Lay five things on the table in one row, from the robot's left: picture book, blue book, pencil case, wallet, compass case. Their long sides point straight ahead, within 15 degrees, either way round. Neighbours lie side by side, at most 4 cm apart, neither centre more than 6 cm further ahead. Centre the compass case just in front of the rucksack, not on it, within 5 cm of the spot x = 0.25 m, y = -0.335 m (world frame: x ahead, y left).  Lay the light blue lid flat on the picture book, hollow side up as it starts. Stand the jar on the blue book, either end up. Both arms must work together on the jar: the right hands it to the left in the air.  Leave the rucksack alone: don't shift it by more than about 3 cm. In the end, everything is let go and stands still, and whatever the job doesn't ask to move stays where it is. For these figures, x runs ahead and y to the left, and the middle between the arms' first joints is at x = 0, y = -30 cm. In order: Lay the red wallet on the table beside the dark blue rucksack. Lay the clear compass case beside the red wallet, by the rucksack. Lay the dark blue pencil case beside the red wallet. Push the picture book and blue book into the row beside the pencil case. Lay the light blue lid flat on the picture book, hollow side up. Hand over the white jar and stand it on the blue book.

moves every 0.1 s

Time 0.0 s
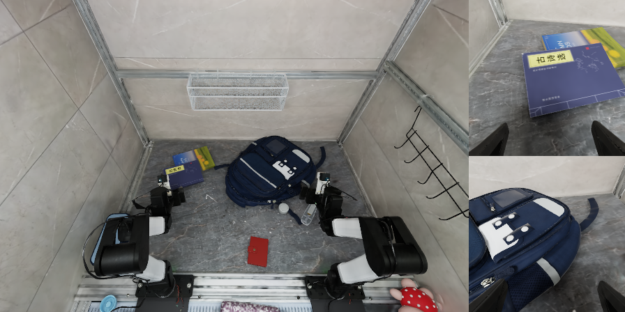C550 R592701378501539592600502498091 L429709373487552585598497517091

R500502495496503501479 L512496492497501500500
R500505490492507502479 L524492484494502500500
R500507482486513504488 L541486473489504501500
R500506476482518505500 L550486465486504501500
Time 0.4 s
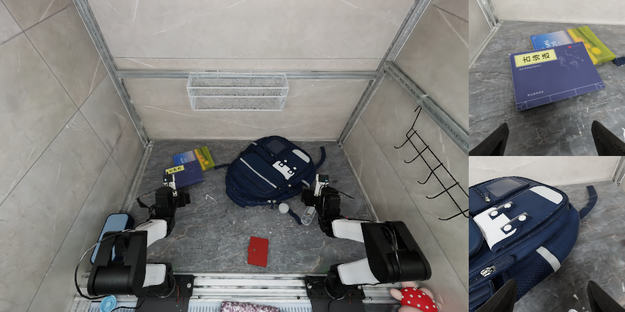C550 R590704374505548588600503493070 L439704369492554584599498511091

R502510469475525507500 L552494458481503501500
R506515463470530507500 L549500456478501502500
R508521458467532507500 L546504454477499503500
R511525454466532506500 L544506452476498504500
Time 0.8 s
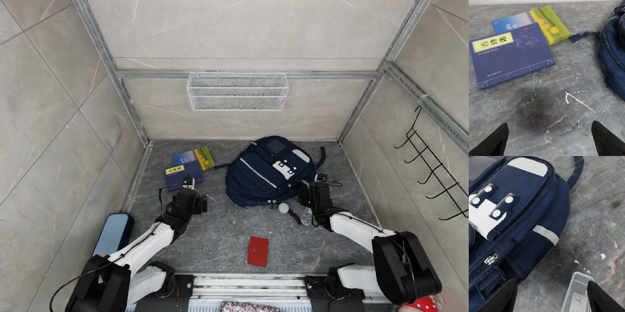C550 R588705367517568571595507470070 L461701357501567574600499500091

R512523455470528504500 L542506452477497505500
R512521458473525503500 L540504453479496505500
R510518463477520502500 L540507454479496506500
R508513470482516501500 L540509454480497507500
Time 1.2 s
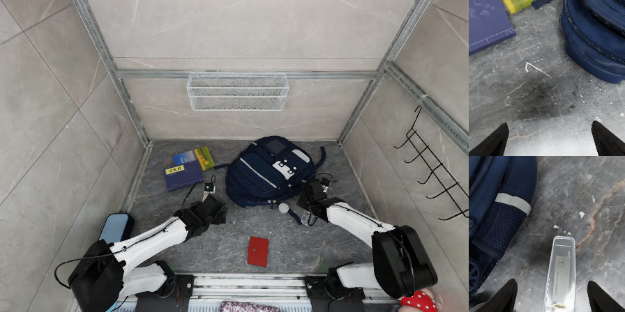C550 R589710357526584548586502450070 L480701343504581559600501493091

R506507480488511499500 L540509456481497507500
R504503487493507498500 L541508457482497506500
R504501492496504498500 L541509458482498506500
R504499495497503498500 L543510457482499505500
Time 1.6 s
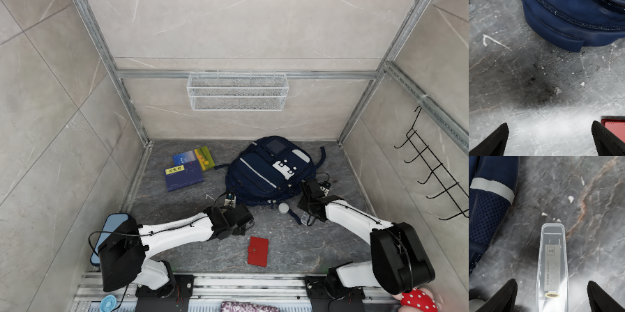C550 R589712354527587540583499445070 L499703331503590544599503488091

R504498497498503498500 L545513455481500505500
R504498497498502498500 L545516454480500505500
R503498498499502498500 L543519456481501505500
R503499498 L539520459482501505500
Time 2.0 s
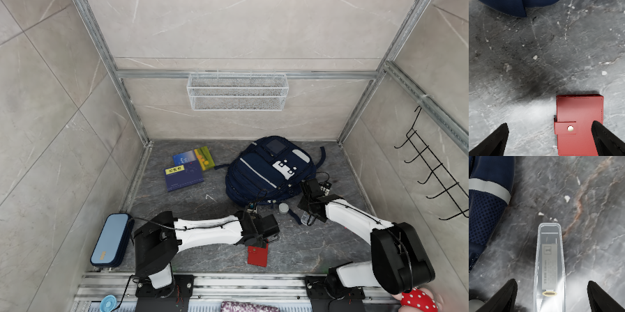C550 R590712353529588539582498443070 L517707319504596529599501483091

L529518465484501505500
L521515471487500505500
L507509481491499505500
L498505487494499505500
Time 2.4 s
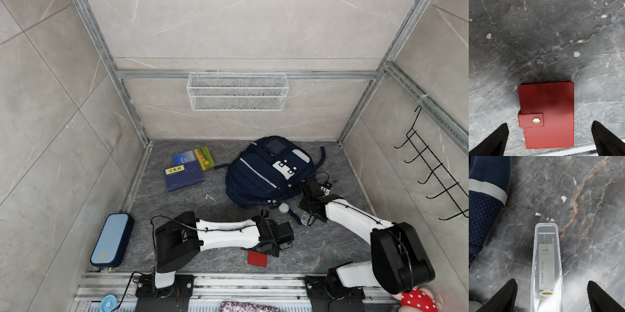C550 R591711353530587538582497443070 L527712312504598519598499481091

L492502492496499505500
L492501494497499505500
L492501495497499505500
L492501495498499505500
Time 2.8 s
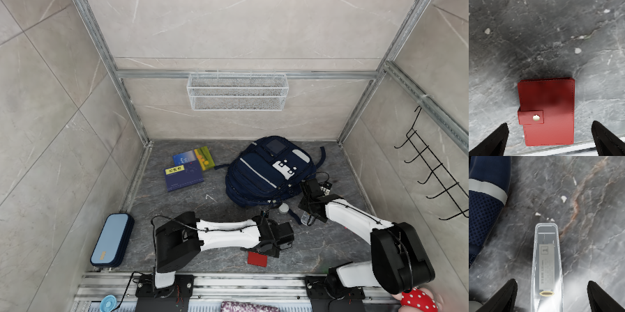C550 R591711353530587538582497443070 L526711311503598517598500482091

L493502496498500505500
L494503497499500504500
L496502498
L498500499
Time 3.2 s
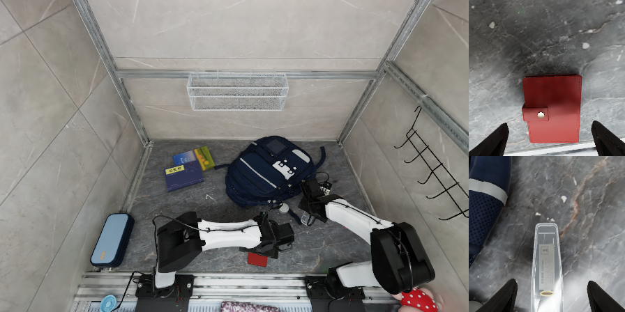C550 R591711353530587538582497443070 L525712310500599516598503482091

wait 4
L502502500
L504505499500499499500
L504506499
L505509499
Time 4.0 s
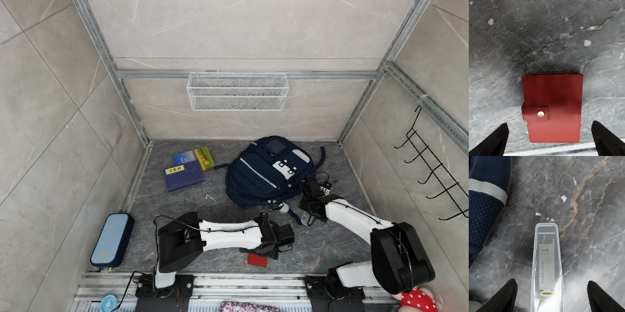C550 R591711353530587538582497443070 L525713310499599516598504482091

L505510499
L504509499500499499500
L503510500
L501512500
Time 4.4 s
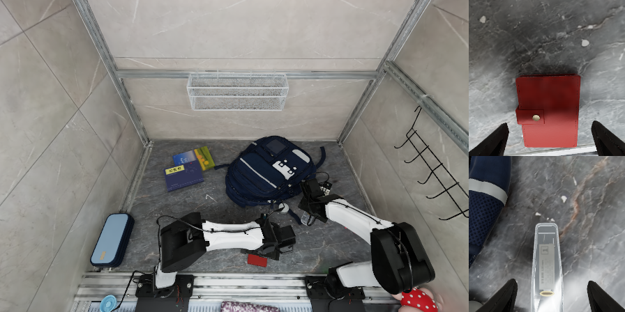C550 R591711353530587538582497443070 L526714310500599516598503483091

L500512500
L499513500
L497515499
L497515499
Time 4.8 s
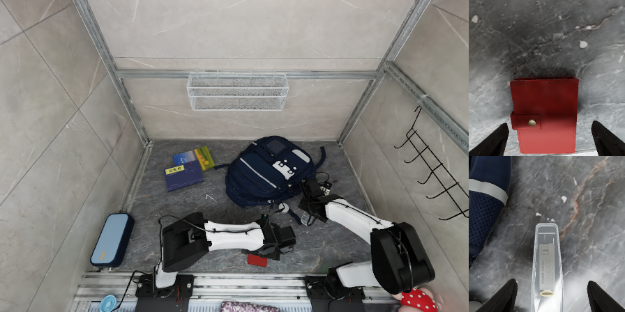C550 R591711353530587538582497443070 L527716310500599516599502483091

L497516499
L497516499
L497515499
L496515499
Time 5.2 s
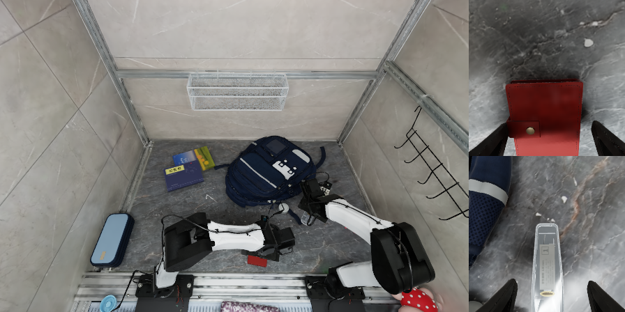C550 R590711353530587538582497443070 L527719310500599516599503483091

L497515499
L496514499
L496515499
L496515499
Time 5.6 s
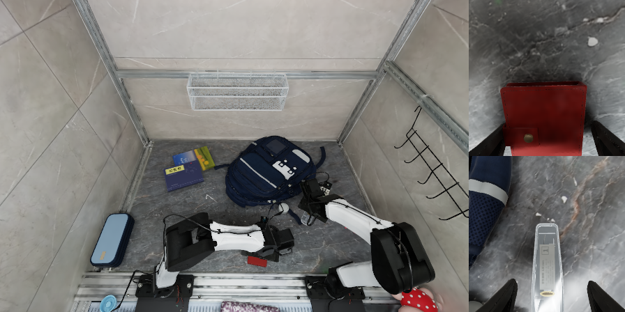C550 R590711353530587538582497443070 L527722310500599516599502483091

L497515499
L496515499
L495518499
L500500500500500500500
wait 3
L501499500
L501497500
L501498500500500499494
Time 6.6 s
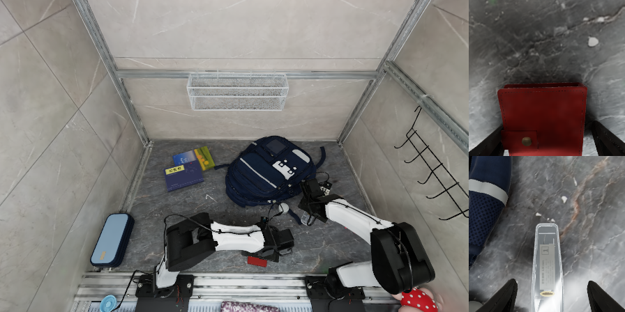C550 R590711353530587538582497443070 L527722310501599516599502483090

L501498500500500499494
L501498500500500500489
L501498500500500500489
L501498500500500500489
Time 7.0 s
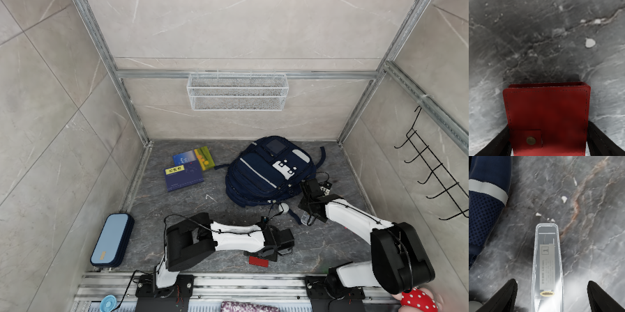C550 R590711353530587538582497443070 L528722310501599516599502483075

L500499500500500500489
L499500500500500500489
L499500500500500500494
L499500500500500500494
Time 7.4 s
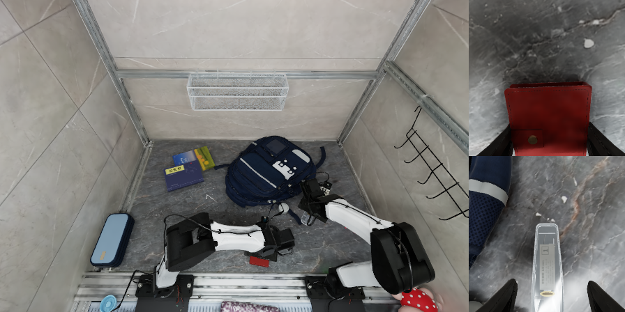C550 R590711353530587538582497443070 L528721310501599516599502483073

L499500500500500500494
L499500500500500500504
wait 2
R498510499 L498485501
R497519499 L496470503
R497524497 L496463504
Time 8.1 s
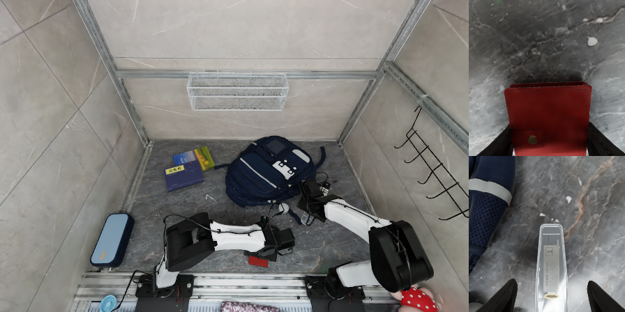C550 R589713354529587539583498444070 L527719310499599516599503483074

R499525495 L489465516501497498500
R501520496 L480473526501495498500
R501516499 L470483535500494500500
R502512498 L474491527500496501500
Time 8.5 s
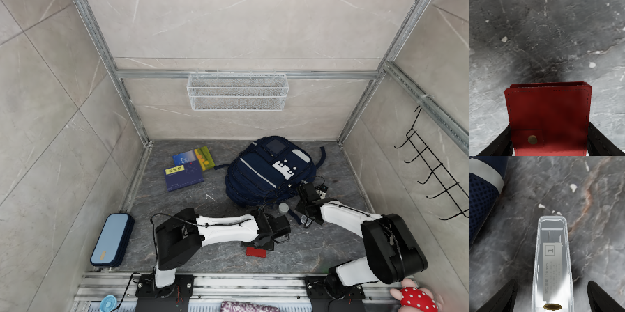C550 R589719353529587539583497444070 L523712317500599516600501490074

R502509497 L473495524500498501500
R502506496 L473496525500498500500
R502506495 L470495531500497499500
R503507494 L478494529501497498500
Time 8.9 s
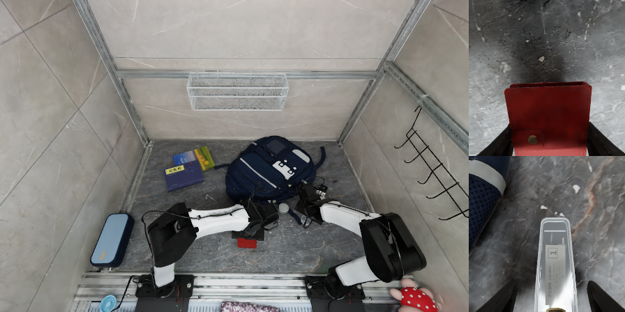C550 R589719354529587540583499444070 L514712325497599515600504496074

R503507493498501499494 L480495528501498498500
R503506494498501499494 L481498526501499498500
R502503496499501499489 L479499526501498498500
R501501499500501499489 L484497521502498497500
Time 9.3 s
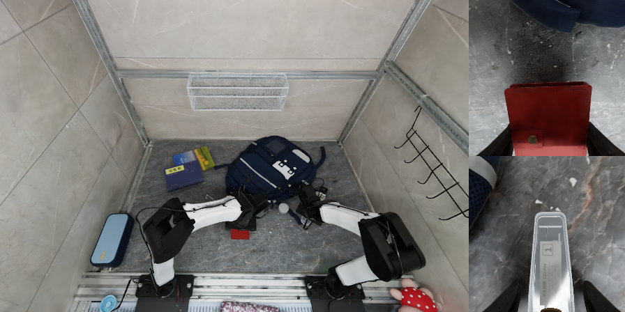C550 R589721353529587539582498443058 L507713333496599514600504501074

R501500499500501499489 L493503513502501497500
R502500499500500499489 L499508507502502497500
R502500500500500499489 L500511505502502497500
R502500500500500499489 L501512505502502498500
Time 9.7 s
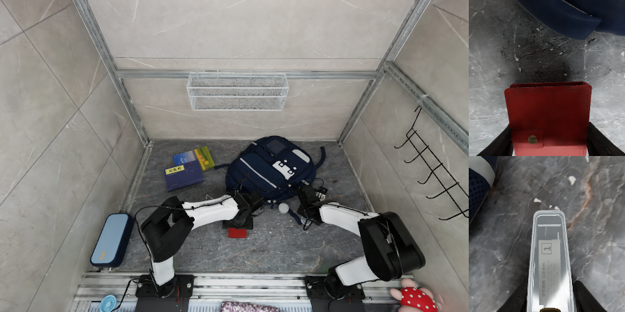C550 R589721352530587538582497443042 L505716334496599514600504501074

R501499501500500499489 L501510505
R501499500500500499489 L501510505
R501499500500500500489 L500512504
R501499500500500500494 L498514503
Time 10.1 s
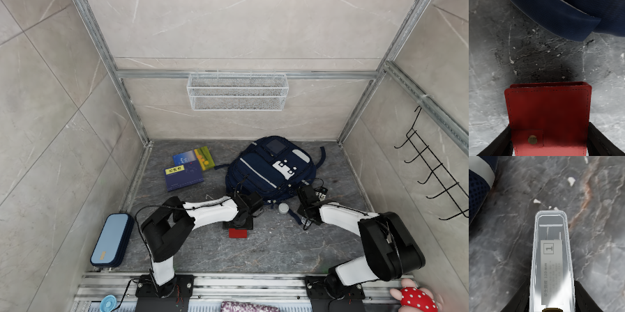C550 R589721352530587538582497443039 L506717334498599516600502500074

R500499500500500500494 L498515503
R500499500500500500494 L498514503
R500499500500500500504 L499510504
L499507504
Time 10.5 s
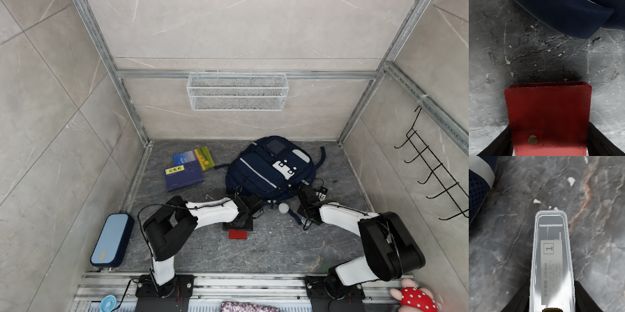C550 R589721352530587538582497443039 L506720334498599515600502500074

L499506504
L498505503
L498505503
L497505502
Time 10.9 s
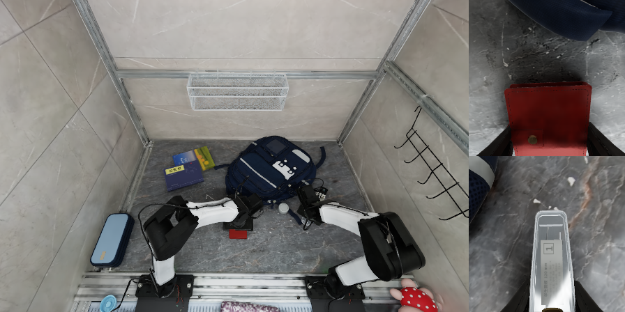C550 R589721352530587538582497443039 L506721335498599516600502500074

L497504502
L498502501
hold
hold
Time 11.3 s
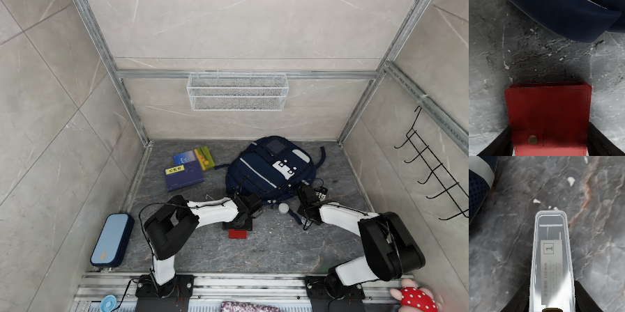C550 R589721352530587538582497443039 L505721335498599516600502499074

hold
L500500500500499500515
L500500500500499500515
L500500500500499500511
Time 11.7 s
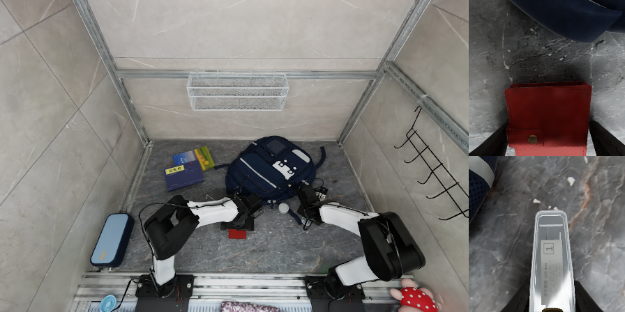C550 R589721352530587538582497443039 L505721335498599516600502499088

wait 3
L500485500
L500471500
R500485501 L483463499502494500500
R499470500 L467459498504488501500
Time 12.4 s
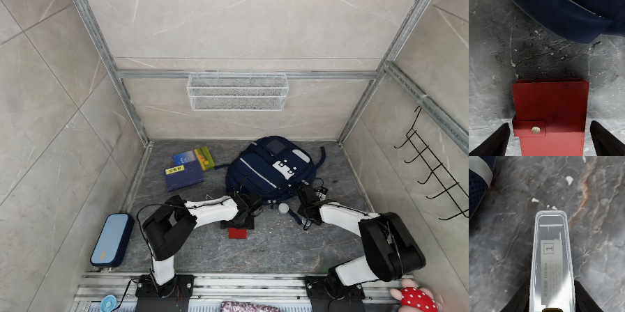C550 R590719352531588537582496443039 L504717335497599515600502502088

R481462497501495500500 L445465494505482502500
R464461493501490501500 L430477491505477505500
R446475484499484500500 L423488488505475507500
R440487478498483499500 L423490489506475508500
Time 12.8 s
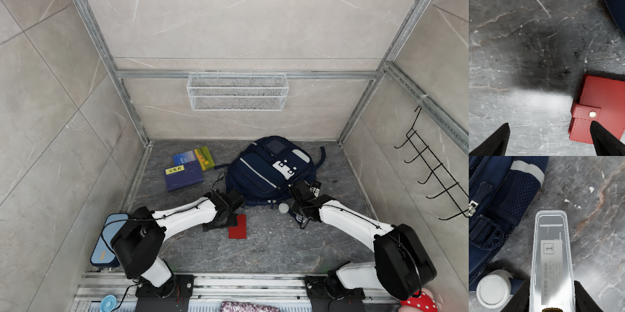C550 R577708350524587543589498455039 L484710333491598518597505524088

R438494477498483499500 L426489491507475507500
R437496480499484500500 L427488492507475507500
R437499483500485500500 L426488492507475507500
R436503484500485500500 L426490490506476508500
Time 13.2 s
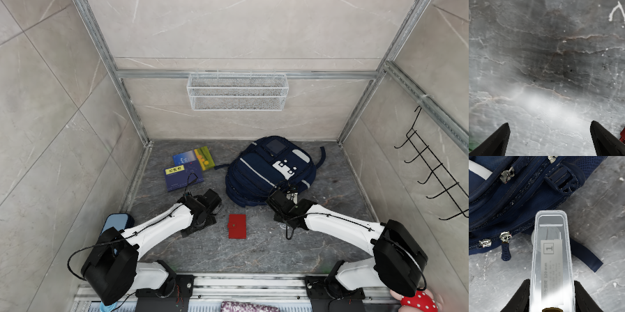C550 R555706343514587547597497477039 L461708330481596520586507550088

R436508483500484499500 L425490489506477509500
R435509484500484500500 L426491488505477509500
R440513487501485500500 L426491488505478509500
R444516489501487501500 L427491488504480509500
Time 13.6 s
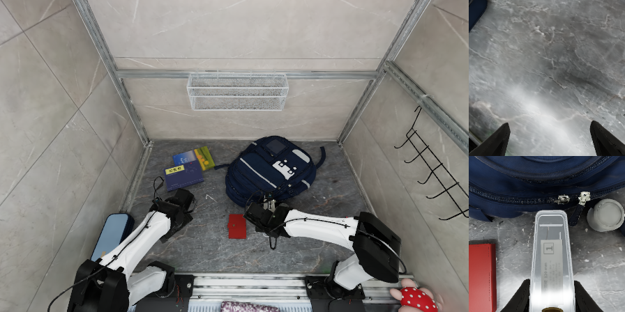C550 R535709337506588547600495497040 L438706327470594518566507575088

R462525495502492502500 L428491488504482509500
R476531500502496502500 L429491490503483509500
R488531503502499503500 L430492491503484509500
R495530503 L431491495504485509500
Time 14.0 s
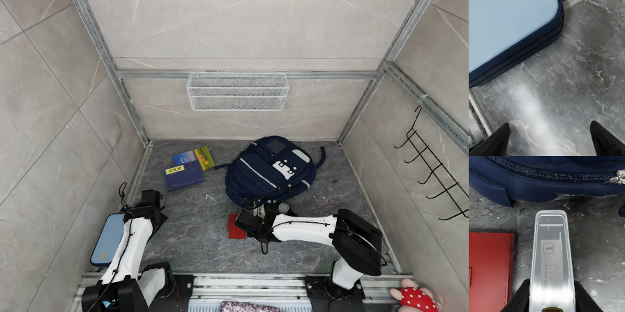C550 R528716336503588548600495503040 L415705322461592510542508590088

R497522502 L431491496505485510500
R497514503 L431490498506485510500
R497509502 L433489501506486509500
R499508502 L433486505507486510500
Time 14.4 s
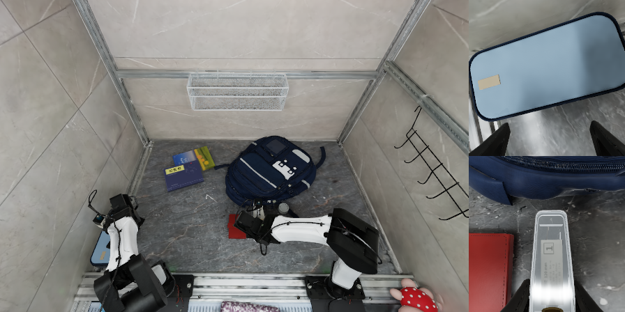C550 R527718336501587549600497503040 L395706316455590500519510598088

R500509500 L442482510508490510500
R501509500 L451481513509492510500
R502508500 L468482513508497508500
R501505500 L480484512506500507500
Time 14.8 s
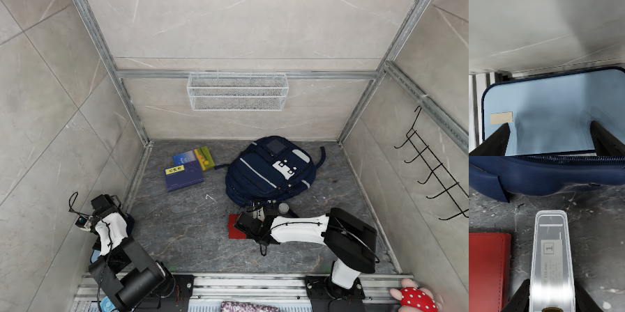C550 R527720336501587549600497503040 L383705316452587498508507599088

L488485512505502505500
L491486511504502505500
L492487510504502504500
L492487510504501504500
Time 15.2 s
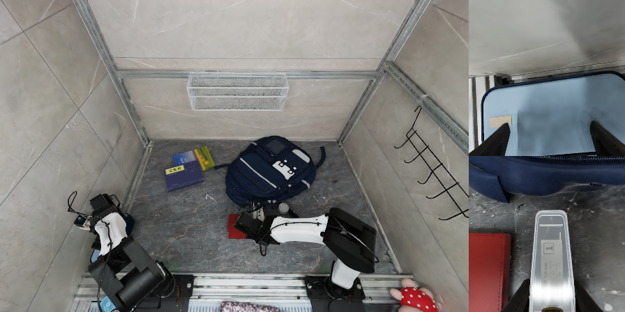C550 R527720336501587549600497503040 L382704317450587499508506599088

L493489509504501504500
L495492506503501503500
L498497503
L500498501
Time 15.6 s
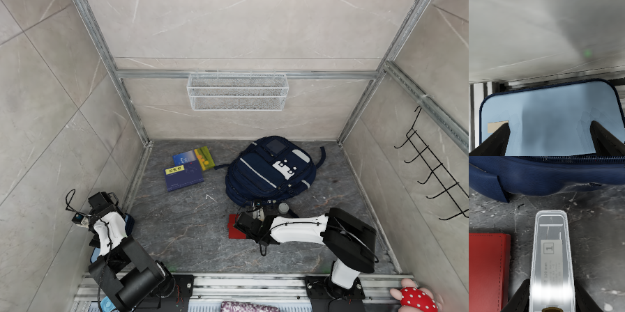C550 R527721336501587549600497503040 L380702319448585501509504600088

hold
hold
hold
hold
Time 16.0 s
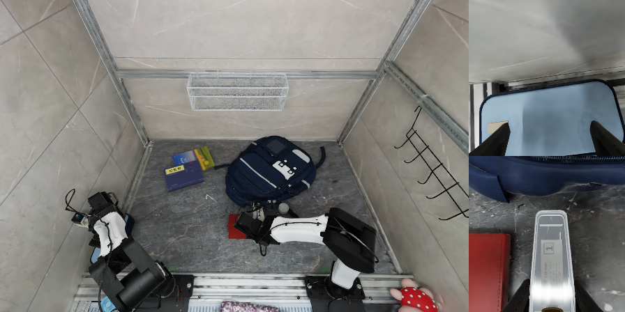C550 R527721336501587549600497503040 L380702319448585502509503600088

hold
hold
hold
R500500500500500499515 L501510502499500498500
R500500500500500499515 L502520504498499495500
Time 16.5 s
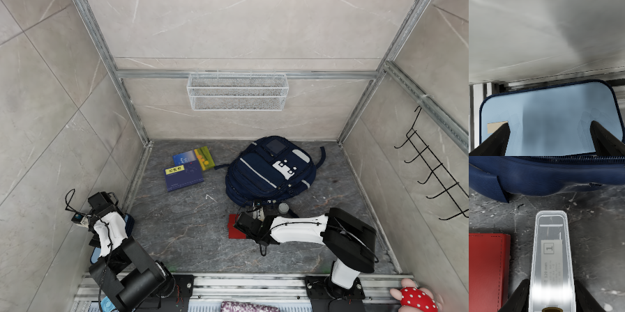C550 R527721336502587549600497503048 L380702320448585502509503600088

R501500500500500500511 L502526504498499495500
L502529502498499495500
L502526500499499497500
L503525499
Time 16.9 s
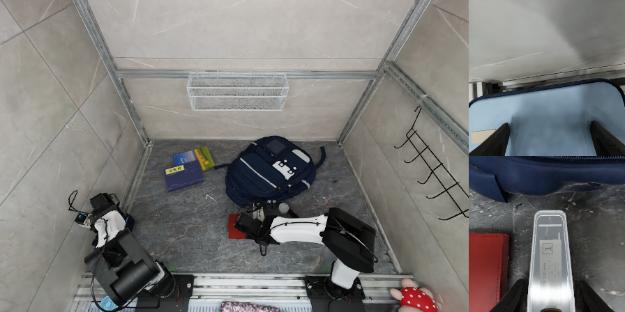C550 R528721336502587549600496503053 L380707321450587501509504599088

L516521502498499493500
L529516504497499487500
L544515505496499481500
L554515504494499477500
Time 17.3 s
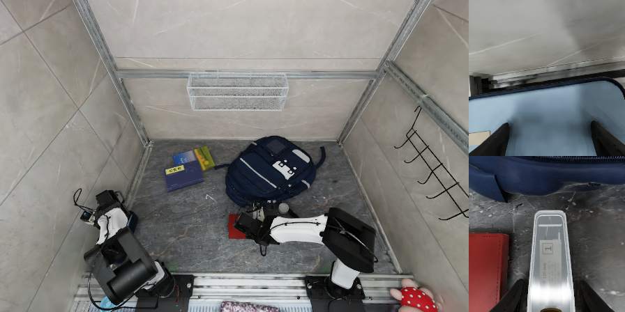C550 R528721336502587549600496503053 L385708325454589503511502599088

L555516500493498476500
R500486500 L558517497492497474500
R500472500 L560517495492496474500
R500464500 L558516493492497475500
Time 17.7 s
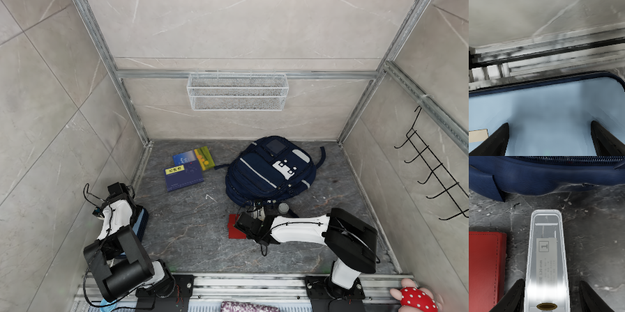C550 R528718336503587549600495503053 L397708330468595503512501599088

R508465508499496501516 L560515493491497474500
R521474514498493500516 L561515492491497473500
R529485515496491498509 L559514492490497474500
R534494514495488498500 L561514491490497476500
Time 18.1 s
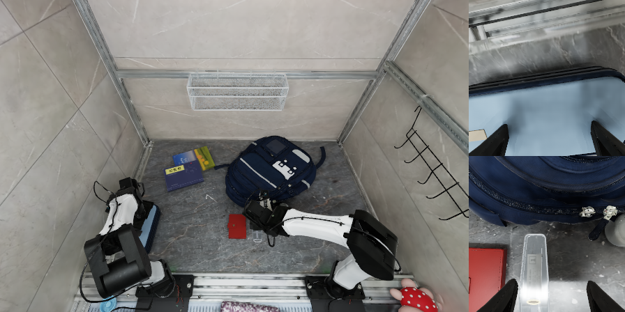C550 R535709342501587550600497505069 L410708333483599503514499599088

R533500513494484498500 L563514490490496477500
R528501512494483500500 L561513489490496479500
R525499516495483501500 L561513488490495483500
R522497518496481503500 L561513488491495486500
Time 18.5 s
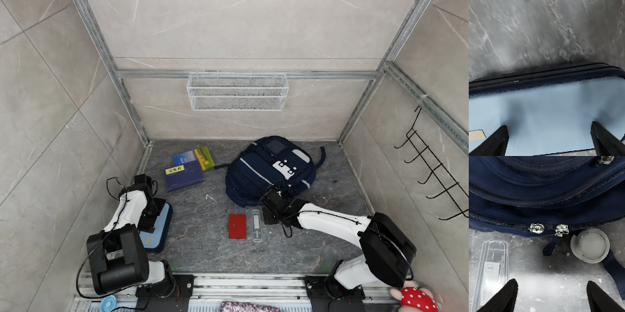C550 R548710347500590544599493514069 L424708336493600503516498599088

R520497517496481503500 L558513487491495489500
R522497518497481503500 L557513486491494490500
R521497518497479503500 L556513485491493491500
R519497516497480504500 L551513484491493491500
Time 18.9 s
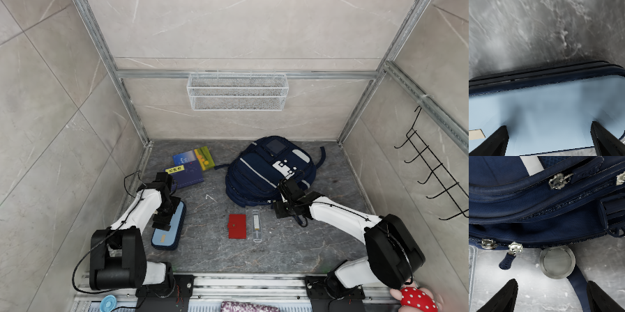C550 R560710353496592538597494525069 L439708338496600503518497598088

R508497510499484504500 L551513485491493490500
R495496504500487504500 L552513486491493489500
R488495501501490504500 L551513487490493489500
R488495501501493504500 L552513488490494488500
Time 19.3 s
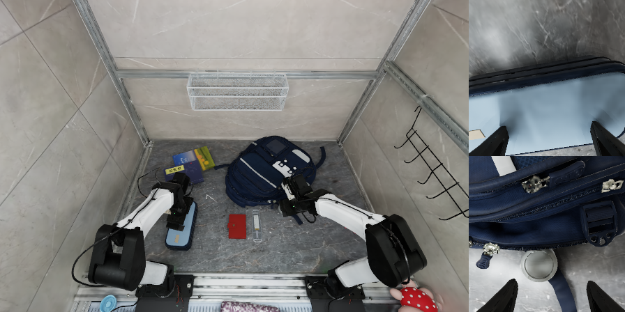C550 R564711355493593536594494532069 L452708338501600503518497598088

R489495502501495504500 L551512488490493489500
R490495502501496504500 L549512488491494489500
R491495503502497504500 L547512489491494489500
R493495503502498503500 L541512490491495491500
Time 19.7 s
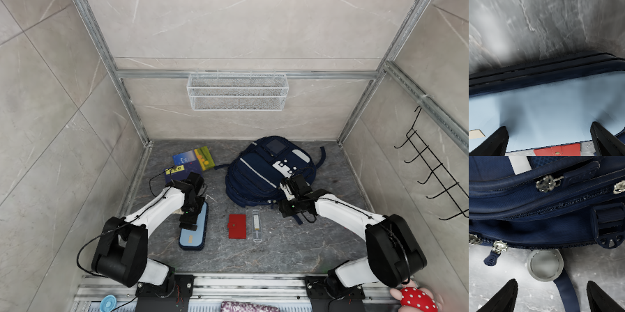C550 R562711355490593535593497536069 L465708337508600501517497599088

R495495504502499502500 L537512491491495492500
R497495503 L532512492492496493500
R499496503 L524512492492496494500
R500496503 L520512492493496495500
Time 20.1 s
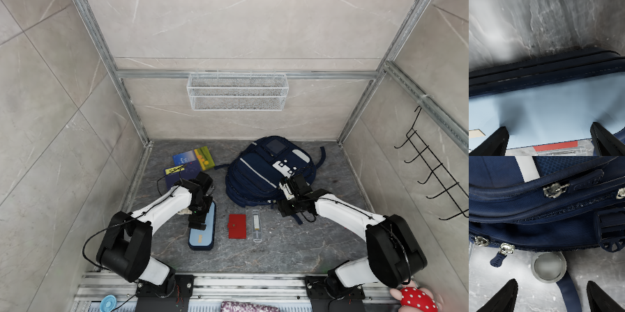C550 R561710355488592536593498536069 L474708338514599500515498599088

R500498502 L518512492493497497500
L517512491493498497500
L515512492493498498500
L513512492493498498500
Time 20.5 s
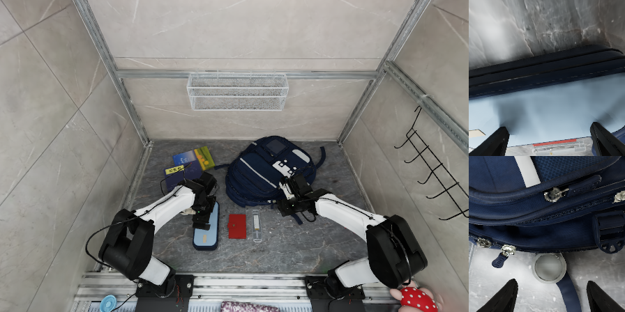C550 R561710355488592537593498536069 L478708338517599500515497599088

L513511492493498498500
L512511492494498499500
L509511491494498499500
L505511491494498500500
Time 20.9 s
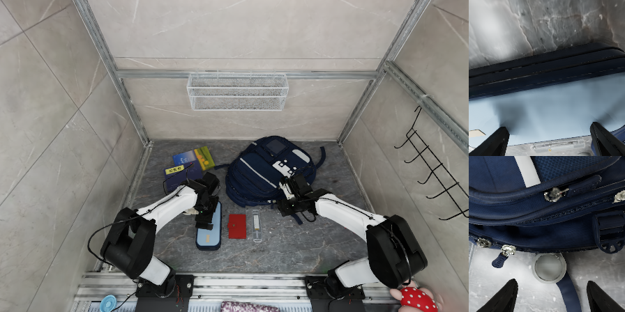C550 R561710355488592537593498536069 L481708338519598500514497599088

L503512491493498500500
L502512491493498501500
L501512491493499501500
L501510491494499501500
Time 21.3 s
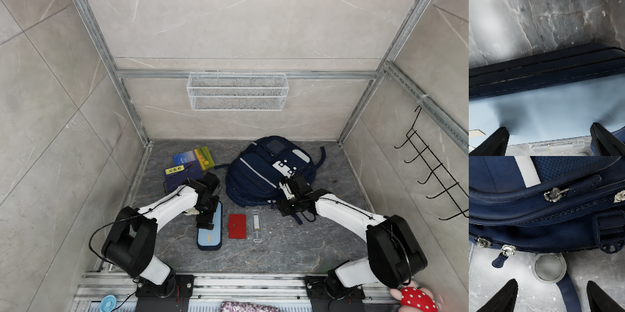C550 R561709355488592537593498536069 L481708338520598499513498599088

L500510491494499501500
L500510491494499501500
L500499495495499501500
L500487500495499501500
L498476515498503504494
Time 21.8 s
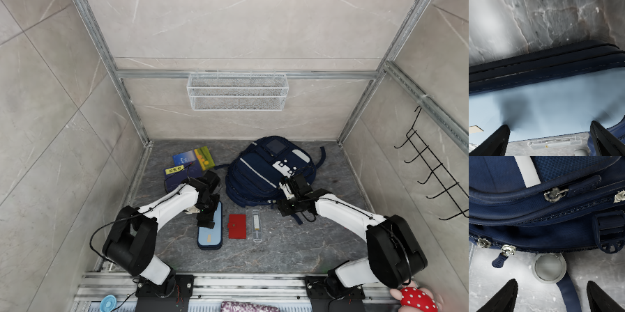C550 R561709355488592537593498536069 L483706340521598500513497599087

L495469527501506507494
L490477541504512512489
L484489549506515517489
L480501556507517520489
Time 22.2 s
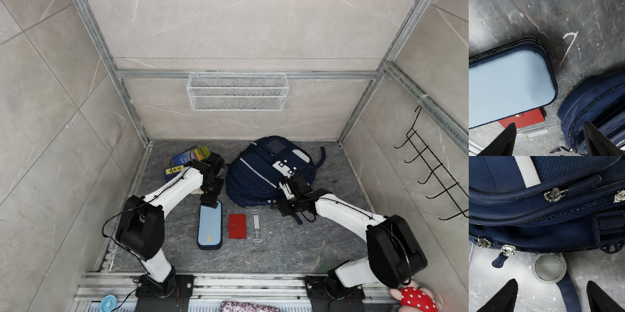C550 R561709355488592537593498536069 L485697357516598509524487596072

L479506560509519521489
L479507563511520521489
L479507566512520521489
L481508569513520521489
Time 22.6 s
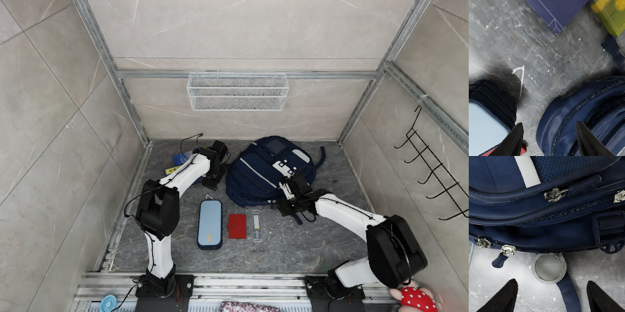C550 R561709355488592537593498536069 L482699378503598519543482588056

L482510572514520521489
L482513573515520521489
L482514574515520520489
L482515575516520520489
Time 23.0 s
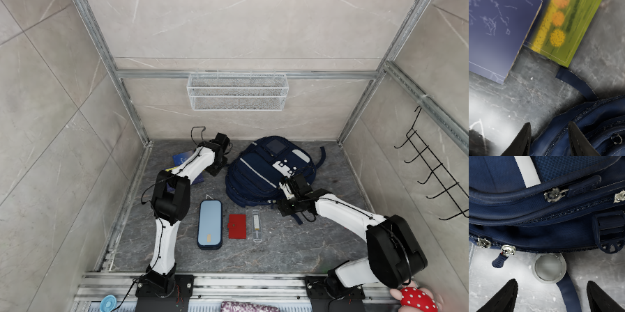C550 R561709355488592537593498536069 L480704400493594534562477575039

L483515577516520520489
L484517577517519520489
L486518577517519519489
L486520573516518518489
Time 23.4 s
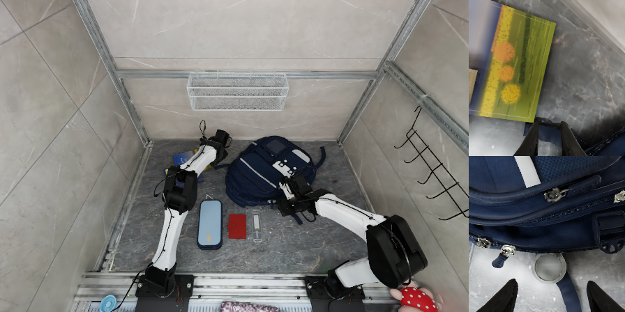C550 R561709355488592537593498536069 L478712423489586549578477558022

L486521570516517518489
L487517558514514516489
L488513547512511513491
L490504530508507510493
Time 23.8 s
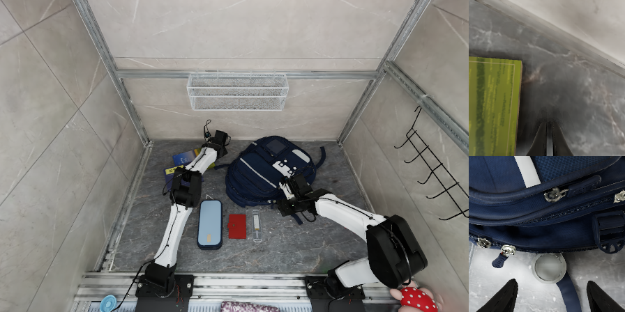C550 R561709355488592537593498536069 L476720439488579560588481543005

L491496519506503507495
L491493511505501505500
L491494508504499504500
L491497506503499504500
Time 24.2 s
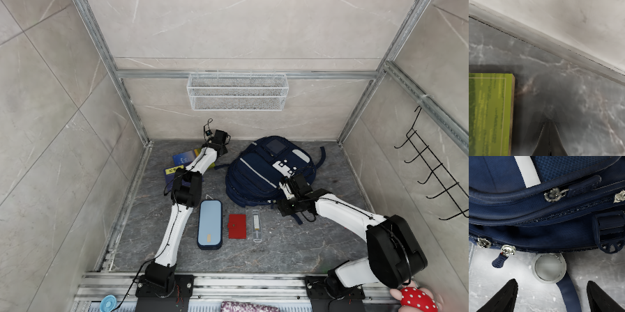C550 R561709355488592537593498536069 L476719441488577563590481540000

L490498505502498503500
L491499504502498503500
L493499504
L496500503
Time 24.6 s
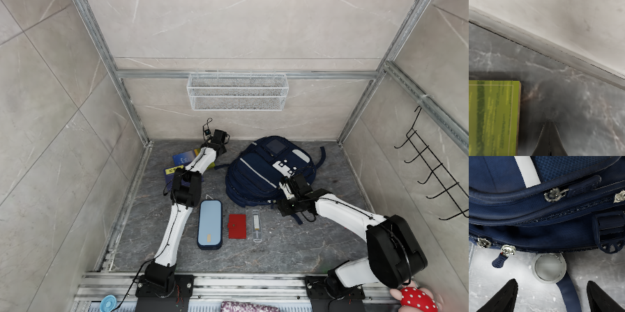C550 R561709355488592537593498536069 L474718442485575564590483541000

hold
L501502500
L501502499
L501502499
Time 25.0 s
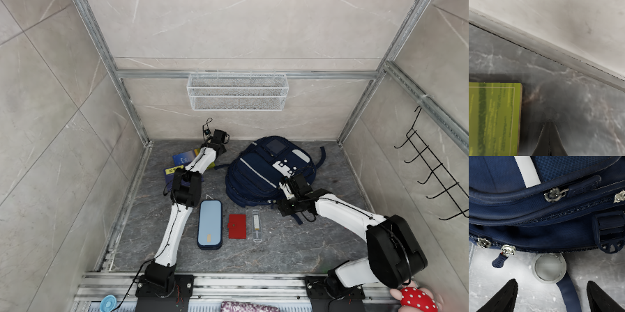C550 R561709355488592537593498536069 L474718443485575564590483541000

L501502499
L501502499
L501502499
L501502499
L501502499
L501502499
L501501499
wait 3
L501502496498501503500
L502503493496501507500
L502504491494501510500
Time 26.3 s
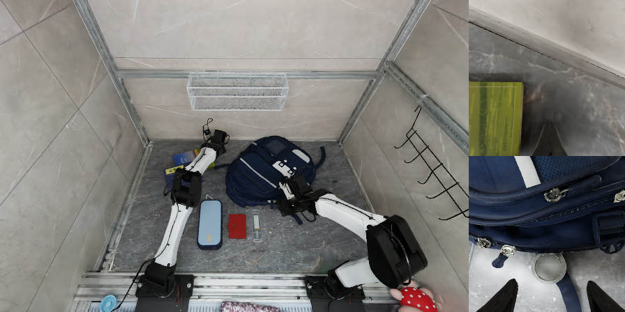C550 R561709355488592537593498536069 L473719442483576563590486541000

L500505493495501509500
L502507493496501506500
L501510493497501504500
L500511496498501503500
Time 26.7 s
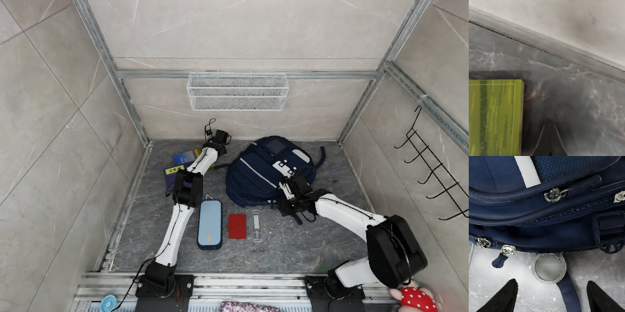C550 R561709355488592537593498536069 L474720442480576561591491541000

L500513496499500503500
L500514497
L500515497
L501516497
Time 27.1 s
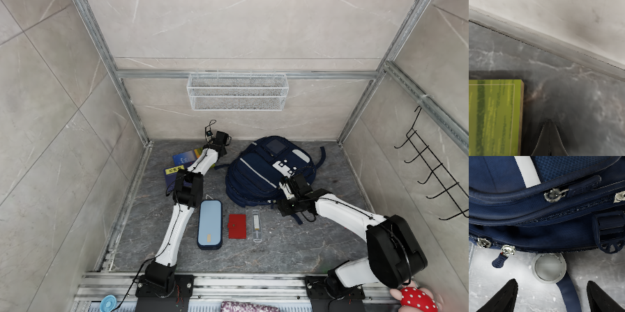C550 R561709355488592537593498536069 L473722442479575563591491541000

L500500500500500500500
L500500500500500500500
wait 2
L498505494498501501500
L495509489496501502500
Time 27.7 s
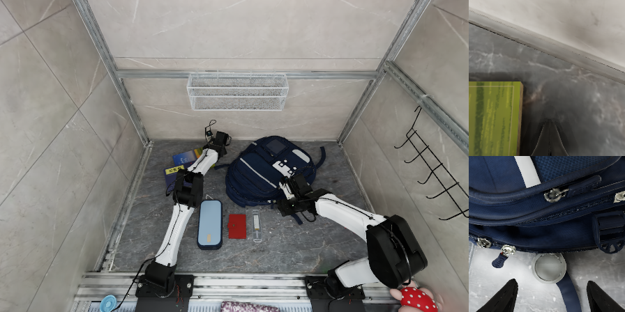C550 R561709355488592537593498536069 L473722443479574564591490541000

L490509486495501502500
L486508481493501503500
L480507474491498506500
L472505468489495509500
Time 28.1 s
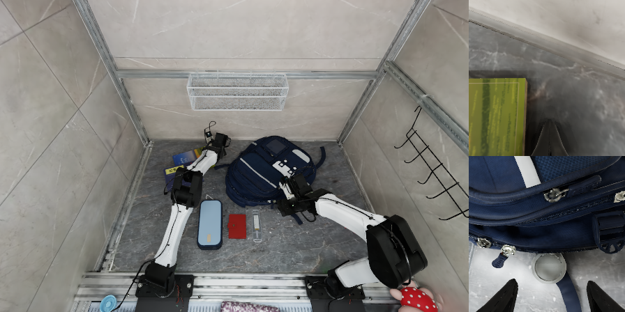C550 R561709355488592537593498536069 L472722441478573564591492541000

L462503472488493512500
L455501477488491514500
L449500481487490515500
L442498480486489516500
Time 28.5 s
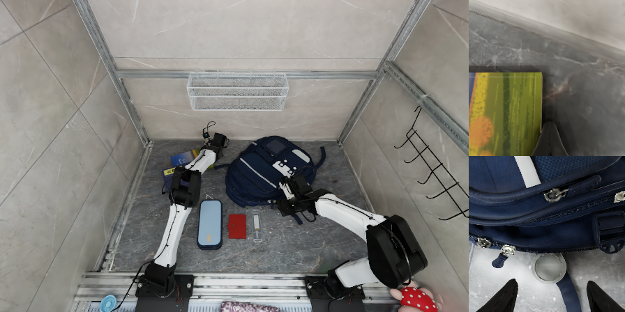C550 R561709355488592537593498536069 L465720437469575558589501546000

L438499479487487518500
L439503476486487518500
L443507474487487517500
L447508473487488515500
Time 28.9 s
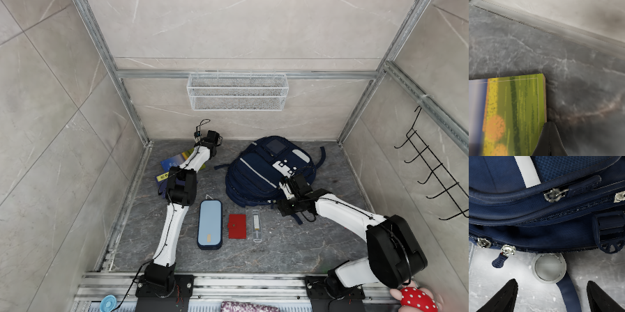C550 R561709355488592537593498536069 L452719434455574549583515554000

L447507472490488511500
L447507471491487508500
L446505469493487506500
L447496469495487504500
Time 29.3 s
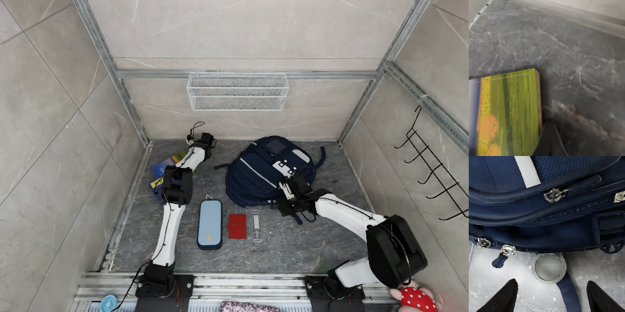C550 R561709355488592537593498536069 L440721429447574542577522560000

L450497468495488503500
L454496470496488503500
L467496476496491503500
L479496481496494502500
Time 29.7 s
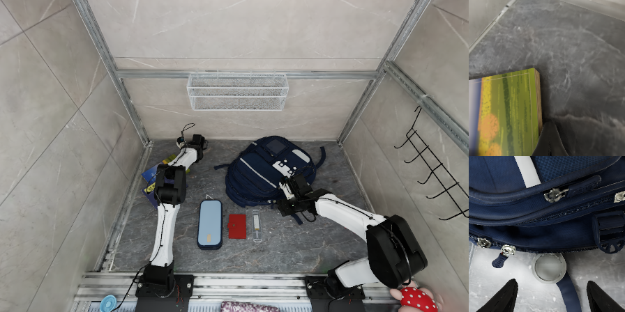C550 R561709355488592537593498536069 L431721425443573537572523566000

L486496484496496502500
L488496485496497502500
L493487489496497502500
L497478493496497502500
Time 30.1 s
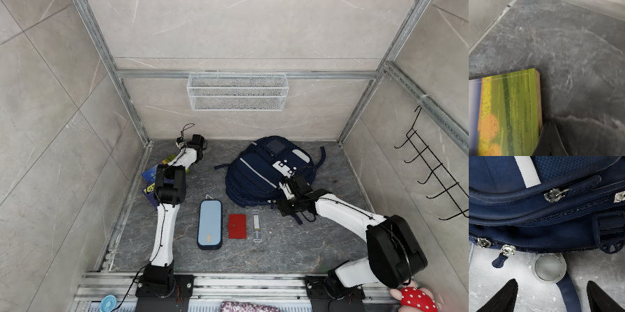C550 R561709355488592537593498536069 L430721424443574536571524566000

L493468495496501502500
L489462497497507502500
L478476494495519502500
L470480494495530501500
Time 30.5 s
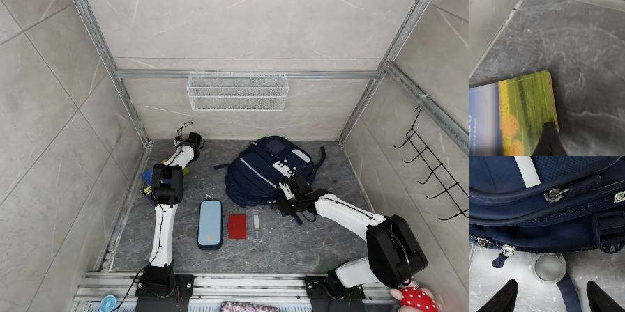C550 R561709355488592537593498536069 L426718420444576533576531558000

L466481501497538499500
L468482511500544497500
L473485516500548497500
L479487516500551497500
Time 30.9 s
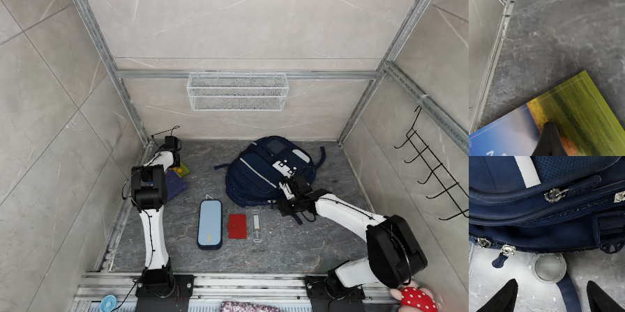C550 R561709355488592537593498536069 L410718417460581543591531526000

L482489514500553498500
L482491510499553498500
L482494506498552498500
L482496505497552498500
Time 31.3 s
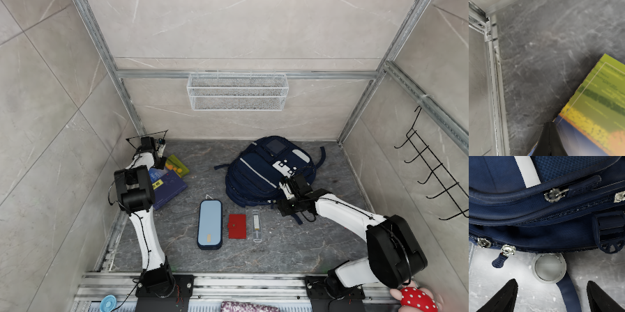C550 R561709355488592537593498536069 L398717418483584551595529484000

L487499506498549497500
L493506501496546497500
L501510496495541496500
L503508495495536495500
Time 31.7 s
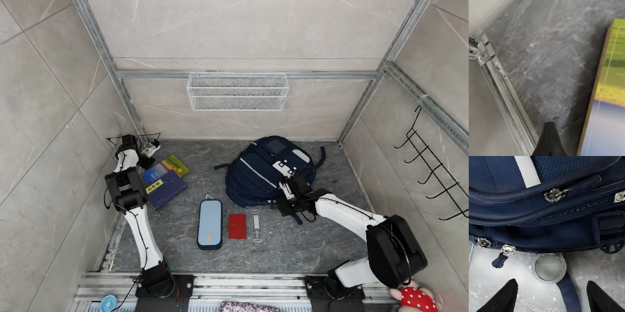C550 R561709355488592537593498536069 L388718420502587550582527450000

L507505495496530495500
L508503494497524494500
L512503493498517494500
L514502495499511494500
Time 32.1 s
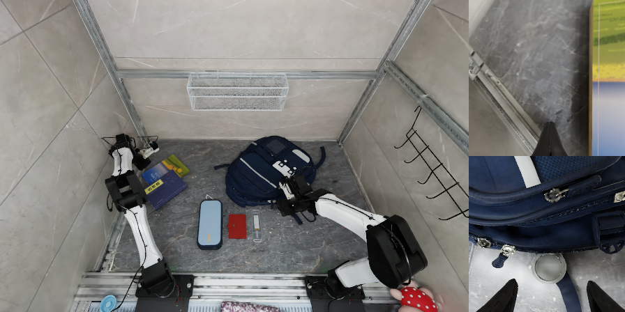C550 R561709355488592537593498536069 L386719419512588545571525434000

L514501497500508494500
L512500500501505495500
L510499502502504495500
L509498504502504495500
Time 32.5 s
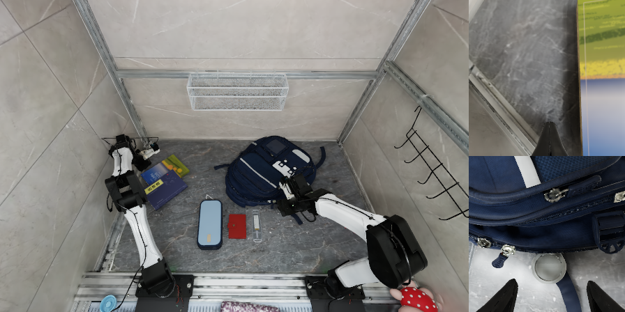C550 R561709355488592537593498536069 L388719418515589544569523431000

L508499503502503496500
L506499502502502497500
L504500500
L502500500
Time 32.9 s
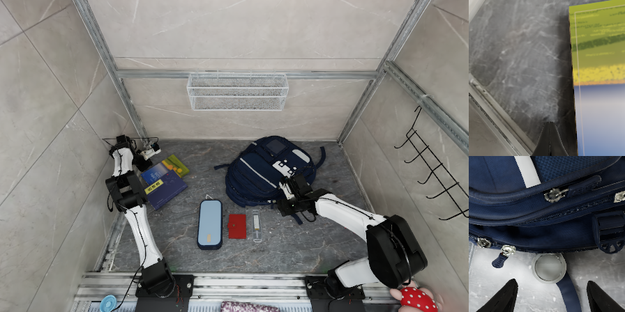C550 R561709355488592537593498536069 L390720419519588544568520430000

L500497502
L499496502
L499496502
L499496501
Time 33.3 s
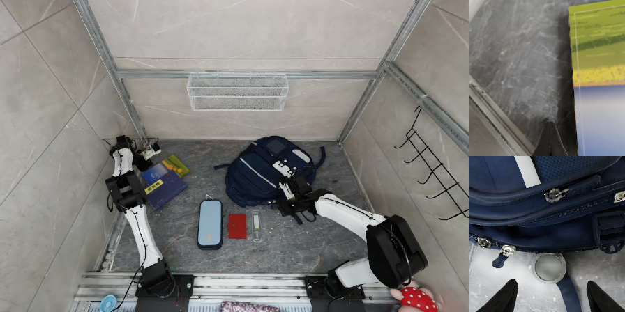C550 R561709355488592537593498536069 L390720419519588544568521430000

L499495501
L499495501
L499495501
L499494501
L499495501
L499495501
L499495501
L499495501
L499495501
L499495501
L499495501
L504494506503500498500
L508494511507501494500
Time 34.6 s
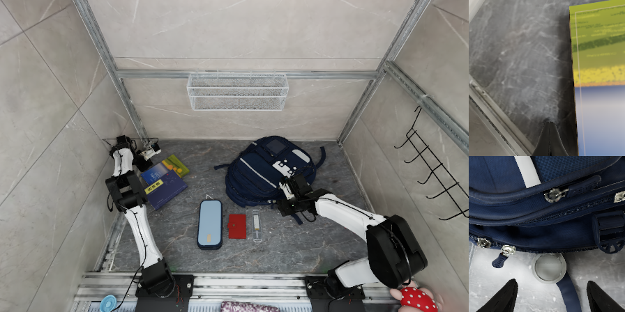C550 R561709355488592537593498536069 L390720419519587545568521430000

L514493518510502490500
L519493523513502487500
L520496522512502487500
L518500519511502488500
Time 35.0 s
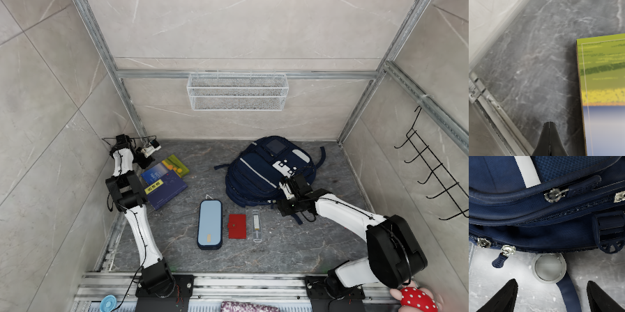C550 R561709355488592537593498536069 L392717425526580554569523432000

L515504512507502490500
L512506507504501493500
L510505505502501495500
L509507502501501496500
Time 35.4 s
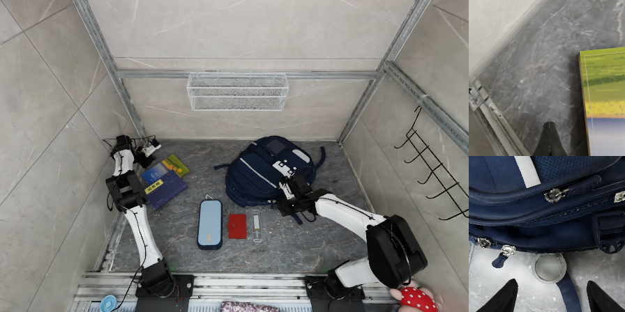C550 R561709355488592537593498536069 L394717427530576558570523433000

L508506502500501496500
L508506501500501496500
L507505501500501497500
L505506500
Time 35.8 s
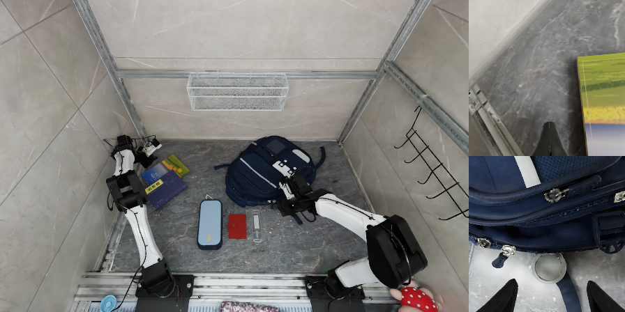C550 R561709355488592537593498536069 L395717427532575558570522433000

L503506499
L501505499
L499503500
L499502500
L499502500
L499502500
L499502500
L499502500
L499502500
L499502500
L499502500
L499502500
L499502500
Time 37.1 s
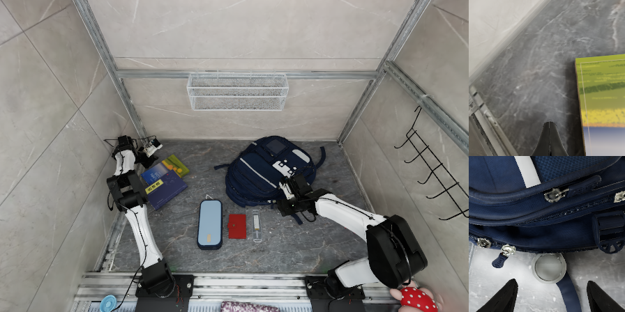C550 R561709355488592537593498536069 L396717427533574558570522432000

L499503499
L500503499
L500504499
L500504499
L502506499499501499500
L504508499498502499500
L504508499498502499500
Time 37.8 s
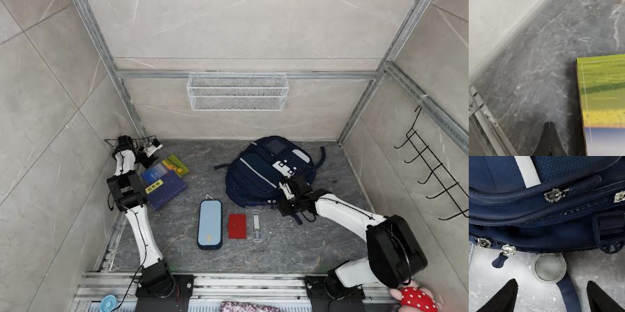C550 R561709355488592537593498536069 L396718428533574558570522432000

L504509499
L504510498
L504510499
L504512499
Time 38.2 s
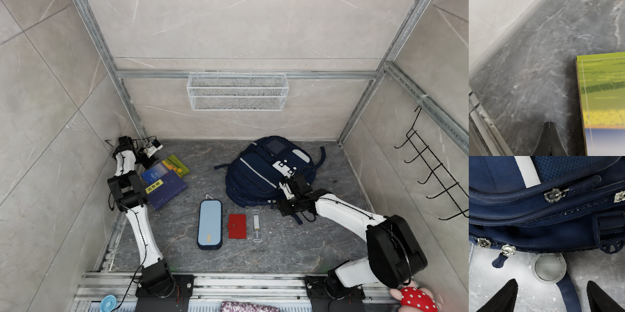C550 R561709355488592537593498536069 L396719428533575557570521432000

L504515499
L504518499
L504520499
L504520499
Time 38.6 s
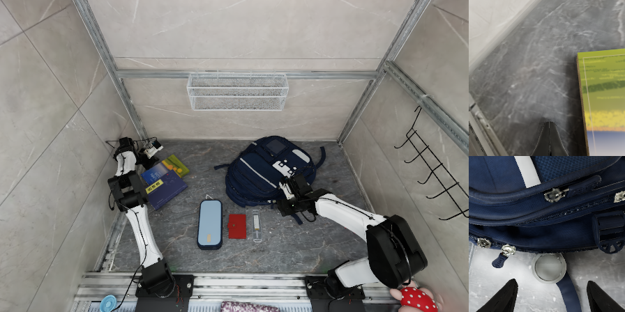C550 R561709355488592537593498536069 L396721428533575558570521432000

L504520499
L504520498
L504523496
L500500500500500500500
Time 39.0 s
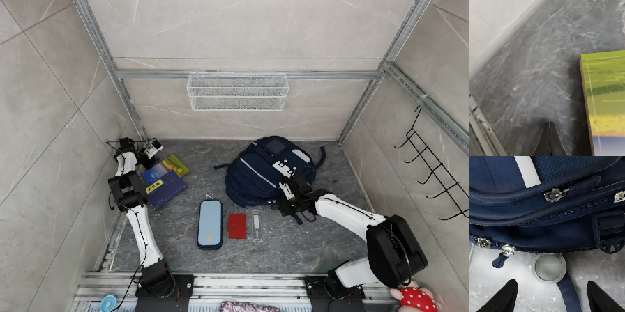C550 R561709355488592537593498536069 L396721429534573560570523432000

L500500500500500500500
hold
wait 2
L504508494498501500500
L509515488496501500500
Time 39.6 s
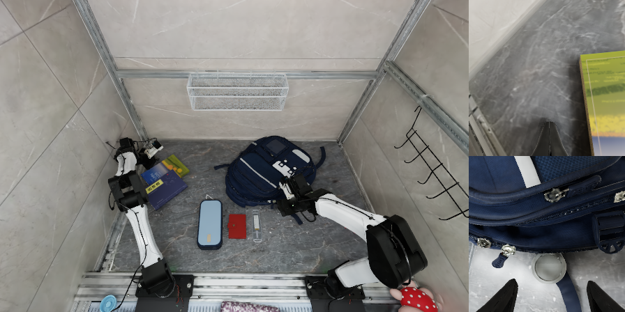C550 R561709355488592537593498536069 L396721429534572560570523432000

L513514484496502500500
L517514479494502499500
L522512473490503497500
L526511469487504494500
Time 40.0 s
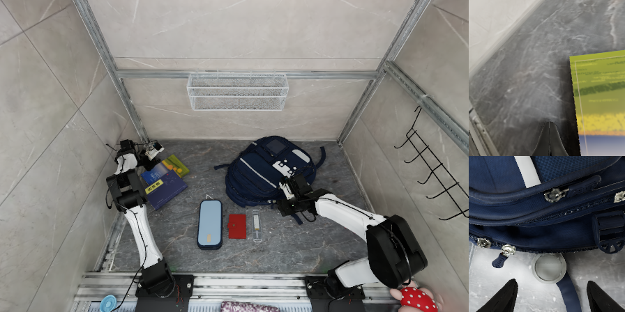C550 R561709355488592537593498536069 L398721427535571560569523432000

L526510463485506493500
L525508458484506492500
L528506456483507491500
L531504455482507489500
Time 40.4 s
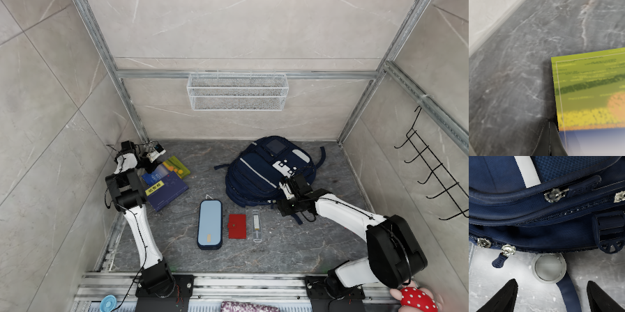C550 R561709355488592537593498536069 L402721421541574553566516427000

L534502456482507488500
L537501457482507488500
L541500459482507488500
L544498462482508488500
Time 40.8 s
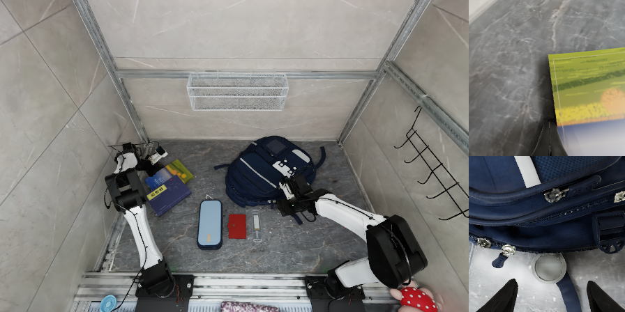C550 R561709355488592537593498536069 L409722414549575544564503423000

L544498461482508488500
L542497459482508489500
L539497457483508490500
L537497455483508491500
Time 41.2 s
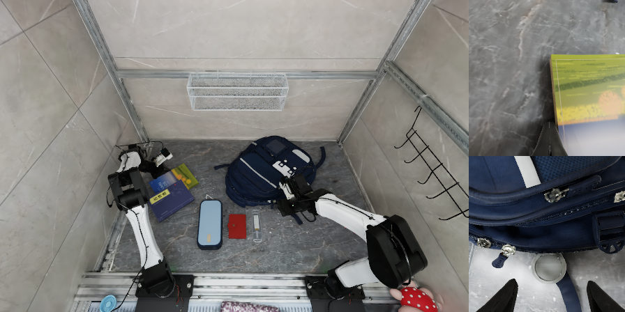C550 R561709355488592537593498536069 L417722407557575533558490419000

L535497456486507492500
L533497457489507494500
L526497465491505496500
L518497475493504498500
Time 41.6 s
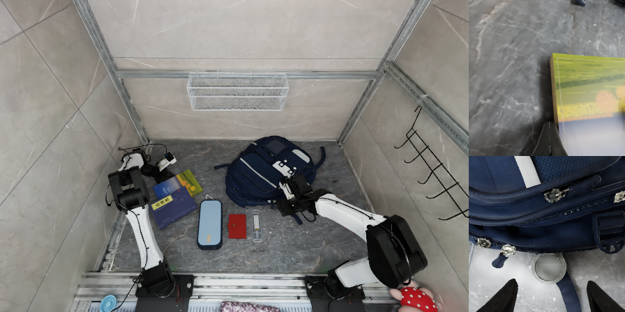C550 R561709355488592537593498536069 L424722400562574525554482418000

L511497484495503499500
L509496485495502499500
L506488490495502499500
L502479495495502499500
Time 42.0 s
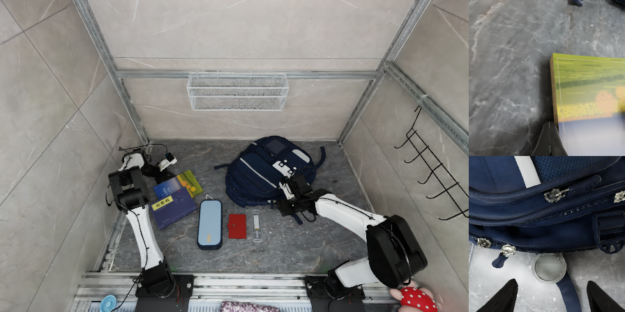C550 R561709355488592537593498536069 L425721399563574524553481417000

L509470496494502504500
L515467497494502509500
L533484492490502521500
L545489492489503531500
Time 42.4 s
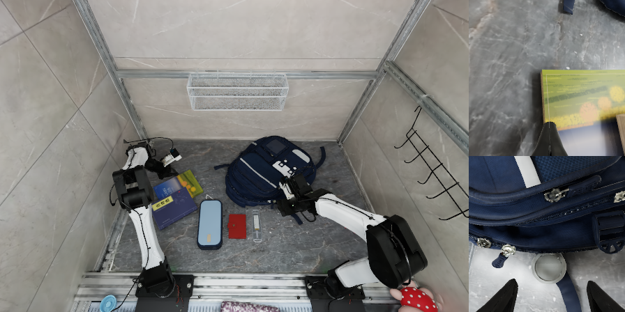C550 R561709355488592537593498536069 L432715399556581515551480416000

L550492494490502539540
L547497498492501543540
L534503499492498542540
L523505500493496541540
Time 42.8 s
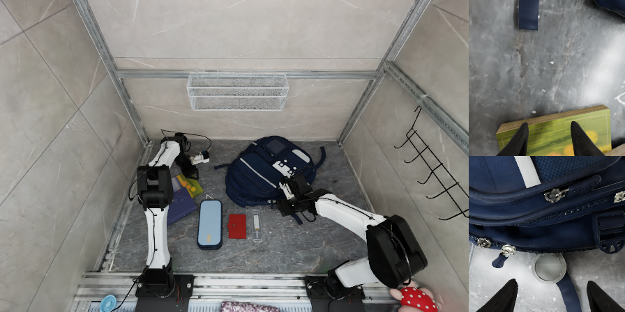C550 R561709355488592537593498536069 L454713397524597504547492412057

L513502502495494536540
L507509498493494533524
L500514493492494527508
L497512493493494523500
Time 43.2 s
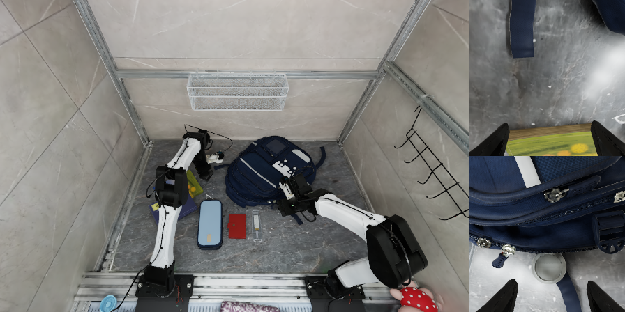C550 R561709355488592537593498536069 L462714399498600501548502412090

L491507492495495516500
L490503495497496511500
L488502496498496508500
L490502498498497506500
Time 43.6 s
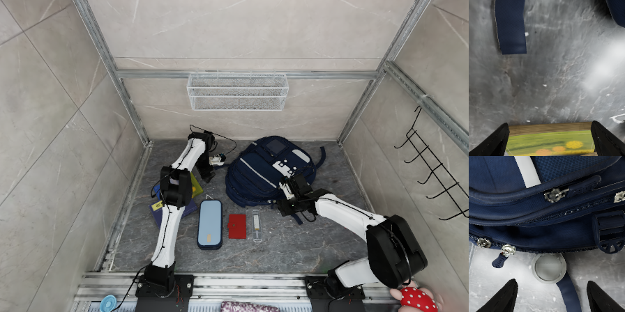C550 R561709355488592537593498536069 L462714398490599498549504413090

L491503500499497505500
L492504500499498504500
L493505499499498503500
L495503499
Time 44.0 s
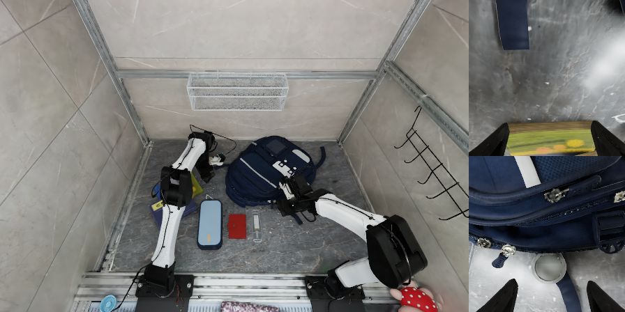C550 R561709355488592537593498536069 L461714398487599498551505414090

L498502499
L499502499
L500502499
L500502499
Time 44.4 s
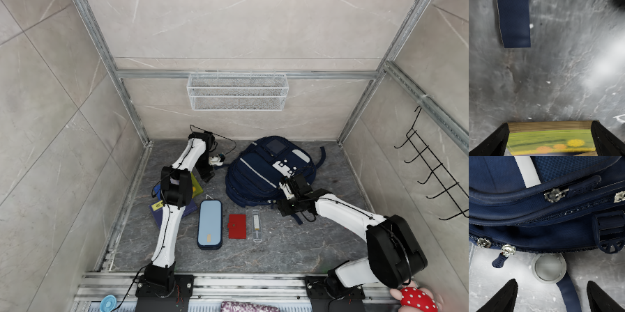C550 R561709355488592537593498536069 L461714398486599498551505414090

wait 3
L498503500
L497505501499499499500
L495507502499498498500
L493507504499497498500
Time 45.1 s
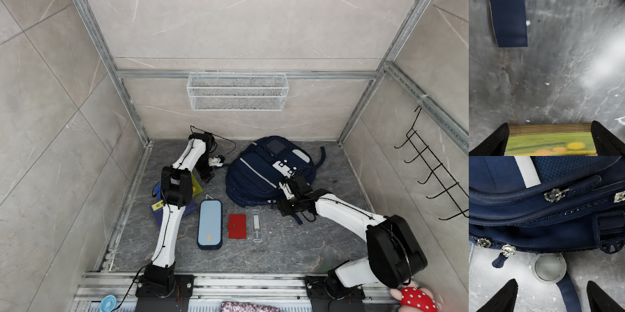C550 R561709355488592537593498536069 L460716397486599496551504414090

L492506506500497497500
L493505507501497496500
L495502508502497495500
L497502509502497495500
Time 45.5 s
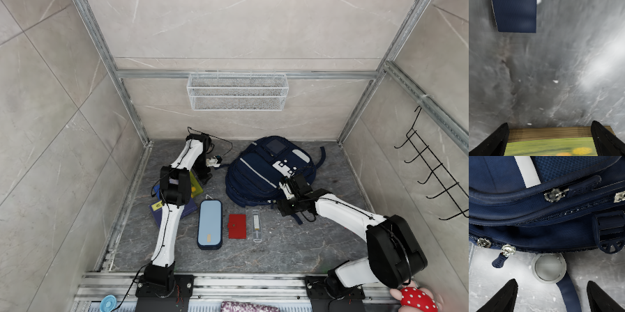C550 R561709355488592537593498536069 L457719397487599494554502416090

L499502508502498496500
L500504508502498496500
L502504507503499497500
L502505508503499497500
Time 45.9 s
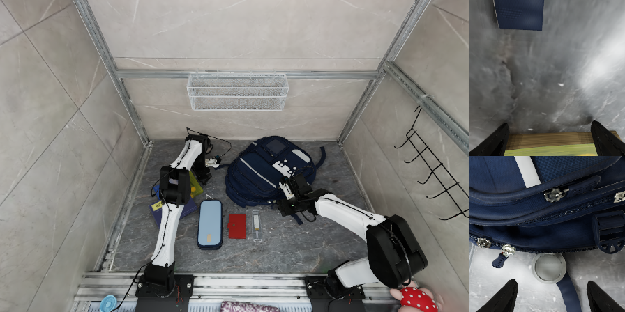C550 R561709355488592537593498536069 L456721398488599493555501417090

L502507506503499497500
L501508505502499497500
L501510504502499497500
L500500500500500500500
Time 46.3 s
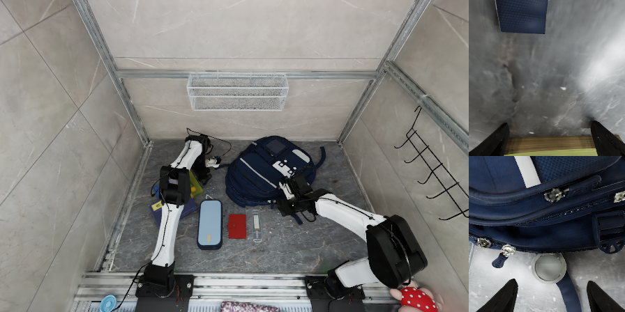C550 R561709355488592537593498536069 L457721398489599494555501417090

hold
L500499500
hold
L498498501501500498500
L496497501502499497500
L490497498501498497500
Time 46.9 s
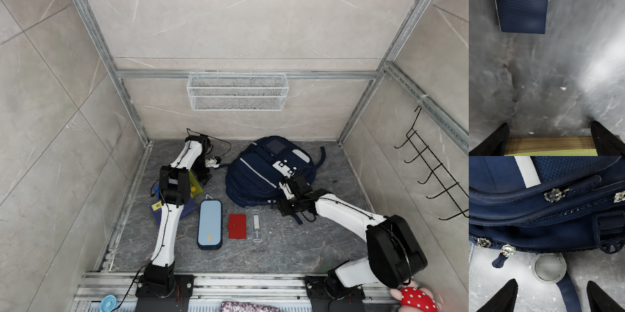C550 R561709355488592537593498536069 L456722398489599495555502417090

L484497496500497498500
L473496495498491501500
L464495494496486504500
L458495492495482505500
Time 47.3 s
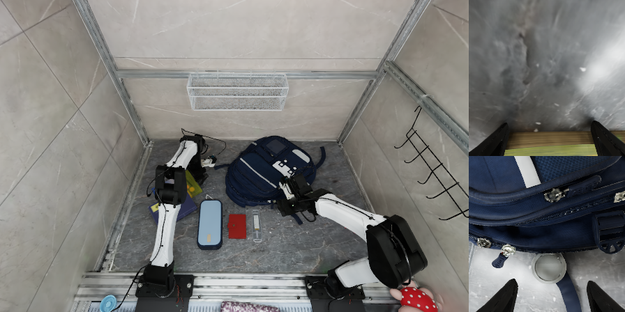C550 R561709355488592537593498536069 L450721398489599493562501421090

L454495489494479506500
L452496485494477505500
L452496482495476503500
L453496478495476503500
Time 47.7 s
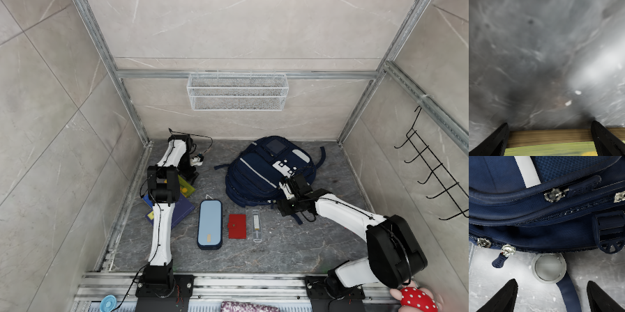C550 R561709355488592537593498536069 L437721395488598487577501436090

L455495475494476503500
L457494473494476503500
L458494471494476503500
L460494466495475502500
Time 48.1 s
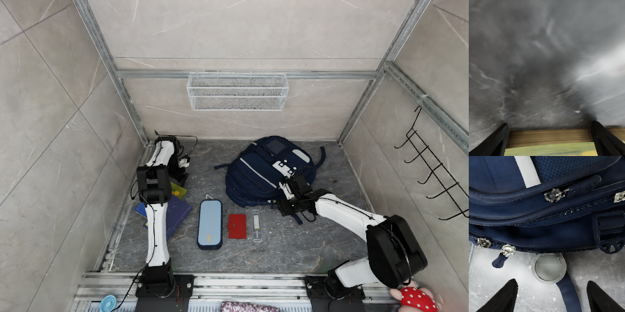C550 R561709355488592537593498536069 L424721389489598481590501456090

L461494464496475501500
L464494463497476501500
L467494465499477500500
L472494465500479500500
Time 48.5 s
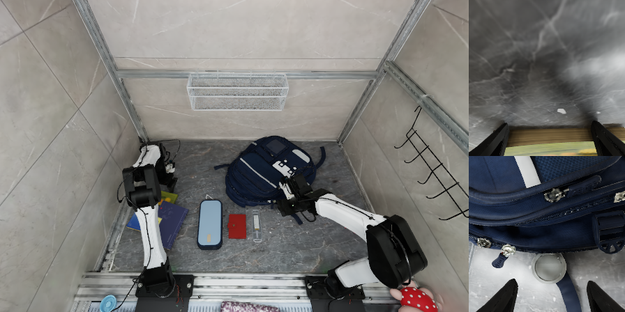C550 R561709355488592537593498536069 L413721377493596474598502478090

L476494464501480500500
L481494466502483499500
L485494469502486499500
L492494482503491500500
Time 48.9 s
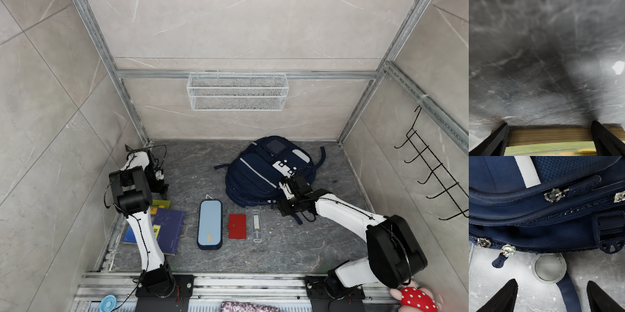C550 R561709355488592537593498536069 L407721366497596473600502494090

L497493492503495500500
L500493499503498500500
L500493499
L500484505
L500475512
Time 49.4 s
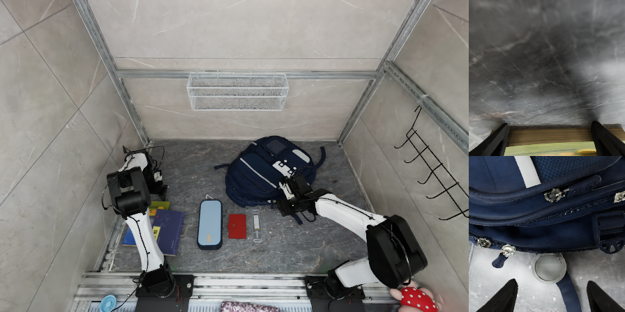C550 R561709355488592537593498536069 L406720365497596473600502496090

L500464507502494500500
L501457501503489501500
L504467480502478501500
L504471468503469502500
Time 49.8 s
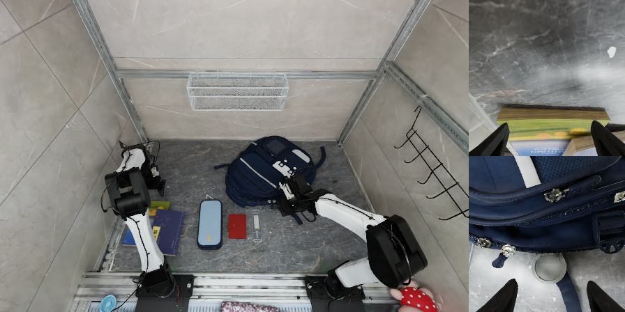C550 R561709355488592537593498536069 L407713364499597474600504508090

L501472463506461504500
L499476468508457506500
L498483473510455507500
L499488475510455507500
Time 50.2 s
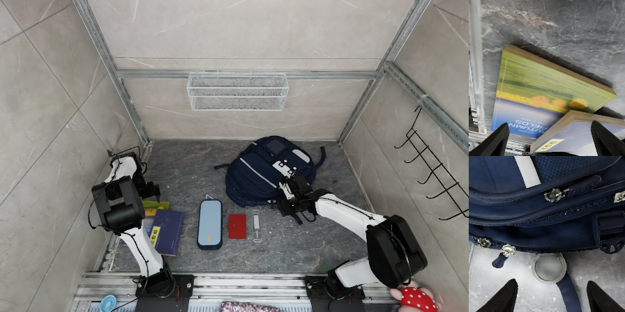C550 R561709355488592537593498536069 L408708350504597477588508547090

L498492475510454507500
L497492476511454507500
L496495477511455508500
L496497478511455508500
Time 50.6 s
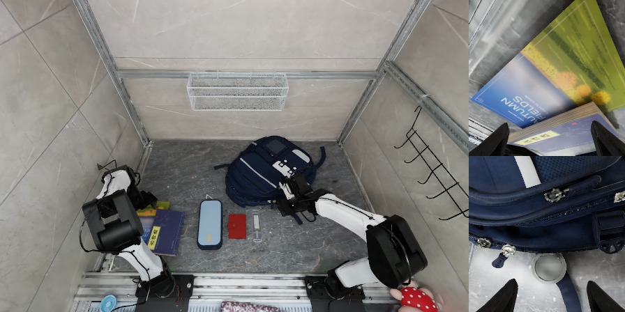C550 R561709355488592537593498536069 L409708338506599484558510581090

L496499481510459507500
L495500483509462507500
L495500488508467506500
L495500490508471506500
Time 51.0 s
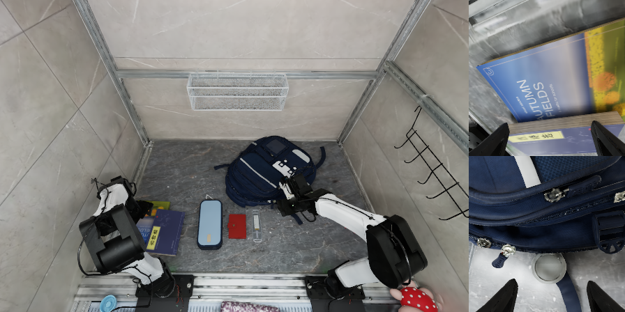C550 R561709355488592537593498536069 L409709330505599490525508597090

L495499494507477505500
L495498496506482504500
L494497501505489503500
L495496504505494503500
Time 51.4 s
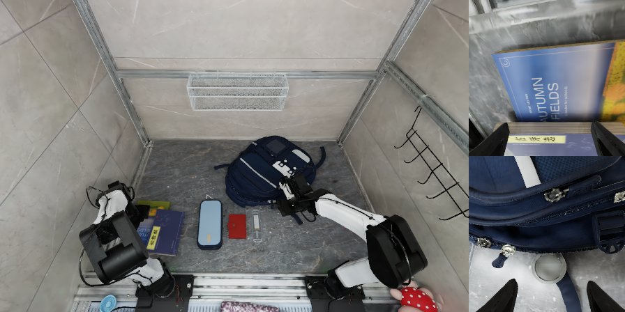C550 R561709355488592537593498536069 L409710327504600493508506599090

L496496505504497502500
L497495504504498502500
L497495504504499502500
L497495504503499502500
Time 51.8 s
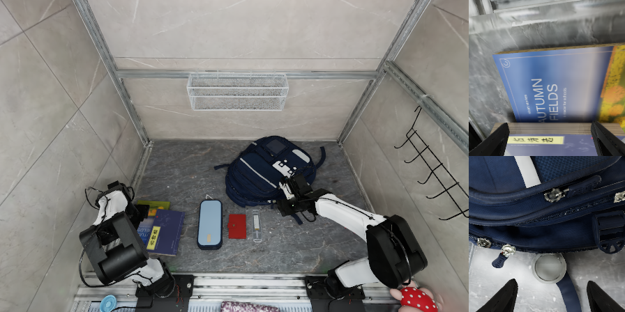C550 R561709355488592537593498536069 L409710328503600495506505600090

L498496504503500501500
L499498502
L499499502
hold
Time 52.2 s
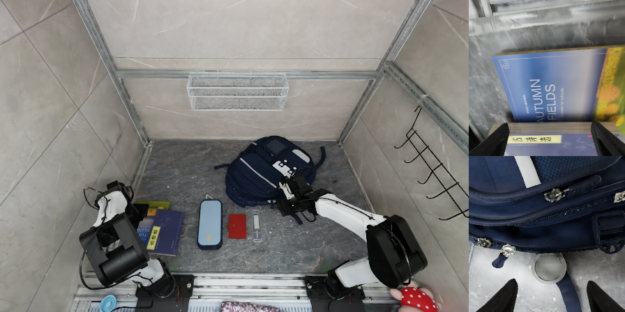C550 R561709355488592537593498536069 L408709328502600497505503600090

hold
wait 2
L501506503
L503513505
L504518504
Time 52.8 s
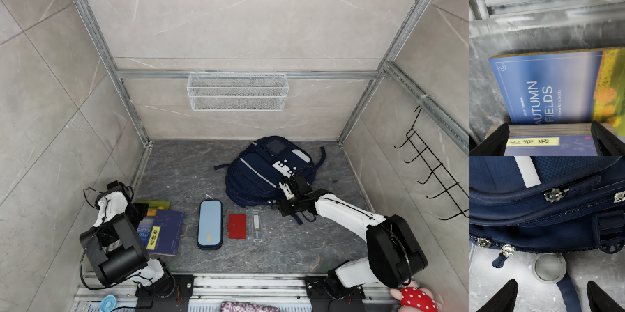C550 R561709355488592537593498536069 L408710329501600498505502600090

L504521502
L504521502
L503520502
L506515502
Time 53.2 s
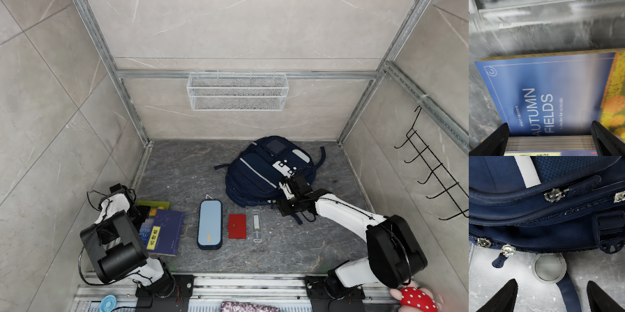C550 R561709355488592537593498536069 L408715329501600498505502600090

L510510501
L516507501
L521506500
L527504501
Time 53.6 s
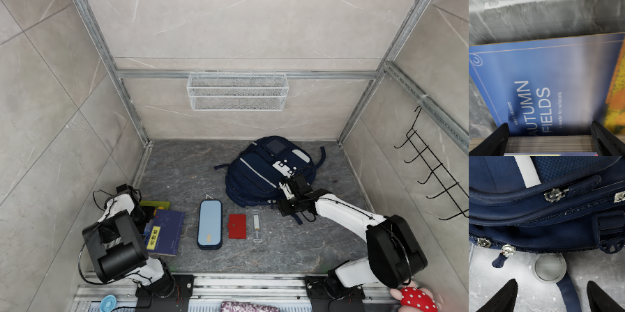C550 R561709355488592537593498536069 L413717330502600497507502600090

L532502504499497500500
L537501506499495500500
L540502505499494500500
L538500504498494500500
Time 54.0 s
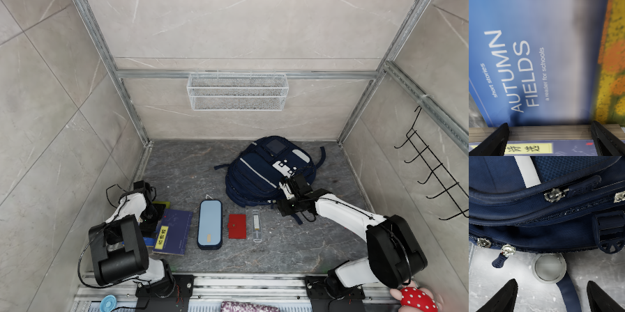C550 R561709355488592537593498536069 L424716333501600498507502600090

L534498503498494500500
L522498500498494499500
L511499497498494499500
L504499496498495500500
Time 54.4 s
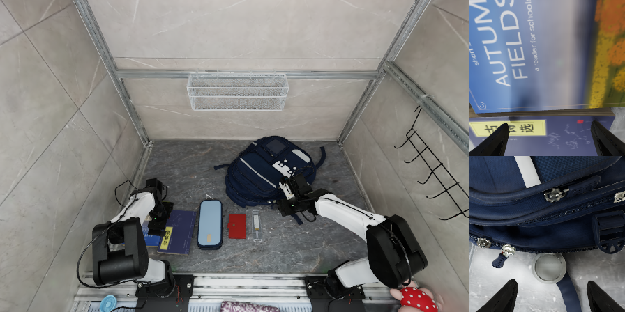C550 R561709355488592537593498536069 L431716334501600499504501600090

L503499496498497500500
L502500496
L502500496
L501500496
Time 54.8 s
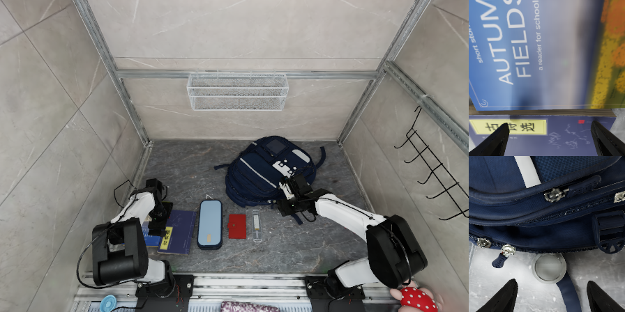C550 R561709355488592537593498536069 L431716334502600498502502600090

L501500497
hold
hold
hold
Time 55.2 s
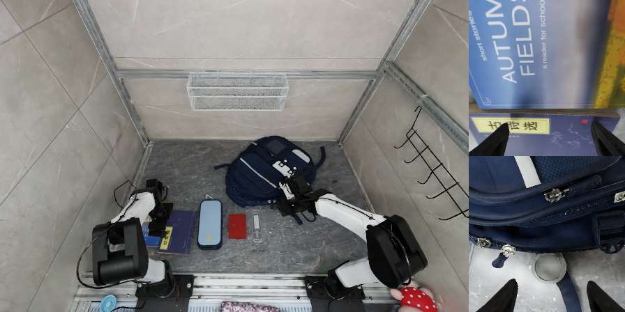C550 R561709355488592537593498536069 L431716333502600497502503600090

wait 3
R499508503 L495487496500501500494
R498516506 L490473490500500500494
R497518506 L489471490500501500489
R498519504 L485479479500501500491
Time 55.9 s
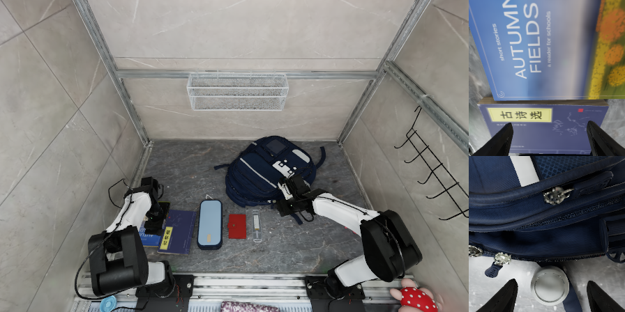C550 R560713357488593536593498536069 L429709332501600499501501600079

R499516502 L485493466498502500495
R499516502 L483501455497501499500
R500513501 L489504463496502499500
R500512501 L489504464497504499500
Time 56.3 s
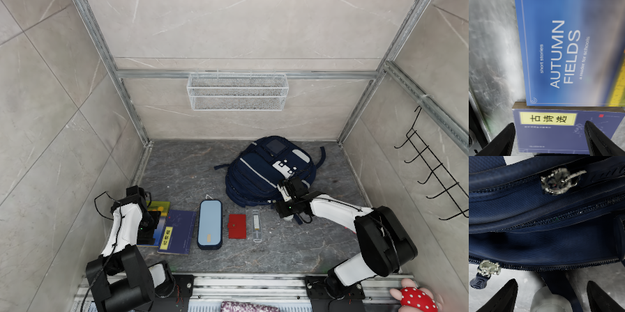C550 R560717357488592536593498537069 L424707321501600499498501600076

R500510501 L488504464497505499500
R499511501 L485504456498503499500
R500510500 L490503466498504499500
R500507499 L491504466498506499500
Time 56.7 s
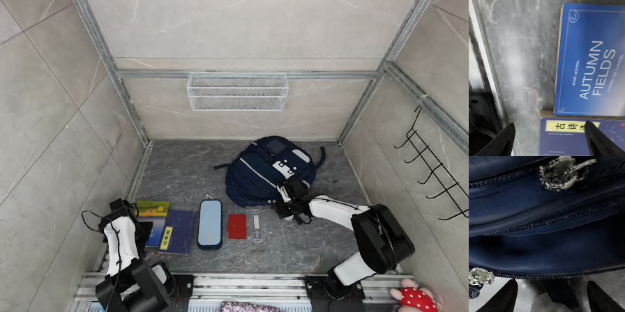C550 R560719357488592537593498537069 L419707310500600499497501600076

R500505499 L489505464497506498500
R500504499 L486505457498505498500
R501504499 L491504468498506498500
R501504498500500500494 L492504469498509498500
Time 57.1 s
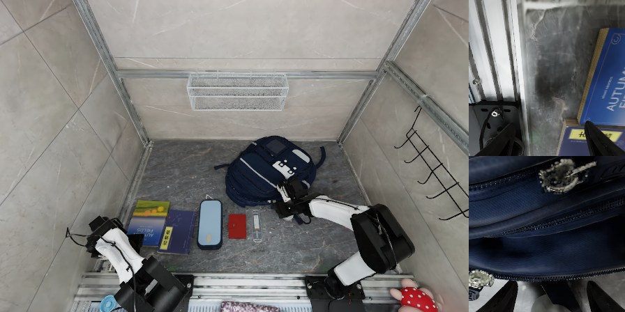C550 R560719357488592537593498537068 L414707299501600499494501600076

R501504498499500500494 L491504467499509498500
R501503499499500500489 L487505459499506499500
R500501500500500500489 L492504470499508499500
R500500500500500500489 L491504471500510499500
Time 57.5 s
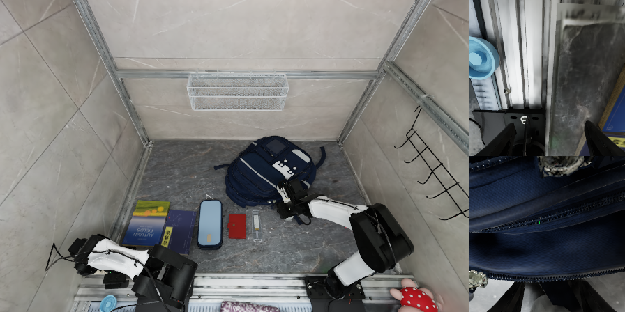C550 R560720357488592537593498537054 L411707288501600498494502600076

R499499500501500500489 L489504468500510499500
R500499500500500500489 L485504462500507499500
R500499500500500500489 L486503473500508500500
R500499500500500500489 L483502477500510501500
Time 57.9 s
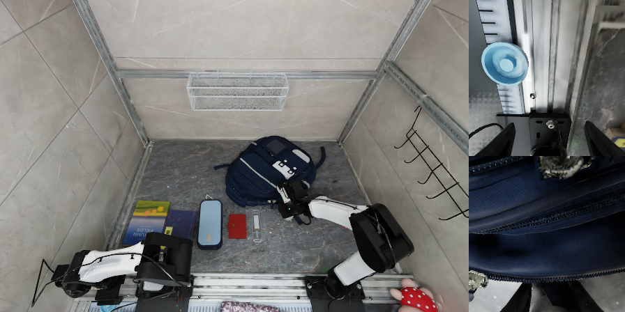C550 R560720357488592537593498537038 L409709278505600498495502600076

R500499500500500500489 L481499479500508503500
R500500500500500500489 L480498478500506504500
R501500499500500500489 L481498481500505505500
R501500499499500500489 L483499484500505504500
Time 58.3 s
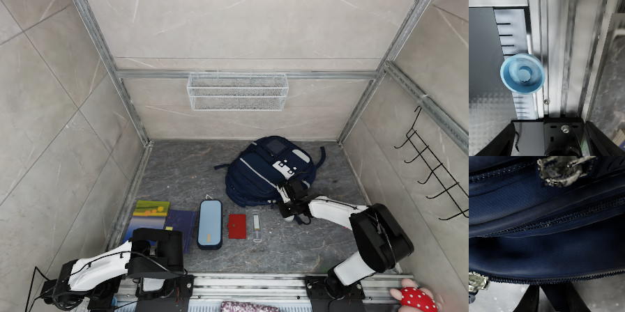C550 R560720357488592538593498537022 L407709272505600499497501600076

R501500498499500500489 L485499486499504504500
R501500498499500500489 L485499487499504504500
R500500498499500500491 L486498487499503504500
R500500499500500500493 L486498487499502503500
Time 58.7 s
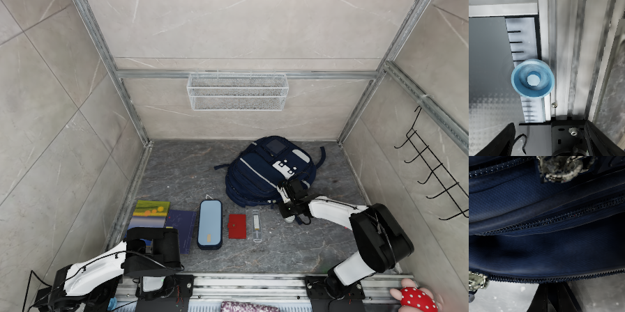C550 R560720357488592537593498537005 L405709269505600499499501600076

R500500499500500500495 L487499487499502503500
L488499489499502503500
L490499492499501503500
L490499494499501503500
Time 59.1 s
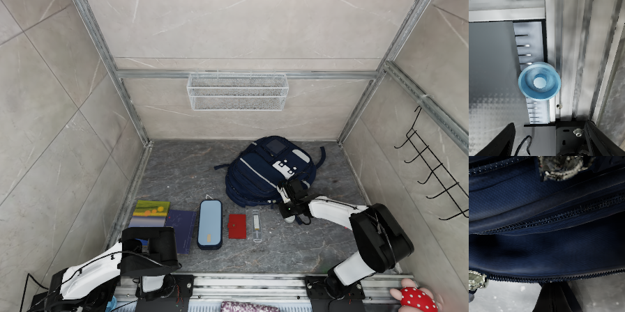C550 R560720357488592537593498537000 L404709268505600499500501600076

L490499495499501503500
L490499495499501503500
L491499495499501503500
L492499495
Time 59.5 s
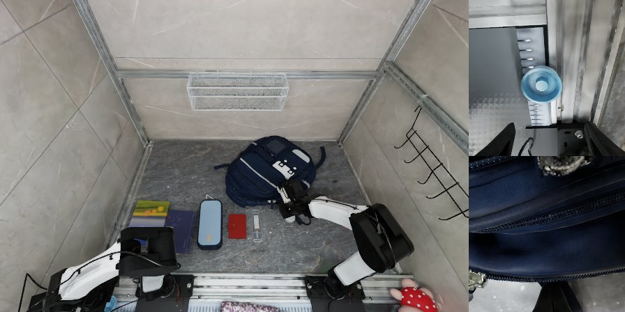C550 R560720357488592537593498537000 L403709267503600498501502600076

L495500497
L497500498
hold
hold
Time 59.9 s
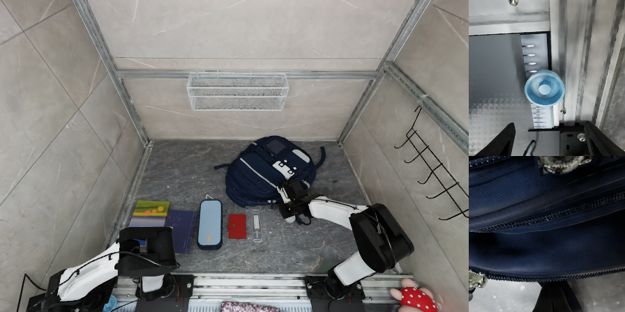C550 R560720357488592537593498537000 L402709266502600498501502600076

hold
hold
R500484499500500500540 L491508498
R501470497500500500540 L481517496
R505465489496501499540 L480525496
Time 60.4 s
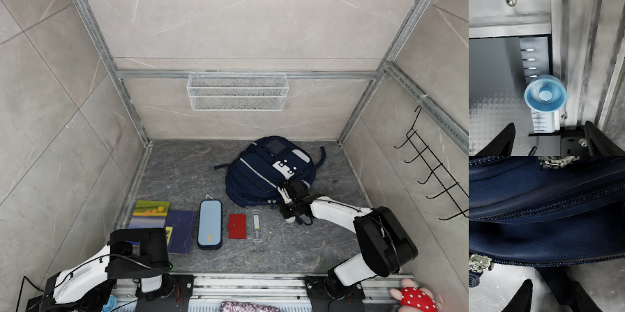C550 R561717355488593536593498537042 L400712266505600499501501600076

R507465485492503498537 L482527497
R510480477486504495529 L489522499500499503500
R512493471482505494511 L497520501
R513500471482505494500 L501517503
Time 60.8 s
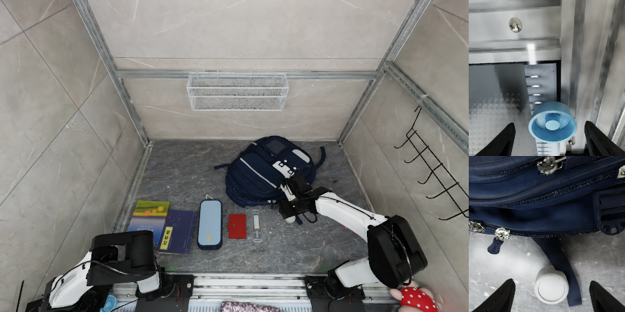C550 R563710350492596528594498534074 L395718264502600498501502600076

R510501479487504496500 L503512503
R507499484489503497500 L504509503
R504498487491503498500 L505507504
R503497489491503498500 L507506504
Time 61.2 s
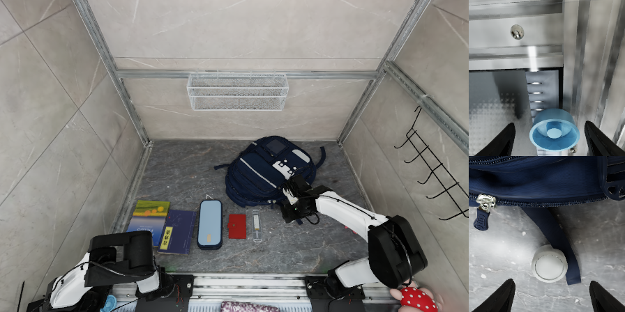C550 R566710345496598518595498532074 L394719264500600497501503600076

R502498490492503498500 L508506505
R503499490492503498500 L508506505
R503500490492503498500 L507505504
R503500490491502498500 L504503502
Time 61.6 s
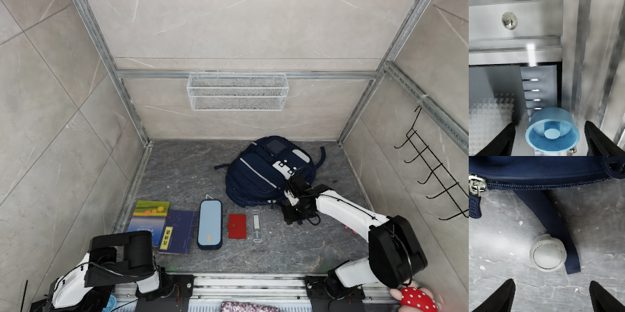C550 R567710342499599513595497530074 L396720264502600498501502600076

R501499494493502499500 L502501501500500499494
R500500496495501499500 L500500501500500500494
R500501498496501499500 L500500501500500500489
R499501499496501500500 L500500501500500500489
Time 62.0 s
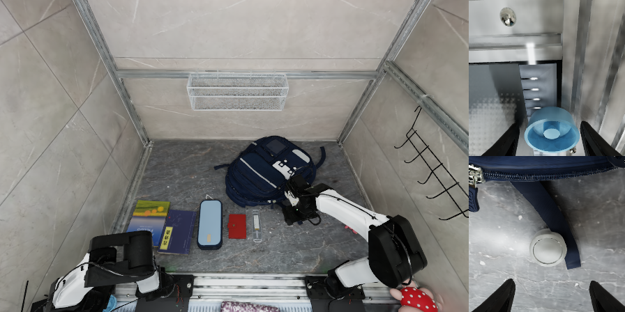C550 R567709341499599510595498530074 L396720265503600498500502600064

R499501499497501500500 L500500500500500500489
R499501500497501500500 L500500500500500500489
L500500501500500500489
L500500500500500500489
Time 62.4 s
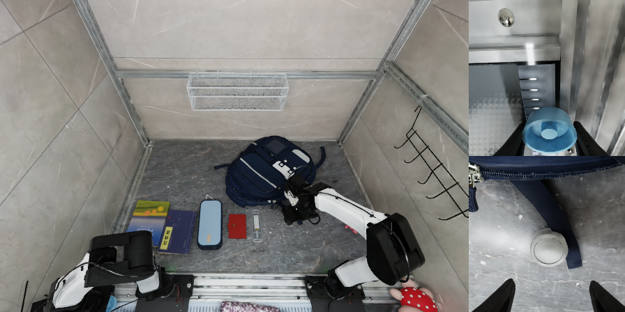C550 R567710341499600508595498530074 L396720265502600499500501600051

L500500500500500500489
L500500500500500500494
L500500500500500500494
L500500500500500500494
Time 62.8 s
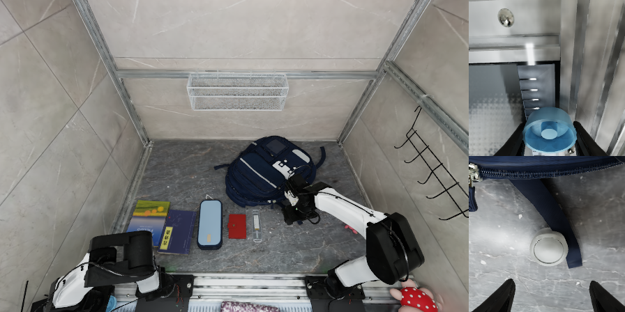C550 R567709340499600507596498529074 L396720265502600499500501600051

L500500500500500500504
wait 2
R500501501500506500500 L500485501
R499502502501513500500 L501470503
R499502503501514499500 L500465504
R499502504502516499500 L501468517
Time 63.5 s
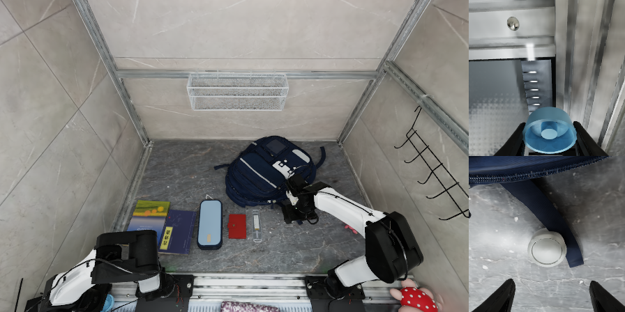C550 R567710340500600506598499519074 L395714266501600498500502600051

R499502505502517499500 L507478531
R500501506503517499500 L513485539
R499501506503517499500 L513489540500497498500
R499501507504518499500 L513493540500495498500
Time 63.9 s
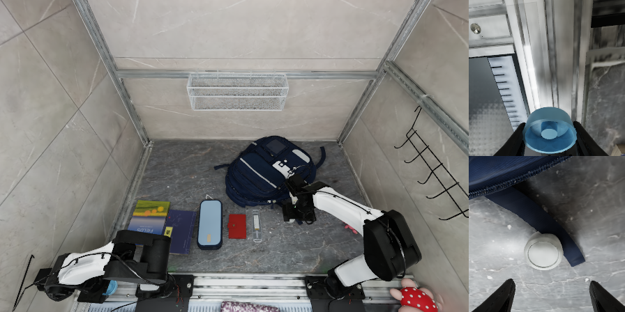C550 R567711341501600506600499502074 L397710278501600498506502600051

R499502507504518498500 L513495542500494498500
R499501506503513498500 L511497527500493499500
R499501506503513498500 L510497527500492499500
R499501507504514498500 L510496530501492500500
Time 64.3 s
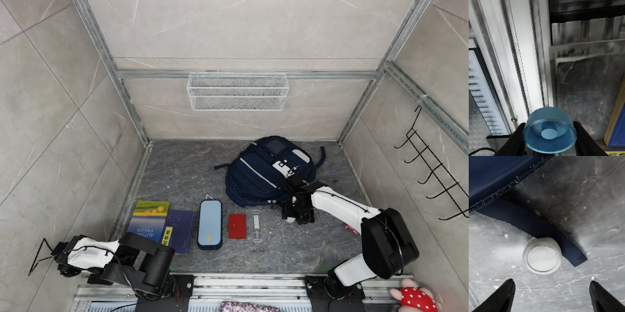C550 R566711341502600506599499487074 L400709290502600497505503600051

R500502507504516498500 L511496540501495500500
R500501506504512498500 L508496528501494500500
R500501506504512498500 L506495528501493500500
R500501506504513498500 L504494533501493500500
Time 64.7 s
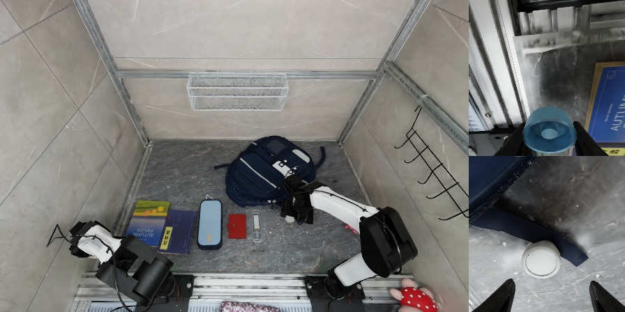C550 R566712342504600507597498474074 L403710300503600497505503600051

R500501507503515498500 L504493543501495500500
R500501506503512498500 L500493532501494501500
R500501506503512498500 L499493532502493502500
R500501505504514497500 L501493536502493502500
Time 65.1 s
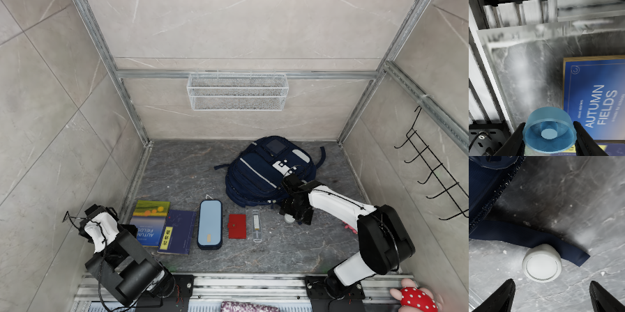C550 R566712342505600507592498461074 L406709310503600496504504600051

R500502506504516497500 L503492545502496501500
R500501506503512497500 L499493535502496502500
R501501506503512497500 L499493534502494501500
R501501506504513497500 L502493536502495501500
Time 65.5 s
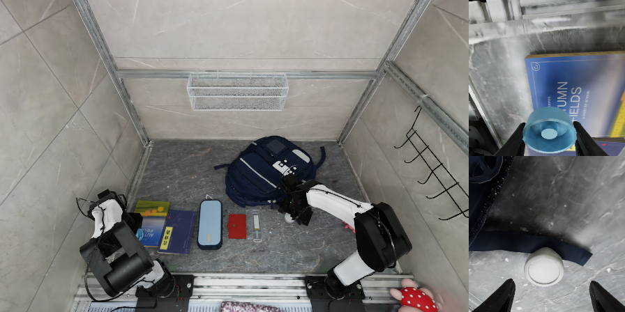C550 R565713343506600507586498450074 L407709321503600496503504600051

R502502505503516497500 L504493545502496501500
R502501504503512497500 L503494534502497501500
R502508505503510497500 L502497532502496501500
R502513504503508497500 L502499530501496500500
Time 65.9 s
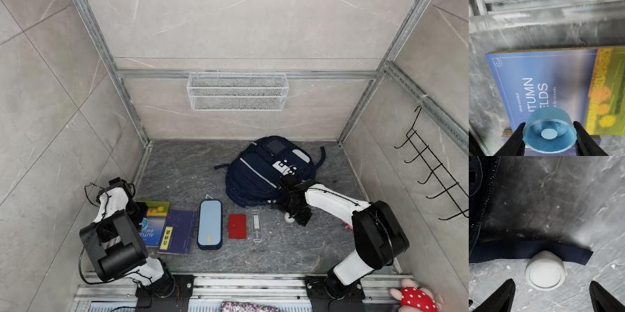C550 R565714344507600507579498439074 L409709332502600496503504600051

R502517504503507497500 L502500533501497500500
R502518501502505497500 L501505525502497501500
R503517499502502497500 L499509514502497501500
R504515498502501497500 L498511507502497501500
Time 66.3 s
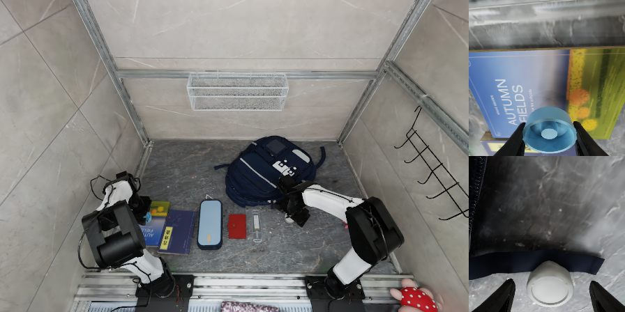C550 R564718345507599507576499435074 L409711339502600497501503600051

R504513498502500497500 L499513504
R504511498501499497500 L500511502
R504508498501499496500 L500509502
R504507497501499496500 L500509501
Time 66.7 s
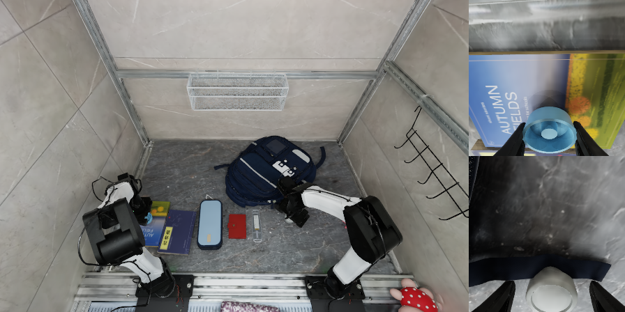C550 R564720346507599508576500435074 L409714340501600497500503600051

R505505497501499496500 L500510500
R505505496501499496500 L500511500
R506505496500499496500 L500508500
R505504496500499497494 L500505500
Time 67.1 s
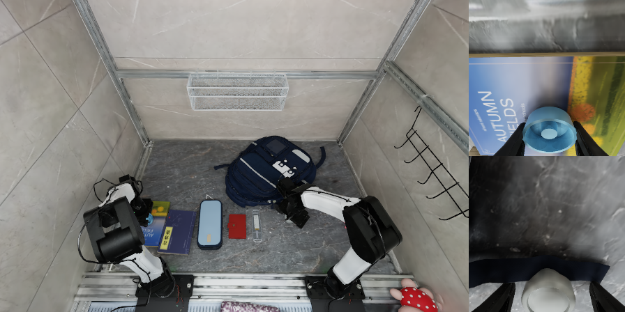C550 R565721345509599508576498435073 L409717340501600497500503600051

R503502499500500498494 L500502500
R502501499500500499489
R500501500500500499489
R500501500500500500489
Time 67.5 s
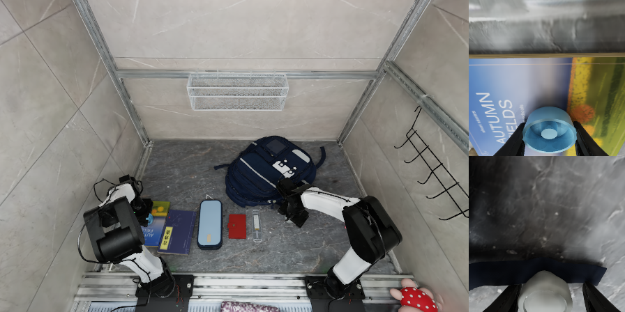C550 R566721345510599508576498435059 L409717340501600498500502600051

R500501500500500500489
R500500500500500500489
R500500499500500500489
R500500499500500500489
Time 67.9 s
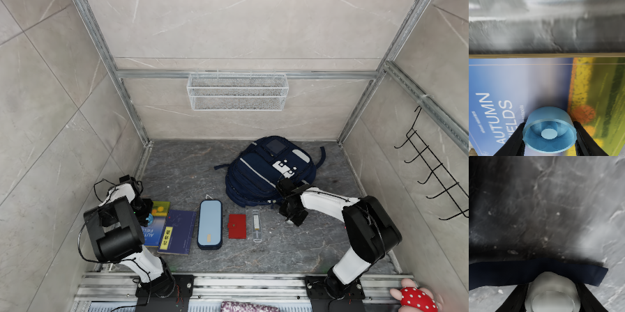C550 R565721345510599509576498435046 L409717340501600497500503600051

R501500499500500500489
R500500499500500500494
R500500499500500500494
R501500499499500500494
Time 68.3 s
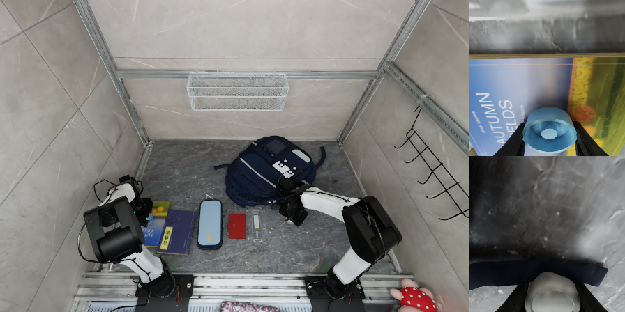C550 R565721345510599509576498435045 L409718340501600497500503600051

R501500499499500500504
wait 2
L500500500500500499526
L500500500500500499526
L500500500500500500516
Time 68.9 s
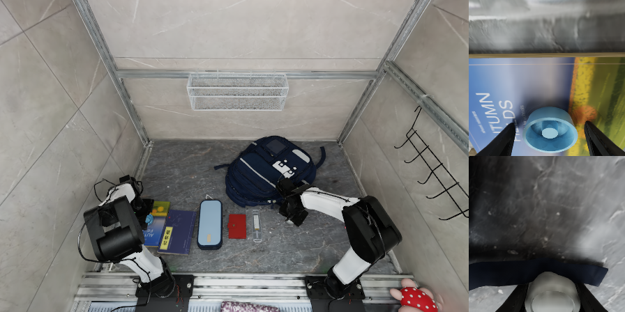C550 R565721345510599509576498435045 L409718340502600497500503600076

hold
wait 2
R499486500 L500485500
R499471500 L500470500
R493458502504496502500 L509458503506503497500
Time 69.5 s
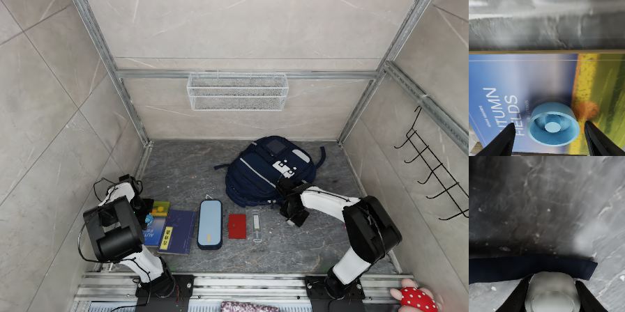C550 R566719343512599505576494435045 L410715339503600496500504600076

R485448508511492506500 L518451506513506494500
R473451511520483510500 L537456506522512488500
R464459512525475512500 L551463508527517483500
R458467514529470514500 L561469509532520479500
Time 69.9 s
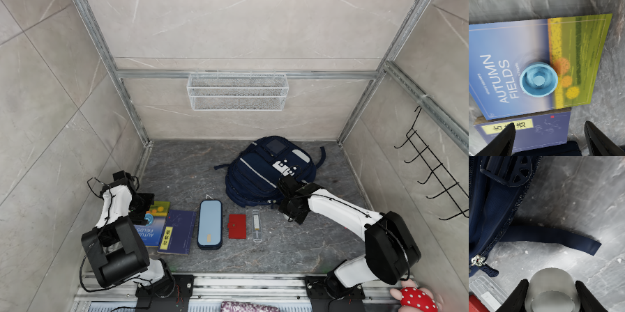C550 R560707344502598521585509449045 L418702340512598515508484598076

R456471517531469515500 L566472512534522477500
R452468522533468517500 L566471516537523477500
R447463526535467519500 L565467521539523477500
R444459527537466521500 L565464522541523477500
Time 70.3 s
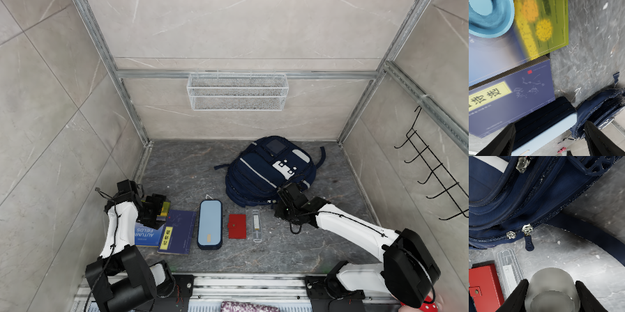C550 R551705345483590540594527480045 L438696341538585537518454587076

R442456527538465522500 L564462522543523477500
R440451526539464523500 L564459521544522476500
R437446525541463523500 L563456522545522476500
R436441524542463525500 L562452522545521476500
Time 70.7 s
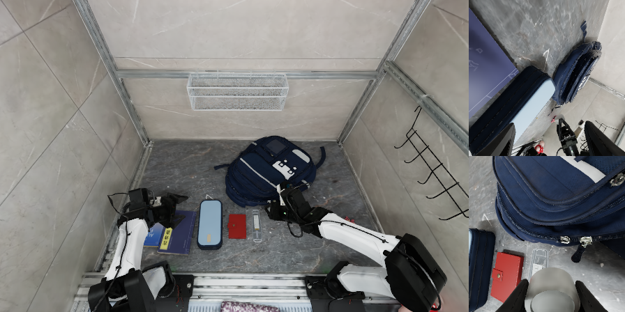C550 R539702348456574550590541518045 L457692343563558551518424563076

R437438522543463525500 L560448522546521476500
R438437520543462525500 L554446520544519477500
R439437517543462525500 L549442519544517479500
R442435515543462526500 L545444516542516481500
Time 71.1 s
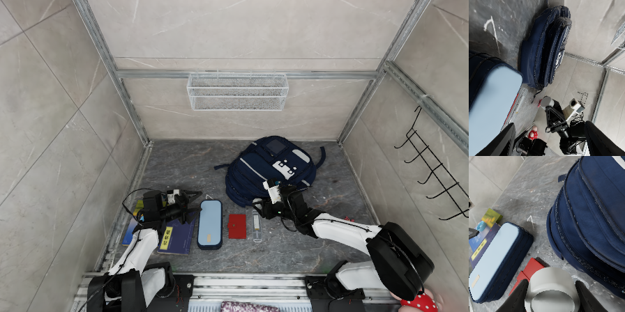C550 R524697352429552547570544556045 L471687348579531553509409539076

R444432512544462527500 L544446511541515482500
R445428510545462527500 L538448506538514484500
R445421509547462528500 L533449503537512486500
R450419508546464528500 L524452499532509489500
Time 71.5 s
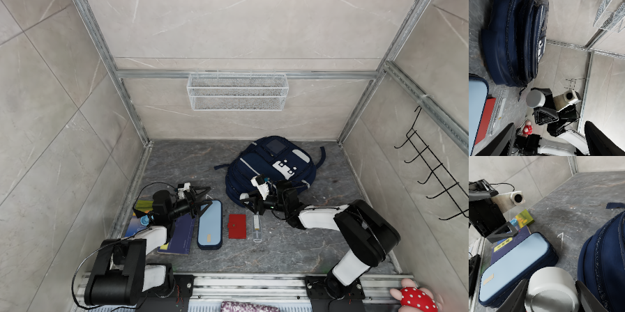C550 R510692357409529530539537584045 L481683351587512548500403524076

R457424503544466527500 L514457496528506492500
R467434498539471523500 L506461495523503495500
R473442495535474520500 L502469495519502497500
R480449494530479517500 L502477495514502498500
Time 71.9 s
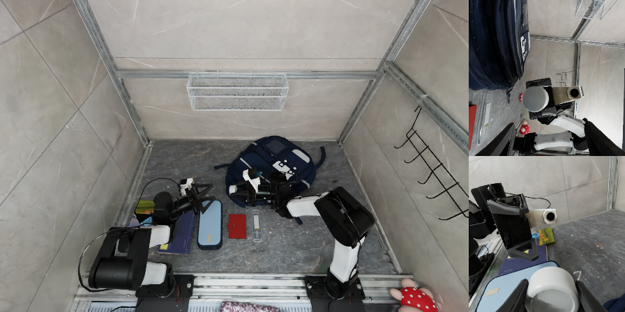C550 R499682359401507510511519598045 L483677352588502547496401512076

R485456494526483515500 L502482495512502499500
R491464493521488512500 L502485495511502500500
R496470494516492510500 L502487495509502500500
R498472495514495508500 L501490496508501500500
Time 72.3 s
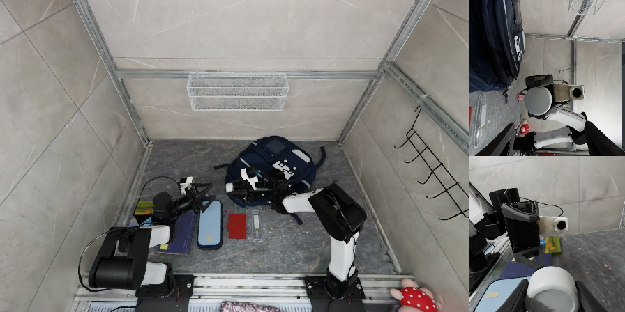C550 R496678358400501501501510599045 L483675351589499546495400507076

R498474497512496508500 L501492497506501500500
R498475498512497507500 L500494498504500500500
R498475499511497507500 L500497500
R499478499510498506500
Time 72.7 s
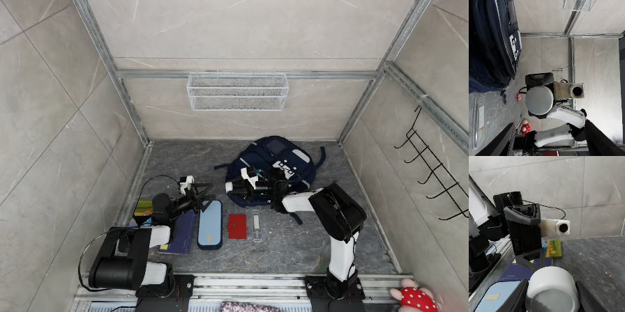C550 R495675358400498498498505600045 L483673351589497545495400503076

R500484499507499505500
R500490499505500503500
R500494500503500502500
R500497500
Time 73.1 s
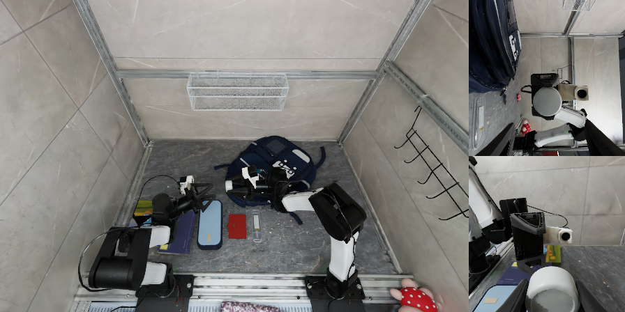C550 R495672358400494496496499600045 L483673351589496545495400502076

hold
hold
hold
hold
L512499503
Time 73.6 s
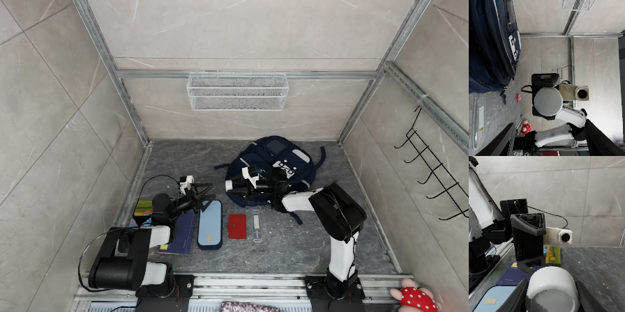C550 R495671358400494496496499600045 L484673350589496545495400502076

L522498504
L524498507
L518496514500497500500
L513497518500495500500
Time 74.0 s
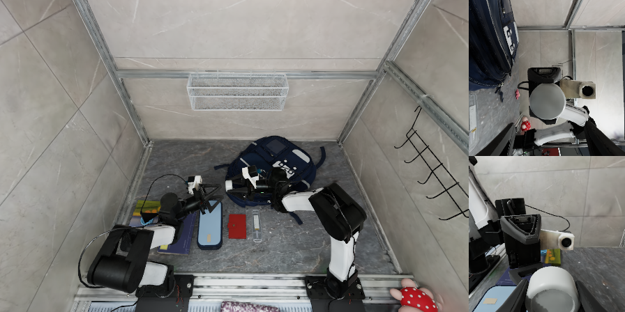C550 R495671358400494496496499600045 L492672350591496542495400501076

L511499518499496500500
L510501516498496501500
L507501515499497501500
L507500514499497500500
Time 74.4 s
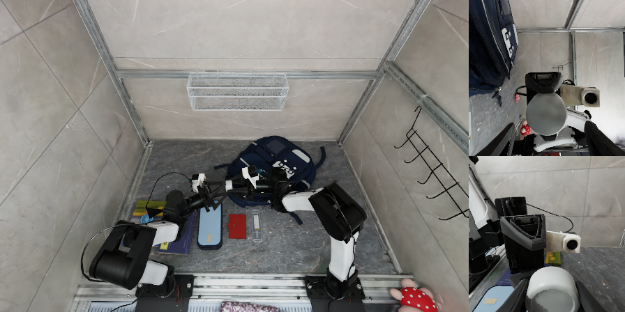C550 R495671358400494496496499600045 L495672352590497543496400501076

L506501513
L507501512
L507498512
L505498511
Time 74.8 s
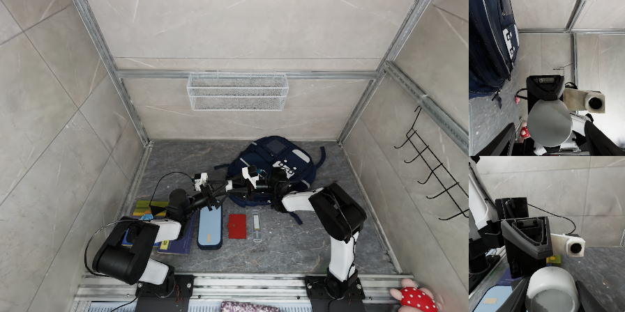C550 R495672358400494496496499600045 L497672353590497544496400502076

L502498509
L500499508500498500494
L500499507500499500494
L500499507500499500489
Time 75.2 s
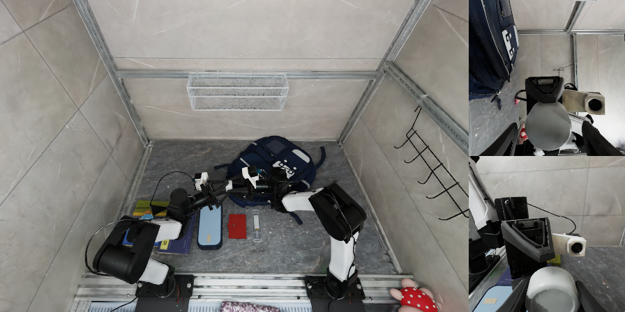C550 R495672358400494496496499600045 L498672354590497544496400502069

L501499507500499500489
L500500506500499500489
L500501504500499500489
L500501502500499500489
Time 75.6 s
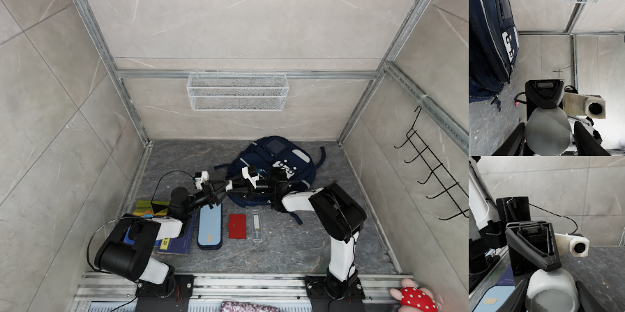C550 R495672358400494496497499600045 L498672355589497545496400502052

L500499501500500500489
L500498500500500500489
L500498500501500500489
L500498500501500500494
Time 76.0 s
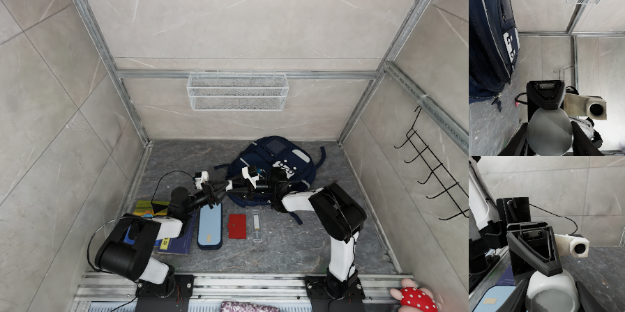C550 R495672358400494497497499600045 L498673356589498545496400503045

L500498500501500500494
L500498500501500500494
L500498500501500500504
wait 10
R500500500500500500535
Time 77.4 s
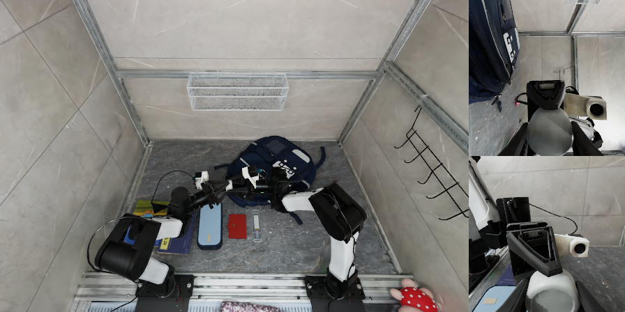C550 R495672358400494497497499600051 L498673356589498545496400502045

R500500500500500500535
R500500500500500500522
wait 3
R513501500 L487502498
R526502501 L475503498
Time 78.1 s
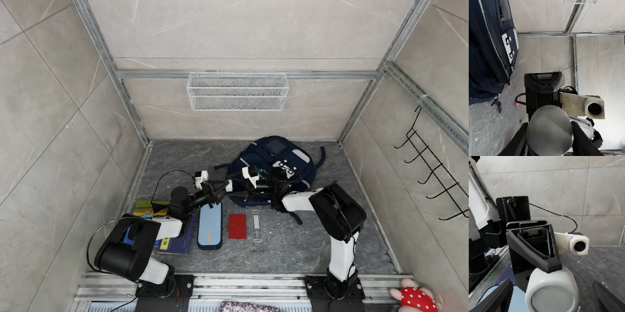C550 R497672358400494497497499600079 L496672356589497546496400501045

R543503499499504497500 L466510493498500509500
R553502496498507495500 L465519485497502517500
R558499490498513490500 L469529475495504528500
R558502487497518485500 L470543472491505535500
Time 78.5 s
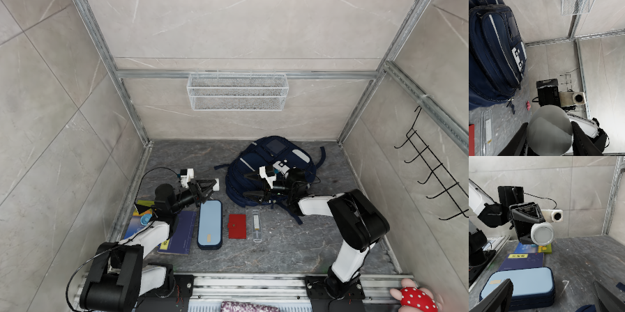C550 R514671359400500510510500600079 L484669355586507550512401494045

R559510487494523480500 L470554473487504539500
R560519490491526478500 L466561470485503542500
R557530494487527477500 L462564465485503545500
R555538495485526477500 L459562461485503547500
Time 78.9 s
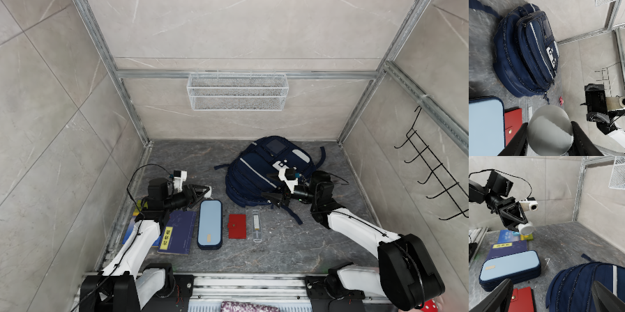C550 R533665356408514536536495593079 L474678351577539551546411498045

R548540494484523479500 L458559460486503547500
R544538493484520481500 L459556459486503545500
R534535493486515485500 L459553460487502544500
R528531493488512488500 L457548463489501543500
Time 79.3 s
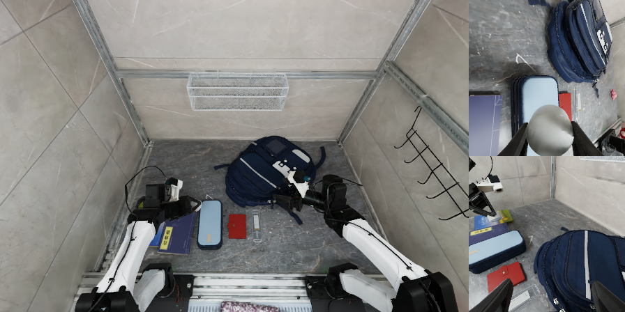C550 R546670355420531552554496584079 L462690343552571548580440502045

R517525494491507492500 L456542467490501543500
R509519495493503495500 L456541468491500543500
R504516496495501497500 L457541468490500541500
R502513497496500498500 L456542467489498540500
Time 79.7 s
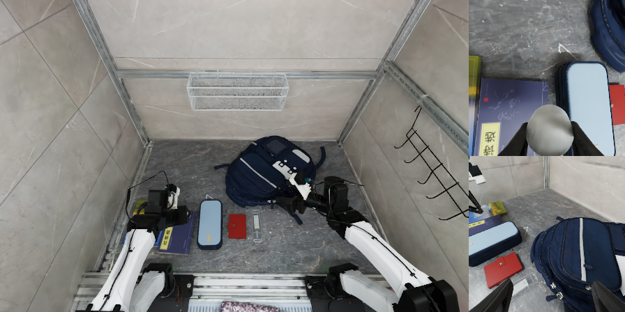C550 R549673354425537554557497582079 L451697337520586547597476502045

R501511498496500499500 L463546472489497532500
R501510498497500499500 L470547476490498525500
R501509498497500499500 L479546482492498516500
R500507498 L487539490495498510500
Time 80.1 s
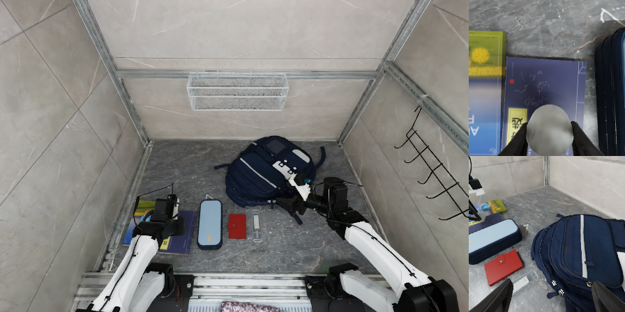C550 R549675353425539554557498582079 L444709330500591542600498503045

R500504499 L493531495497499505500
R500502500 L496527497497499503500
L497520496497499502500
L497517494496499502500
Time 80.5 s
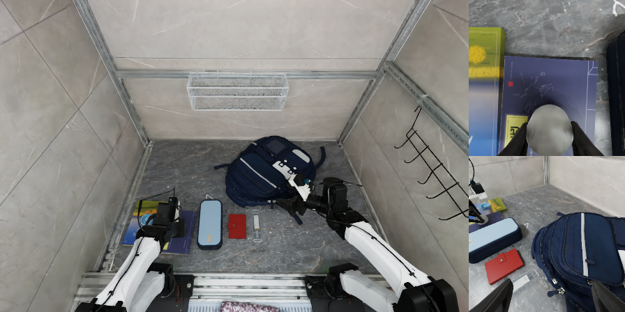C550 R549675353425539553557498582079 L443713332498590544600501504045

L497513493496499502500
L498513492495499501500
L498514490494499501500
L498514489494499501500
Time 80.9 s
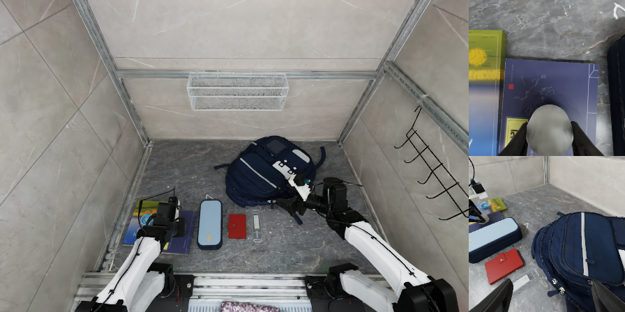C550 R549675353425539553557498582079 L443714332497590544600501504045

L498512490494499501500
L499508493496499501500
L499504496
L500502497
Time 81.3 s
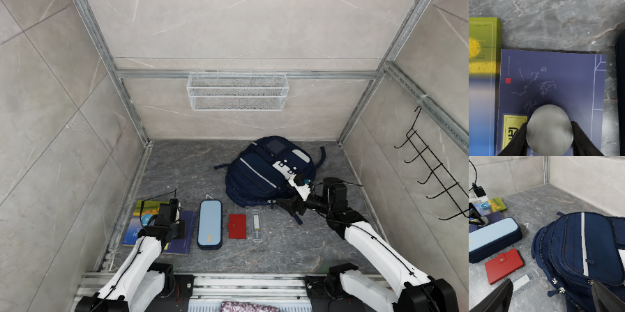C550 R549675353425539553557498582079 L443716330496591541600503504045

L499502497
L499501497
L499501497
L499502497
L499502497
L499502497
L500502497
L500502497
L500502497
L500502497
L500502497
L500502497
L500502497
L500502497
L500502497
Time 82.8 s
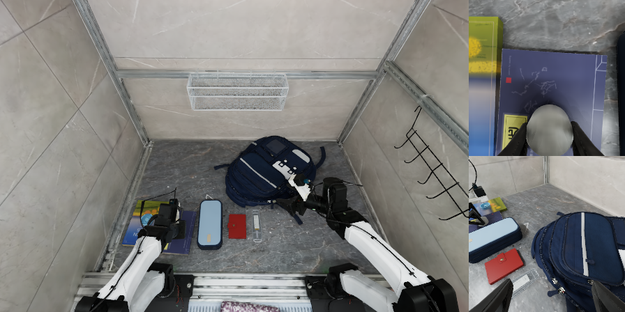C550 R549675353425539553557498582079 L442716330496591541600502505045

L500502498499501500526
L500501498499501500526
L500498501501501500517
L501493509504500499500
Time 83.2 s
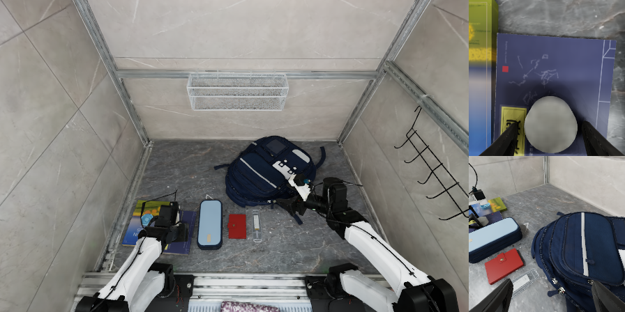C550 R549675353425539553557498582079 L442718327495593537600503505071

L501493509504500499500
L501494509504501499500
L502481509504501499500
L502470509504501499500
L501454506503501499520
L500446501501501499520
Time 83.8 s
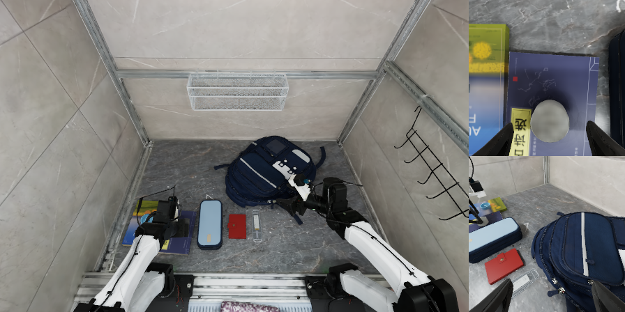C550 R549675353425539553557498582079 L442709331496591541600503504085

L496448491499501500510
L493455483496500500500
L493467479495500500500
L495475480494501499500
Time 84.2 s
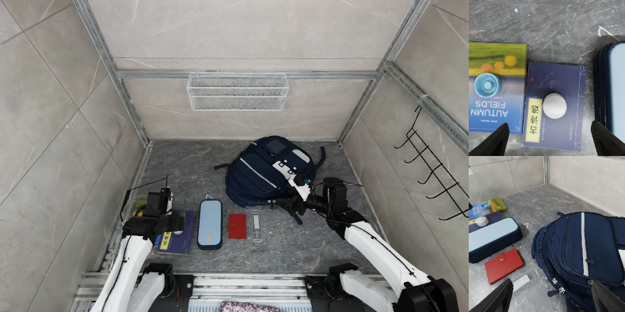C550 R549675353425539553557498582079 L440693329495590543600503506090

L498487485495502499500
L500494489496502499500
L502499493497502499500
L502498497
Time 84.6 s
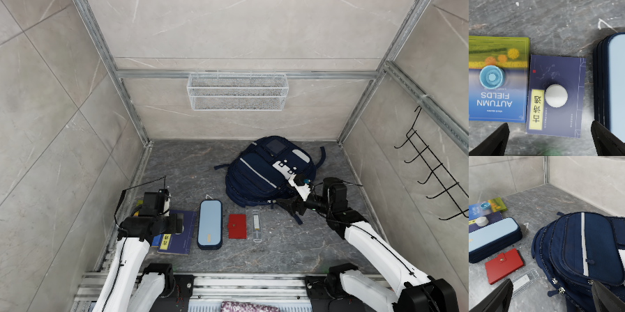C550 R549675353425539553557498582079 L440691326495592540600504505090

L502496499
L502496500
L501496501
L501497501
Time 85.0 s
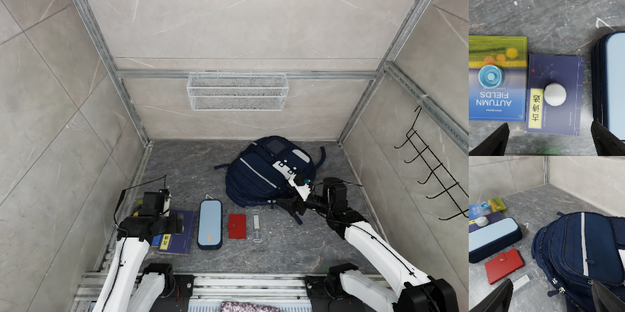C550 R549675353425539553557498582079 L440691326496592540600503504090

L500498501
hold
hold
hold
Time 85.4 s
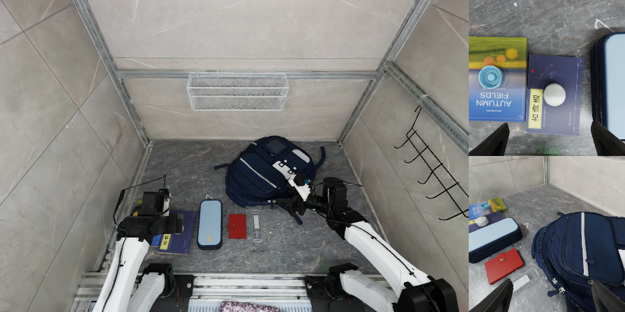C550 R549675353425539553557498582079 L440690326496592540600502504090

hold
hold
hold
hold
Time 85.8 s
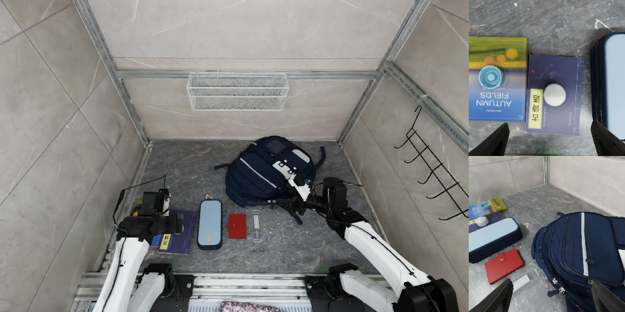C550 R549675353425539553557498582079 L440690326496592540600502504090

hold
hold
hold
hold
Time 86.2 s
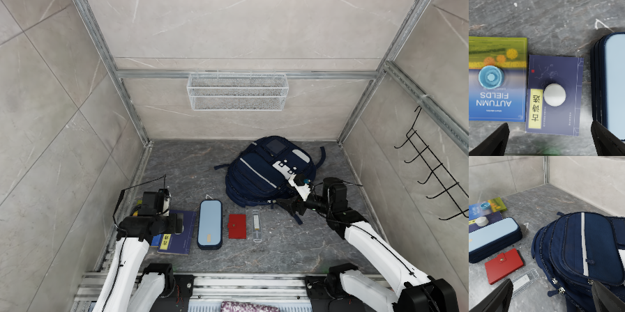C550 R549675353425539553557498582079 L440690326496592540600502504090

done
